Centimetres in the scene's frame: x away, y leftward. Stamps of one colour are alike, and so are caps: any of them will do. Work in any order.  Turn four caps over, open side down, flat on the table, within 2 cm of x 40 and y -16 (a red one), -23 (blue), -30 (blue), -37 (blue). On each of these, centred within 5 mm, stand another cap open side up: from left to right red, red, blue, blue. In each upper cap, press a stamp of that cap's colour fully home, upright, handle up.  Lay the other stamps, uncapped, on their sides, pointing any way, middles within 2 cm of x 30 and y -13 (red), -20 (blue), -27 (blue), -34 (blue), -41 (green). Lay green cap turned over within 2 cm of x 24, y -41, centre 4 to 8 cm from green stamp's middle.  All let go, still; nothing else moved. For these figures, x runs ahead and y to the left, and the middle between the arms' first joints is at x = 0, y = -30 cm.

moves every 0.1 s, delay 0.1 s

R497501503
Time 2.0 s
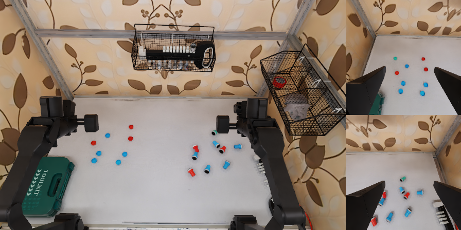C550 R568653374500565576600500500086 L418653375501565576600499499086

R488506512501499503500
R474511524501498507500
R459518533501497511500
R445523537501496514500
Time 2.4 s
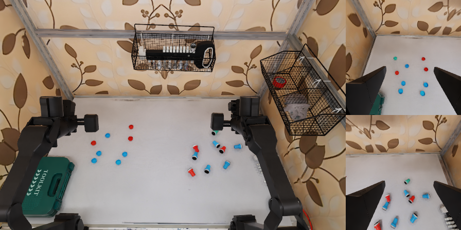C550 R559657382494564577600508501086 L418653375501565576600499499086

R433529537501495516500
R423535533500494517500
R415540525498494517500
R411542514497493518500
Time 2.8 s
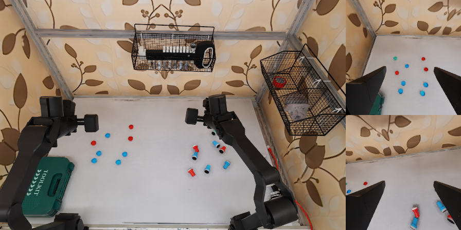C550 R529671395474560576595530508086 L418653375501565576600499499086

R411543503496494518500
R416542494496494517500
R426539487495494515500
R440534484495495512500
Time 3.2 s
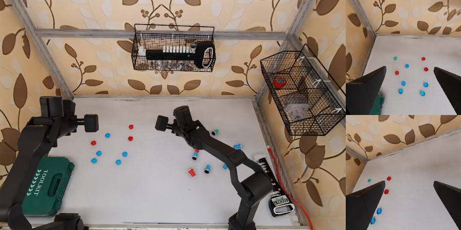C550 R495688394455556570584552513086 L418653375501565576600499499086

R455526485496496509500
R473515489498498505500
R490506496
R498501499
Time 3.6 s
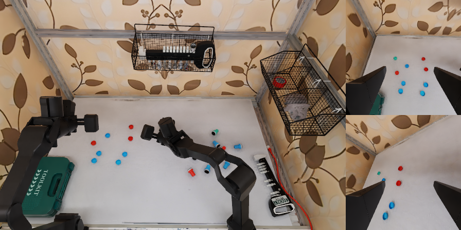C550 R483696389448554566579559514086 L418653375501565576600499499086

hold
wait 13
L499507502499498499500
L498527507496494498500
L495554512492489496500
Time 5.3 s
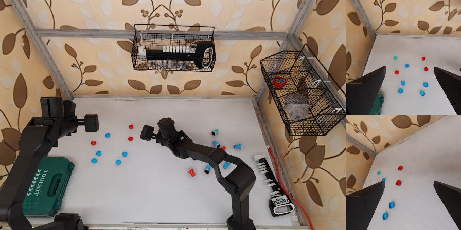C550 R483696389448554566580559514086 L418657376500567574600498503086

L494577511488484495500
L492591504487480495500
L491595493487479497500
L490591482489479498500
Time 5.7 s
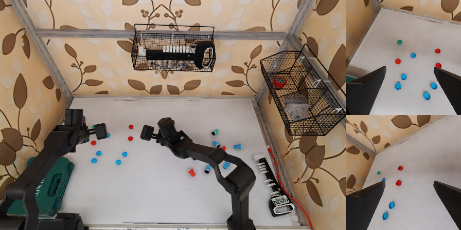C550 R483696389448554566580559514086 L415691377486579560596495529086

L491577475491482500500
L493558475493485500500
L494535482496491501500
L498513492499496500500
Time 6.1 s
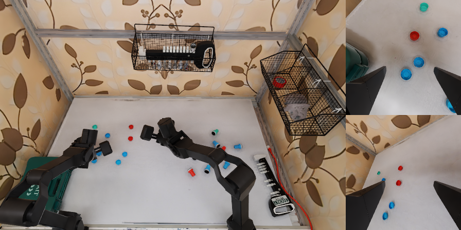C550 R483696389448554566580559514086 L411715368474584547588500548086

L500502499
hold
hold
hold
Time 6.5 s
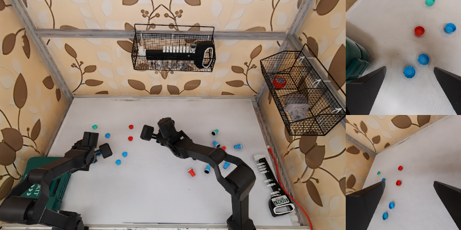C550 R483696389448554566580559514086 L411716367474584547587500549086

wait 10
L500502500500500500460
L500503499500500500460
L500503499500500500460
L500504499500500501482
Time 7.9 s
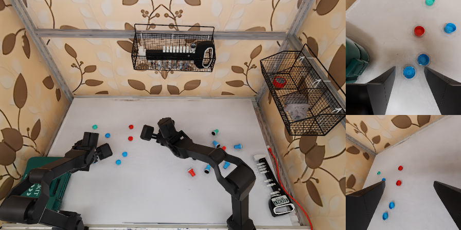C550 R483696389448554566580559514086 L411716367474584547587500549029

L500504500
L501504500
L500508499
L500513499
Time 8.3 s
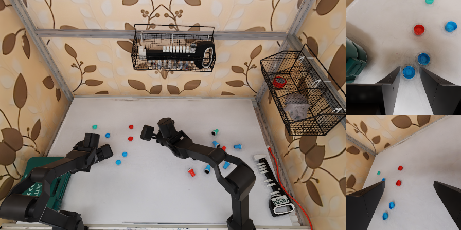C550 R483696389448554566580559514086 L412718367474584548588500548033

L500509500
L500505500
L499503500
L499502499500500500485
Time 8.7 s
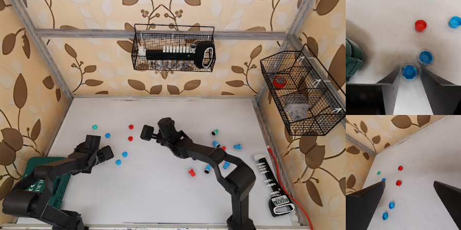C550 R483696389448554566580559514086 L412721367474584548588500548033

L499501500500500500485
L500501500500500500495
hold
hold
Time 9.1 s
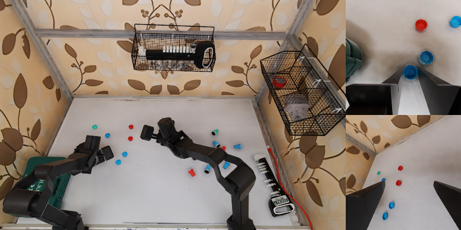C550 R483696389448554566580559514086 L411721367474584548587500549023

L500494499500500500506
L500488499
L500485500
L500489501
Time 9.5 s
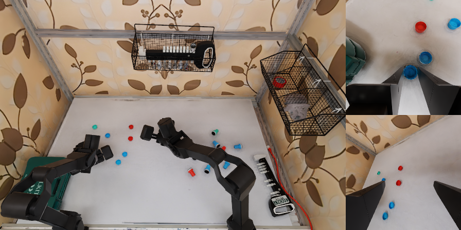C550 R483696389448554566580559514086 L411718367474584548587500549023

R497487500499501508460 L506478504501496493500
R495475501498503515460 L511465507501491487500
R493470500497504519465 L514459509502488484500
R493471500497503519487 L515462508502488484500
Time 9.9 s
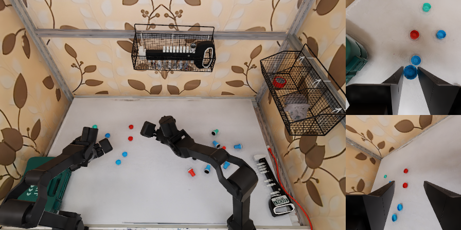C550 R482688390443547568570571510030 L415707370481587546581488557023

R493476500497502519507 L515465509501488485500
R492478500497502519500 L515467508500488485500
R492481500497501518500 L515470508500488484500
R491482500496501518500 L516472508499488484500
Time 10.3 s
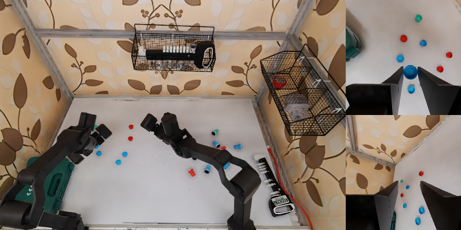C550 R478679391435533568549587504038 L421693373491589544566472570023

R492487500497500515500 L513479507499490488500
R494493500498499511500 L510485506499492491500
R495495499498499510500 L509489505499494492500
R496496499498499509500 L508489504499494492500
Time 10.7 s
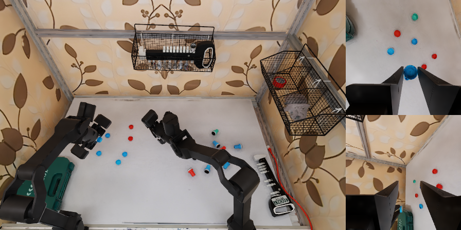C550 R475675391430523568533594502038 L425687376499591542552465578023

R495496500497499509500 L508490504499494492500
R494497500497499509500 L510490505498493492500
R494497500497499510500 L511489505498493491500
R496497500498499508500 L508492504499494493500
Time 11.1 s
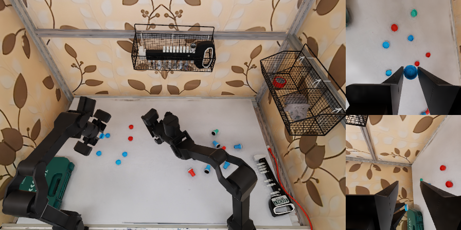C550 R473673391427515567519598499038 L429683377505592540540462583023

R495499500498498508500 L507493504498494493500
R493500499498498509500 L510493505497493492500
R493499499497498511500 L511491506497492491500
R495500499498498507500 L508495504498495494500
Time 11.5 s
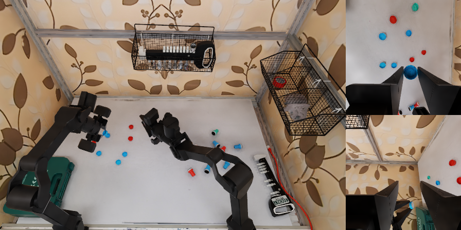C550 R471672391425508565507600496038 L432680379511592538528461588023

R495501500498498507500 L508496504498495494500
R493502500497497509500 L511496505497493492500
R492501500497496511500 L512495506497491491500
R492503500497496512500 L513496505496491490500
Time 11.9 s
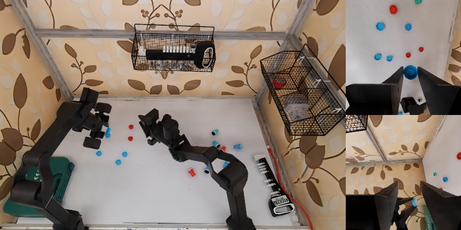C550 R469673391422501562494600492038 L436678381517592535516462591023

R492505500497496511500 L514497506495492490500
R492505500497496510500 L513497506496492491500
R492506500497496510500 L513499506496492492500
R492507500497496509500 L512501505495492492500
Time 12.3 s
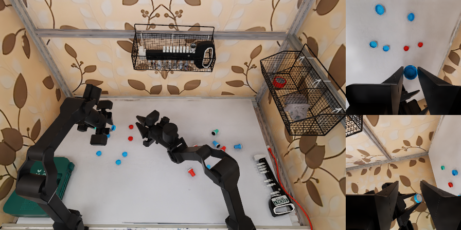C550 R466675392420491559480597488038 L441678383524592532501467594023

R492507500498495509500 L512501505496493492500
R494505499498496506500 L508500504497495494500
R496505500499497506500 L507501504497496495500
R495506501498497506500 L508502504497496495500
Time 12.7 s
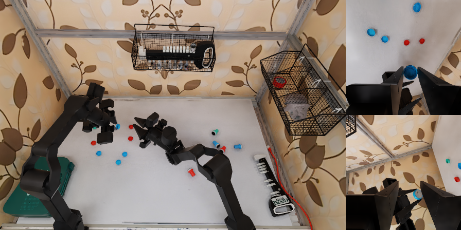C550 R463677392418484555471595484038 L445679385529591529490472596023

R495507500498497505500 L508502504497495495500
R495506500498497505500 L508502503497496496500
R495506500499497504500 L507501503497496496500
R496504500499497504500 L505501503498496496500
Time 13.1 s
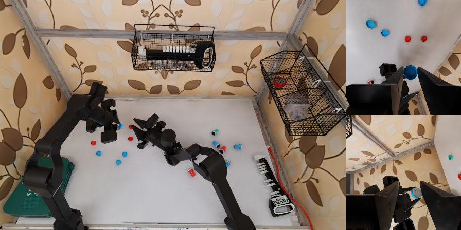C550 R461680392417479553465592481038 L448680386533590527483477596023

R497504499499498503500 L505502502498497497500
R497505499499498503500 L504502501498498498500
R497504500499498502500 L504502502498498498500
R498504500499499502500 L503501502499498498500
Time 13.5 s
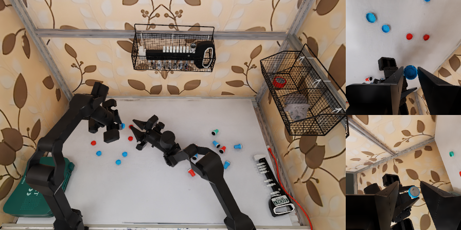C550 R460681392417477551462590479038 L450680387535590526479481596023

R498504500499499502500 L504502502499498498500
R497504500499498502500 L503503502498498498500
R498503500499498502500 L504502502498498498500
R498504500499498502500 L504502502498498498500
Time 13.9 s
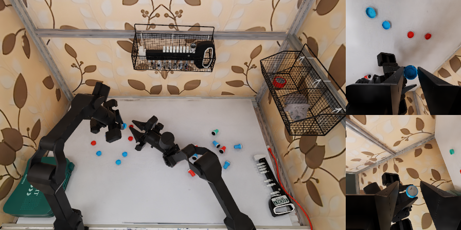C550 R459683392417475549460589477038 L451682387537590525476483596023

R497504500500498503500 L504501502499498498500
R497503500500498503500 L503502501498498498500
R497504499 L504502501498498498500
R498504500499499502500 L503501502
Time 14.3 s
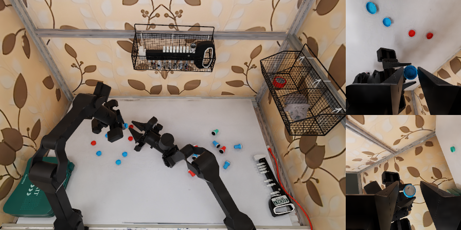C550 R458684392417472548457587475038 L452682388538589524473487595023

R499502500 L502501501
R499501500
hold
hold
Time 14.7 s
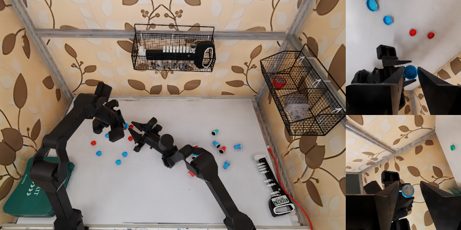C550 R458685392417471547456586474038 L453682388539589523472487595023

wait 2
R496496497
R493492495
R493493495
R496496498
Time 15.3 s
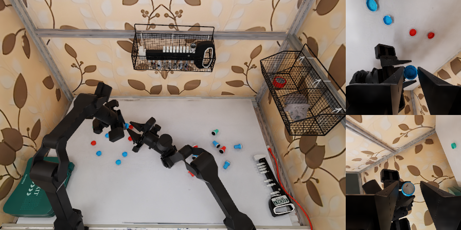C550 R455683390416472547456586474038 L453683388539589524472487595023

R498498500
R498498500500500500482
R499499500500500500482
R500499500500501500494
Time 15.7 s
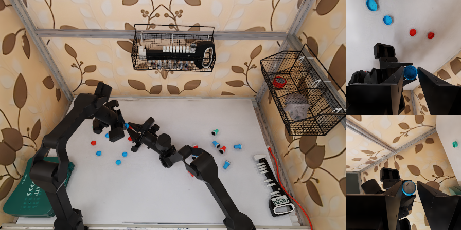C550 R455682390416472547456586474023 L453683388539589524472487595023

hold
hold
hold
R500500500500500500506 L501501500500500499514
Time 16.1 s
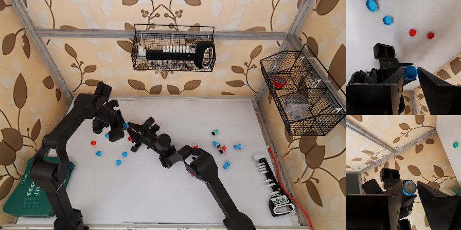C550 R455682390417472548456586475023 L453683388539589524472487595023

L500500500500499499512
L500500499500500500506
hold
hold
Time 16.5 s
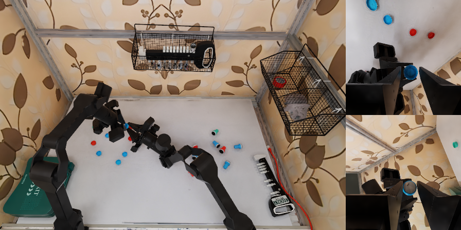C550 R455682390417472548456586475023 L453683388539589524472487595032

hold
hold
R504502501 L496497498
R509505503 L491494497
R513507503503503495500 L488499496504504502500
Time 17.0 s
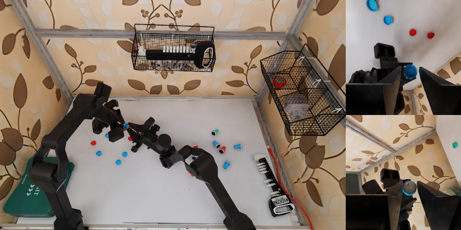C550 R456683391417472548456586475023 L451681387539589524472487595032

R513509501505506490500 L488505495508509505500
R507505500504505492500 L493505496506507504500
R507504500504505492500 L493505496506508504500
R510506499505506489500 L491506495508510505500
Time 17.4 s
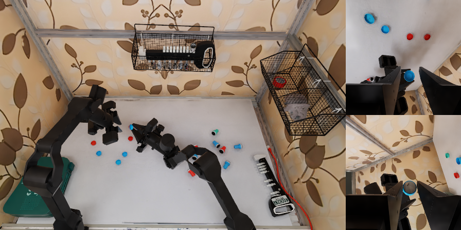C550 R460685391417478551465592482023 L448683386538588527482478596032

R512508500507507486500 L489508494510512507500
R512508500508507486500 L490508495510512508500
R511507500508507486500 L491508494510512508500
R511507499507506486500 L491508494510513508500
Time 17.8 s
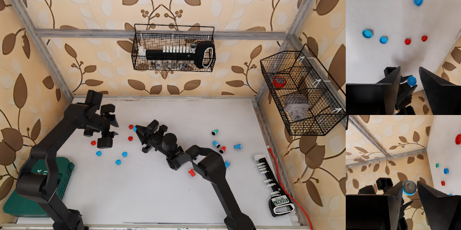C550 R465688390418489557483598495023 L444686383535588534502464593032

R510508499507505485500 L491508494509513508500
R509509500507505485500 L492509494509512509500
R509509500507504485500 L493509495510512509500
R509508500506504485500 L493509495509512509500
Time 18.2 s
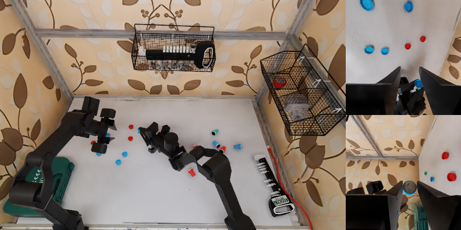C550 R469692390421501561504600504023 L441689381532586539522453585032

R508509499506503484500 L494510494508513509500
R507509499507502484500 L494509493509513509500
R506509499507501484500 L495510494509513510500
R506509499507501484500 L495510494509513510500
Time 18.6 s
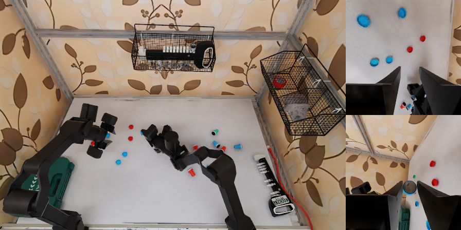C550 R472695389424512563526596513023 L439692379529585544543447573032

R506510499506501484500 L496509494508513510500
R505510499506500483500 L497510494508513510500
R505510500506500483500 L498510494508513510500
R503509499507499484500 L497511493508513510500
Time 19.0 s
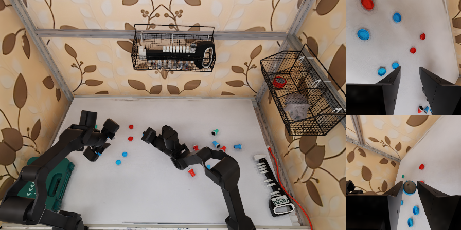C550 R474699389428525565548585521023 L438696376527583549562446557032

R503509499507498484500 L498510494508513511500
R503509499506498483500 L499511494508514511500
R502509500506497483500 L500510495508514511500
R502509500506496483500 L499511494508513511500
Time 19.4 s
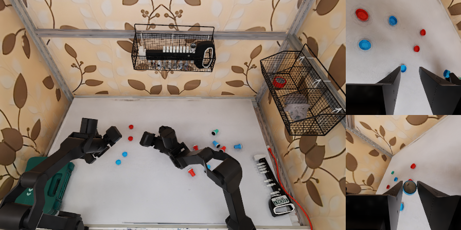C550 R475703388432535565565570530023 L437700374525581553579451537033

R501510499506496483500 L500511494508513511500
R501510499505496483500 L500511494508513511500
R500510499505495483500 L501511494508514511500
R500510500505494483500 L502512494508514512500
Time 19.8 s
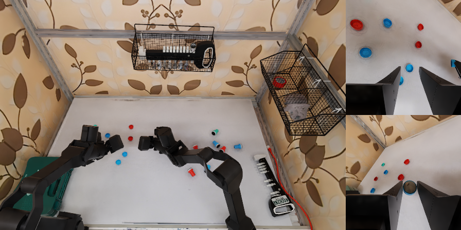C550 R476707388437547562577551539023 L438704371525578557590460516033

R499509500505494485500 L503511494507513511500
R498509500505494486500 L503509495506511510500
R498507500503495489500 L502507496505509508500
R499507500503496490500 L502507496504508507500
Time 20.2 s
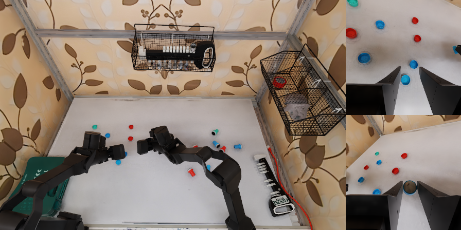C550 R475710387442555560581532549023 L439708369524576560596472497033

R498507499503495491500 L502507497504508507500
R499506500503495491500 L503507496504508507500
R499505500502496493500 L502505497504506505500
R498504500501497494500 L502505498503505505500
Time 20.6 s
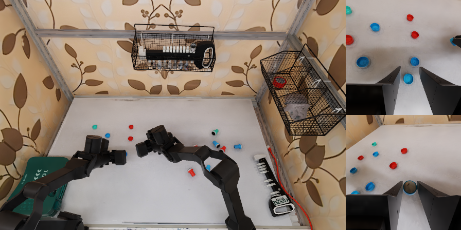C550 R475713387445560558581521555023 L440710368524575562597481485033

R498505500501497494500 L501505498503505505500
R498504500502497494500 L502505498503505504500
R499504500502497495500 L501505497502504504500
R499504500501497495500 L501504498502504504500
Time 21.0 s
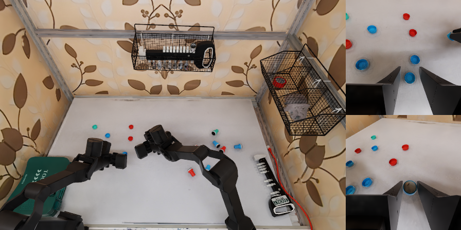C550 R475714387447563557580514559023 L441711367524573564597487478033

R499503500501497495500 L502504498502505504500
R499504499501497495500 L502504498503505504500
R498503500501497495500 L502504498502504503500
R498503500501497495500 L502505497502504503500
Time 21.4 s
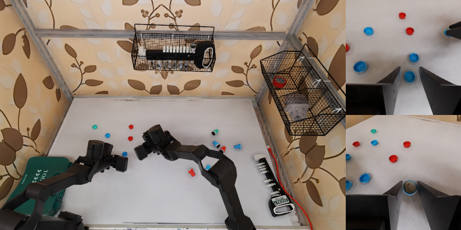C550 R474716387449566555578508563023 L441713366525572565596492472033

R499504500501497495500 L502504498502504504500
R499504500502497495500 L502505498502504504500
R498503500502497496500 L502504499502504504500
R498504500501498496500 L501504498502504503500
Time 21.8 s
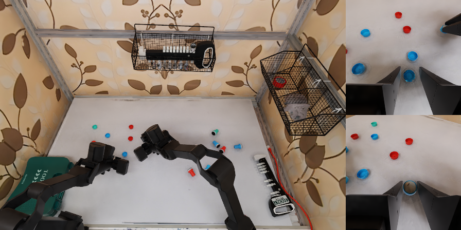C550 R474717386451568554575502566023 L442714366525571565594498466033

R499503500500499497500 L501503498501502502500
L500502498
hold
hold
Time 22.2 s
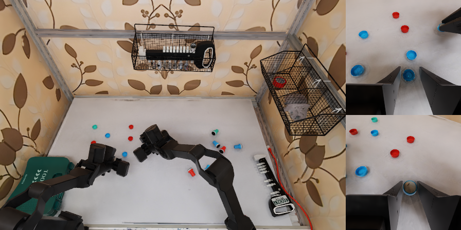C550 R474718386452569554574500567023 L443715365525571566593500464033

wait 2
R500504501 L500506500
R500508501 L500512501
R499511500 L500516500
R500510500501500500500 L500513500
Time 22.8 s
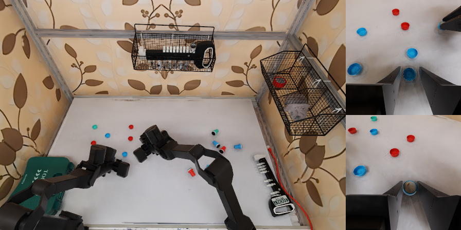C550 R473720387452569554574500567023 L443719365525571566593500464033

R500507499 L500508500
R500506499 L500504501
R500503499500500500514 L500503500500500500486
R500501500500500500512 L500501500501500500486
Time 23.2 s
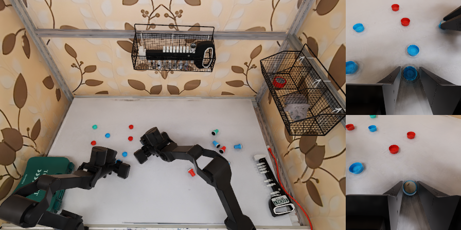C550 R473722386452569554574499567027 L443721365525571566593500464025

R500501500499499500507 L500500500500500500494
hold
hold
hold
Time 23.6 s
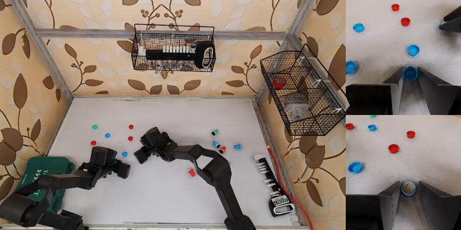C550 R474722387452569554574499567033 L443721365525571566593500464023

L500500500500500500506
R500491500 L500490500
R500480500 L500481499
R502476500500504506500 L498477503498495495500
R505479501498507512500 L495479505496489489500
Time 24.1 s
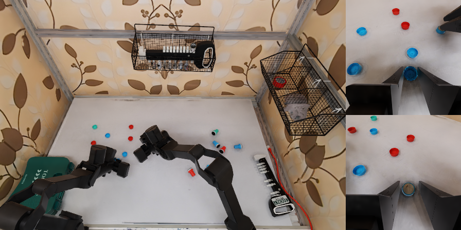C550 R474716387451568555575500567033 L442715365525571565594498466023

R506482500497508516500 L494481507494486486500
R505481501497508516500 L494481506494486487500
R504482501497508516500 L496481507494486487500
R503483500497507515500 L496482506494487487500
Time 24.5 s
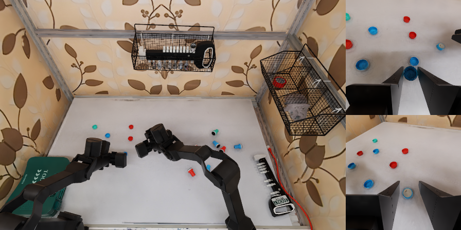C550 R476709387444558559580520556033 L440708368524572565597479487023

R503484500497506515500 L497482507495487487500
R502483500497505516500 L498483507495487487500
R502485500497505516500 L498484506494487487500
R501485500497505516500 L498484506494487487500
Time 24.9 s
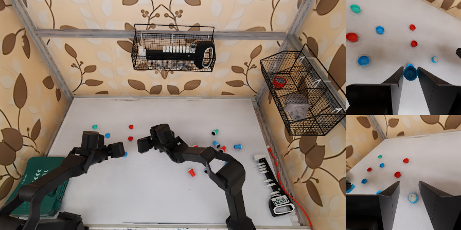C550 R477703388438547563579539548033 L439702371525573563592462508023

R501486501496504515500 L499485506494487487500
R500485500496503515500 L500486507494487486500
R500486500496503516500 L501486507494488487500
R499488500496503516500 L501487506494488487500
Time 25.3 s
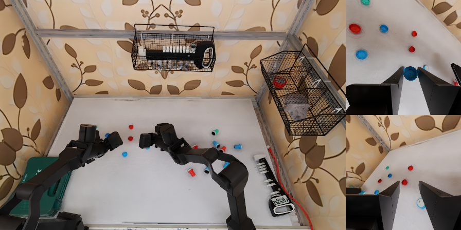C550 R477697388433537565571557541033 L438696374527574562581448527023

R498488501496502515500 L502487506494488487500
R498489500496501515500 L503489506493489487500
R498490500496501515500 L503489507493489487500
R497490500496500515500 L503490507493489488500
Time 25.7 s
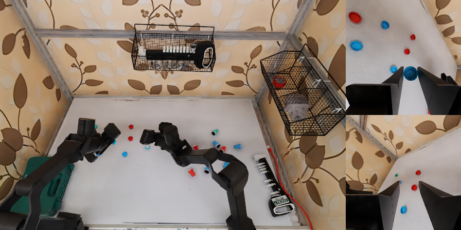C550 R476692389429525565558573536033 L439691377530575560565438545023

R496491500496500515500 L504490506493489488500
R495492500496499515500 L505491506493489488500
R495493501496499515500 L506492506493489488500
R494493500495498515500 L506492506493489488500
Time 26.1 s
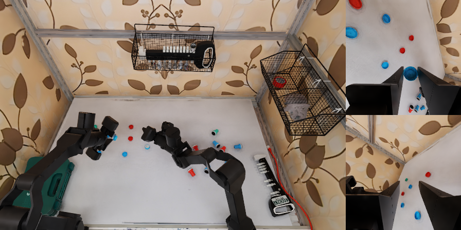C550 R474689389425512565542585532033 L441688379532575557546435560023

R493492500495497514500 L507493506492489488500
R492493500496497514500 L507493507492489488500
R492494501496496514500 L508494507492489488500
R492495500496496514500 L509494507493490488500
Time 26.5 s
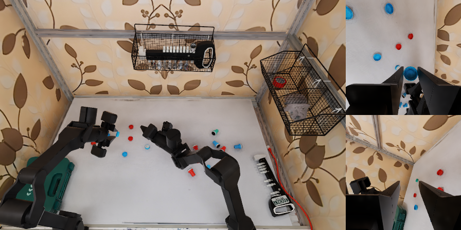C550 R471686390421501562523593528033 L444686382535576555525436573023

R491494500496496513500 L509496506493491489500
R491496500496496512500 L508496505493492490500
R493498500497496508500 L506497504494494493500
R494498500497496507500 L506497504495494494500
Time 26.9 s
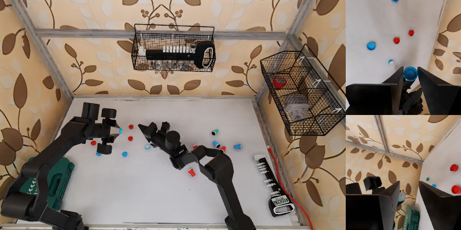C550 R468685390419491558506597523033 L447684384539576552507441581023

R494498501497497507500 L506498504496494494500
R494497501498497508500 L506498503495494494500
R495498500498497506500 L505498503496496495500
R496499500498497505500 L505498502497497496500
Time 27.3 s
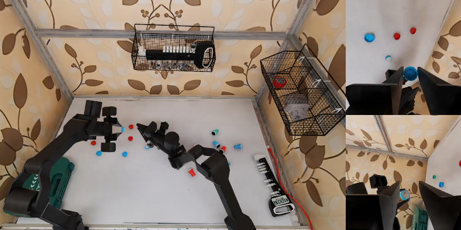C550 R466684390418485556496598521033 L449684385541576550497446584023

R495499500498497504500 L504499502497497496500
R495500499498497504500 L504499503497496496500
R496500500499498504500 L505500502497497496500
R496499500499498505500 L504499503497497496500
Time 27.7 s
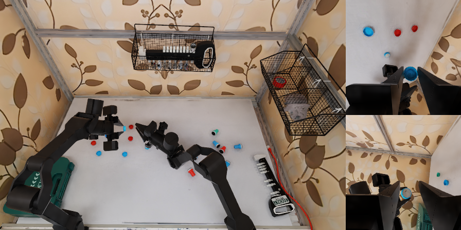C550 R464684390418481553490598518033 L451684386542576549491450586023

R496499500499498504500 L504498502497498497500
R496499500499497503500 L504499502497497497500
R496500500498497503500 L504499502498497497500
R496499500498497504500 L504500501497497497500
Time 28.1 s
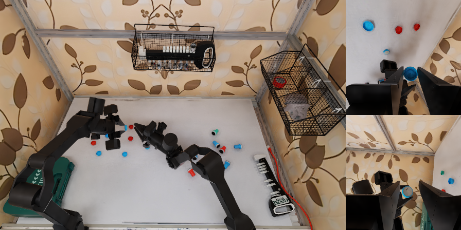C550 R462684390417478551484597517033 L452684387543577548485454588023

R496499500499498504500 L504499502497497497500
R496499500499498504500 L504499503497497497500
R496500500498498504500 L505500502497498497500
R496499500499498503500 L504500501498498497500
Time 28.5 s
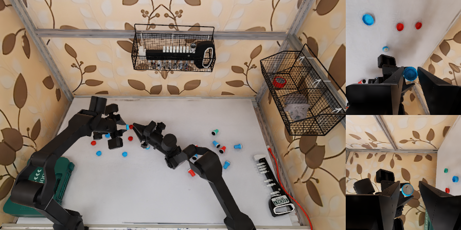C550 R461684390417474550478597514033 L454684388544577546480458589023

R498500500 L502500501
hold
hold
hold
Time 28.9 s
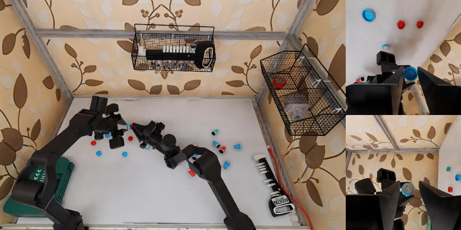C550 R460683390417473549477596513033 L454684388545576546478459589023

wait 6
R495498499
R490495497
R490496497
R494497499
R497499499
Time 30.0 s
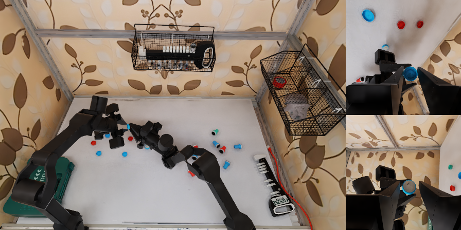C550 R457682389417473548477596513033 L454684388545576546478459589023

R498499499500500500486
R499500499500500500486
R500501500499500500494
hold
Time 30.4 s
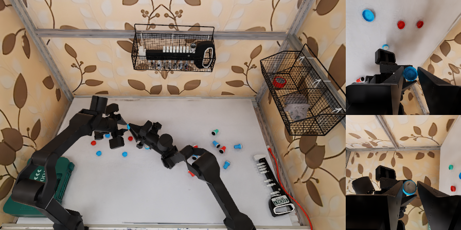C550 R457682389417473548477596513023 L454684388545576546478459589023

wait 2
R499500500500500500506 L500501500500500500514
L500500499500500500512
L500500500500500500507
hold
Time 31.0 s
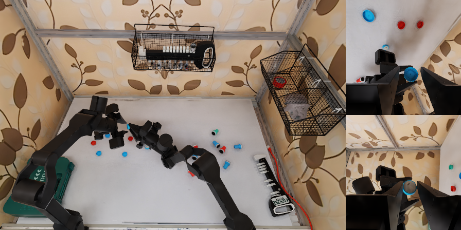C550 R457682389417473548477596513023 L454684388545576546478459589033

hold
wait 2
R505501502 L495499498
R510502503 L490498496
R513506503502503496500 L492503496503503504500
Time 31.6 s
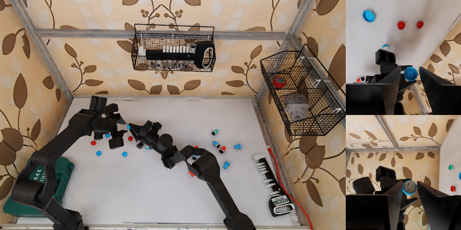C550 R459683390417474549477596513023 L453683387545576546478459589033

R513508500503505492500 L497507497505506508500
R511508499504506490500 L499508498506507509500
R511508499504506490500 L499507498506508509500
R512509500504506490500 L499508498506508510500
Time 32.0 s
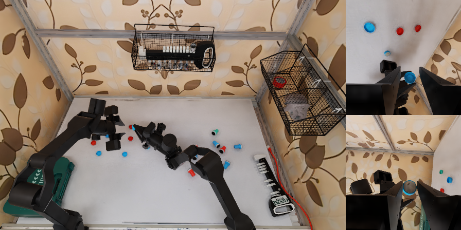C550 R463685390417481553490598519023 L451686386541578548491451587033

R512509500503505490500 L499507497506507509500
R511509500503505489500 L499507497506508509500
R512509500504505489500 L498508498506508510500
R512509500504505490500 L498507498506507509500
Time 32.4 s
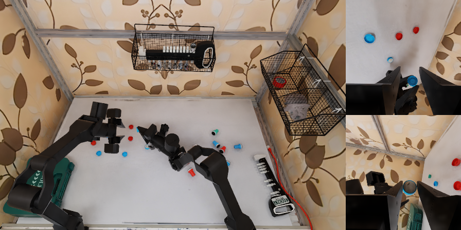C550 R468689390419491558506597524023 L451689385537579550508444583033

R511508499504505489500 L499508498506507509500
R512509500503505488500 L499508497506508510500
R512508500503504489500 L499507498506508510500
R512509500503503489500 L498508498505507510500
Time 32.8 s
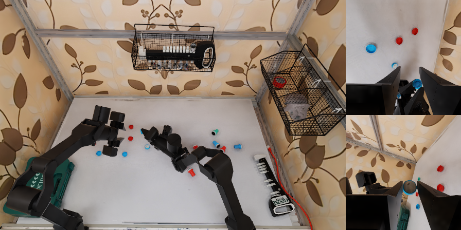C550 R472692389422501562522594527023 L451692384532579552524440576033

R512508500504504488500 L499508497505508510500
R511508499503503489500 L499507497505508509500
R512509500503503489500 L499507498505508509500
R512509500503503488500 L499508498505508510500
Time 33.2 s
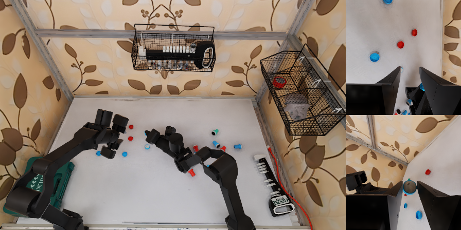C550 R477695389425510565537588530023 L450695383529579554539439568033

R512508500503503488500 L499508498505507510500
R512509500503502488500 L498508498505507510500
R513509499503502487500 L499508497505508510500
R512508499503502488500 L499507497505508510500
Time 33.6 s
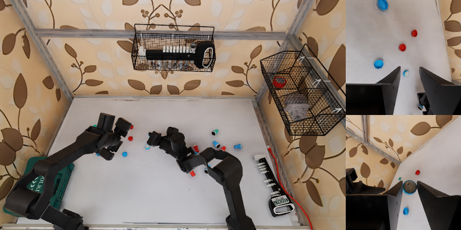C550 R482699389429520568553579532023 L450698382524579557555441559033

R512508500503501488500 L499507498504508510500
R512509500502501487500 L498508498504507510500
R512508500502501488500 L499508497504507510500
R512508499502501488500 L499508498504507510500
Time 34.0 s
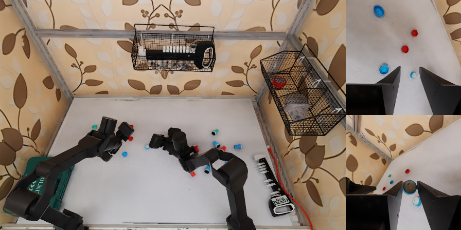C550 R487702389434530569566567534023 L450701381519578559569446549033

R512508499503500487500 L499507498504508511500
R512508500502500487500 L499508498504508510500
R512509500502500487500 L499509497504507510500
R513509500502499487500 L499508497504507510500
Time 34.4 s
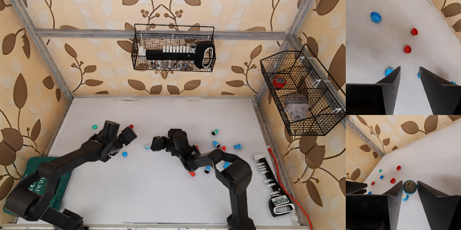C550 R491705388440539570576554536023 L449704380516577562580453537033

R512508499502499488500 L499507497503507510500
R512508499501499488500 L499508498503508511500
R512509500501499487500 L499508498504508511500
R512508500501498487500 L499508497503507511500
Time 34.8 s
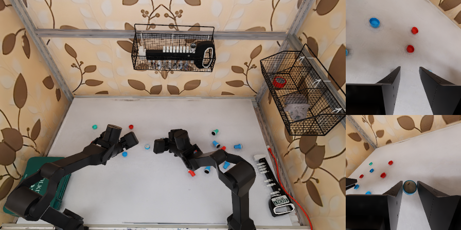C550 R496709388446548569584539538023 L449707379511576564590465526033

R511507500501498488500 L499508498503506510500
R510506499501498489500 L499507498503506509500
R509506500501498490500 L499507498502506508500
R508505500501499492500 L499505498502505507500
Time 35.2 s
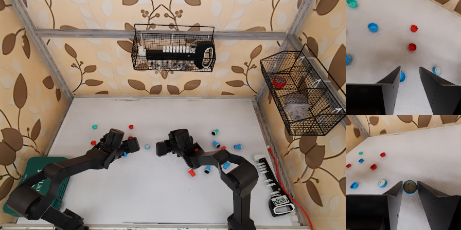C550 R500712387451555568587525542023 L449710378508574567595475517033

R507505500500499493500 L499505499502504506500
R508504500500499493500 L500505498501504506500
R507503501500498493500 L500504499501504506500
R506503500500498494500 L499504499501504506500
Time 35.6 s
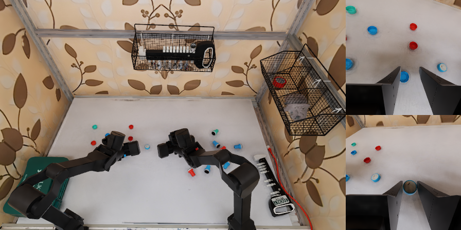C550 R503714387456560567588517544023 L449711377506573568598483510033

R505503500500499495500 L499504499501503505500
R504503500500499495500 L500503499501503504500
R503502500500499496500 L500503499501502503500
R503502500500499496500 L500503499501502503500
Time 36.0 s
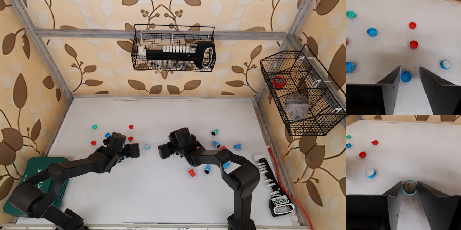C550 R505715387458563565588511546023 L448713377504573569599488506033

R504502500500499497500 L499503499501502503500
R504501500500499496500 L500503499501502503500
R504502500500499496500 L500503499501502504500
R505503500500499496500 L500502499501502504500
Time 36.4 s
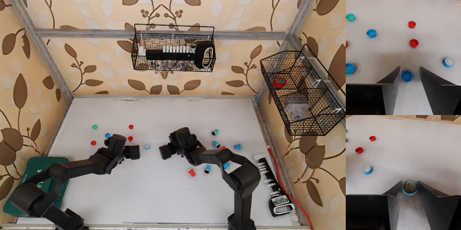C550 R506716387461566565588507547023 L448714377503572570600493503033

R504502500500498496500 L499503499500502504500
R504502500500498496500 L499503499500502503500
R504502501500499496500 L500503499501503503500
R504503500500499496500 L500503499501503504500
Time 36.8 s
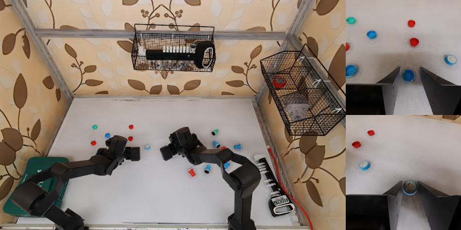C550 R508717386463568563587502549023 L448715376502571570600497500033

R502501500500499497500 L500502499500502503500
hold
hold
hold
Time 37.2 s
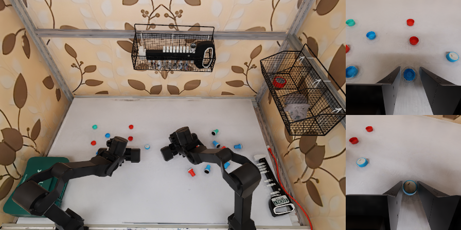C550 R508717386464569563587500550023 L448715376501571570600500498033

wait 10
R501505500 L500506501
R500510500 L500512501
R501513499 L500516500
R501510499 L500513500
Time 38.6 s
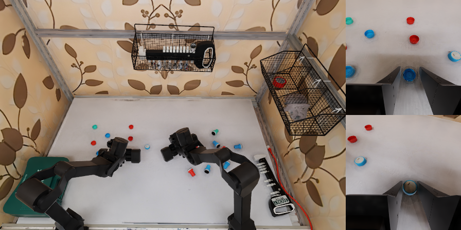C550 R509720386464569563587500550023 L448719376502571570600500498033

R501507499 L500508500
R500505500 L500505500
R500504500500500500514 L500503499500500500485
R500502499500500500512 L500502499500500500485
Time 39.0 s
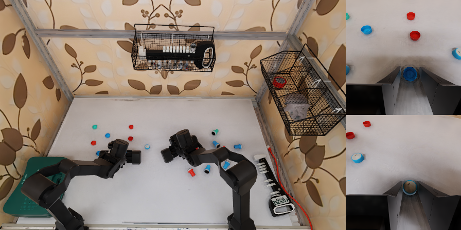C550 R509722386464568563587500550027 L448721376502571570600500498025

R500501499500500500507 L500501499500500500494
hold
hold
hold
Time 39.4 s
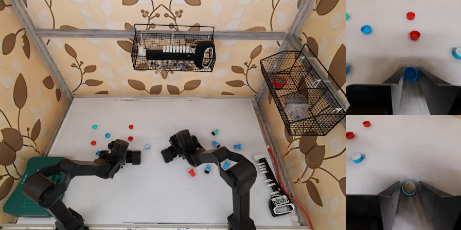C550 R509722386464568564587500550033 L448721376502571571600500498023

L500501500500500500506
R500491500 L499491500
R501481500 L499481499
R493480501500502507500 L501480502499496493500
R486485501501505515500 L503484504498492486500
R482487501501506519500 L503486505497489483500
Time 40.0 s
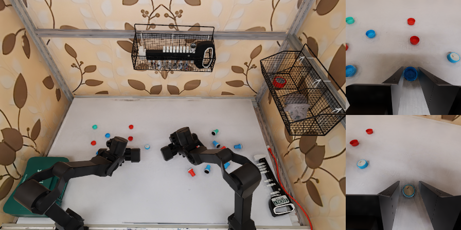C550 R506716387461565565588507546033 L448715377504572569600492503023

R483488500500505519500 L503486505496489484500
R482488501499504519500 L503486505496489484500
R482488501499504519500 L502487505496490484500
R482487501499503520500 L503486505496489483500
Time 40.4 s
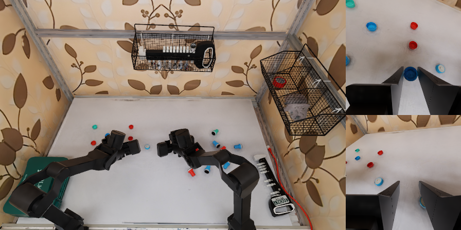C550 R499711388450552569587530540033 L449710378509575565594471520023

R483488500498502519500 L503486505496489484500
R483488500498502519500 L502486504495489484500
R483488501498502519500 L503486504495489484500
R482488500497500519500 L503486505495489484500
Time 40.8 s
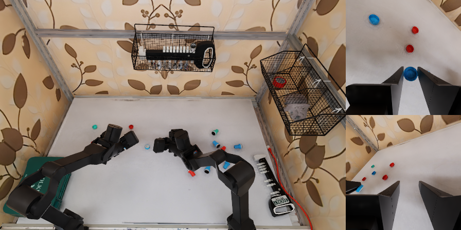C550 R492706388441539571577553536033 L450705380515577562581455537023

R482487500497500519500 L503487505495489484500
R482487501497499519500 L502487504495489485500
R482487501497499519500 L502487504494489485500
R483487501496498519500 L503486505494489485500
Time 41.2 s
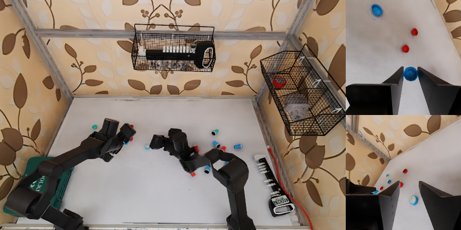C550 R485701389432525569561572533033 L451701382521578559563443553023

R483488501496497519500 L503486505494488485500
R482487500496496518500 L503486505494488485500
R483487501496497518500 L502487504493489485500
R483486501495496518500 L502487504492489485500
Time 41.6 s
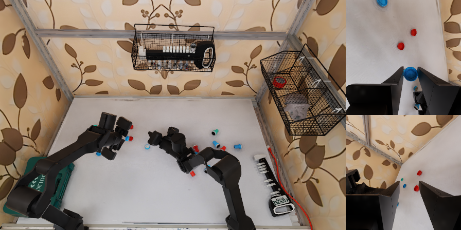C550 R479696389426510566539587530033 L452696383527579555541438567023

R483487501495495518500 L503487505492489485500
R483487500495494517500 L503487505493489485500
R483487500495494517500 L503487504493488485500
R483487500495493516500 L502487504492488486500
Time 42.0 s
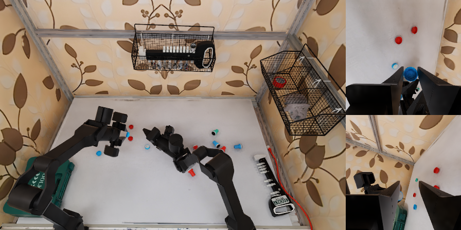C550 R472691390421496561515596526033 L453691385534578552517440579023

R483487500495493516500 L502487504491489486500
R483488500495492516500 L502486505491489486500
R483487500495492516500 L503487505491489486500
R483487500495491515500 L503486504491489486500
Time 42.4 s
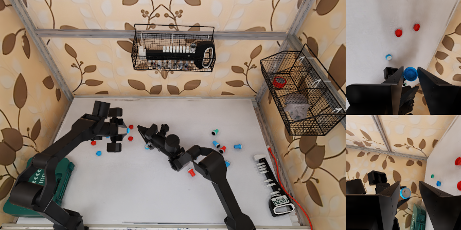C550 R465687390418481554490598519033 L454687387541578548493450587023

R483487500495490514500 L503487504491489486500
R490492500497494508500 L501491503495493492500
R496497499498498503500 L501496501499498497500
hold
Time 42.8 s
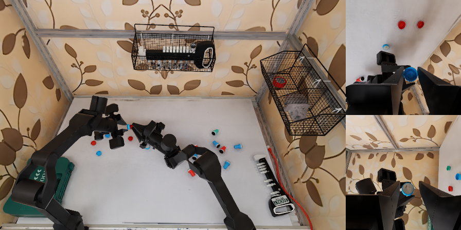C550 R461683390417473548477596513033 L454684388545577546478460589023

hold
hold
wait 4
R495498499
R490496497
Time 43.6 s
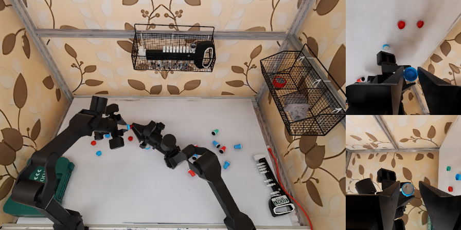C550 R460683390417473549477596513033 L454684387545576546479459589023

R491495497
R495497498
R497499499
R498499499501500500486
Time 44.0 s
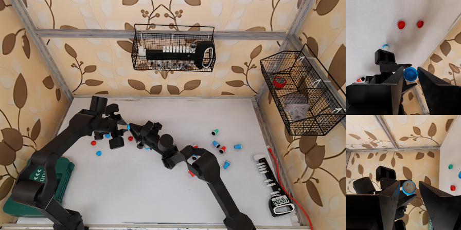C550 R457682389417473549477596512033 L454684388545576546479459589023

R499499499501500500486
R499501500500500499493
hold
hold
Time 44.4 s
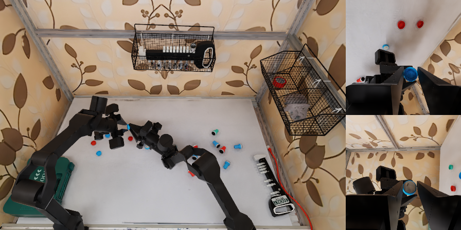C550 R457682389417474549477596513023 L454684388545576546478459589023

hold
R500500500500500500506 L500500500499500500514
L500500501500499500512
L500500500500500500507
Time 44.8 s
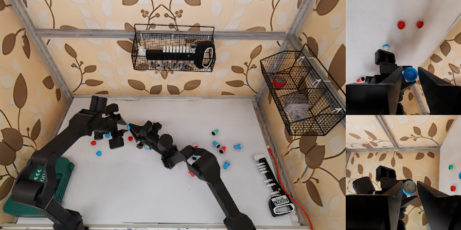C550 R457682389417474549477596513023 L454684388545576546479459589038

hold
hold
hold
hold
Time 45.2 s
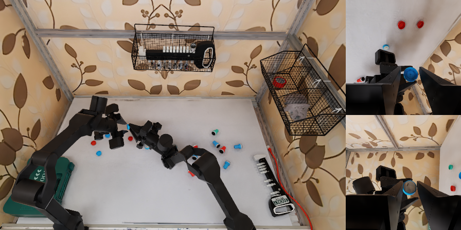C550 R457682389417474549477596513023 L454684388545576546479459589033

R505501502 L495499498
R510502503 L490498497
R512505503502504494500 L492501502504504506500
R511506500504507489500 L496506508508509511500
R510508499506508485500 L499507511510512513500
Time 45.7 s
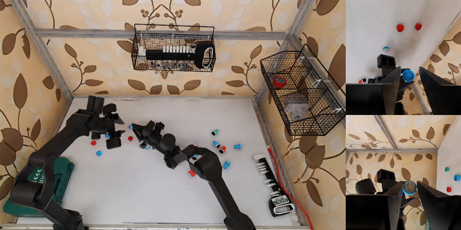C550 R461684390417479551485598517023 L452684388543577547487454588033

R511508500506507485500 L498507512510511513500
R511509500505506485500 L499507512510511514500
R511509500505507484500 L499508512510512514500
R512509500505506484500 L499509512509512514500
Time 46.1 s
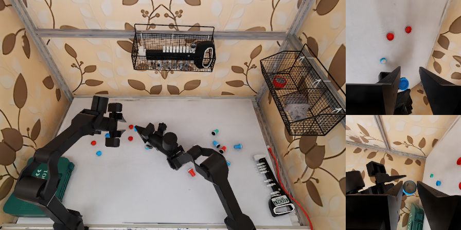C550 R465687389419492557508597524023 L452687393537577551511441580033

R511510500506505484500 L498509512509511514500
R511510500506505483500 L498509512509511515500
R511511499505504483500 L498510512508511515500
R511511499505503483500 L499510512507511515500
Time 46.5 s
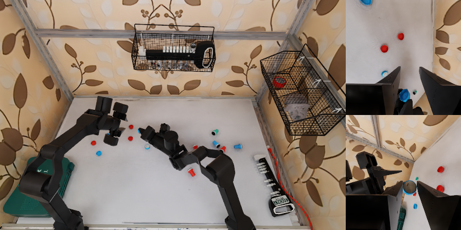C550 R470691389422507562532590530023 L451691398531578555535437569033

R511511500505503483500 L499510512508511514500
R507507500503502489500 L500505507505507508500
R507508500503501489500 L499507507504507509500
R509509500504501486500 L499509509505508512500
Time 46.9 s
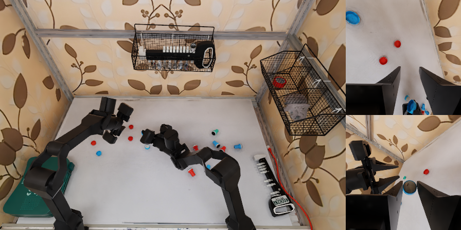C550 R473694389425517564548581534023 L451693401527577557551438559033

R507507500503501489500 L499508507504506509500
R507508500503501489500 L499507507504506509500
R509510499503501487500 L499510509505508511500
R508509500502500488500 L499508507504507510500
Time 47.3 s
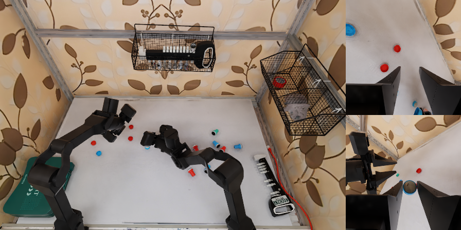C550 R476698388430528565562569538023 L451697404522577560567443548033

R508509500502500489500 L499508507504507510500
R509509500503500487500 L500510508504508511500
R507507500503499488500 L499508508504507510500
R507509500503499488500 L499508507503506510500
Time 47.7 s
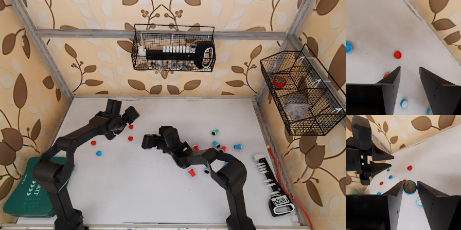C550 R480702388434538566573556541023 L451700407518576562579451536033

R508510500503498487500 L498510509504507511500
R507508500502498488500 L499510508503507510500
R508509500502498488500 L499509507503506510500
R508509500503498487500 L499510508504507511500
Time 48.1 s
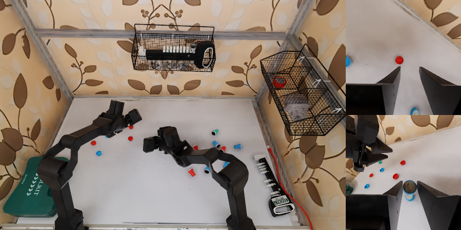C550 R482705388439546564579543544023 L451703410514575564587460528033

R507509500503498488500 L499510507503506510500
R506507501502498490500 L499509506502506509500
R506508500501498490500 L499508507502505509500
R507508500501497490500 L499509507503506509500
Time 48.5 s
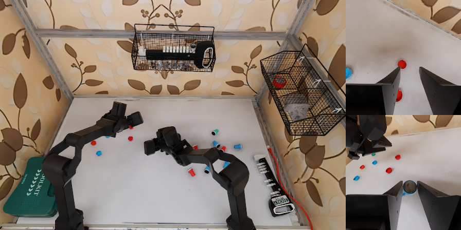C550 R485709387444554563583528549023 L451707413510574566594472517033

R506507500501498492500 L500506506502505507500
R505505500501498493500 L500506504501504507500
R503505500501498493500 L499506504501503507500
R504506500501498493500 L499507504501503506500
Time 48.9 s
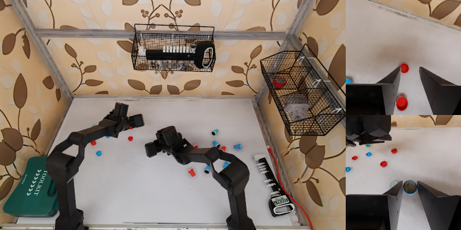C550 R487712387448559562583519552023 L451709415507573568598481511033

R504505501501498494500 L499506504501503505500
R504505500500498494500 L500505503501503505500
R503505500500499495500 L500504503501503504500
R503503500501499496500 L499504502501502503500
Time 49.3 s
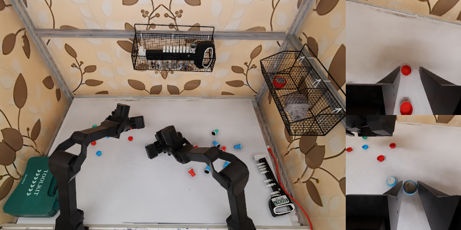C550 R488714387451563561583512555023 L451711416505572569599487506033

R503503501501499497500 L500504502501502503500
R503504500500499496500 L499504502501501504500
R503504500500499496500 L499505502500502504500
R503504500500499496500 L500504503500502504500
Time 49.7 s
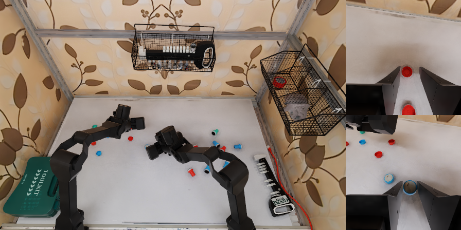C550 R489715387453565560583507556023 L451713417504572570600491503033

R502504500500498496500 L500504503501502504500
R502503500500498496500 L500504503501502504500
R503504500501498496500 L500504503500502504500
R503505500500499496500 L499504503500502503500
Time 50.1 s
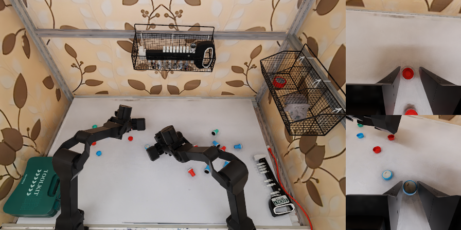C550 R490716386455567559581503559023 L451714418502571570600497500033

R503505500500499495500 L499504502501502503500
R502502500 L499503501
L500502500
hold
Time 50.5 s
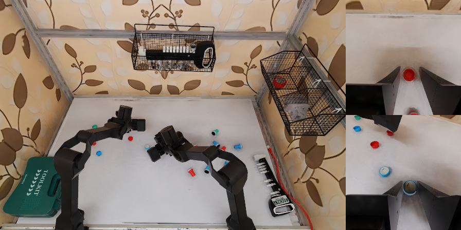C550 R491717386457569558580499560023 L450715418502570571600500498033

hold
hold
R500504501 L500507500
R500509500 L501513500
R500512499 L501516501
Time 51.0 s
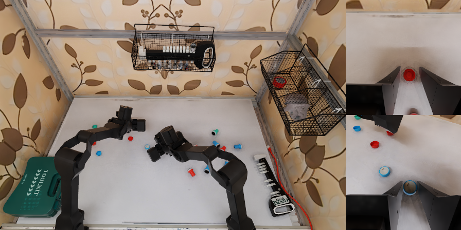C550 R491719387457569559580499560023 L451717418502571571600500498033

R500510499 L500512501
R500507500 L500507500
R500505500 L500504500
R500503499500500501514 L500502500500500500485
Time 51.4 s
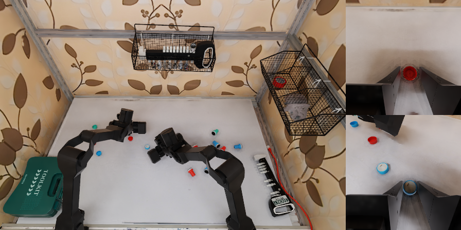C550 R491722386457569559580499560023 L451721418502571571600500498033

R500501500500500501512 L500501500500500500485
R500501500500500500507 L500500500500500500494
hold
hold
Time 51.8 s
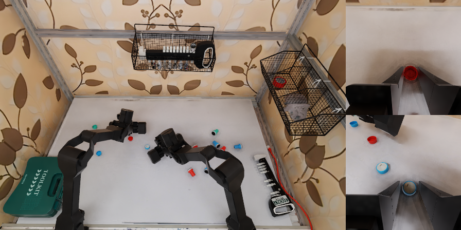C550 R491722386457568559580499559033 L451721419502571571600500498023

hold
L500500500500500500506
R500491500 L500491500
R500482499 L500481500
R496480500499503508500 L501480496499496493500
R492485501499506515500 L501484491498493486500
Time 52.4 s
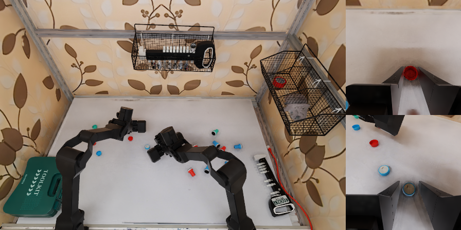C550 R491717386456567559581501559033 L451716418502571571600498500023

R489488501498507519500 L502489488497491483500
R490487501498507519500 L502489488496491484500
R489487501498506519500 L502488489496490484500
R489488500498505519500 L502488488496490483500
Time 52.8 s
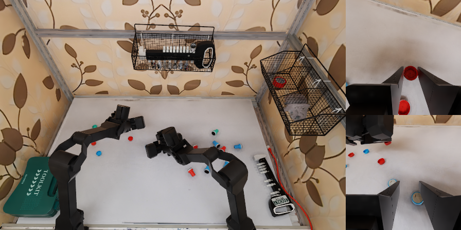C550 R486712387446556563584525549033 L451711414508573568596476514023

R489488500497504519500 L502489488495490483500
R489489500496504519500 L502489488495490484500
R489488501496504519500 L501489489495490484500
R490487501497503519500 L502488489495490484500
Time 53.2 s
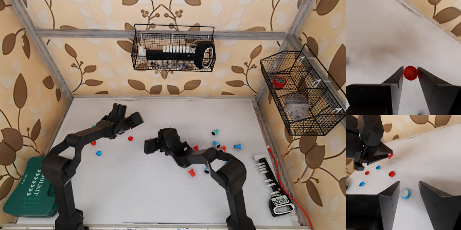C550 R482707388437542565577548542033 L452706409515575564585457530023

R489488500496502519500 L502488488494489484500
R489489500496501518500 L502488488494489484500
R489488500496500518500 L502489488493489484500
R490487500496500518500 L501489488493489485500
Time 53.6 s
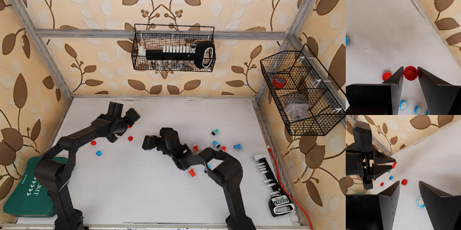C550 R477702389430528566563568538033 L452702405522576561568443547023

R490488501495500519500 L501488489493489485500
R489487501494499519500 L502487489493489485500
R489487500495498518500 L502488489493489485500
R489487500495497518500 L502488489493489485500
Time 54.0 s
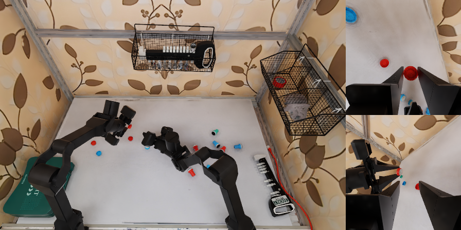C550 R473697389424514564543584532033 L453697401527577557547437562023

R489487500495497517500 L502488488492489485500
R489488500494496517500 L502489488491489485500
R489487501495495517500 L502488489491489485500
R490488501495495517500 L502488489491489486500
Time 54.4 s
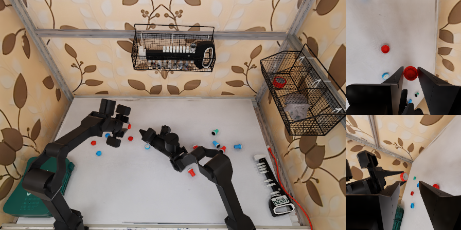C550 R468693389420499560520594527033 L453693396534578553523438575023

R490487500494495516500 L502487488491488486500
R490487500494494516500 L501488488491488486500
R489487500495493516500 L502488488491489486500
R489488500495493515500 L502489488490489486500
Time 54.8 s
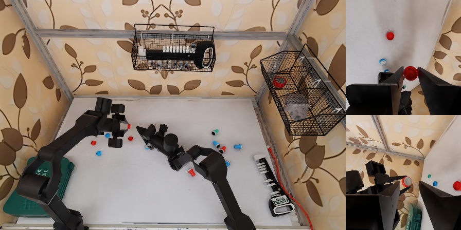C550 R464688390418485555496598521033 L454688392540577549498447585023

R489488500495492515500 L502488488490488486500
R490487500494491515500 L502487489490488487500
R494492499497494509500 L501492493494494492500
R498496500499498503500 L500497498498498497500
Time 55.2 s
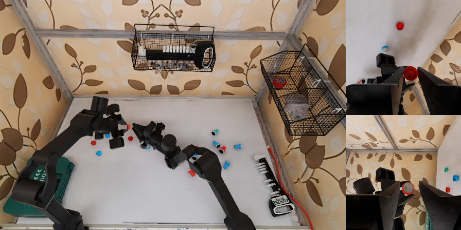C550 R460683390417473548475596512033 L454684387545577546478460589023

hold
hold
hold
hold
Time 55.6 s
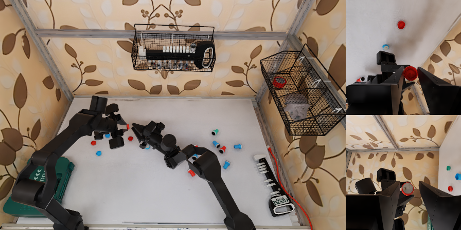C550 R460684390417473548476596513033 L454684388545576546478459589023

R495498498
R489496497
R490496497
R494497499
R497499500
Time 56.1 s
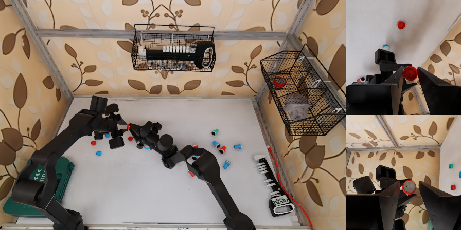C550 R457682389416473548476596513033 L454684388545576546478459589023

R498499500500501500486
R499500499500500499486
R500501500500500499493
hold
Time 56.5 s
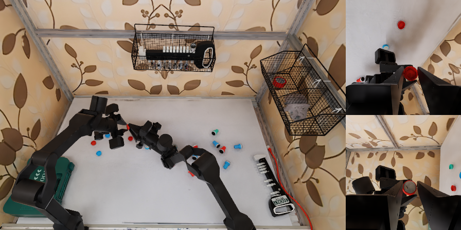C550 R456682389416473548477596513023 L454684388545576546478459589023

hold
hold
R500499500500500500506 L501500500500500500514
L501500500500500500512
L500500500500500500507
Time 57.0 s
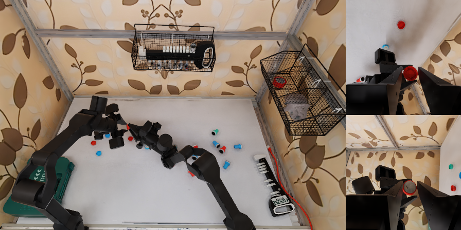C550 R456682389416473548477596513023 L455684388545576546478459589038

hold
hold
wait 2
R505502501 L495499498
R510503503 L490498496
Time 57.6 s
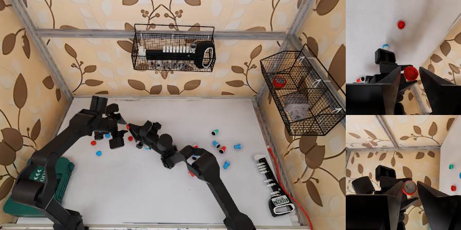C550 R457682389417473548477596513023 L454684387545576546478460589033

R509503503502502496500 L487500499503502504500
R504504501503505491500 L487502504506505508500
R501504499504505489500 L487503506508506511500
R502506500504505489500 L486504506508506511500
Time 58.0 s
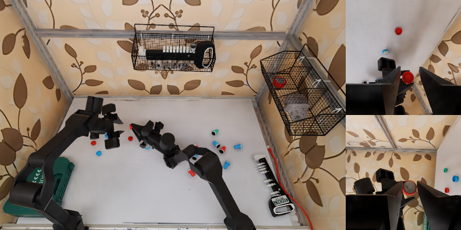C550 R459683390416480551487598517023 L449684388541577549486452587033

R502505500504505489500 L486504507507506510500
R502505500504505489500 L487503507507506510500
R501505500504504489500 L487504506506505510500
R501506500504503488500 L487505506506505511500
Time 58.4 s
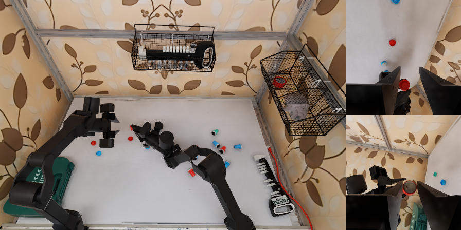C550 R460685390417490554503597523023 L444685391535577553501443582033

R502505500504503489500 L487505506506505510500
R502506499504503489500 L487504507506506510500
R501507500505503488500 L488504507505506511500
R501506500504503488500 L488505506505505511500
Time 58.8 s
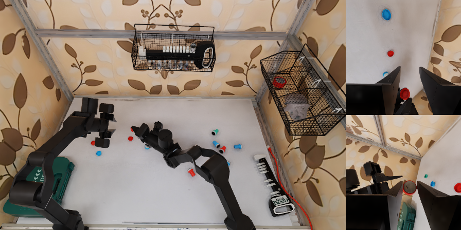C550 R461688389418500557520594529023 L439687393529577556516438577033

R501506499504502489500 L488505506504505510500
R501505500504501489500 L487505507504505510500
R501506500504501489500 L487505506504505510500
R501505500504501489500 L487505506504505510500
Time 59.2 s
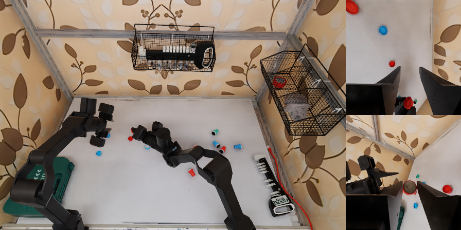C550 R461690389419510558534588533023 L434689396522577559530437571033

R500505499504501489500 L488506506504505511500
R500506500504501489500 L488505506503504510500
R500506500504500489500 L488505506503504510500
R500506500504500489500 L488505507503505510500
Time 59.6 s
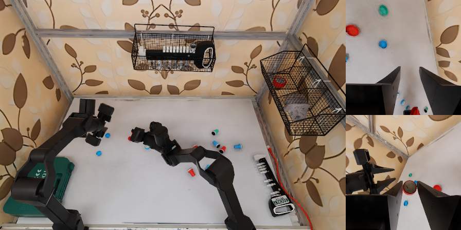C550 R461692389422519559548580538023 L429691398516577561543438566033

R499505499504500490500 L489506506503504510500
R499506500503500490500 L489506506502504510500
R499506500503499489500 L488506507502504510500
R500506499503499490500 L489505507502504509500
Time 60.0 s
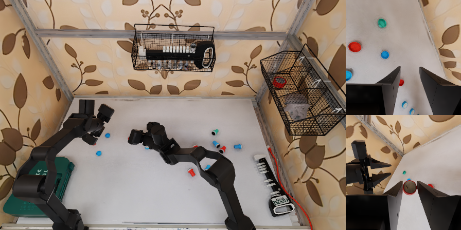C550 R461695389424528559558570541023 L425694401510577563555443560033

R499507499504499490500 L489506506502504509500
R499507500504498490500 L489507506502505509500
R499505500504498490500 L490507506501504509500
R500507500503498490500 L489506506501504509500
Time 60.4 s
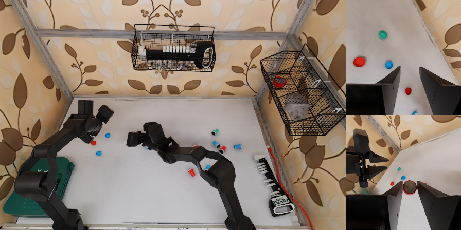C550 R461697388427535559566559547023 L421696403505576565566449555033

R499508500503498490500 L489506507501504509500
R499507500503498491500 L490506506501504508500
R498507500503498491500 L491506506501503509500
R499507500503498490500 L490507506501503509500
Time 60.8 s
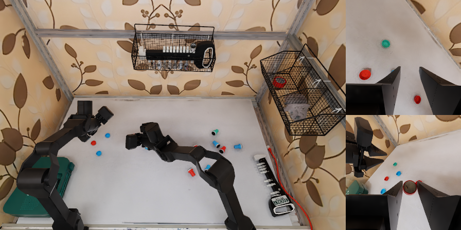C550 R460700388430542558571548551023 L417698406500575566574456551033

R500508500503498491500 L490508506500503508500
R499508500502497491500 L490507506500503508500
R498508500503497491500 L490506507500504509500
R498507500503497492500 L491507506500504508500
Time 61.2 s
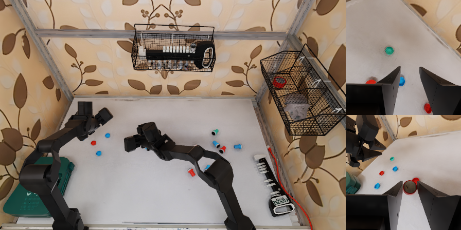C550 R460703388433549556574537556023 L414702408494575566581465547033

R498508499503497492500 L491507507501503507500
R497509499502497491500 L490508507500503508500
R498508500502497492500 L491508506500503508500
R498509500502497492500 L491507506500503508500
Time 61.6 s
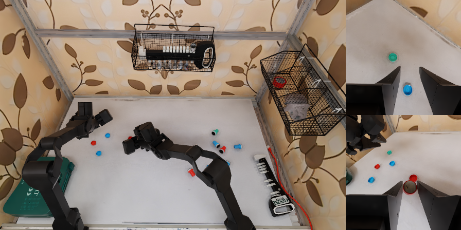C550 R459706387437555555575526560023 L410705411490574567587474542033

R498510500502497492500 L491507506500503507500
R498508500502497492500 L491507506499502507500
R497508499502497493500 L492506506499502506500
R498508500502497494500 L493506506500502506500
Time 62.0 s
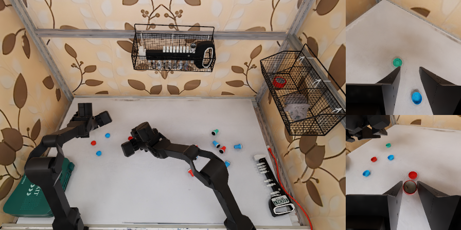C550 R458710387440560553574517565023 L407708413485573567590482540033

R498507500501497494500 L494507505500502505500
R498506499501498495500 L494506504500502505500
R498506499501498496500 L495504504499502504500
R498506500501498496500 L495504504499501504500
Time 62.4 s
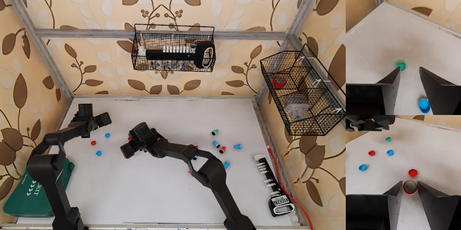C550 R457712387442563552573511567023 L404710415483572567592488537033

R498505501501498496500 L495504504500501503500
R498505499501498497500 L496504503500501503500
R498504499501498497500 L497503503
R500504500500499497500 L497502503500501502500
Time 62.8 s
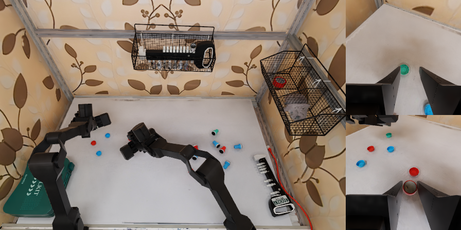C550 R457714387444565551571507570023 L403712416481572567593492536033

R500503501500499498500 L497502502
R499503500501499498500 L497502502500501502500
R499502500 L497503502500500502500
R499503500501499498500 L498503502499501503500
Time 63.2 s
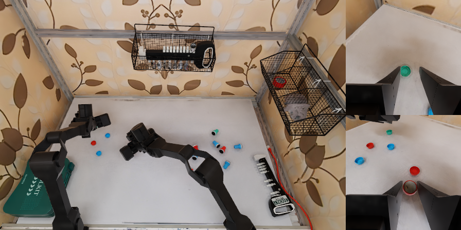C550 R457715387445566551570504571023 L402713417480571567594494535033

R498504500500499498500 L497503502
R499504500500499497500 L497502503500501502500
R499503500501498497500 L497502503500501502500
R499503500 L497503502
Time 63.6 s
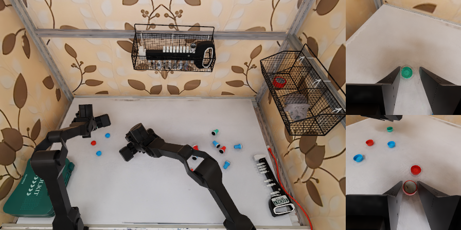C550 R456716386446568550569502572023 L401714418479571567594497533033

R499504500501499498500 L497503502500500502500
R499504500 L497503502
R499502500 L498501501
hold
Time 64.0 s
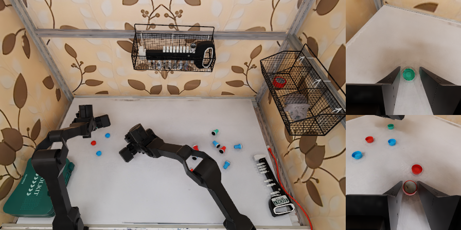C550 R456718386447568550568500573023 L400716418478571567594499533033

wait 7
R500504500 L500506501
R499509500 L500512501
R500511500 L500516500
R501511500 L500514499
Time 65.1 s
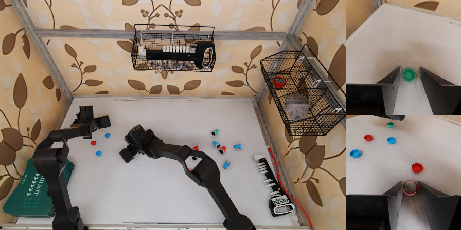C550 R456720386447568550568500573023 L400719419478571567594498533033

R500507500 L500508500
R500505500 L501506499
R501502500500500499514 L501503499499501501485
R500501500500499499512 L500502499499501501485
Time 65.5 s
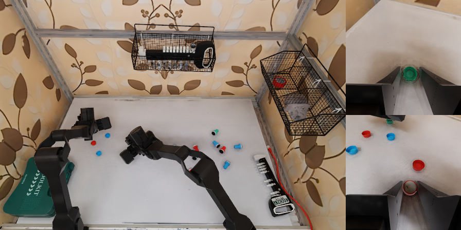C550 R456722386447568550568500573027 L400721419478571567594499533025

R500501500500500500507 L500502499500500500494
hold
hold
L501502499
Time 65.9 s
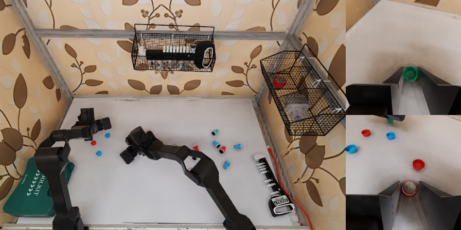C550 R456722386447568550568499573033 L400721419478570567595499532023

L500501500499500500506
R500490500 L500491500
R500479500 L500481500
R502477500499502504500 L505477496501499497500
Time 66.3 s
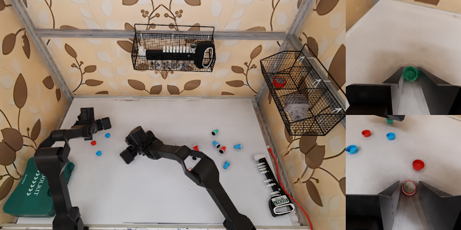C550 R456719386447569550568499573033 L400719418478572566595500532023

R503479501498504508500 L511477493502498493500
R506483501497505509500 L514481491502497491500
R505482500498505510500 L514482491502497490500
R504482500498505510500 L514482491501497490500
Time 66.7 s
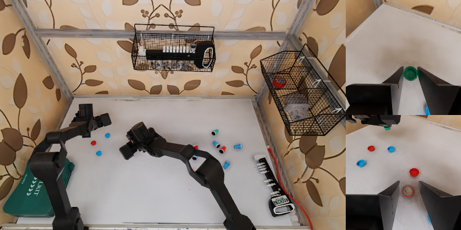C550 R457711387443563552572509569033 L404710415482572567593489536023

R504483501497506511500 L514483491501497490500
R504484501496506511500 L515483491501496490500
R504484501496505512500 L515483491501496490500
R504485501497505512500 L515484491501496489500
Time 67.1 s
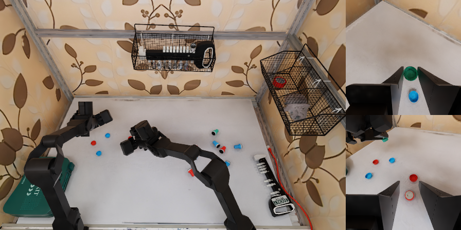C550 R458704387438556555575523562033 L410704412489573567588476541023

R503486500497505512500 L515484491501496489500
R503487500496505512500 L516485491500496488500
R503487500496504513500 L516486491500496488500
R503487500496504514500 L516486491500495488500
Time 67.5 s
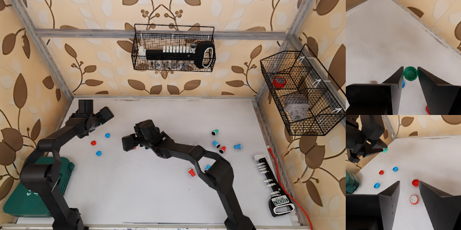C550 R459698388433547557574538555033 L416698408496575566581463546023

R503488501495504514500 L516486491500495487500
R502490500496503512500 L514488492499495488500
R501492500496502511500 L513490494499496490500
R501492500497502509500 L511492494499497491500
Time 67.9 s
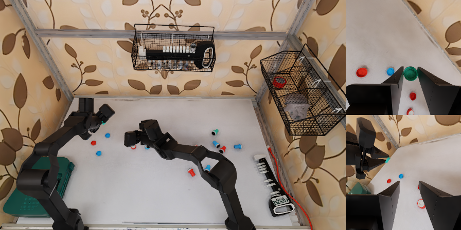C550 R460694388428538558569554549033 L421694405503576565570452553023

R502493500497502509500 L511492494499497491500
R502493500497502510500 L512492494499496490500
R502494501496502510500 L511492495499496491500
R501494501496501511500 L511493494499496491500
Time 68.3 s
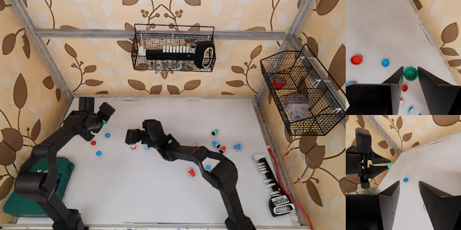C550 R460691389426531559562565544033 L426691403509576564561445557023

R501494501496501511500 L512492494498495490500
R501495500497501510500 L511493494498496491500
R501496500496501510500 L512494494498495491500
R502496500496501511500 L512493494498495490500
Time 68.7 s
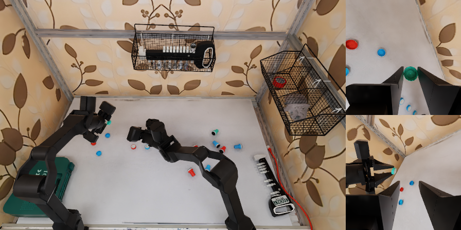C550 R461689389423522560553575540033 L430689400514577563551440562023

R501496500496500511500 L512494494498496490500
R501497500496500511500 L512494494497496490500
R501497500495499511500 L513495494497495490500
R500497500496499510500 L512495494497495490500
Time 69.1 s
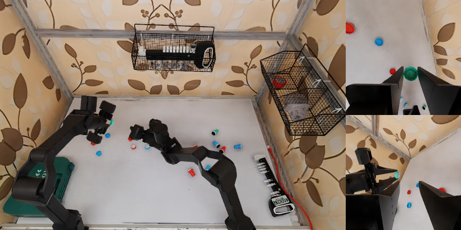C550 R461687389420513559540584536033 L434687398520577560537437568023

R501497501496499511500 L512495494497495490500
R500498500496499511500 L513495493496495490500
R500498500496499511500 L512495494496496490500
R501498500495499511500 L512495494496495490500
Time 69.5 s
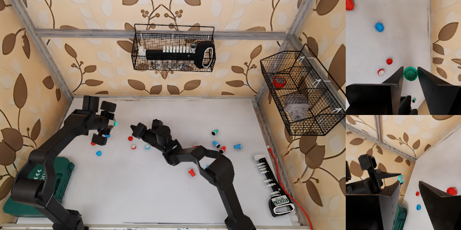C550 R461685390419504558526591531033 L439686395526577558523437574023

R501498500495498511500 L512496494495495490500
R500498500496497511500 L512496495495495490500
R500499500496497510500 L512497495495495490500
R500498500497497510500 L511497495496495491500
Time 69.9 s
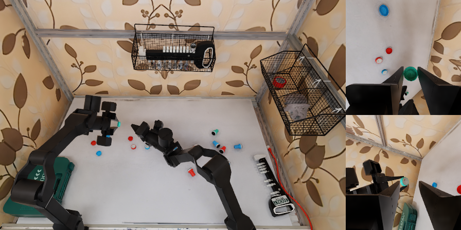C550 R461684390417494556512596527033 L444685393532578554510440580023

R500499500496497509500 L511497495496495492500
R500499500497498507500 L508498496496496493500
R500499501497498507500 L507498497496497494500
R500499500498498506500 L507498497497497494500
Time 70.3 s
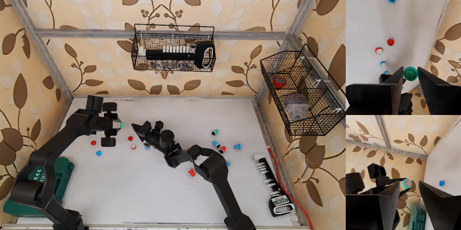C550 R461684390417488554500597523033 L447684391536577552499445583023

R500499500498498506500 L507498497497497494500
R500500500498498505500 L507499497497497495500
R500499500498498505500 L506499497497497496500
R500499500498498505500 L505499498497498496500
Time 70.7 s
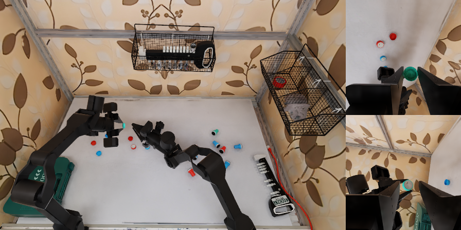C550 R461683390417483552492598520033 L450684390539577550492449586023

R500500500499499503500 L504498499498499497500
R500500501499499503500 L504498499499499497500
R500500501498498503500 L504499498499498497500
R500500500498498504500 L504499498498497496500
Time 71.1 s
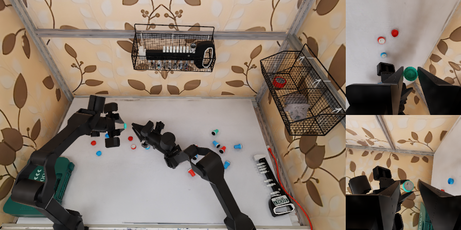C550 R461683390417480551487598518033 L451684389541577549488452587023

R500500500499498504500 L505499498497498496500
R500501500499498504500 L505498498498498497500
R500500500499498503500 L504499498498498497500
R500500500498499503500 L504500498498498497500
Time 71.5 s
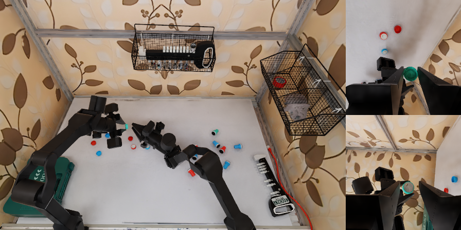C550 R461683390416476549481597515033 L453684388543577547483456588023

R500500500498499503500 L504499498498498496500
R500500501498498504500 L504499499498498496500
R500500501499498503500 L503499499498499498500
L502499499
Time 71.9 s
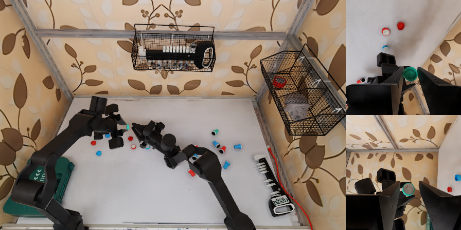C550 R460683390417473548476596513033 L454684388545577546478459589023

hold
hold
hold
R495499498
R490496496500501501500
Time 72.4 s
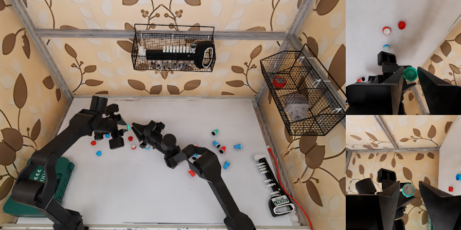C550 R460683390416473548476596513033 L454684387545577546479460589023

R491497496
R494498497
R497499500
R498499500500500500486
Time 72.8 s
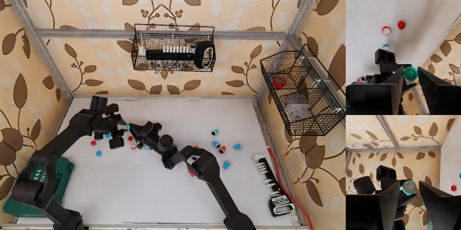C550 R457682389417472548476596513033 L454684387545577546479460589023

R499500500499500500486
R500501500499500500493
hold
hold
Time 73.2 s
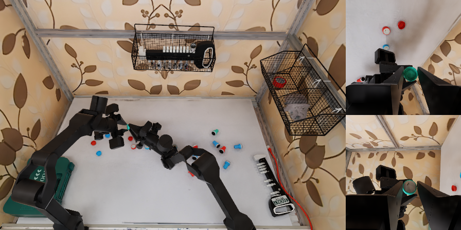C550 R457682389417473548476596513023 L454684387545577546479460589023

hold
R501500501500500500506 L500500500500500500514
L500500500500500500512
L500500500500500500507
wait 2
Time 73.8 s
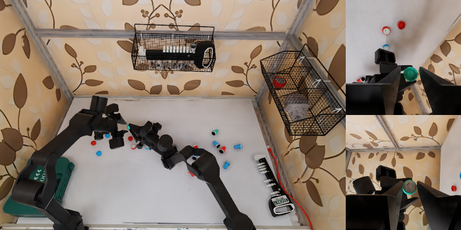C550 R457682389417473549476596513023 L454684387545577546478459589033

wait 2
R505501502 L495499499
R510502503 L489499497
R513504500501502497500 L490500498502502502500
R513504495502504494500 L495502500504504505500
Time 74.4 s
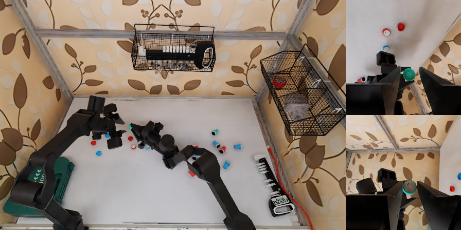C550 R460683390417474549477596513023 L451683387545577546479459589033

R512503492503504492500 L498503502505506507500
R513504493503504492500 L497504502506506507500
R508501496502503496500 L498503501504504504500
R508502496502503496500 L498503501503504504500
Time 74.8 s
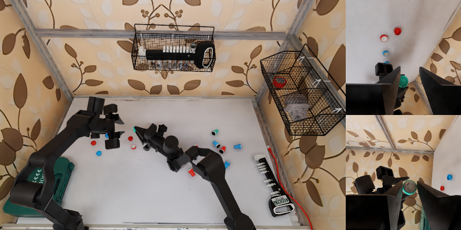C550 R464684387417480552488598518023 L451685388543577548490451587033

R510502494502503494500 L498503502504505505500
R513504493503504492500 L497503502505506507500
R513504493503504492500 L497504502505506507500
R508503496502503496500 L498503501503503504500
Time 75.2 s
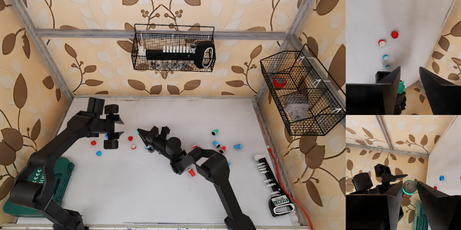C550 R469686384418486555498598521023 L450685389540577550500446584033

R507502496502502496500 L499504501503503504500
R510503495502503494500 L498504502504505506500
R513505493503503492500 L498504502505506507500
R512504493503503492500 L498504502505506507500
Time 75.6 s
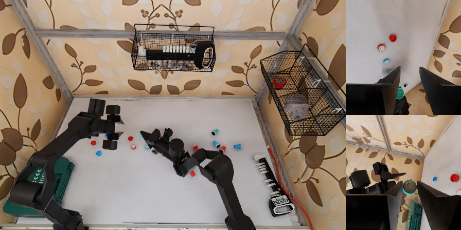C550 R472687382419491558506597524023 L450687389539577551510441580033

R512505493503503492500 L498505502504506507500
R512506493503503491500 L498505502504506507500
R512505492503503491500 L498505503505506507500
R512503493503503492500 L498505502505506507500
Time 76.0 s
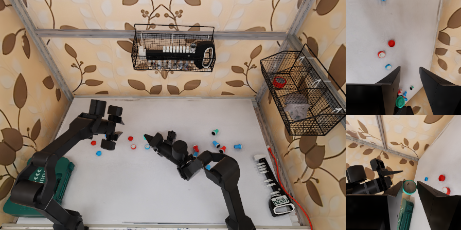C550 R477689378420498560519594527023 L449688390536577553521438575033

R512505493502503492500 L498505502505506508500
R512506493502502491500 L499506502504506508500
R512505492503502491500 L499506503504507507500
R511504493503502492500 L499505502504506507500
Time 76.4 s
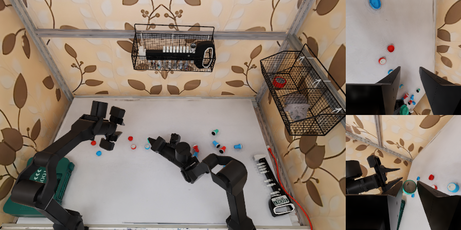C550 R482691375422506562531591529023 L449690391533577555535436569033

R511505493503502492500 L499506502504506507500
R511506493503501491500 L499506502504506508500
R512506493503501490500 L498506502504506508500
R511505493503501491500 L498506502504506507500
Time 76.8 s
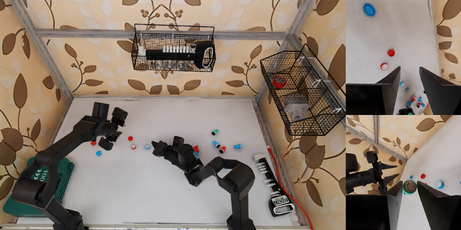C550 R486693372424513564542585532023 L448692392531576557547436561033

R511506492502501491500 L499506502504506507500
R511506493502501491500 L499506502504507508500
R511506492503501491500 L499506503504507508500
R510505493503501492500 L500507502504506507500
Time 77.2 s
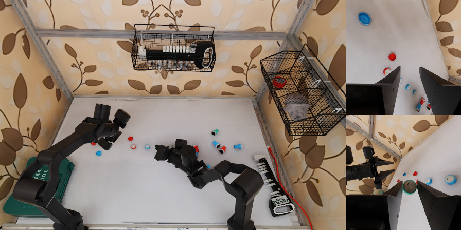C550 R491696369427521565553578534023 L448694393529576558559438552033

R510506493502500491500 L500506502504506507500
R511507493502500490500 L500507502503506508500
R511507492502500490500 L499507502503507509500
R510506493503500491500 L500507502503506508500
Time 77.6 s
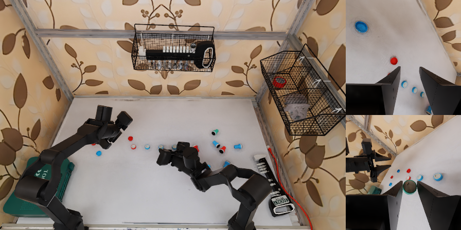C550 R495698366430528566562569537023 L448697394526576560569442543033

R510506493503500491500 L500507502504506507500
R510506493502499491500 L501508502504506507500
R511507492502499490500 L501508502504507508500
R510507493502499491500 L500506502503506508500
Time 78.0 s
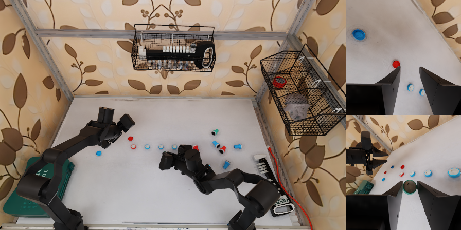C550 R499701363433535566570560539023 L449699395524575562578447533033

R509507492502499491500 L500507502503506508500
R510507492502499491500 L500508502503506508500
R510507492502498490500 L501508502503507508500
R509507493502498491500 L501507502503506508500
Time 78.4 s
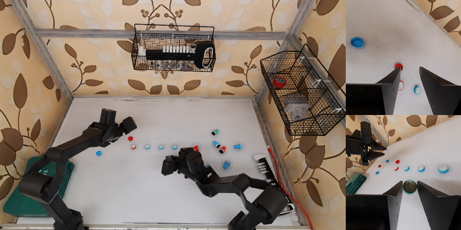C550 R503703360436542565576549543023 L449702396522575563586455523033

R509506493502498491500 L500507502503506508500
R510507493502498490500 L501508502503506508500
R510508493502498490500 L501509502503507509500
R509508493502498491500 L500507502503506508500
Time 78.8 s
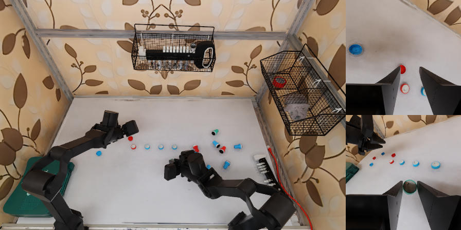C550 R507706357440549564580537546023 L450705397520574564592463513033

R508507492501498491500 L501507502503506508500
R509508492501497490500 L501508502503506508500
R510509492501497490500 L501509502503507509500
R509507494502497491500 L501508502503506508500
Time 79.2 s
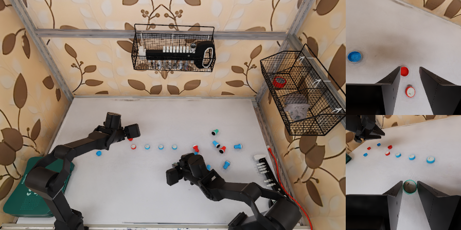C550 R510710354445555562582526550023 L451707397518573566596473503033

R507506494502497492500 L501507502503505507500
R506506494501497493500 L501507501502505506500
R506506495501497493500 L501506501502505506500
R505505495501497494500 L501505501502504505500
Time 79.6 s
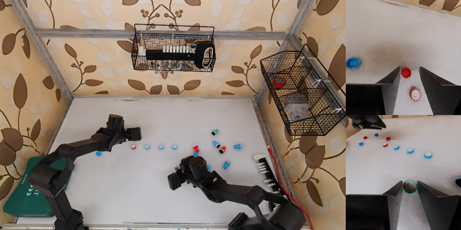C550 R513712351448560561582517554023 L451710398517572567598482495033

R505504496501498495500 L501505501501503505500
R505505496500499495500 L501505501501503504500
R504503497500499496500 L500503501501502503500
R503503497501498497500 L500503501501502503500
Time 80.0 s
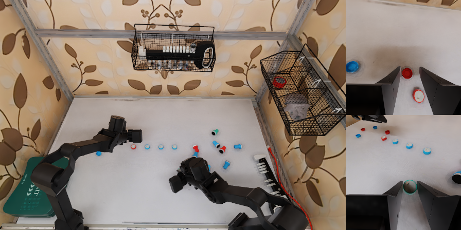C550 R515714349451563560582511556023 L452712398516572568599487490033

R503503498501498497500 L500504500501502504500
R503503497500498497500 L501503501501502503500
R503502498500499497500 L501503500501502503500
R503502498501499497500 L500503501501502503500
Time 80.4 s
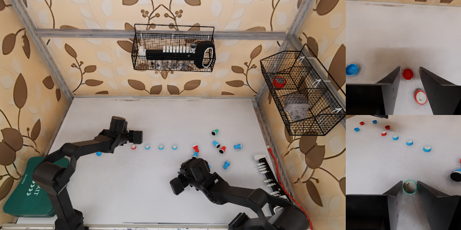C550 R516715348452565559581507558023 L452713399515571568599491488033

R502502498501499497500 L500503501501502503500
R503503498500498497500 L500504500500502503500
R503502498500498497500 L500503500500502503500
R503503498501499497500 L501503500501502503500
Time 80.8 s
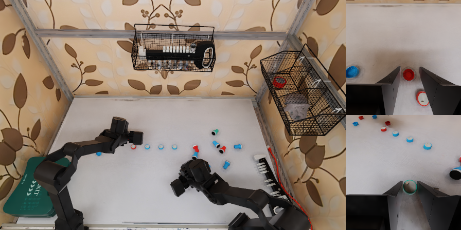C550 R517716348453567558580504560023 L452714399514571569599495484033

R502503497501499497500 L501503501501502503500
R503502498501498497500 L500504501501502503500
R503503498500498497500 L500504500501502503500
R502502498
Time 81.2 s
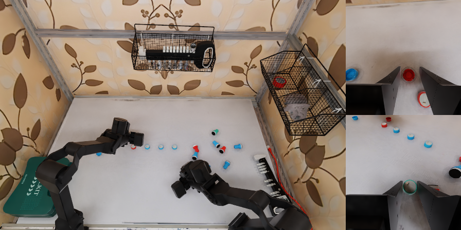C550 R518717347455568558579500562023 L452715399514571570598499482033

hold
hold
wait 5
R500505500 L501506501
R500510499 L501511501
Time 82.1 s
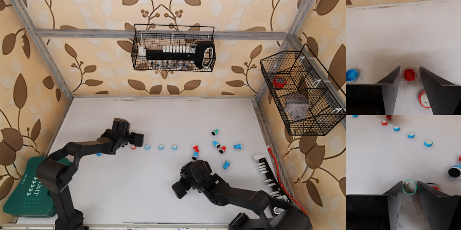C550 R518718346455569557578500562023 L452716399513571570598500481033

R500512499 L500515500
R500510499 L500512500
R499506500 L500508500
R499504500 L500504500
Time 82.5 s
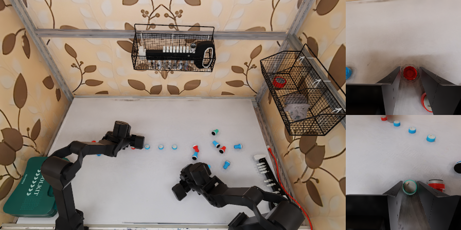C550 R518722346455568557578500563023 L452721399513571570598500481033

R500502501500500500514 L500501501500500499485
R500501500500500500512 L500500501500500499485
R500500500500500500507 L500500500500500500493
hold
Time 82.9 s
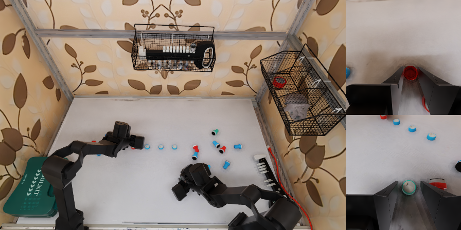C550 R518722346455569557578500563033 L452721399513571570598500481023

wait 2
L500500500500500500506
R500490501 L500490500
R500480501 L500481500
R505474508497506500500 L506473494500504500500
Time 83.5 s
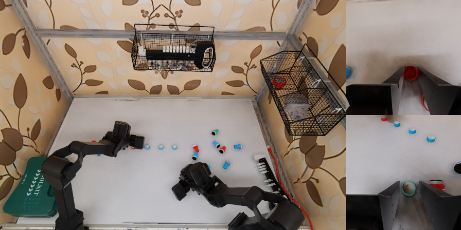C550 R518719346455569557578500562033 L452718399513571569598500481023

R510473516494512500500 L512472487500507500500
R513472520493515500500 L516472483500509500500
R514472520493515500500 L516472483500510500500
R513472520494514500500 L515472482500510500500
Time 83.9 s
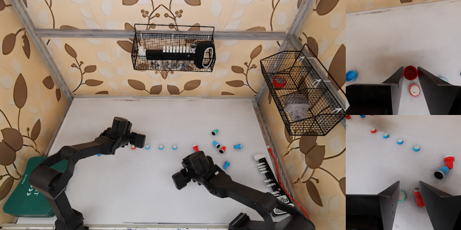C550 R522708353465574558588504547033 L458707394521571567596500471023

R513472520494514500500 L515472482500510500500
R513472520493514500500 L515471483501509501500
R514472520493514500500 L515471484501509501500
R509485511496509499500 L510482490500506500500
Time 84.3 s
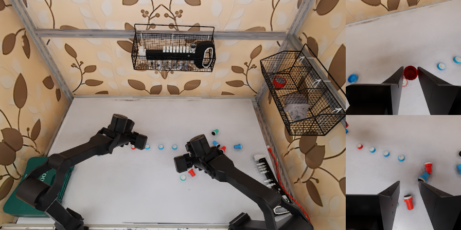C550 R527696361476579557595508529033 L464695387529571564591501458023

R503495503499503499500 L504493497
R500502500
hold
R501503501498502500500
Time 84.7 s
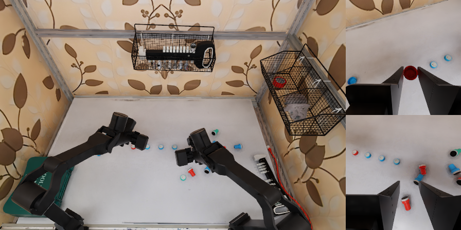C550 R528695362479579557596507526033 L465694386531571563590500456023

R502509505495508500500
R505518510491516500500
R507525514488523499500
R509529514487527498500
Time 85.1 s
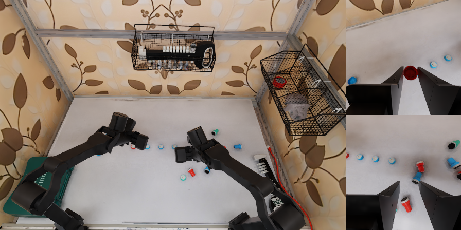C550 R530701365490585552599508506033 L465694386531571563590500456023

R510530514488528497500
R510529512490526496500
R508523509493521496500
R506515505496513497500
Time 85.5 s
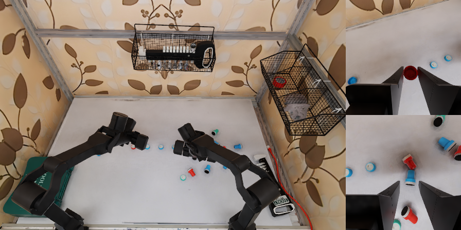C550 R534712370511591539595501470033 L465694386531571563590500456023

R502506502499505499500
hold
hold
hold
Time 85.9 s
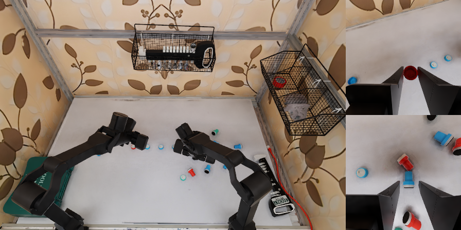C550 R534714371514591538594500466033 L465694386531571563590500456023

hold
L502507499
L509521495501502500500
L514539490500505500500
L517548485499506500500
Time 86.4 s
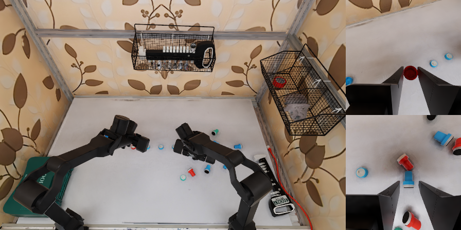C550 R534714370514591538594500466033 L468701384533571563589500453023

L514544483500505500500
L509530486500504500500
L503512493
L500502499
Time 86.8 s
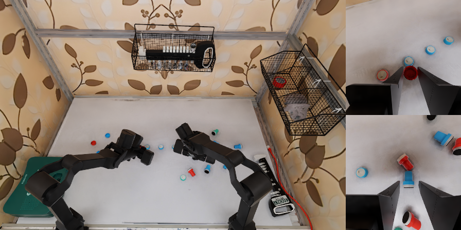C550 R534714370514591538594500466033 L471714379536571561586500449023

hold
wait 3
R501505501 L503502505
R500510500 L505504510
R500513500 L507504513
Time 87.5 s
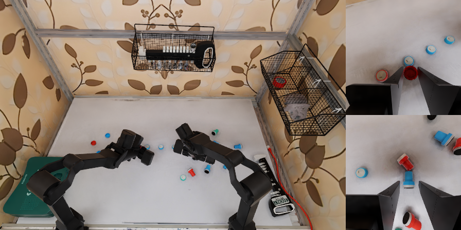C550 R534715371514591538594500466033 L472714381536571561586500449023

R500514500 L507504512
R500513501 L507504512
R501511501 L507504511
R500509500 L506503509
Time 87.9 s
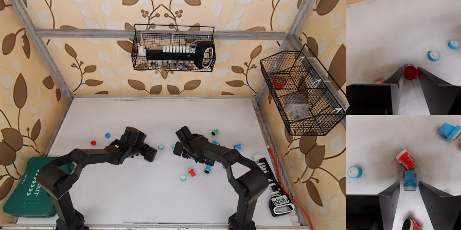C550 R534720371514591538594500466033 L475716385536571561586500449023

R501507500 L503504505
R500506500 L501505502
R500503500 L500506500
L500505500
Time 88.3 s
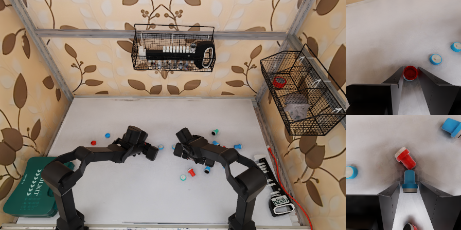C550 R534722371514591538594500466033 L476718387536571561586500449023

R500500499500500499486 L500502500500500500514
R500500500500500499486 L500501500500500500512
R500500500500500500493 L499502499500500500506
hold
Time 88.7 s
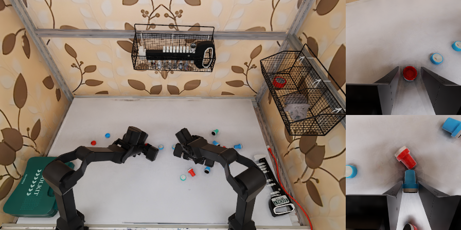C550 R534722371514591538594500466024 L476718387537571561586500449032

hold
hold
R500500500500500500506
R501485499 L500490500
R501468499 L500481500
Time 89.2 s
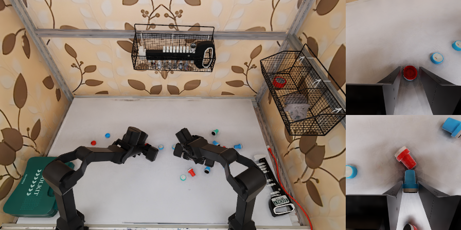C550 R534721371514591538594500466024 L476718386536571561586500449032

R500474500 L501484500
R499491500 L499495500
hold
hold
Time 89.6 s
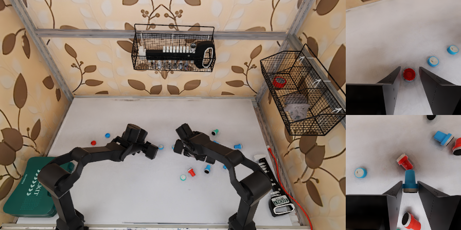C550 R534714371514591538594500466024 L476714386536571561586500449032

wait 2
L491501501498496500500
L468502504495485500500
L438505504491471500500
L413507499488459499500
L401507490488453499500
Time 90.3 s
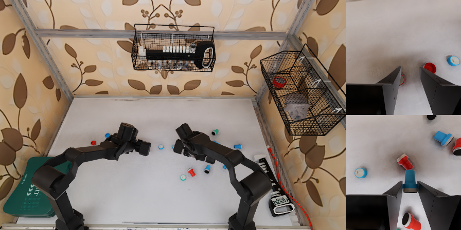C550 R534714371514591538594500466024 L455715388515577562598496481032

L401504481490452500500
L411502474492456501500
L431500473494464501500
L458500480497478500500
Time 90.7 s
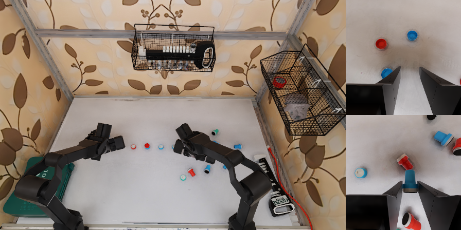C550 R534714371514591538594500466024 L419716380478584550591499541032

L484499491499491500500
L497500498
hold
hold
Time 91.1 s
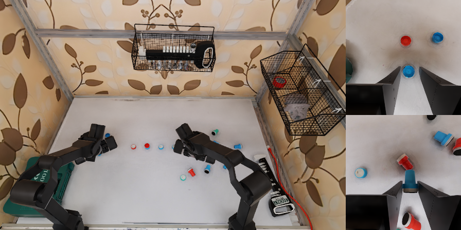C550 R534714371514591538594500466024 L415716377474584547588499548032

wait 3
R490500501500496500500
R461499500500485500500
R426496494500471500500
R402495484500462500500
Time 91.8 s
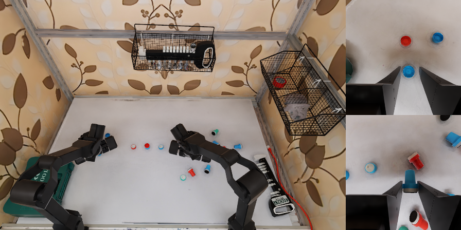C550 R520714371507591540599499485024 L415716377474584547588499548032

R398496473500460500500
R412498468501465499500
R443499474501477500500
R477500488500491500500
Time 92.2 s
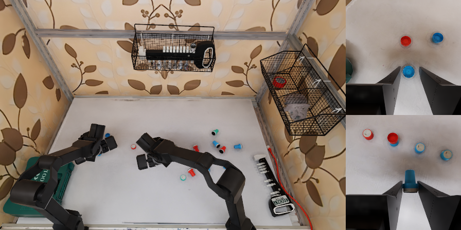C550 R485713360488591539595499532024 L415716377474584548588499548032

R496500498
hold
hold
hold
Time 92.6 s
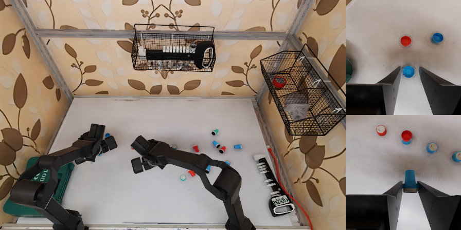C550 R484713359487591538594499533024 L415716377474584548588499548032

R500506500 L500504500
R500513500 L500508500
R500516499 L500510500
R500515500 L500510500
R500515500 L500510500
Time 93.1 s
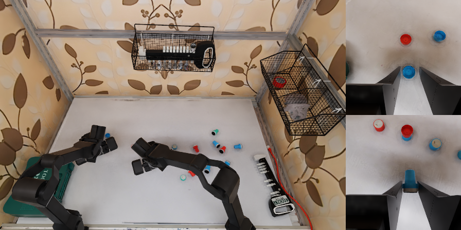C550 R484718359487591538594499533024 L415719378474584548588499548032

R500512500 L500509499
R500507499 L499506499
R500504500 L499504499
R501503500500500500514 L500502499500500500486
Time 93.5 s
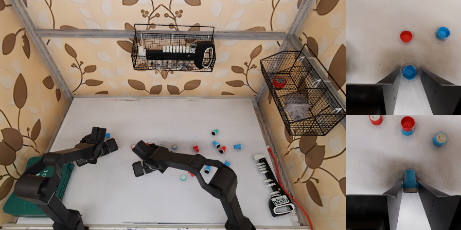C550 R484722359487591538594500533024 L415721377474584548588499548032

R500502499500500500511 L501501500500500500486
R500500500500500500507 L500501500500500500494
hold
hold
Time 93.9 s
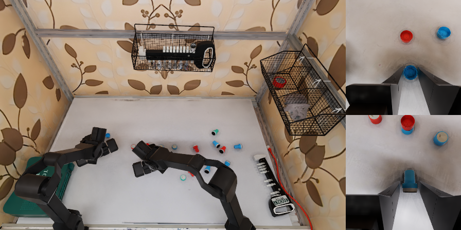C550 R485722359487591538594500533032 L415721378474584548588499548023

hold
L500500499500500500506
R500484499 L500491499
R500467499 L500481499
R514464499494502497493 L515475501500507500500
R529472499487504494493 L529474502500515500500
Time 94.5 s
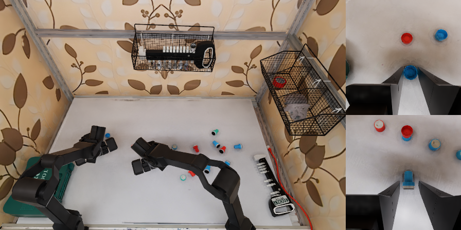C550 R485712359488592537595499532031 L416716377475584548588500547023

R523486499490503495495 L522484502499512500500
R507495499496501499507 L507494501500504500500
L498498501
hold
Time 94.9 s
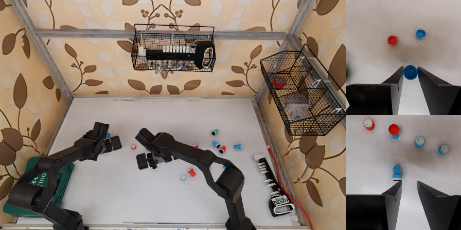C550 R492709358493596527596498529026 L422712377481585550593500536023

hold
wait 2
R506502502499501499500
R521506507494504497500
R541513511487510496500
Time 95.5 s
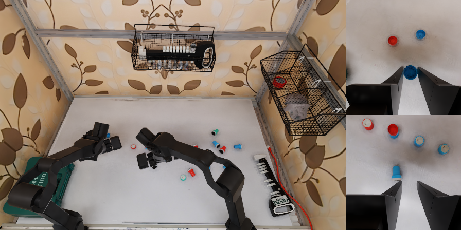C550 R495710360495597526596497527026 L422712378481584550593500536023

R558516511480515495500
R568516507475519496500
R574513501472522498500
R573509494472524501500
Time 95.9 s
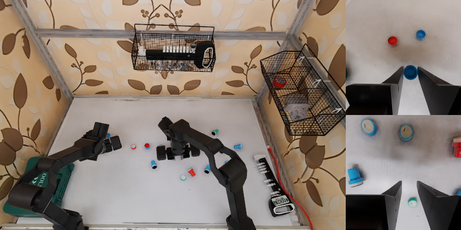C550 R521716362503600493600497502026 L422712378481584550593500536023

R566503489472525504500
R557498486474525505500
R545494486478522506500
R532494489484517506500
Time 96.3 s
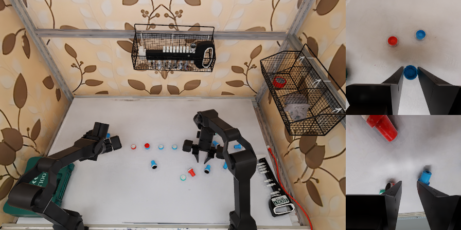C550 R544715358488591460595498469026 L422712378481584550593500536023

R518495493491511505500
R507498497496505502500
hold
hold
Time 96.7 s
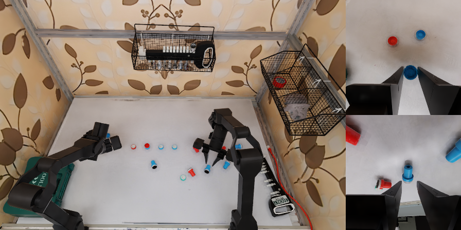C550 R549714356481587454592499460026 L422712378481584550593500536023

hold
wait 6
L508500503499504500500
L531500511499515500500
L562500519499529500500
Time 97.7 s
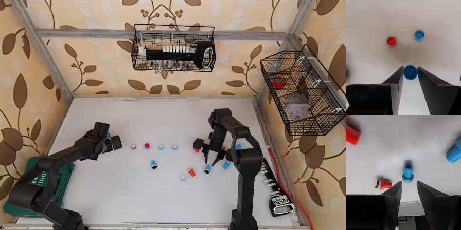C550 R549714356481587454592499460026 L426712379484585551595500530023

L588501520499540500500
L604501514500546500500
L610502503501548500500
L604502493503545500500
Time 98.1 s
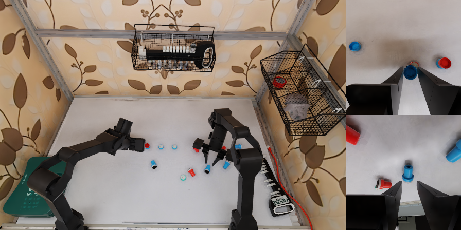C550 R549714356481587454592499460026 L465713384516585550595499470023

L584502488503536500500
L552502489502522500500
L521501495501509500500
L504501499
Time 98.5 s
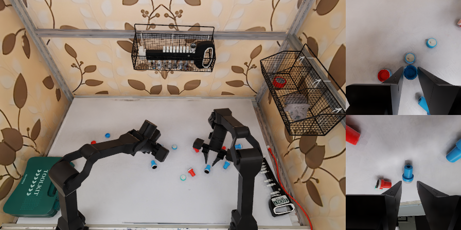C550 R549714356481587454592499460026 L489714380534584543579500439023

hold
hold
hold
R500505500 L503503504
R500511500 L507504509
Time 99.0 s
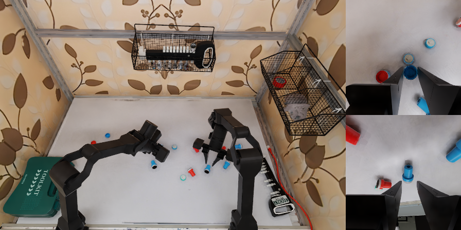C550 R549714356481587454592499460026 L489714380534584543579500439023

R499514500 L509504512
R499514500 L509504512
R500514499 L509504512
R500511499 L507504510
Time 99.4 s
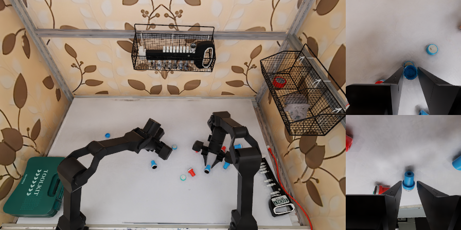C550 R549720355481587454592499460026 L493716385534584543579500439023

R499507500 L504504505
R499505500 L501505502
R500502500 L500505500
L500505500
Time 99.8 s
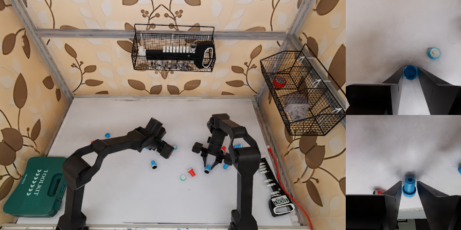C550 R549722355481587454592500460026 L494718386534584543579500439023

R500500500500500500483 L500503500500500500514
R500500500500500500483 L500501500500500500511
R500500500500500500493 L500500500500500500506
R500500500500500500495
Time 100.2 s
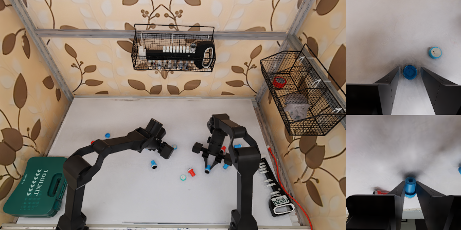C550 R549722355481587454592500460015 L494719386534584543579500439031

R500500500500500500495
R500500500500500500495
R500500500500500500504
hold
R500484500 L499491500
R500468499 L499481499
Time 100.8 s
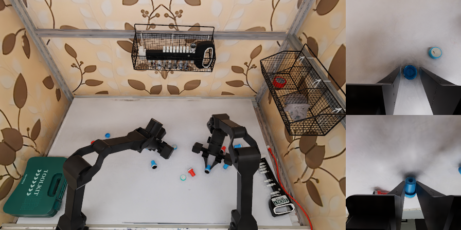C550 R549721355481587454592499460015 L494718386534584543579500439033

R493469504505496501500 L492479500500498500500
R486480507509493502500 L485484501500497500500
R482486509511491503500 L480487501500496500500
R482485509511490503500 L479487501500496500500
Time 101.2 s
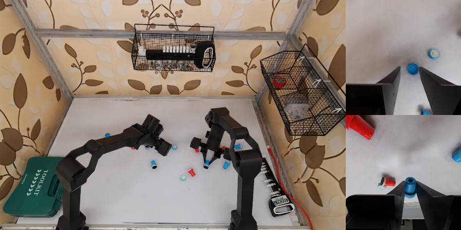C550 R544711358482590461594505467015 L489711387532584544581500441033

R483485509511491503500 L480486501500496500500
R482486510512491503500 L480486501500496500500
R482486509512491503500 L479486501500496500500
R482485510512491503500 L480486501500496500500
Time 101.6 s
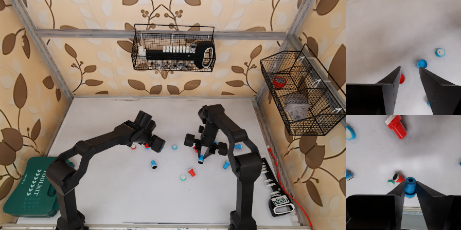C550 R537705361482595473597513481015 L481705387530584546584500446033

R482485509511492503500 L480486501500496500500
R482485510511492504500 L480486500500496500500
R483486509511492504500 L480486500500496500500
R482485510512492504500 L479487500500495500500
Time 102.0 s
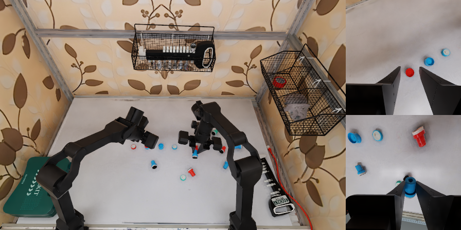C550 R530700365480597485598519494015 L473699388527584548587500451033

R481485510512492503500 L480486501500495500500
R482485509511492503500 L480486501500496500500
R483485509511492504500 L480486501500496500500
R482485509511493504500 L480485501500495500500
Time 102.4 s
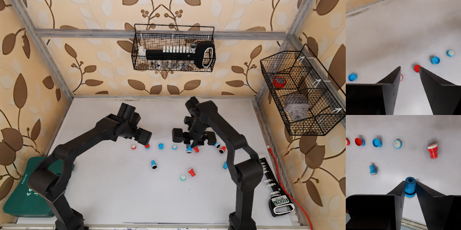C550 R523694369476597498597524508015 L464694388523584549590500457033

R489491506507496502500 L488491501500497500500
R496497502 L497497500
hold
hold
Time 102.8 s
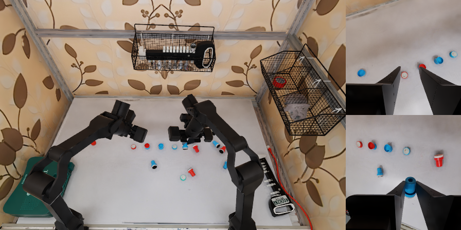C550 R520692370474597503596525514015 L462692389522584550591500459033

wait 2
L488506505499494500500
L456520515499479500500
L416539522498461499500
L388550517498448499500
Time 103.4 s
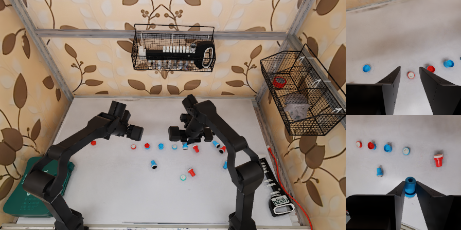C550 R520692370474597503596525514015 L445699394509584553599500484033

L383549503500446499500
L398542490501453500500
L433526488501469500500
L473511494501487500500
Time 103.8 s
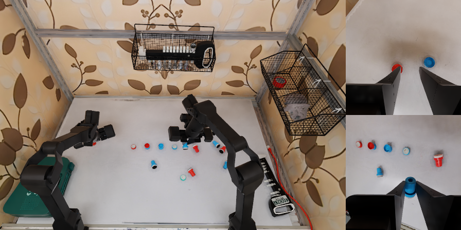C550 R520692370474597503596525514015 L405715393475584548588500547033

L495502499
hold
hold
hold
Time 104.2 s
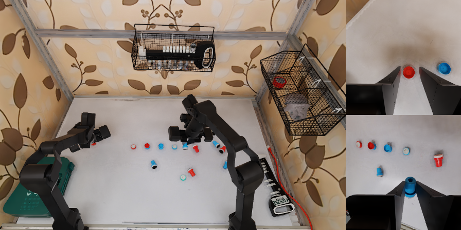C550 R520692370474597503596525514015 L404716393474584548587499549033

R500501500
R498502503502499501500
R496505506503498501500
R493508510505498502500
R491510512506497502500
R489513514508496503500
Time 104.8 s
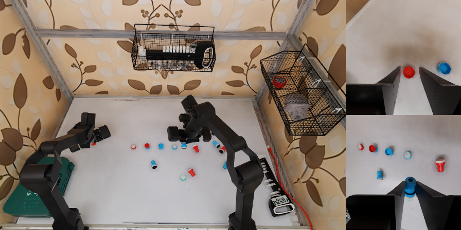C550 R518695374472596508595526517015 L404716393474584548587499549033

R486514516509495503500
R485515517510496503500
R484515518512495504500
R483516518513494504500
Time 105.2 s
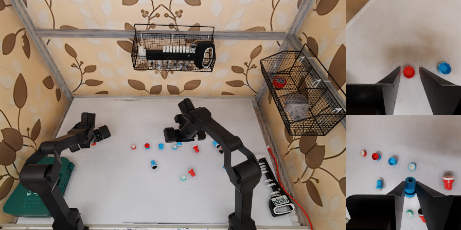C550 R512701380467592520592528527015 L404716393474584548587499549033

R482515518514494504500
R482514516514494504500
R482514515514494505500
R482512514515494505500
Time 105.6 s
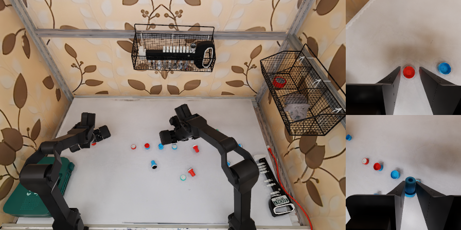C550 R505707387459585534588526541015 L404716393474584548587499549033

R482510512516494505500
R482509510516494504500
R483507508516494504500
R484505505516494505500
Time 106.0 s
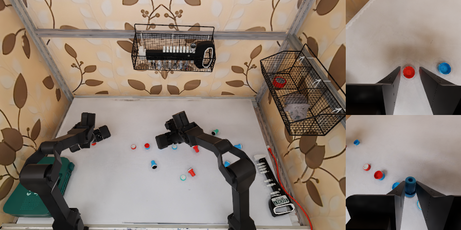C550 R498711391450573547582521553015 L404716393474584548587499549033

R486503503515495505500
R487502501515495504500
R489499499515495504500
R491499497514496504500
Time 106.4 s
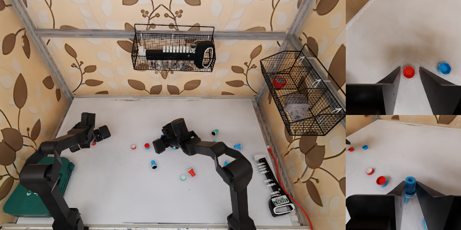C550 R493712392442558557576514563015 L404716393474584548587499549033

R492497495513496504500
R493496494512497504500
R494495494512497504500
R495495494510497503500
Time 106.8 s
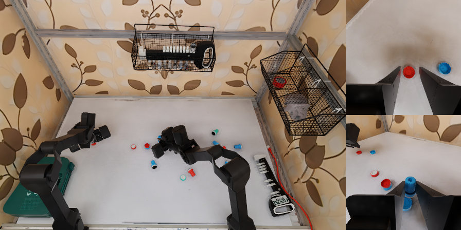C550 R490710390436544563573507569015 L404716393474584548587499549033

R496495494509498503500
R497496494508498502500
R498497494506498502500
R499498496504499501500
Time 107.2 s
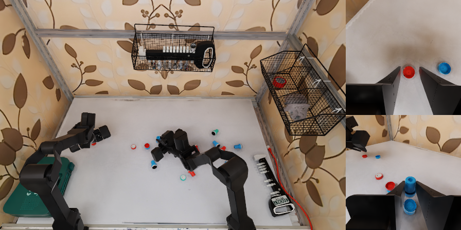C550 R488708388433535565570501571015 L404716393474584548587499549033

R500499498
hold
hold
hold
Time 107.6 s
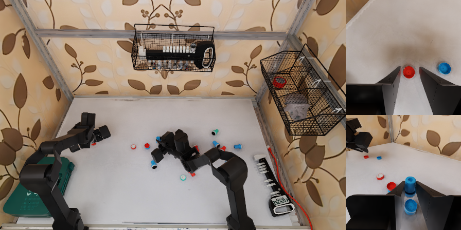C550 R488708387433534566570500571015 L404716393474584548587499549033

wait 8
R502503499
R504506497
R506508498
R505508498
R504507498
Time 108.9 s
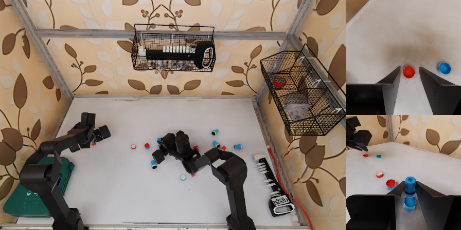C550 R490710387433534566570500571015 L404716393474584548587499549033

R503506497
R503505497
R503505499
R502505500
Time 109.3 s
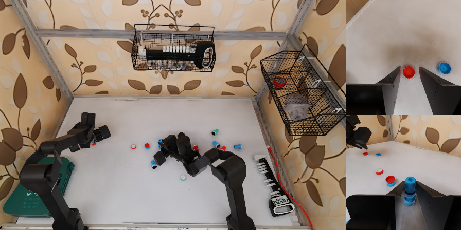C550 R491712386433534566570500571015 L404716393474584548587499549033

R501505500
R500504500
R500504500
R500505499
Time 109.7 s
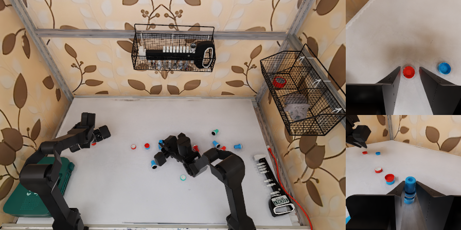C550 R491713386433534566570500571015 L404716393474584548587499549033

R500503499
R501504500
R501505500
R500504499
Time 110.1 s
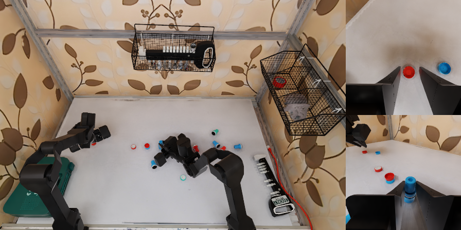C550 R491714386433533566570500571015 L404716393474584548587499549033

R501505499
R501506499
R501507498
R501506499
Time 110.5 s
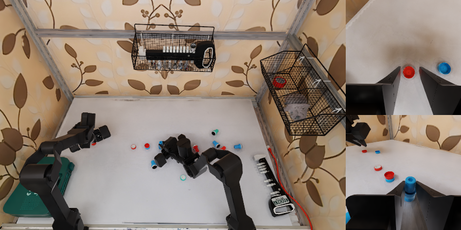C550 R492715385433533566570500571015 L404716393474584548587499549033

R501503499
R501503499
R500503499
R501503500
R500503499
R500502499
R501502500
R500502500
R500504499
R501506499
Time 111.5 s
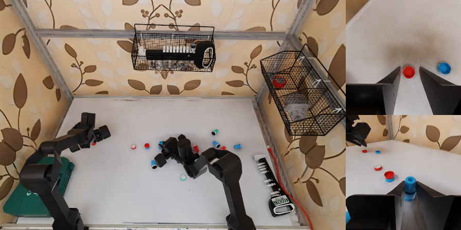C550 R491715386433532566570500571015 L404716393474584548587499549033

R501505499
R501504499
R501504499
R501504499
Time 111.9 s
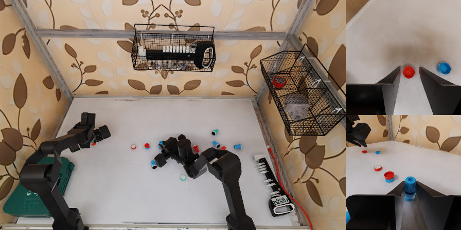C550 R491715386432532567570500571015 L404716393474584548587499549033

R501503499
R501504499
R501504499
R501504499
R501501499 L501506500
R501499500 L500512500
R500496501 L499515500
R499496501 L500513500
R499497501 L500508500
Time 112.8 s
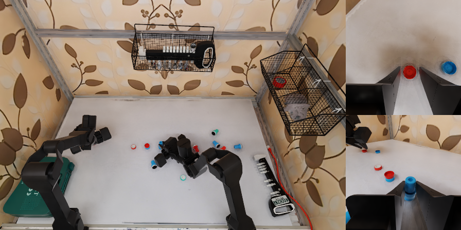C550 R491715385433534566570500571015 L404720392474584548587499549033

R500498500 L500505500
R500498500501500501519 L500503500499500500486
R500499500500500501519 L500501500499500500486
R500500500500500501513 L500500500500500500494
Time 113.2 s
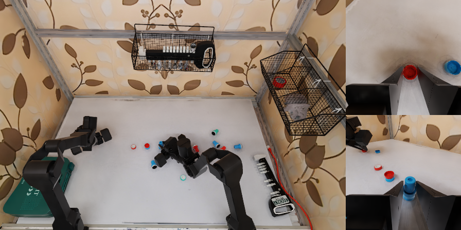C550 R492715385433534566570500571037 L404722392474584547587500549023

R499498501
hold
hold
L500500500500500500506
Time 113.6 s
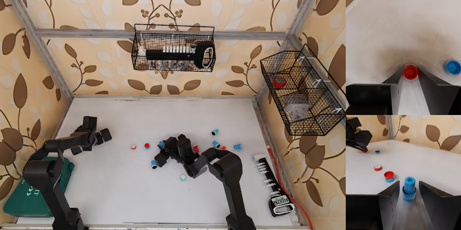C550 R491715386433533566570501571033 L404722392474584548587499549023

hold
R506486494 L500490500
R511472489 L500481500
R515475491494502495493 L507481498500505500500
R517485497488505490493 L514485497499510500500
R519489499486506489500 L517488496499512500500
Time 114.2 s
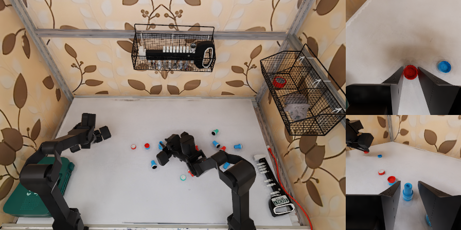C550 R496707382436543564572503569022 L407715392477584549590500543023

R519489499486506489500 L517488495499512500500
R511493499478515508500 L509492497500507500500
R503497499471525526500 L503497499
R500500501467531536500
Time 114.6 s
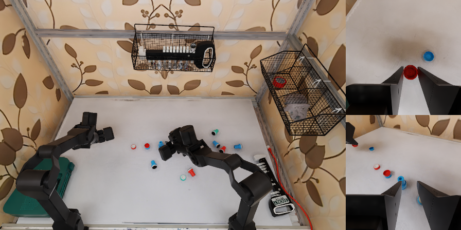C550 R501703382445556562583528549026 L411712391483585550595500533023

R501501501468530535500
R500500500468529535500
R500500500467530535500
R501500500467530535500
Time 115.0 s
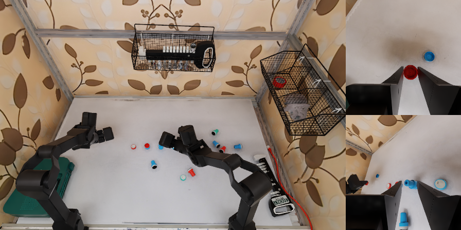C550 R501703383445556562566575491026 L411712391483585550594499533023

R500500500468530535500
R500501499468530536500
R500500500468530536500
R500501500468529535500
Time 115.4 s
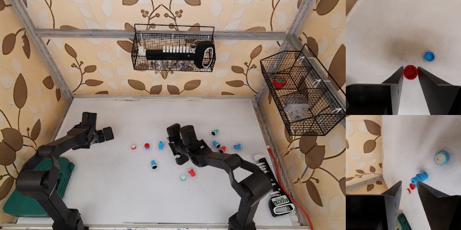C550 R501703383445556562509578438026 L411712391483585550594499533023

R500500500468529535500
R500500500467530535500
R500501500467530536500
R500500500481518521500
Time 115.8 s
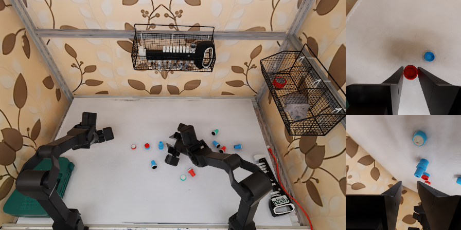C550 R502703383445556562448535422026 L411712391483585550594499533023

R500501499493506507500
hold
hold
hold
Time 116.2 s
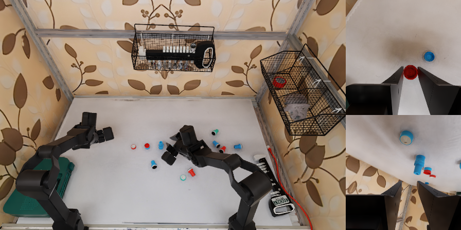C550 R502704383445556562442527423026 L411712391483585550594499533023

R511503502497504500500
R537511505488515501500
R567521504479527502500
R583526498474535504500
R577523491476534504500
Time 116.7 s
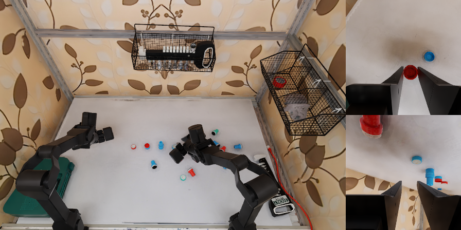C550 R524710383463569562420509441026 L411712391483585550594499533023

R552515490484524503500
R522506494493510501500
R504502498
hold
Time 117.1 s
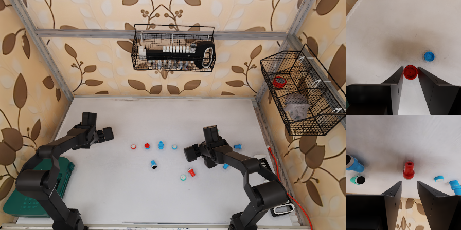C550 R538713380475577558408500460026 L411712391483585550594499533023

hold
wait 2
L514501499500506500500
L548504497499521500500
L585505490500539500500
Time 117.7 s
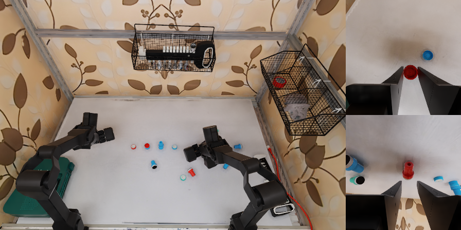C550 R537713380474577558408500460026 L418713390488585552597500523023

L604505479501549501500
L595504471502547501500
L564503475501532500500
L526501489501514500500
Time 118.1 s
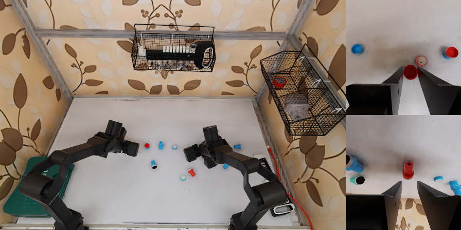C550 R537713380474577558408500460026 L454714380520584550593500463023

L505499498
hold
hold
hold
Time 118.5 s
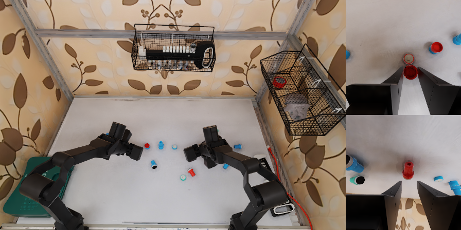C550 R537713381474577558408500460026 L455714380521584550592500461023

hold
R500506500 L502503505
R500511501500501500500 L504504511
R500515499 L505505514
R501515499 L505504513
R501514499500501500500 L506504512
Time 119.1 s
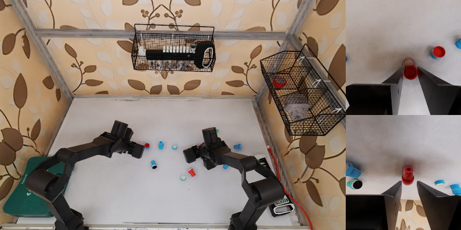C550 R537718381474577558408500460026 L457716384521584550592500461023

R500513500 L505504511
R501508500 L503503506
R500505499 L502503502
R500504499 L501504501
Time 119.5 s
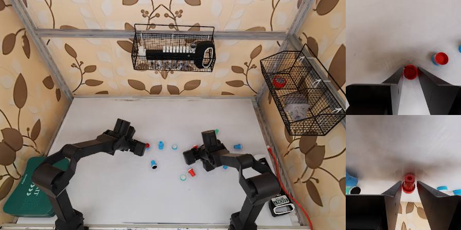C550 R537721381475577559408500460026 L458717387521584550592500461023

R500503500 L500505500
L500505500
R500501499500501500483 L500503500500500500514
R500500499500501500483 L500501500500500500511
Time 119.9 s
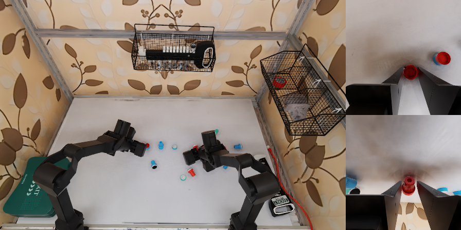C550 R537722381475577559408500461017 L458719387521584550592500461028

R500501499500500500493 L500501500500500500506
R501501500500500500495
R501500500500500500495
R500500500500500500494
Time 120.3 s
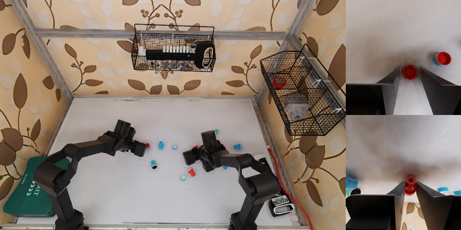C550 R537722381475577559408500461015 L458719387522584550592500461033

R500500500500500500504
hold
R500484500 L500490500
R500468499 L500481499
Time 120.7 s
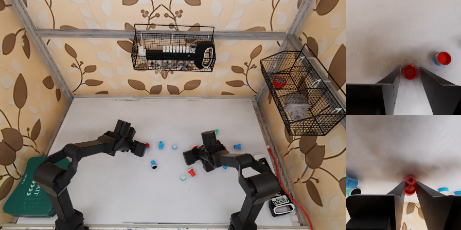C550 R537720380475577559408500461015 L458718386521584550592500461033

R499475500506483487500 L500484500
R500490501512466473500 L500494500
R500499500515457466500
R500500500515458466500
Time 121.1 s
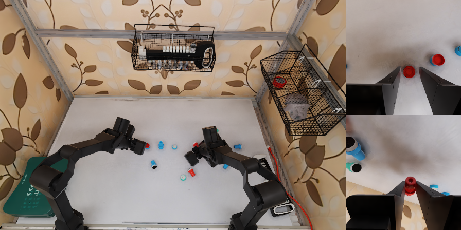C550 R537714381475577558433530432015 L458714387521584550592500461033

R499500500516458466500
R500500500516458466500
R500500500515458466500
R500499501515458466500
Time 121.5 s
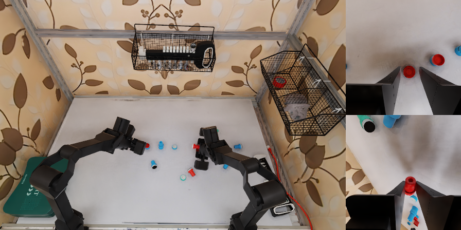C550 R537714380475577559501561421015 L458714387521584550592500461033

R499499501515458466500
R500499501516458466500
R500499500516458465500
R500500500515458465500
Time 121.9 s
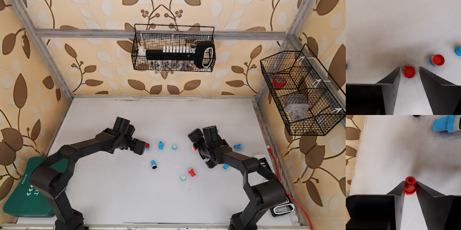C550 R537714381475577559569557456015 L458714387521584550592500461033

R500500500509475480500
R500499501503491494500
hold
hold
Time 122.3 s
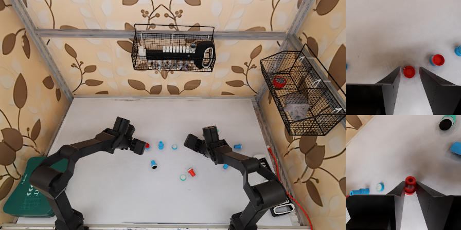C550 R537714380475577559586545477015 L458714387521584550592500461033

hold
L493501505499495500500
L472501518499483500500
L447502531499469499500
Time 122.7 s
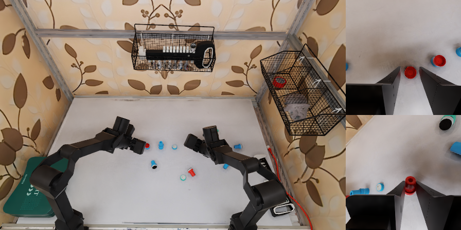C550 R537714380475577559586545477015 L454714389517584551595500469033

L428502537499460499500
L422502533500458499500
L430501525501463499500
L454501514501476500500
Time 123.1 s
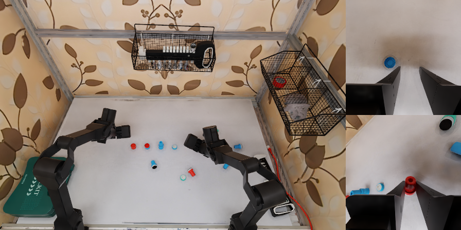C550 R537714381475577559586545477015 L425715403488584553597499524033

L481500506500490500500
L496501501
hold
hold
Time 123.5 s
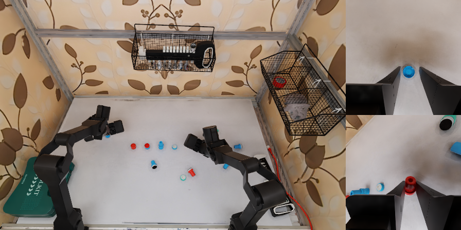C550 R537714381475577559586545477015 L421716404483584551595499532033

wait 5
R494498504502498499500
R479495511505491497500
R457490521509483494500
R435487527514475491500
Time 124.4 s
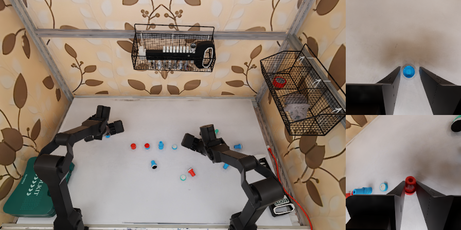C550 R529712385471574560590543490015 L421716404483584551595499532033

R417486527518470490500
R403487522521466489500
R394490512522465489500
R392492501523467491500
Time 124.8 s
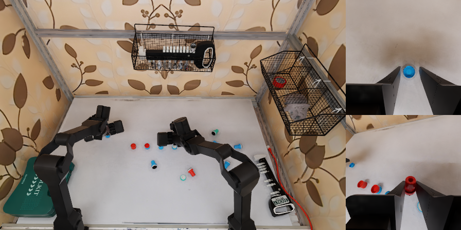C550 R492708394453564561587525542015 L421716404483584551595499532033

R398495491522470493500
R412497484520475494500
R433499484516481495500
R460499488510489497500
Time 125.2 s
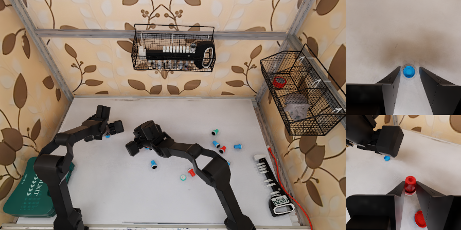C550 R456708389436553555566502575015 L421716404483584551595499532033

R484500495503496499500
R497500500
hold
hold
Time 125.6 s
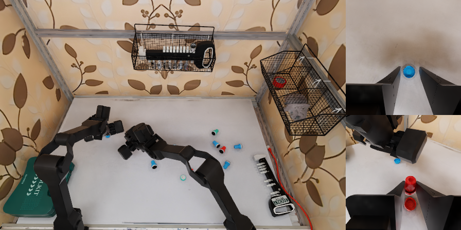C550 R452708388435552555564500577015 L421716404483584551595499532033

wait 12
R503503498
R505507496
R506508495
R505506496
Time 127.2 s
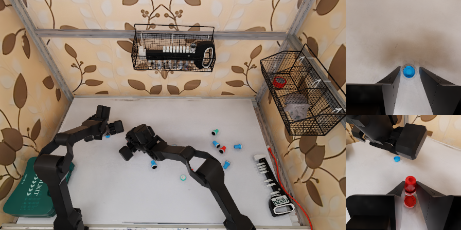C550 R454710387435553555564500577015 L421716404483584551595499532033

R505505497
R504505496
R504505497
R504505497
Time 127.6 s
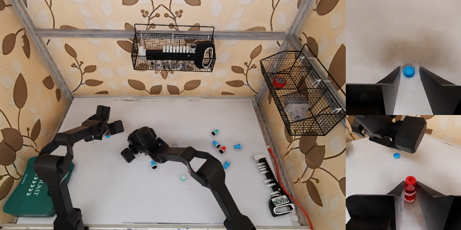C550 R455712386435552555564500577015 L421716404483584551595499532033

R504503498
R502504498
R500504500
R500503500
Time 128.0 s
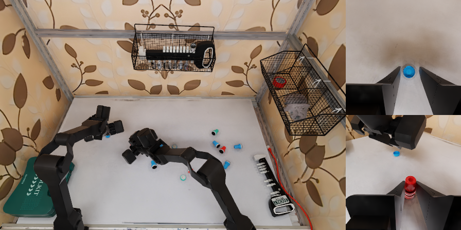C550 R456713385435552555564500577015 L421716404483584551595499532033

R501504500
R500503500
R500504500
R501505500
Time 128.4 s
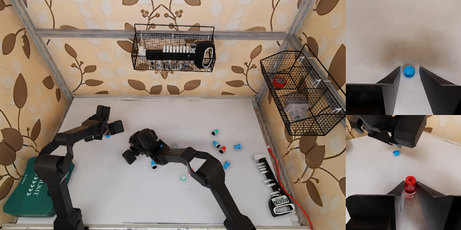C550 R456714385435552555564500577015 L421716404483584551595499532033

R500505499
R501505499
R501506498
R501507498
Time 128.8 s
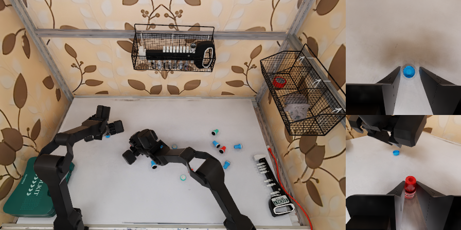C550 R456715385434551555564500577015 L421716404483584551595499532033

R501507498
R501506499
R501504499
R501504499
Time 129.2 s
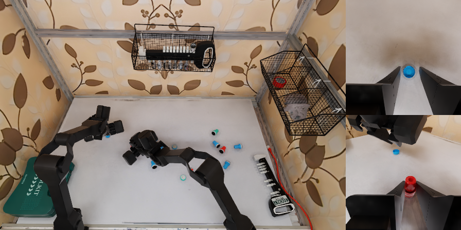C550 R456716385434551555564500577015 L421716404483584551595499532033

R502504499
R502504499
R501504499
R501504499
R501503500
R500502499
R501502499
hold
R500503499
R500502500
R500499500
R499495501
R500498501499500500519
R500498501500500501519
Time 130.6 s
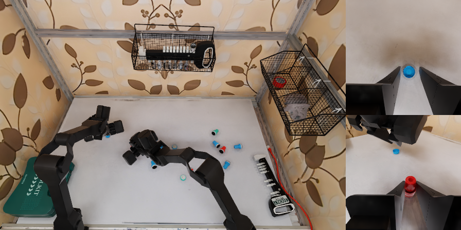C550 R457716385435552555564500577021 L421716404483584551595499532033

R500499500500500501513
R499497500
R499497500
R499497501
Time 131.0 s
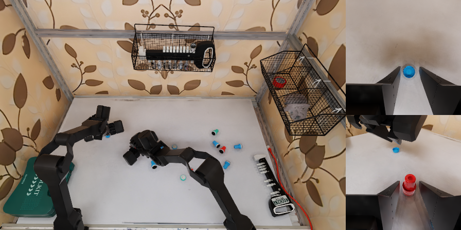C550 R457716385435553555564500577034 L421716404483584551595499532033

R499497501
R499497500
R505486495
R512473490
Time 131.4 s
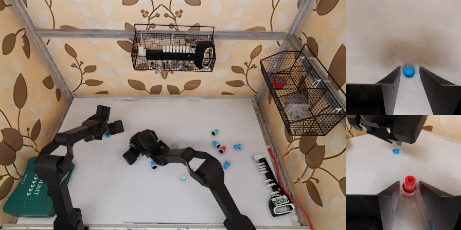C550 R457714385434552555564500577034 L421716404483584551595499532033

R523470489498503494492
R532475491495507488492
R521487496508495479500
R507495499523480474505
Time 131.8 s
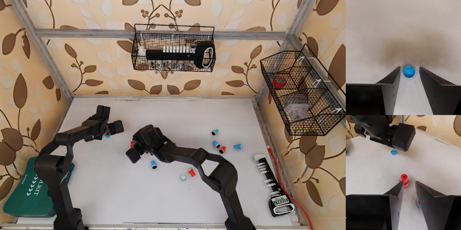C550 R467704382444561556566491575026 L421716404483584551595499532033

R500500500530471472500
R500501500530471472500
R500500500529471472500
R500500500530471472500
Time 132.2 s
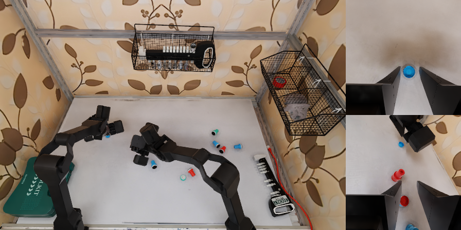C550 R466704381444561556516442580026 L421716404483584551595499532033

R500500500530471472500
R500500500529471472500
R500500500529472472500
R500500500530471472500
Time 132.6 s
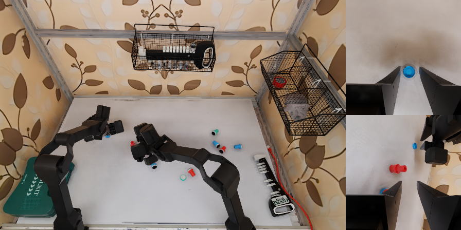C550 R467704381443561556461421547026 L421716404483584551595499532033

R500500500518483483500
R501501500506495494500
hold
hold
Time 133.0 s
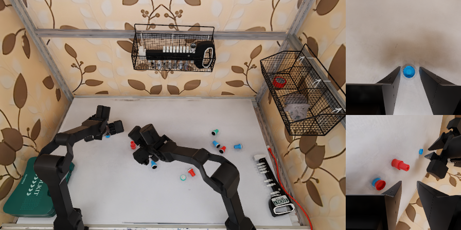C550 R467704381444561556443422527026 L421716404483584551595499532033

hold
R513501504500501497500
R547504512501505489500
R593508518502511479500
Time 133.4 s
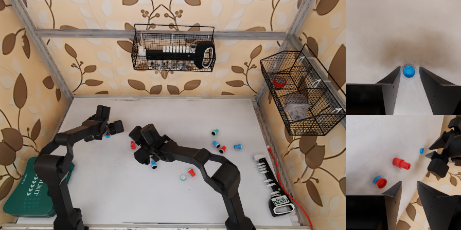C550 R473704383448563557440425528026 L421716404483584551595499532033

R633512513500515469500
R655516494496516464500
R659518470491515462500
R647520449486512463500
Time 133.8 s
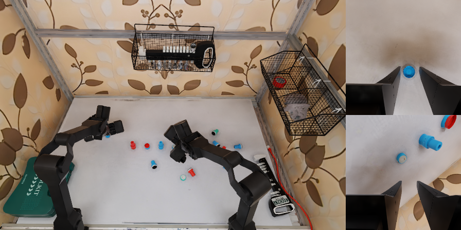C550 R532709381494580559420461545026 L421716404483584551595499532033

R622518438484509468500
R589515441485507477500
R551509460490504487500
R520503483495501495500
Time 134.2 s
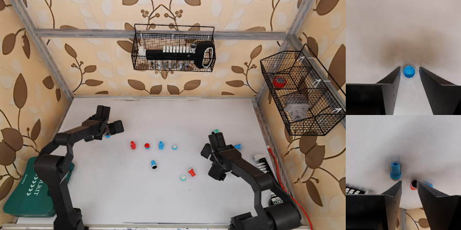C550 R570713359527587541418499557026 L421716404483584551595499532033

R504501496
hold
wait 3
L501505501
L501511501
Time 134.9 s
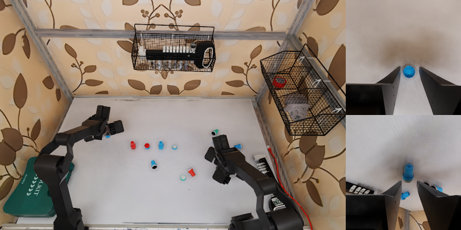C550 R570713358528587541417500556026 L421716404483584551595499532033

L500516499
L499513499
L499508500
L500505500
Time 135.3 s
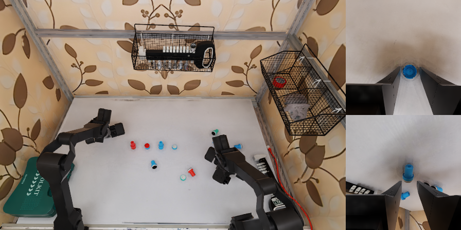C550 R570713358528587541417500556026 L421721404483584551595499532033

L500502500500499500485
L500501499500500500485
L500500500501500500494
hold
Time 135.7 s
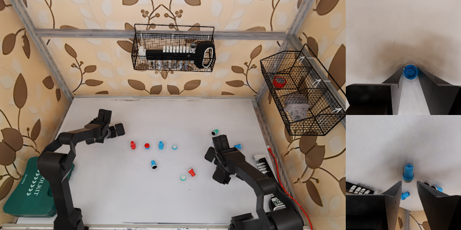C550 R570714358528587541417500556026 L421722404483584552595499532023

hold
hold
L500490500500500500506
L500480499
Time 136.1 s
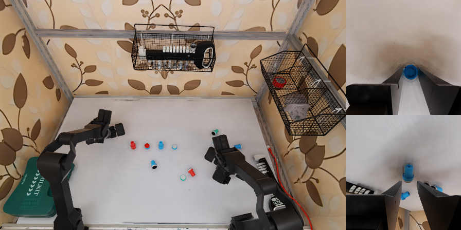C550 R570714358528587541417500556026 L421721404483584551595499532023

L515474496500507500500
L529473492499513500500
L537473490499517500500
L537473490500517500500
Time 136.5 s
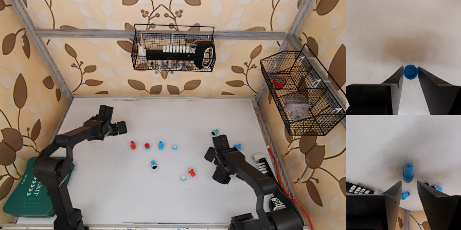C550 R570714358528587541417500556026 L430710401491585552598499518023

L536473491500517501500
L536473490500517501500
L537472490500517500500
L537473490501517500500
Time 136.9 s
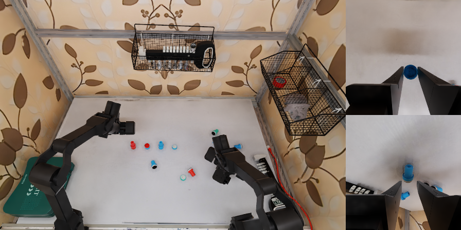C550 R570714358528587541417500556026 L444700397503585553600500495023

L537472491501517500500
L537473490501518500500
L537472490501518500500
L536472489501517500500
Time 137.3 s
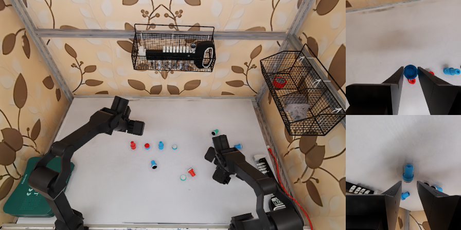C550 R570714358528587541417500556026 L459689393516584551596499471023

L536472490501517500500
L537473490501517500500
L522484494501510500500
L507494498501503500500
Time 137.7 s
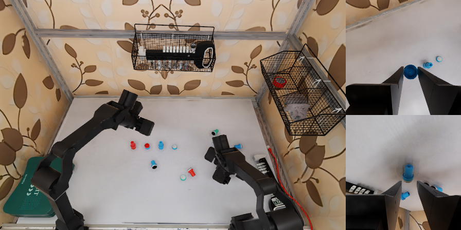C550 R570714358528587541417500556026 L473679389527584547587500451023

L498501501
hold
hold
hold
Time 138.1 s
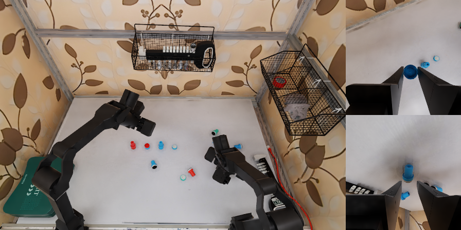C550 R570714358528587541417500556026 L472679390526584548588500452023

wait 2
L508507501500502500500
L530526501500506500500
L554550498500511500500
L568567490500514500500
L569571481500515500500
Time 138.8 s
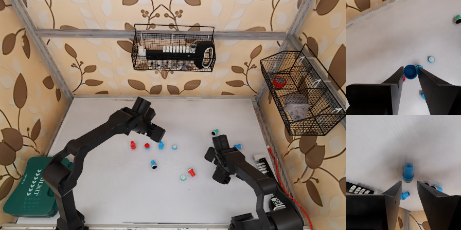C550 R570714358528587541417500556026 L490696388533584544581500441023

L558562476500514500500
L537541481500509500500
L514517492500504500500
L502503499
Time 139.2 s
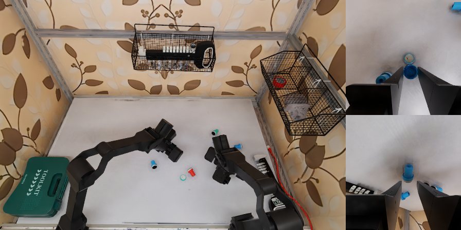C550 R570714358528587541417500556026 L506714380538584539572500430023

hold
hold
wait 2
R500506501 L504502504
R500511501501502500500 L508504508
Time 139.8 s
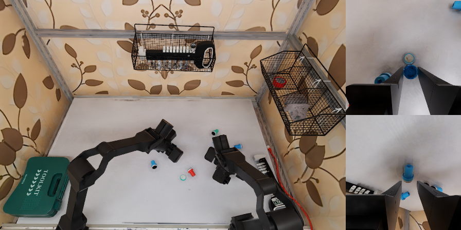C550 R570714358528587541417500556026 L506714381538584539572500431023

R500515500 L510505511
R500515500 L510505511
R500515500500502500500 L510505511
R501512499 L508503508
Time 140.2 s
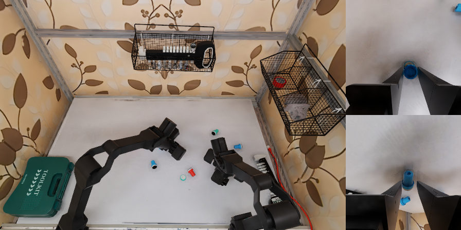C550 R570720358529587541418500558026 L510716385538584539572500431023

R501507500 L504504504
R500505500 L500505501
R500503499 L499505500
R501502499 L500504500
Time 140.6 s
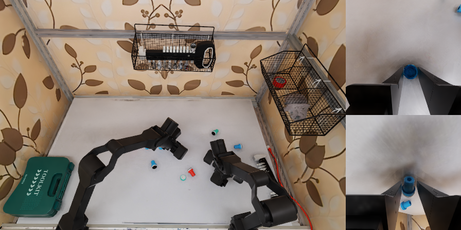C550 R570722358529587540419500559026 L511718385538584539572500431023

R500501499500500500483 L500503500500500500514
R500500499500500500483 L500502500500500500512
R500501499500500500493 L500501500500500500506
R500500500500500500495
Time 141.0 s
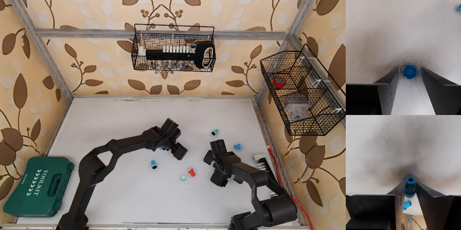C550 R570722358529587540419499559015 L511719385538584539572500431032

R500500500500500500495
R500500500500500500495
R500500500500500500504
R500484500 L500490500
R500468499 L500481499
R493470503506498504500 L493479501501499500500
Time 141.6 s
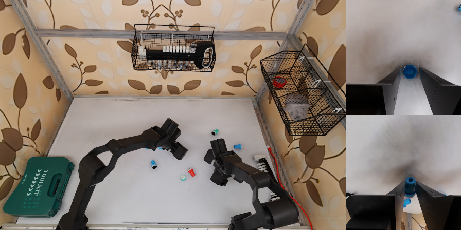C550 R570716358529587540419500559015 L511716385538584539572500431032

R487481506512496508500 L486484502501498500500
R483486509515495510500 L482488503500497500500
R483487508515495510500 L482487502500497500500
R490492504513514518500 L489491501
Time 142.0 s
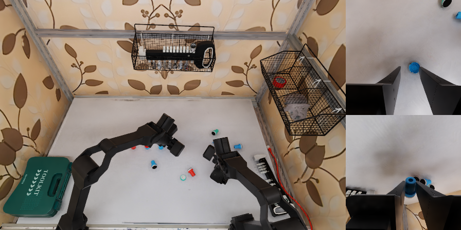C550 R565710361516581557417479553015 L505710386537584541574500433032

R496497501509533528500 L496497500
R500500500507543534500
R500500501507542534500
R500500500507542534500
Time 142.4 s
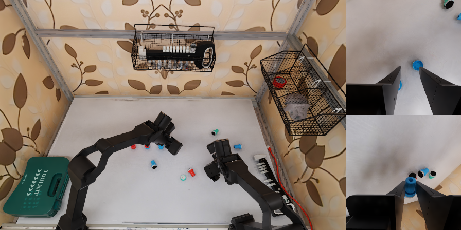C550 R564709361515579560468447578015 L504709387536584541575500434032

R500500500507543534500
R500500500505526520500
R499499501502508507500
R500501500
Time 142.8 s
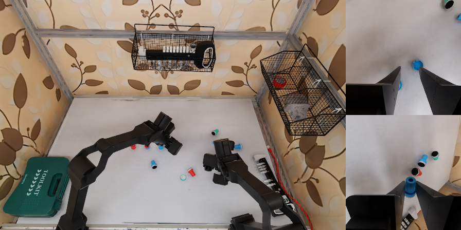C550 R563709361515579560515438577015 L504709386536584541575500434032

hold
hold
hold
hold
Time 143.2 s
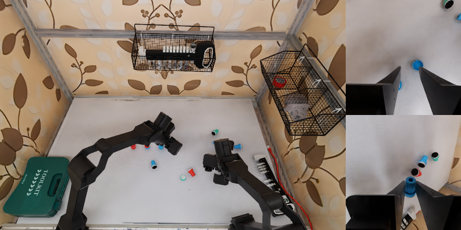C550 R563709361514579560515439577015 L504709386536584541575500434032

L493499505500498500500
L476498514500494500500
L451496527500488500500
L426495535499482500500
L407494536499478500500
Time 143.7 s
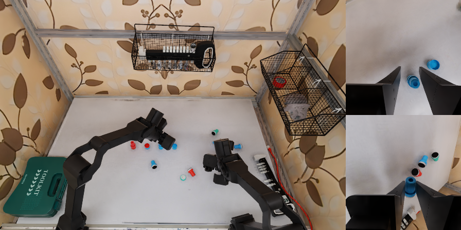C550 R563709361514579560515439577015 L487707396530584546584500445032

L394494531500476500500
L386494523500474500500
L385494512500474499500
L389495501500474499500
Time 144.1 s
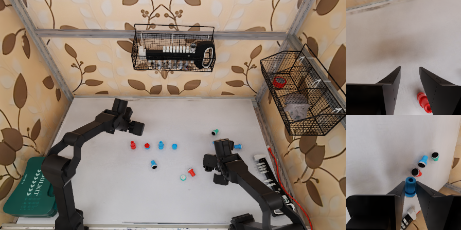C550 R563709361514579560515439577015 L442705407512584553598500478032

L399496492500477500500
L418497486499481500500
L439498486499485500500
L464499490500491500500
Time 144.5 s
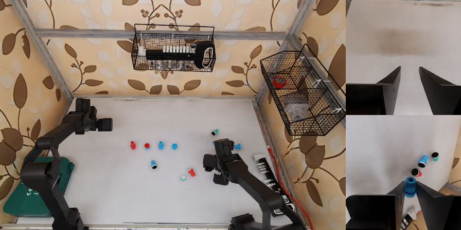C550 R563709361514579560515439577015 L408703403497584554600500506032

L487500496500496500500
L498500499
hold
hold
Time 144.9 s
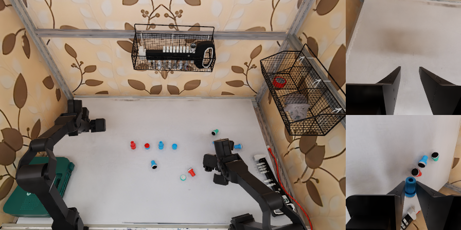C550 R563709361514579560515439577015 L405703402496584554600500509032

hold
R499500501501500501500
R494500506502501504500
R487499513505504508500
R480499520508505513500
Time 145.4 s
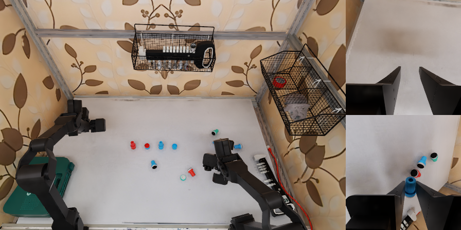C550 R561709364512578562520437575015 L405703402496584554600500509032

R474499524509506517500
R468498528510507520500
R462498529510507524500
R459498529510507527500
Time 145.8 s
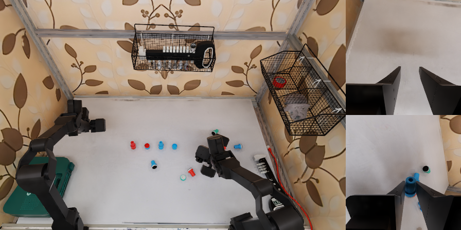C550 R549709374499570572544436563015 L405703402496584554600500509032

R457497526509506529500
R454497523509504530500
R453497520507503531500
R454498516505502531500
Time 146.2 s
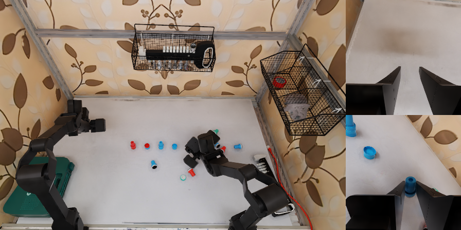C550 R531709384479556581572452551015 L405703402496584554600500509032

R456497512503502530500
R459498507502500528500
R463498504501499526500
R469498501500498523500
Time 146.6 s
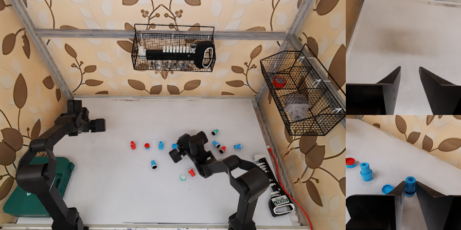C550 R515708388462541583586482548015 L405703402496584554600500509032

R474498500500498518500
R481498499500498513500
R489499499500499508500
R496499500500500504500
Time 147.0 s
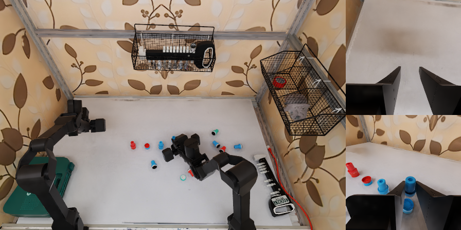C550 R507707388453532582587499550015 L405703402496584554600500509032

hold
hold
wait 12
R501504498
R503507496
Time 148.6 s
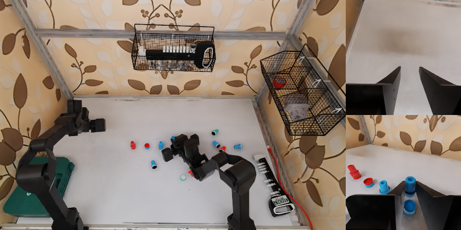C550 R507708388453532582587500550015 L405703402496584554600500509032

R503508495
R502506496
R502506496
R502505496
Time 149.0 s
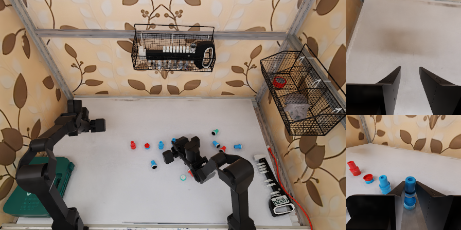C550 R508710386453532582587500550015 L405703402496584554600500509032

R502505496
R501503498
R501504499
R500504500
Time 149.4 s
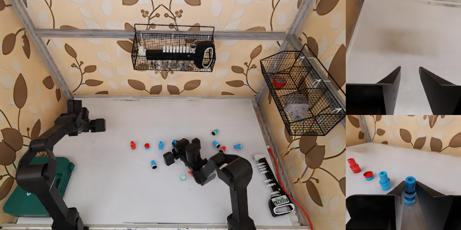C550 R509712385453532582587500549015 L405703402496584554600500509032

R500504499
R501504500
R500504500
R500502500
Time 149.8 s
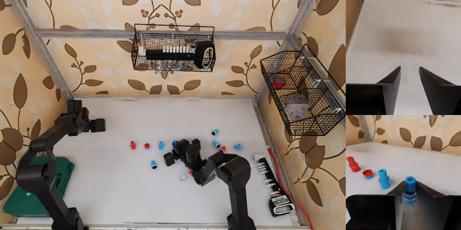C550 R509714385453532582587500549015 L405703402496584554600500509032

R500503500
R500504499
R500503499
R500504499
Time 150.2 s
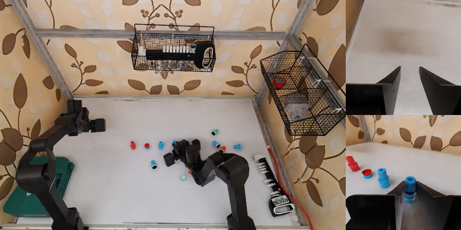C550 R509714385453531583587500549015 L405703402496584554600500509032

R500506499
R501506499
R501504499
R500503499
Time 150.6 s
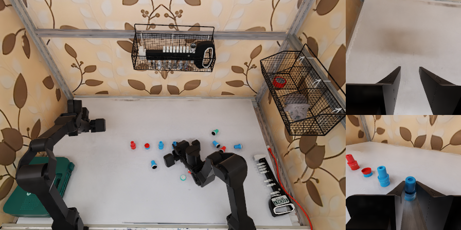C550 R509715385453530583587500550015 L405703402496584554600500509032

R500503498
R500502499
R500503499
R501502499
R501503499
R500502499
R500503499
R500502499
R501502499
hold
R500502499
R500504499
R500506499
R501506499
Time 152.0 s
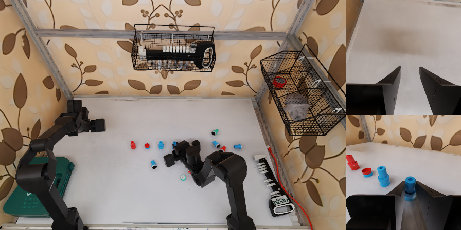C550 R509715385453530583587500550015 L405703402496584554600500509032

R501503499
R500503499
R501504499
R500503499
R500503498
R501503499
R501503499
R501504499
R500499500
R500494501
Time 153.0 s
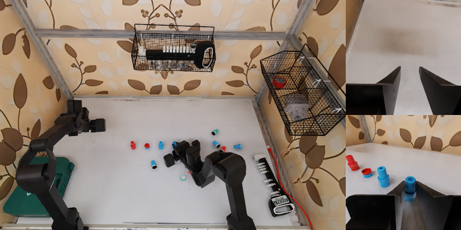C550 R509715385453530583587500550015 L405703402496584554600500509032

R500495501499500500519
R499498501499500500519
R499498501500500500513
R500497501
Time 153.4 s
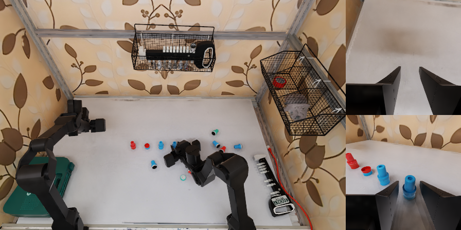C550 R509716385453533582587500549035 L405703402496584554600500509032

R499497501
R500498501
hold
hold
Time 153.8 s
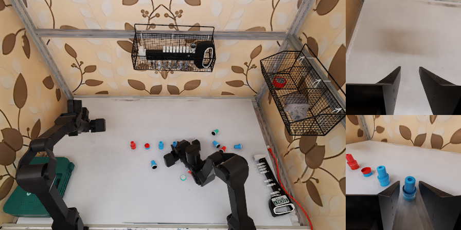C550 R509715385453533582587500549033 L405703402496584554600500509032

R504486493
R507472486
R513471477493499497493
R516475472487498494493
R518479469483498492500
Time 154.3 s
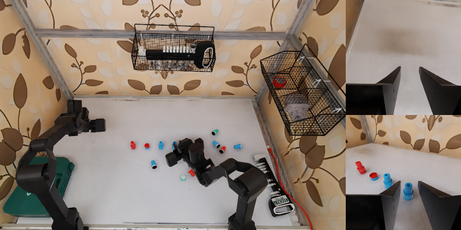C550 R513704377454541578586501551021 L405703402496584554600500509032

R518477469483498493500
R519476469483498493500
R519476469484499494500
R511486481480513511500
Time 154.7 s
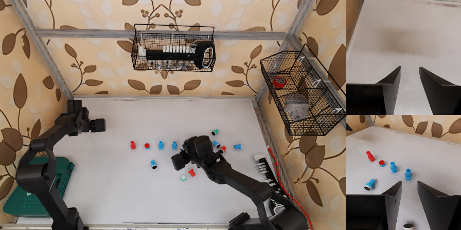C550 R521695365457562565586505552026 L405703402496584554600500509032

R503495494476528529500
R500500501474536537500
R500499500474535537500
R500500500475535536500
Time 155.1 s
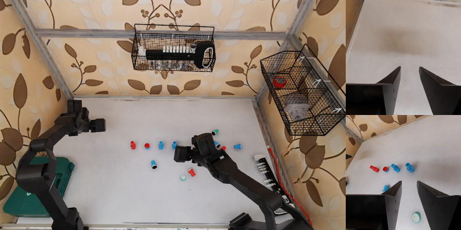C550 R521693363457565563585553503026 L405703402496584554600500509032

R500500500475536536500
R499499500474536537500
R500499500474536537500
R500499501475535537500
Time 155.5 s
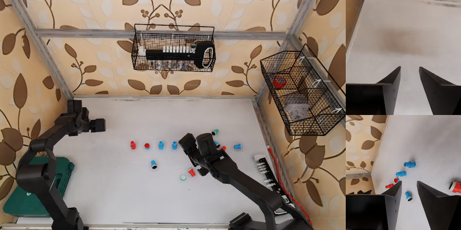C550 R521693363458565563536576446026 L405703402496584554600500509032

R500500500475535537500
R500500500474535536500
R500500500474536536500
R500499501475536537500
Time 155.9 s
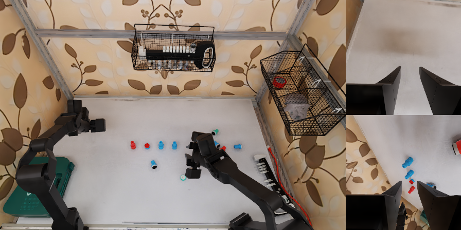C550 R521693364457565563466553422026 L405703402496584554600500509032

R501501500474536536500
R500500500484521522500
R500499500495507507500
hold
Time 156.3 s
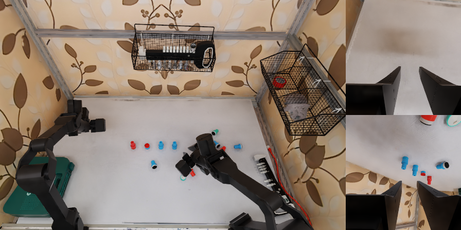C550 R522693363457565563430520431026 L405703402496584554600500509032

hold
hold
R505514493492503501500
R517543475474510502500
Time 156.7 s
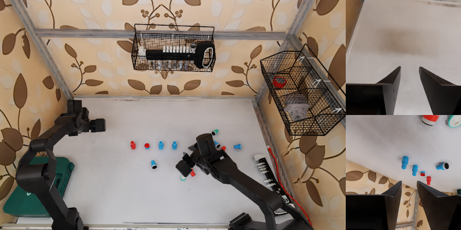C550 R522694363458566562429519432026 L405703402496584554600500509032

R527563458460517502500
R523552459465515501500
R511524479483508501500
R502505495496501500500
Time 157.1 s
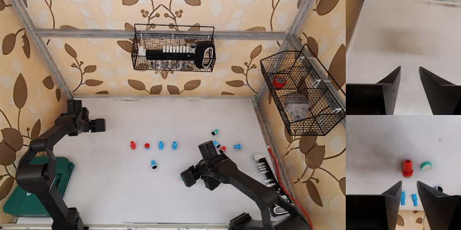C550 R530713349465586536417490445026 L405703402496584554600500509032

hold
hold
hold
hold
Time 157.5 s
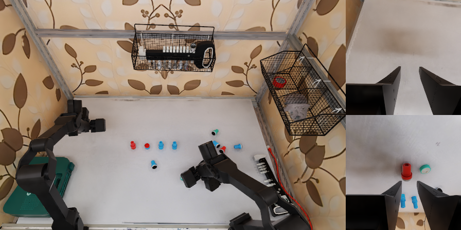C550 R530713349465587536417490444026 L405703402496584554600500509032

hold
R501506500
R500512500
R500515500
R500515500500499500500
R500515500
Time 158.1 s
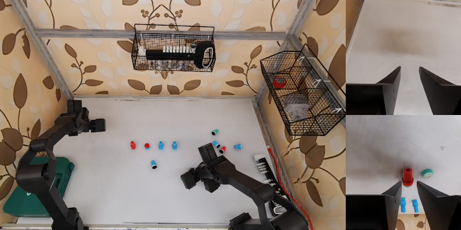C550 R530718349465587536418490444026 L405703402496584554600500509032

R500512500
R500507500
R500504500
R500502500500500500483
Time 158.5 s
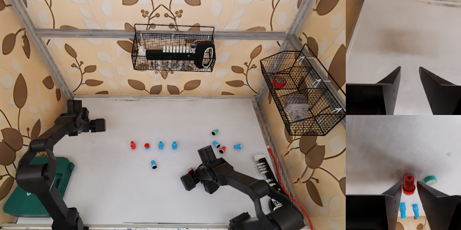C550 R530721349465587536418490443026 L405703402496584554600500509032

R500501500500500500483
R500501499500500500493
R500500500501500501495
R500501500500500500495
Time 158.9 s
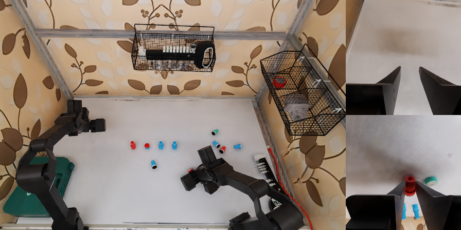C550 R530721349464586536418490443015 L405703402496584554600500509032

R500501499500500500495
R500484500500500500504
R500468499
R488465508507497500500
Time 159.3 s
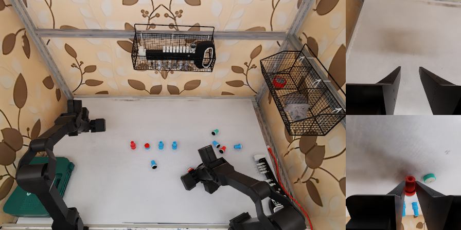C550 R530716349465587535418490443015 L405703402496584554600500509032

R476470516515495501500
R470472520519495502500
R471472520519496503500
R482483513521480490500
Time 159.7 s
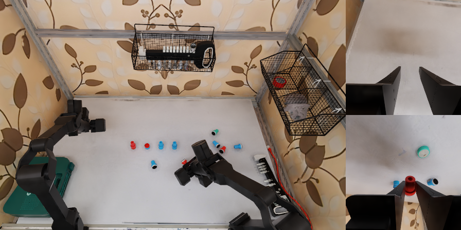C550 R520705356460576551423501436015 L405703402496584554600499509032

R494494505524465476500
R501500501525458468500
R500500500525458468500
R499499500525458469500
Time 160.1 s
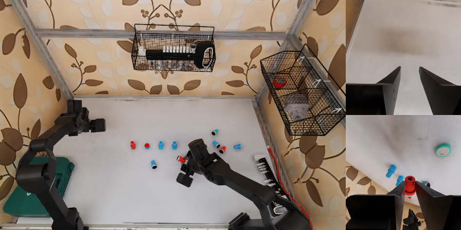C550 R518703357460575553473545415015 L405703402496584554600499509032

R500499500526458468500
R500499501525458469500
R500500501525458469500
R499499501525458469500
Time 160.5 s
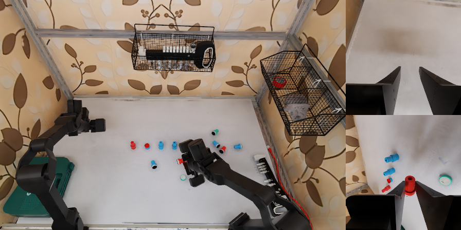C550 R518703357460575553545566440015 L405703402496584554600499509032

R500499500526458468500
R500499500516474481500
R500500500505491494500
hold
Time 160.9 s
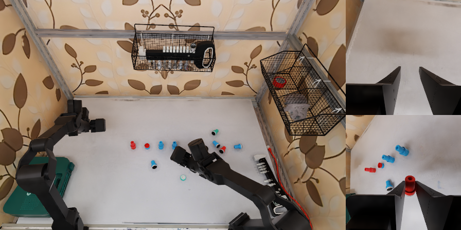C550 R518703357460575553578558478015 L405703402496584554600499509032

hold
hold
hold
R498498503502499499500
R491498510506496498500
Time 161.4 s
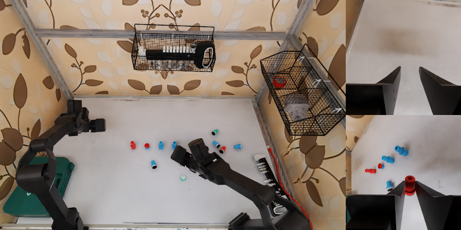C550 R518703357459574553578558478015 L405703402496584554600499509032

R482495519511492496500
R474495527515489493500
R466494533520487491500
R460495536523485490500
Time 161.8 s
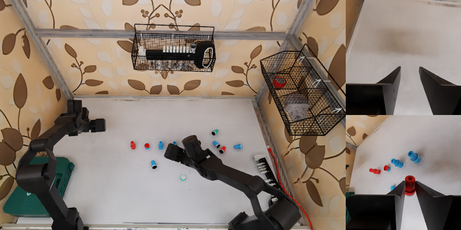C550 R508702367457567560585553501015 L405703402496584554600499509032

R456497535525485489500
R454500534526485488500
R452502530527486488500
R454505525526488489500
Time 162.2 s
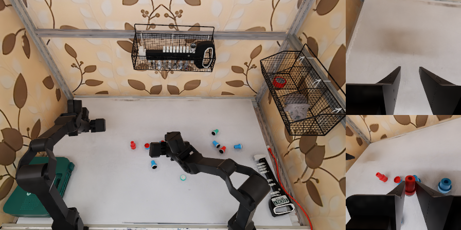C550 R490703381452551571588532536015 L405703402496584554600499509032

R458507519524490489500
R463508514522492490500
R470508509518494492500
R479507506513496494500
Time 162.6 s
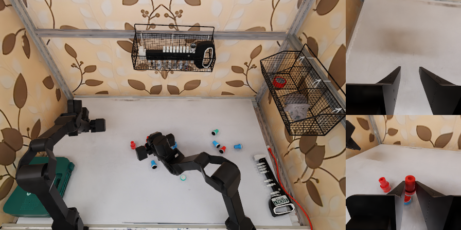C550 R475706387448536578584505554015 L405703402496584554600499509032

R488504504508498497500
R495502502503500499500
hold
hold
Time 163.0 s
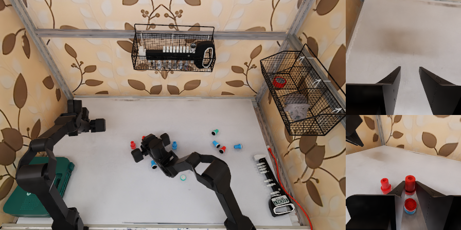C550 R472708388448532579583500555015 L405703402496584554600499509032

hold
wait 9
R502504498
R504507497
R504507496
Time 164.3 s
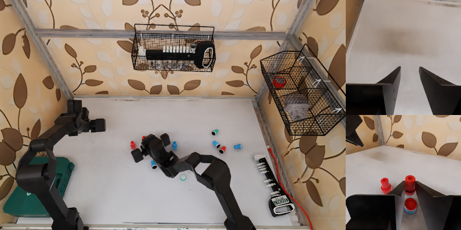C550 R472709387448532579584500555015 L405703402496584554600499509032

R504506496
R503505497
R503505497
R503505498
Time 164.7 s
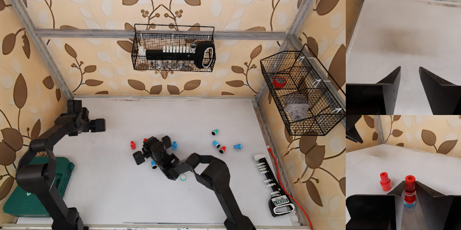C550 R474711386448532579584500555015 L405703402496584554600499509032

R502504498
R501503499
R500505499
R500503500
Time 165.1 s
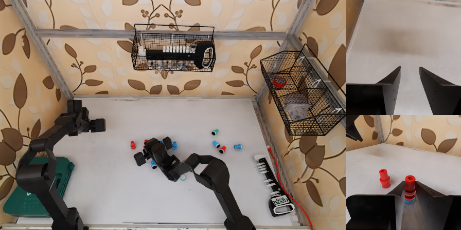C550 R474713385448532579584500555015 L405703402496584554600499509032

R500504500
R500503500
R500504500
R500503500
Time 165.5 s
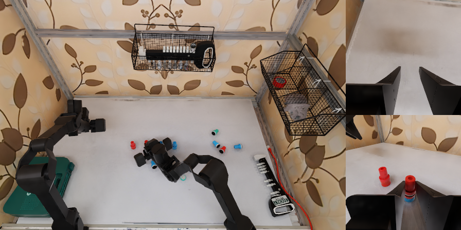C550 R474714385448532579584500555015 L405703402496584554600499509032

R500504500
R500503500
R500504500
R501506499
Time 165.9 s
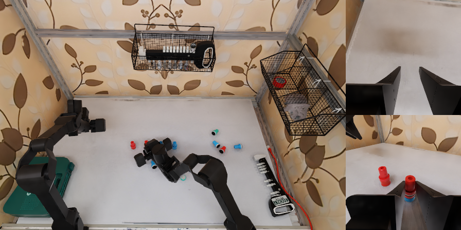C550 R474715385448531579584500555015 L405703402496584554600499509032

R501506499
R501504499
R501503499
R501503499
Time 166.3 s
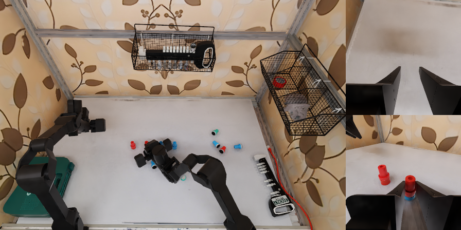C550 R474715385448531580584500555015 L405703402496584554600499509032

R501504499
R500504499
R501503499
R501502500
R500502500
R500503500
hold
R501502499
hold
R500499500
R499496501
R499496501499500500519
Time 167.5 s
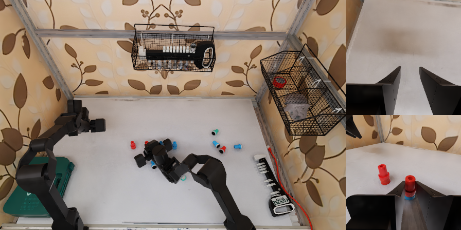C550 R474715385448532579584500555015 L405703402496584554600499509032

R499498501499500500520
R499498500500499501513
R498496501
R499497501
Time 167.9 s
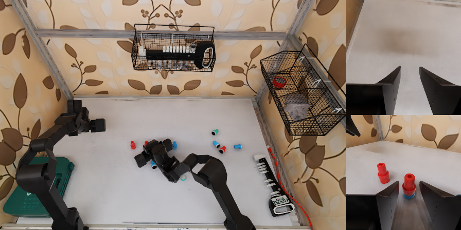C550 R475716385448533579584500555032 L405703402496584554600499509032

R499497501
R499497500
R499497500
R503484494
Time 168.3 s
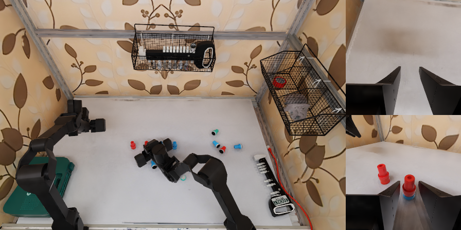C550 R474715385448532579583501555032 L405703402496584554600499509032

R509472487
R521471491498499494500
R531476498495497488500
R537478503494497486500
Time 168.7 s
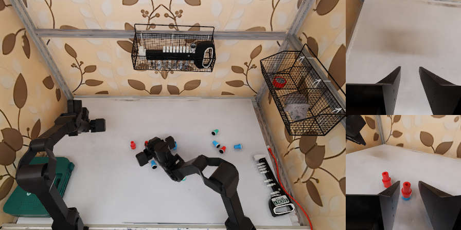C550 R482704383449538577582496556032 L405703402496584554600499509032

R535478501494496486500
R520486500496498492500
R507495500
hold
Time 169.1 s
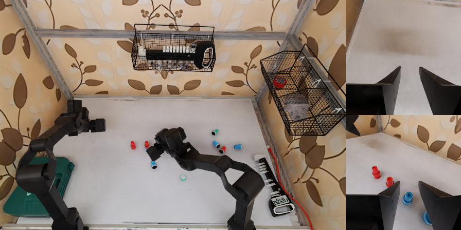C550 R490698383451549572580491560032 L405703402496584554600499509032

hold
R506503503499500499500
R522508511497502496500
R544514521494504492500
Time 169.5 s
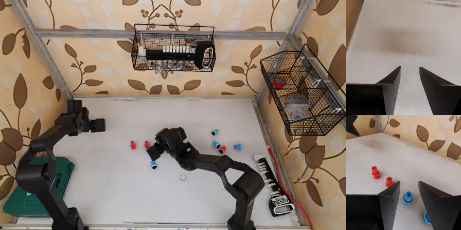C550 R494699385453551572580490559032 L405703402496584554600499509032

R564519525491505489500
R579521524489505489500
R589521517487505491500
R592520508485506493500
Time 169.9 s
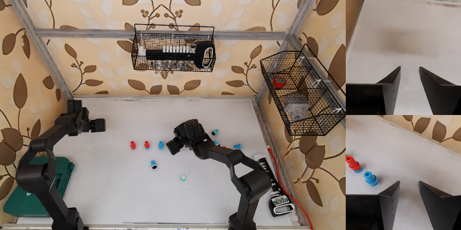C550 R524708393466567566583488555032 L405703402496584554600499509032

R588517498485506496500
R579513491486506499500
R565508487489505502500
R548505487492504502500
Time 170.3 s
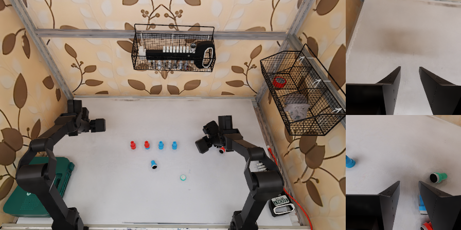C550 R556713390473579554587496549032 L405703402496584554600499509032

R528503490495502502500
R511501496
R502499500
hold
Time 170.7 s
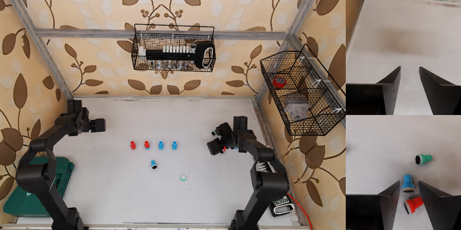C550 R563713388472581551588500547032 L405703402496584554600499509032

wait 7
R500506500
R500512500500499500500
R500515500
R500513500
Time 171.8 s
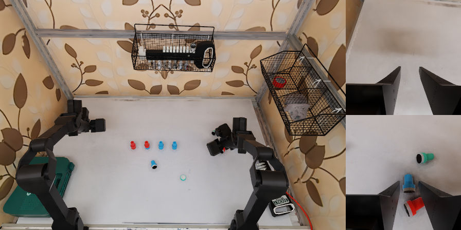C550 R563717388471581551588501548032 L405703402496584554600499509032

R500512501500499500500
R500510501
R500507500
R500505500
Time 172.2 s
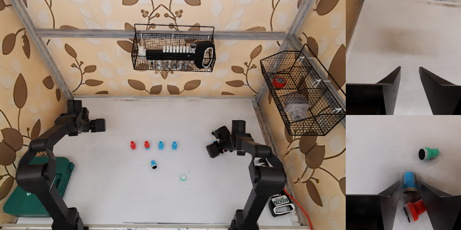C550 R563721388471581551587500549032 L405703402496584554600499509032

R501504500
R500502500500500499487
R500501500500500500487
R501500500500500500493
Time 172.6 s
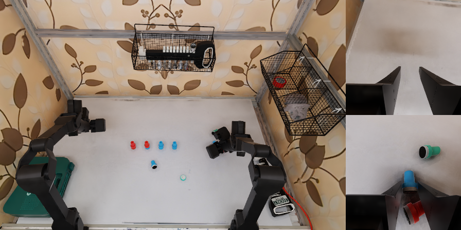C550 R563722388471581551587500549024 L405703402496584554600499509032

R501500500500500500495
R500500500500500500495
R500500500500500500495
R500484500500500500505
R500468499
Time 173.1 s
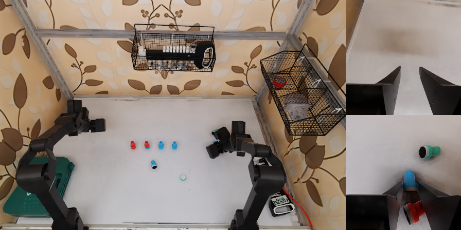C550 R563720388471581551587501549024 L405703402496584554600499509032

R500474500
R500491500
hold
hold
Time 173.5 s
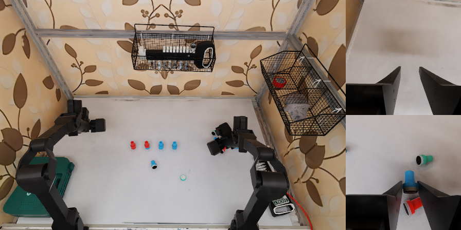C550 R563714388471581551587500549024 L405703402496584554600499509032

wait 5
R495500500500498500500
R480499498500495500500
R459499494500491500500
R441499487500488500500
R431498480500485500500
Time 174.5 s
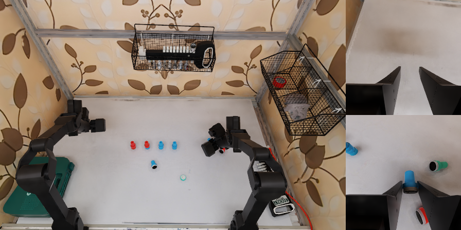C550 R549714385466581547581500559024 L405703402496584554600499509032

R425498473500483500500
R423498466500482500500
R428498461500482500500
R437498459500484500500
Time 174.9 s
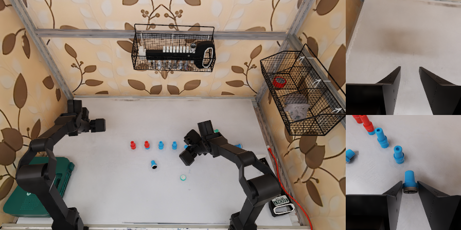C550 R519713373456581537564500577024 L405703402496584554600499509032

R449498461500486500500
R462498468501489500500
R478499480500494500500
R492500492
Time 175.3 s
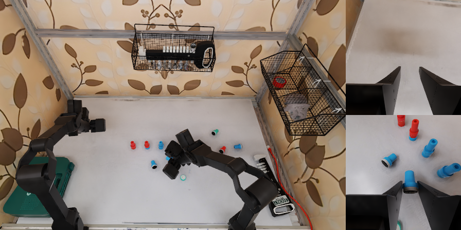C550 R502713360450581530551500586024 L405703402496584554600499509032

hold
hold
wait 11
R499505500
R500511500
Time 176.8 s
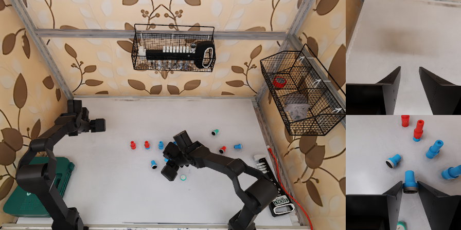C550 R502713360450581530552500586024 L405703402496584554600499509032

R501516500
R500516500
R500517499
R500512499
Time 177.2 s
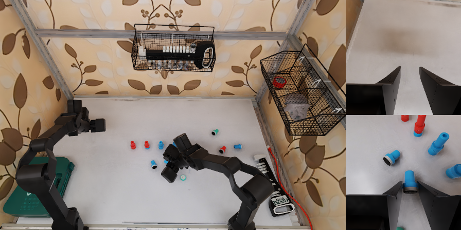C550 R502719360450581530552500586024 L405703402496584554600499509032

R500508499
R500505500
R501503499500500500514
R501502499500500500511
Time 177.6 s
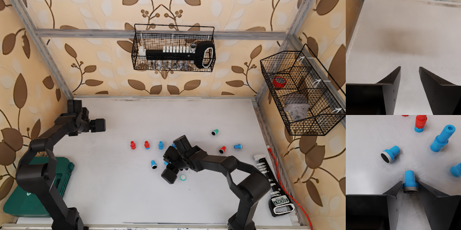C550 R502721360450581530552500586027 L405703402496584554600499509032

R501502499500500500507
hold
hold
hold
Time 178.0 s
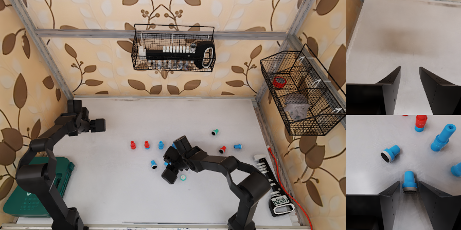C550 R502722360450581531552499586032 L405703402496584554600499509032

hold
R500484500
R500467499
R514464505501504494500
R528471509501509487500
R522486507492523496500
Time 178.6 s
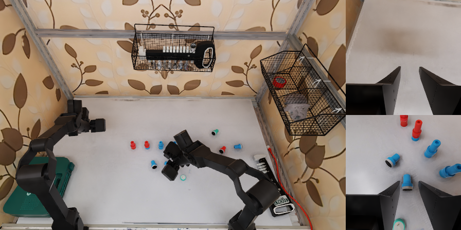C550 R507710361459585533556495583032 L405703402496584554600499509032

R507495503484535510500
R499500500480542518500
R500500500480541518500
R500499500488524510500
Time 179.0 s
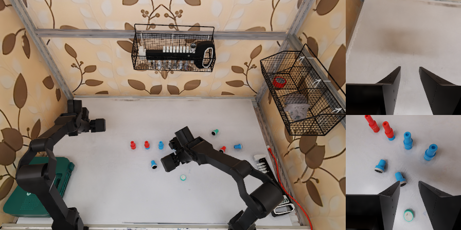C550 R509708362462586534588522542032 L405703402496584554600499509032

R500500500496508503500
hold
hold
hold
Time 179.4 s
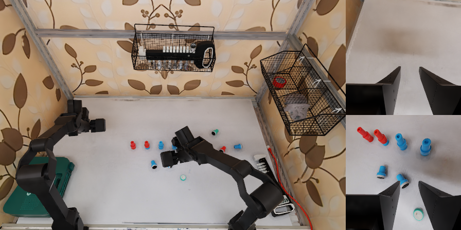C550 R509708362462586534590526535032 L405703402496584554600499509032

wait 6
R512502508499507498500
R543507528497525494500
R583512545494545490500
R614513547493558486500
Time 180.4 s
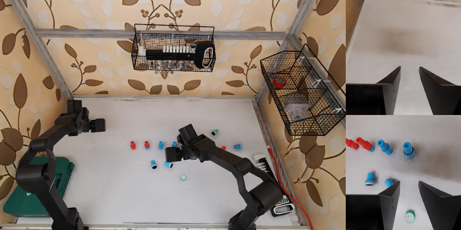C550 R525711371480590539598519504032 L405703402496584554600499509032

R625509534494560485500
R612505517496553487500
R575503505498535491500
R530501500499514496500
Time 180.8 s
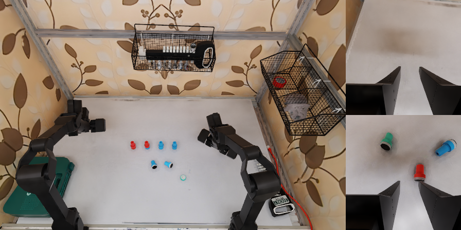C550 R568713379525591532578501437032 L405703402496584554600499509032

R506500500
hold
hold
hold
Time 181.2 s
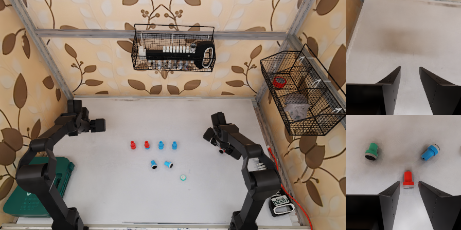C550 R569713379526591531577500436032 L405703402496584554600499509032

hold
R500506500
R500512500
R500516500500499500500
R500516500
R501515500
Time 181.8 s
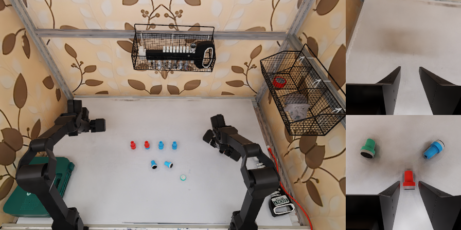C550 R569719380525591531578500437032 L405703402496584554600499509032

R501511500
R500507500
R500504500
R500503500500499500487
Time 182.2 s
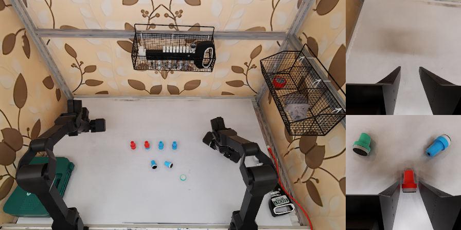C550 R570722380525591531578500437032 L405703402496584554600499509032

R500501500500499500487
R500501499500500500493
hold
hold
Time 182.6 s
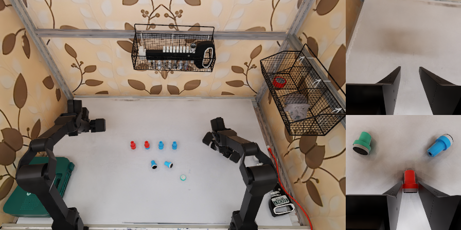C550 R570722380525591532578500438024 L405703402496584554600499509032

hold
R500484499500500500506
R500468499
R486465498500496500500
R472471496500491500500
R465475494500489500500
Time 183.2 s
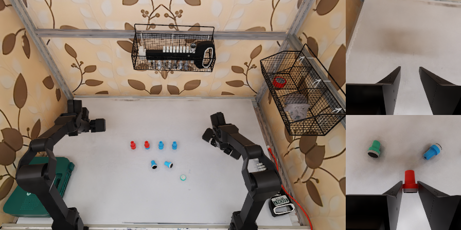C550 R564711378523592532582500442024 L405703402496584554600499509032

R466474494501489500500
R479484497501494500500
R493494500
hold
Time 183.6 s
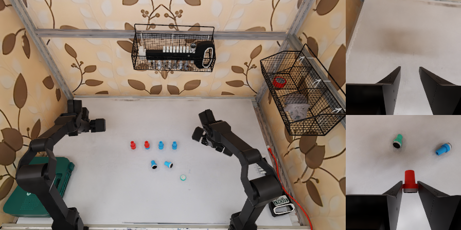C550 R555704377520592535587500450024 L405703402496584554600499509032

hold
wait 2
R494499503500497500500
R475499509499489500500
R449499516499478500500
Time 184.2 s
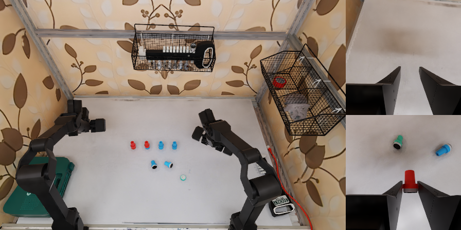C550 R552704379519592536589499454024 L405703402496584554600499509032

R423499518498467500500
R402501514498459500500
R386503505499453500500
R376507491500450500500
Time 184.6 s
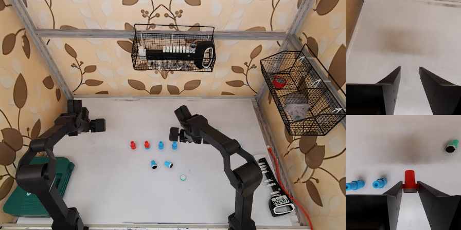C550 R516705385498593538600499507024 L405703402496584554600499509032

R376509476501449500500
R381511462502451501500
R393512453502455501500
R412512451502462501500
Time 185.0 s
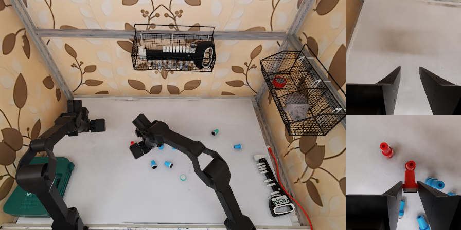C550 R468710372474592529573500568024 L405703402496584554600499509032

R435509457502471501500
R463506472501483500500
R485502489501493500500
R497500499
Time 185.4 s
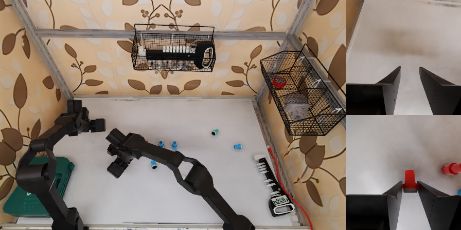C550 R450713360466592521551499586024 L405703402496584554600499509032

hold
hold
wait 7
R500506500
R500512500
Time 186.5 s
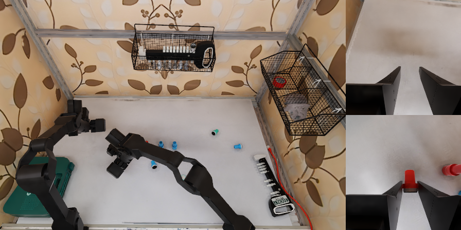C550 R450714360466592521552499586024 L405703402496584554600499509032

R500516500
R499516500
R499515500
R500511500
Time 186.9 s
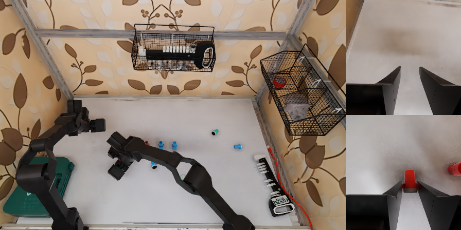C550 R450720360466591521551499586024 L405703402496584554600499509032

R500507500
R500505500
R500503500499500500514
R500502499499500500511
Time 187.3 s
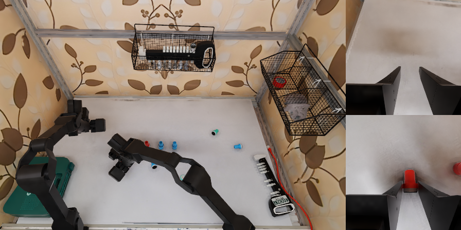C550 R450722360466592521551499586028 L405703402496584554600499509033

R500500499500500500507
hold
hold
hold
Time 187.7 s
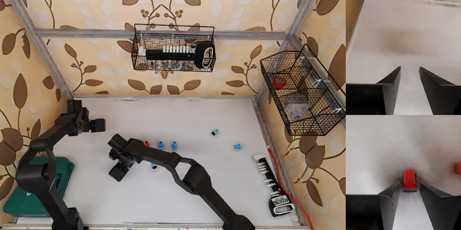C550 R450722360466592521551499586032 L405703402496584554600499509033

hold
R500484500
R500467500
R513464505499506500494
R526471511497513499494
R534477514495516498495
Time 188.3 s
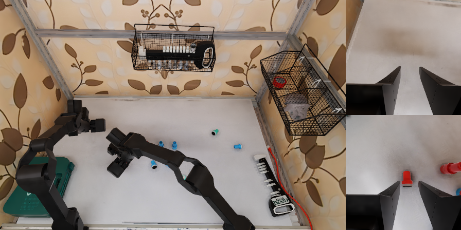C550 R455710362468592522558501582021 L405703402496584554600499509033

R534477514496516498505
R520485508498510500500
R506495503500503500500
hold
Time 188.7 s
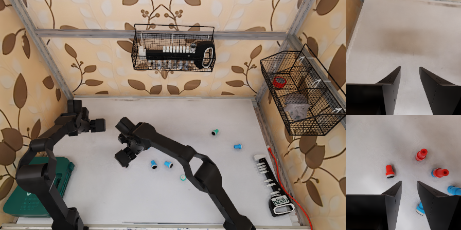C550 R463703366473593524570502572026 L405703402496584554600499509033

hold
hold
hold
R506501506499503500500
R521504522497512500500
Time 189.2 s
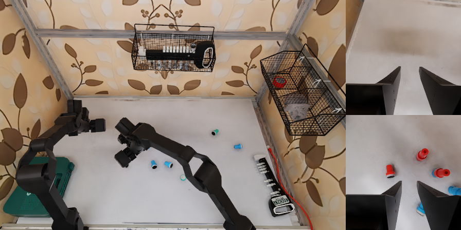C550 R464704366473593524569502572026 L405703402496584554600499509033

R543507544496523499500
R565509560495534498500
R586511568494542498500
R603512567493548499500
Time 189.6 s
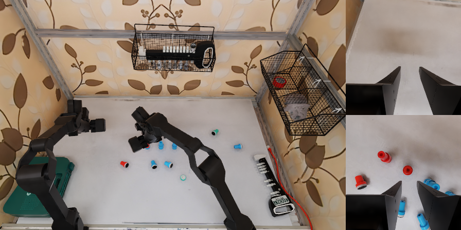C550 R487707387486595527593504536026 L405703402496584554600499509033

R615513560494551500500
R621513549494551499500
R621512535495549500500
R612511521495545500500
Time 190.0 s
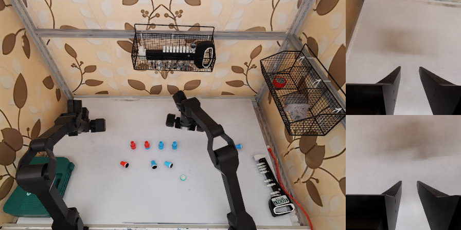C550 R535712407505597522594503467026 L405703402496584554600499509033

R596508511497539500500
R572506503497529499500
R544504500499518499500
R517502500499507500500
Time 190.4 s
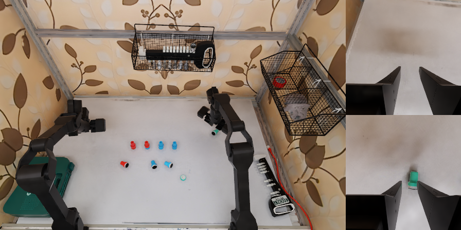C550 R566714409515598515572500430026 L405703402496584554600499509033

R502501500
hold
hold
hold
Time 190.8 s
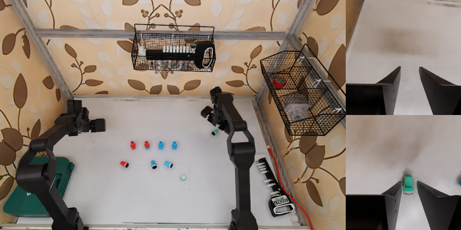C550 R566714409514598514571500429026 L405703402496584554600499509033

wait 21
R501506500
R500511500
R500515500
R500514501
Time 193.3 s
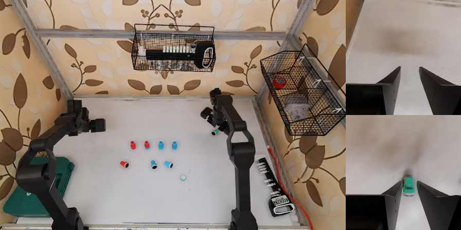C550 R566718409514598514571500429026 L405703402496584554600499509033

R500512501500501500500
R500511500
R500509499
R500506500
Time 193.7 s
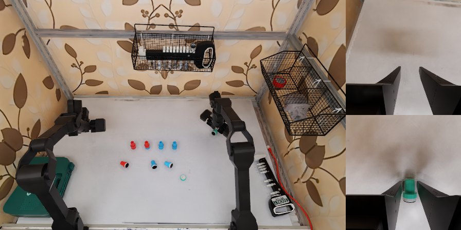C550 R566722409514598514571500429026 L405703402496584554600499509033

R500504501
R501503500500500500485
R500501500500500500485
R500500500500500500495
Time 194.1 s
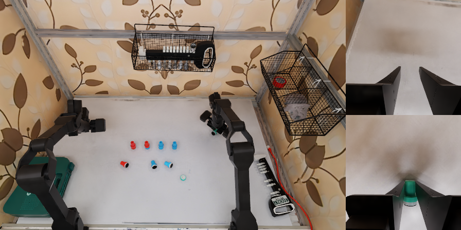C550 R566723409514598514571500429016 L405703402496584554600499509033

hold
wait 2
R500484499500500500506
R500468499
R500474500
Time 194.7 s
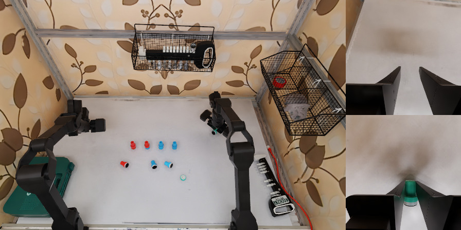C550 R566717409514598514571500429016 L405703402496584554600499509033

R500491500
hold
hold
hold
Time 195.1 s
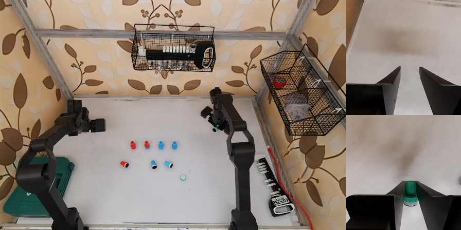C550 R566715409514598514571500429016 L405703402496584554600499509033

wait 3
R495499497
R481498490
R462497480500499500500
R446497469500498500500
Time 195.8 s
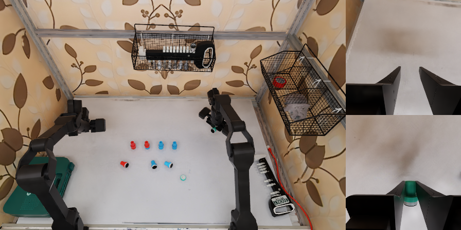C550 R559714405514598514571500429016 L405703402496584554600499509033

R439498458499497500500
R438498448
R443499441499498501500
R451501437500497501500
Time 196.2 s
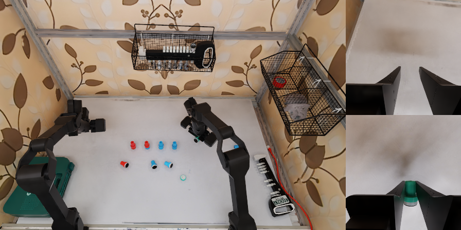C550 R534713386514598514573499432016 L405703402496584554600499509033

R462503439
R472503446500498499500
R482503458
R491502474
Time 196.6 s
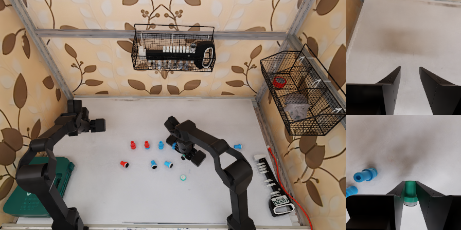C550 R522714364514598515576499435016 L405703402496584554600499509033

R497501490
hold
hold
hold
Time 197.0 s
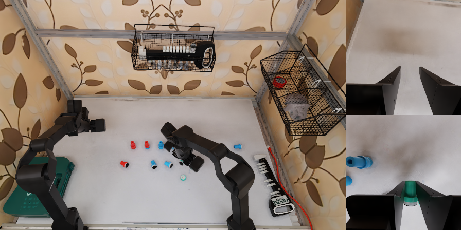C550 R521714362514598515575499434016 L405703402496584554600499509033

hold
R500506500
R500512501
R500515501
R500514501
R500512500
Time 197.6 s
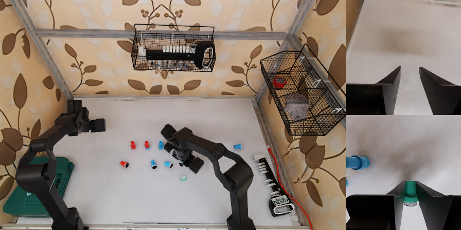C550 R521719362514598515575499434016 L405703402496584554600499509033

R500511500
R500507500
R500505500
R500504500
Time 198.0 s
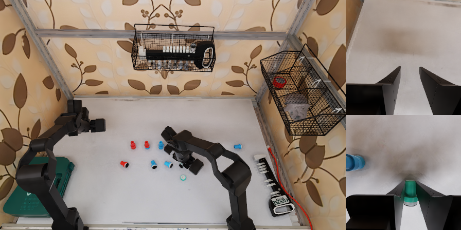C550 R521722362514598515575499434016 L405703402496584554600499509033

R500503500500500500514
R500501500500500500512
R500500500500500500507
hold
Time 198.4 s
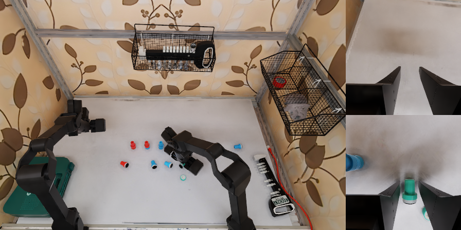C550 R521723362514598515575500434026 L405703402496584554600499509033

hold
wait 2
R500484499
R501467499
R500474500
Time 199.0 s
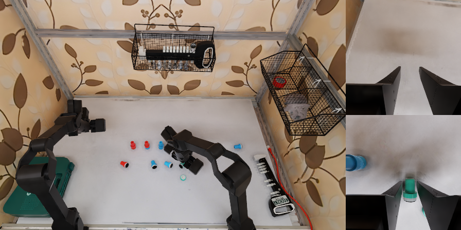C550 R521717362514598515575499434026 L405703402496584554600499509033

R500491499
hold
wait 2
R506500506501502500500
R523500519502509498500
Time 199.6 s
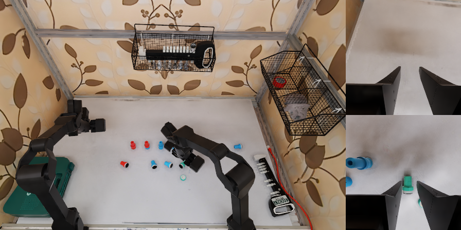C550 R522714363514598515575500434026 L405703402496584554600499509033

R547500534503519496500
R570499543504528495500
R587499543504533494500
R598498536504534493500
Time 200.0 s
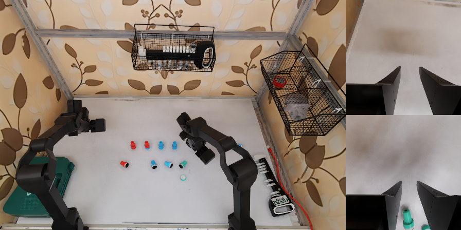C550 R547714378526596514548499412026 L405703402496584554600499509033

R601499526503533492500
R593499514502530493500
R575499506502524494500
R546499501501515496500
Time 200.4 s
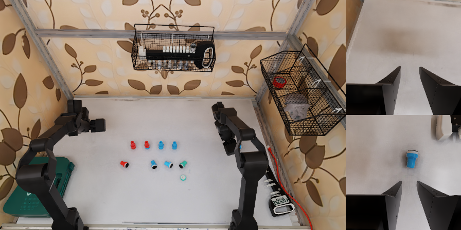C550 R584714385539592503509500400026 L405703402496584554600499509033

R518500500500506498500
R503500500
hold
hold
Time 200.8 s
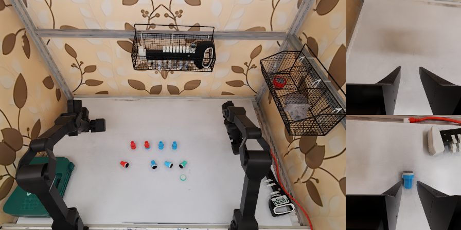C550 R589714385540591501504500400026 L405703402496584554600499509033

hold
R500506500
R500512501
R500516500
R500515500
R500515500
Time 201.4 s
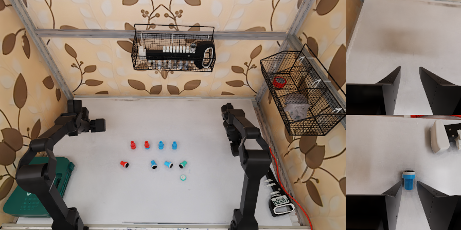C550 R589719385541591501504500400026 L405703402496584554600499509033

R500512500
R500507500
R500504500
R500502500500501500486
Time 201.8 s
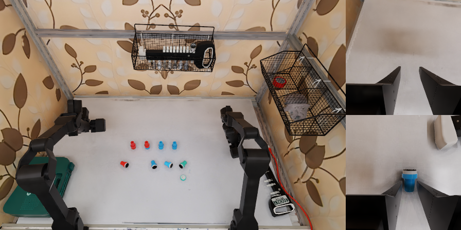C550 R589722385541591501504500400026 L405703402496584554600499509033

R500501500500501500486
R500500500500500500493
hold
hold
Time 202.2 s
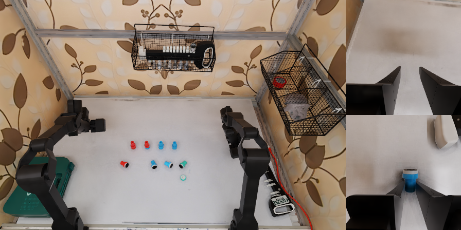C550 R589723384541591501503500400016 L405703402496584554600499509033

hold
R500485499500500500506
R500468499
R486464498500493501500
R472471495500485501500
R464476493500480501500
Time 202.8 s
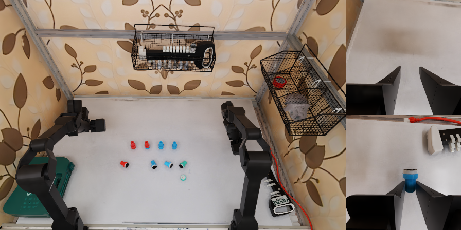C550 R584711384540592504512499401016 L405703402496584554600499509033

R465475492500481501500
R466475492500481501500
R466475492500480501500
R480485495500488501500
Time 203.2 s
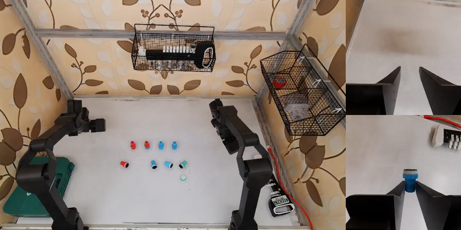C550 R570701381536592515539500408016 L405703402496584554600499509033

R493495499500496501500
hold
hold
hold
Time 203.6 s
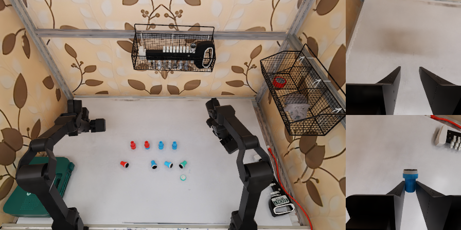C550 R568700380534593516542500409016 L405703402496584554600499509033

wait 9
R494500502500498500500
R475503506500490500500
R451506512500478500500
R427510512500468500500
R407511508500461500500
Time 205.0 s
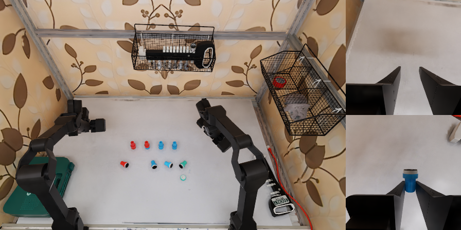C550 R551702384529593524564500423016 L405703402496584554600499509033

R391513499500456500500
R383514486501453500500
R382515472502452499500
R387514460503454499500
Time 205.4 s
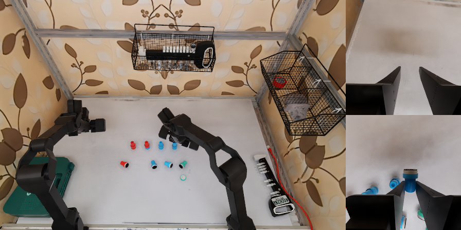C550 R506708380509593537597500477016 L405703402496584554600499509033

R399513452503458499500
R416511451502464500500
R439509458502473500500
R464505473502484500500
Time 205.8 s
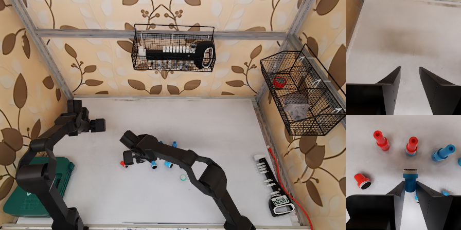C550 R471713361489592539596500528016 L405703402496584554600499509033

R486502490501494500500
R497500498
hold
hold
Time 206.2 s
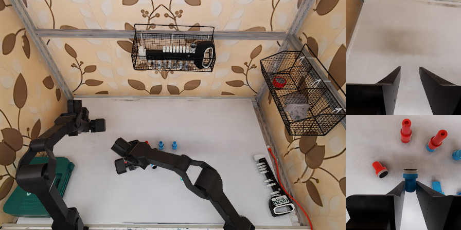C550 R467714359487591539595500532016 L405703402496584554600499509033

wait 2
R500506500
R500512501
R500515500
R499516500
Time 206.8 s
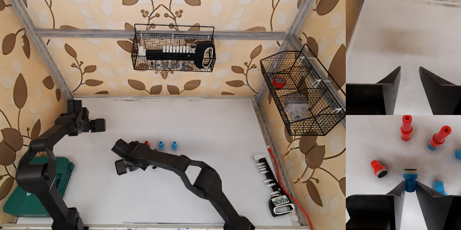C550 R467717359487591538595499533016 L405703402496584554600499509033

R499516500
R500511500
R500506499
R500503500
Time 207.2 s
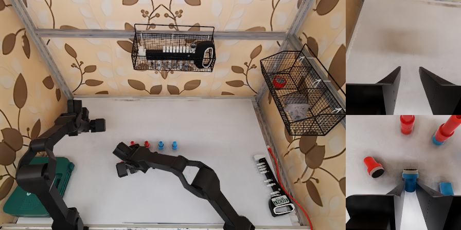C550 R467722359487591538595499533016 L405703402496584554600499509033

R500502500500499500514
R500501500500499500512
R500500500500500500507
hold
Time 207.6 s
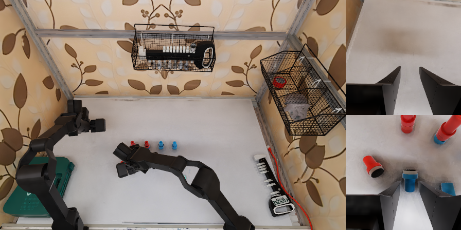C550 R467722359487591538594500533026 L405703402496584554600499509033

hold
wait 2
R501484500
R501467499
R512464491499497502500
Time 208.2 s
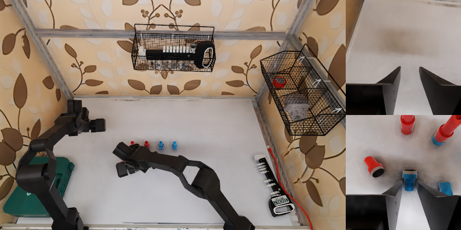C550 R467717359487592538594499533025 L405703402496584554600499509033

R524471482498494504500
R530478477497492504500
R529477477497492504500
R530476477498492504500
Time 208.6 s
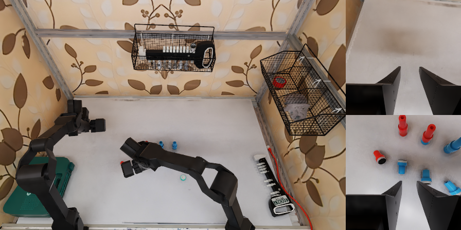C550 R477705351479592533591506541025 L405703402496584554600499509033

R530477477498492504500
R530476477498492505500
R530476477498492505500
R518485486499495503500
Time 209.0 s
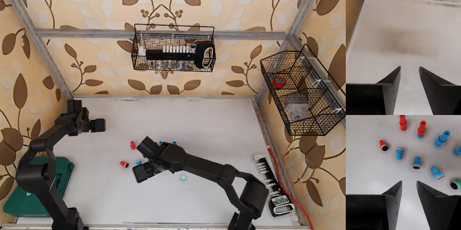C550 R489695342469591528585513551025 L405703402496584554600499509033

R506495495
hold
hold
hold
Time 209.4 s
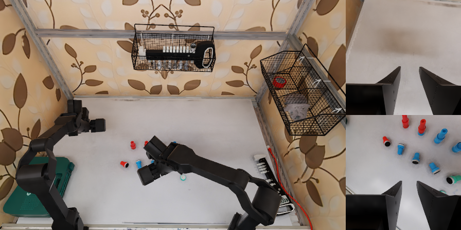C550 R491694340468591527584514552025 L405703402496584554600499509033

hold
hold
hold
hold
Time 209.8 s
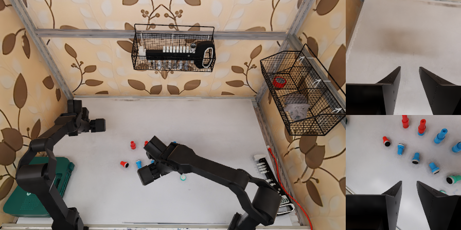C550 R491694340468591527584514552025 L405703402496584554600499509033

hold
hold
hold
hold
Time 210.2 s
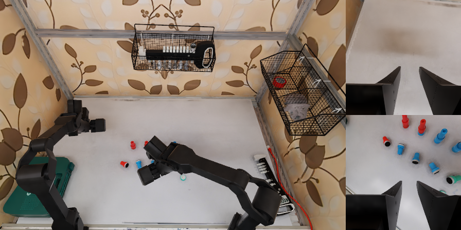C550 R491694340468591527584514552025 L405703402496584554600499509033

hold
hold
hold
hold
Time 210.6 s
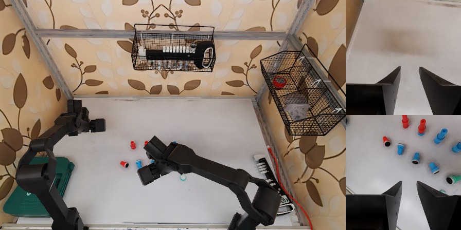C550 R491694340468591527584514552025 L405703402496584554600499509033

done
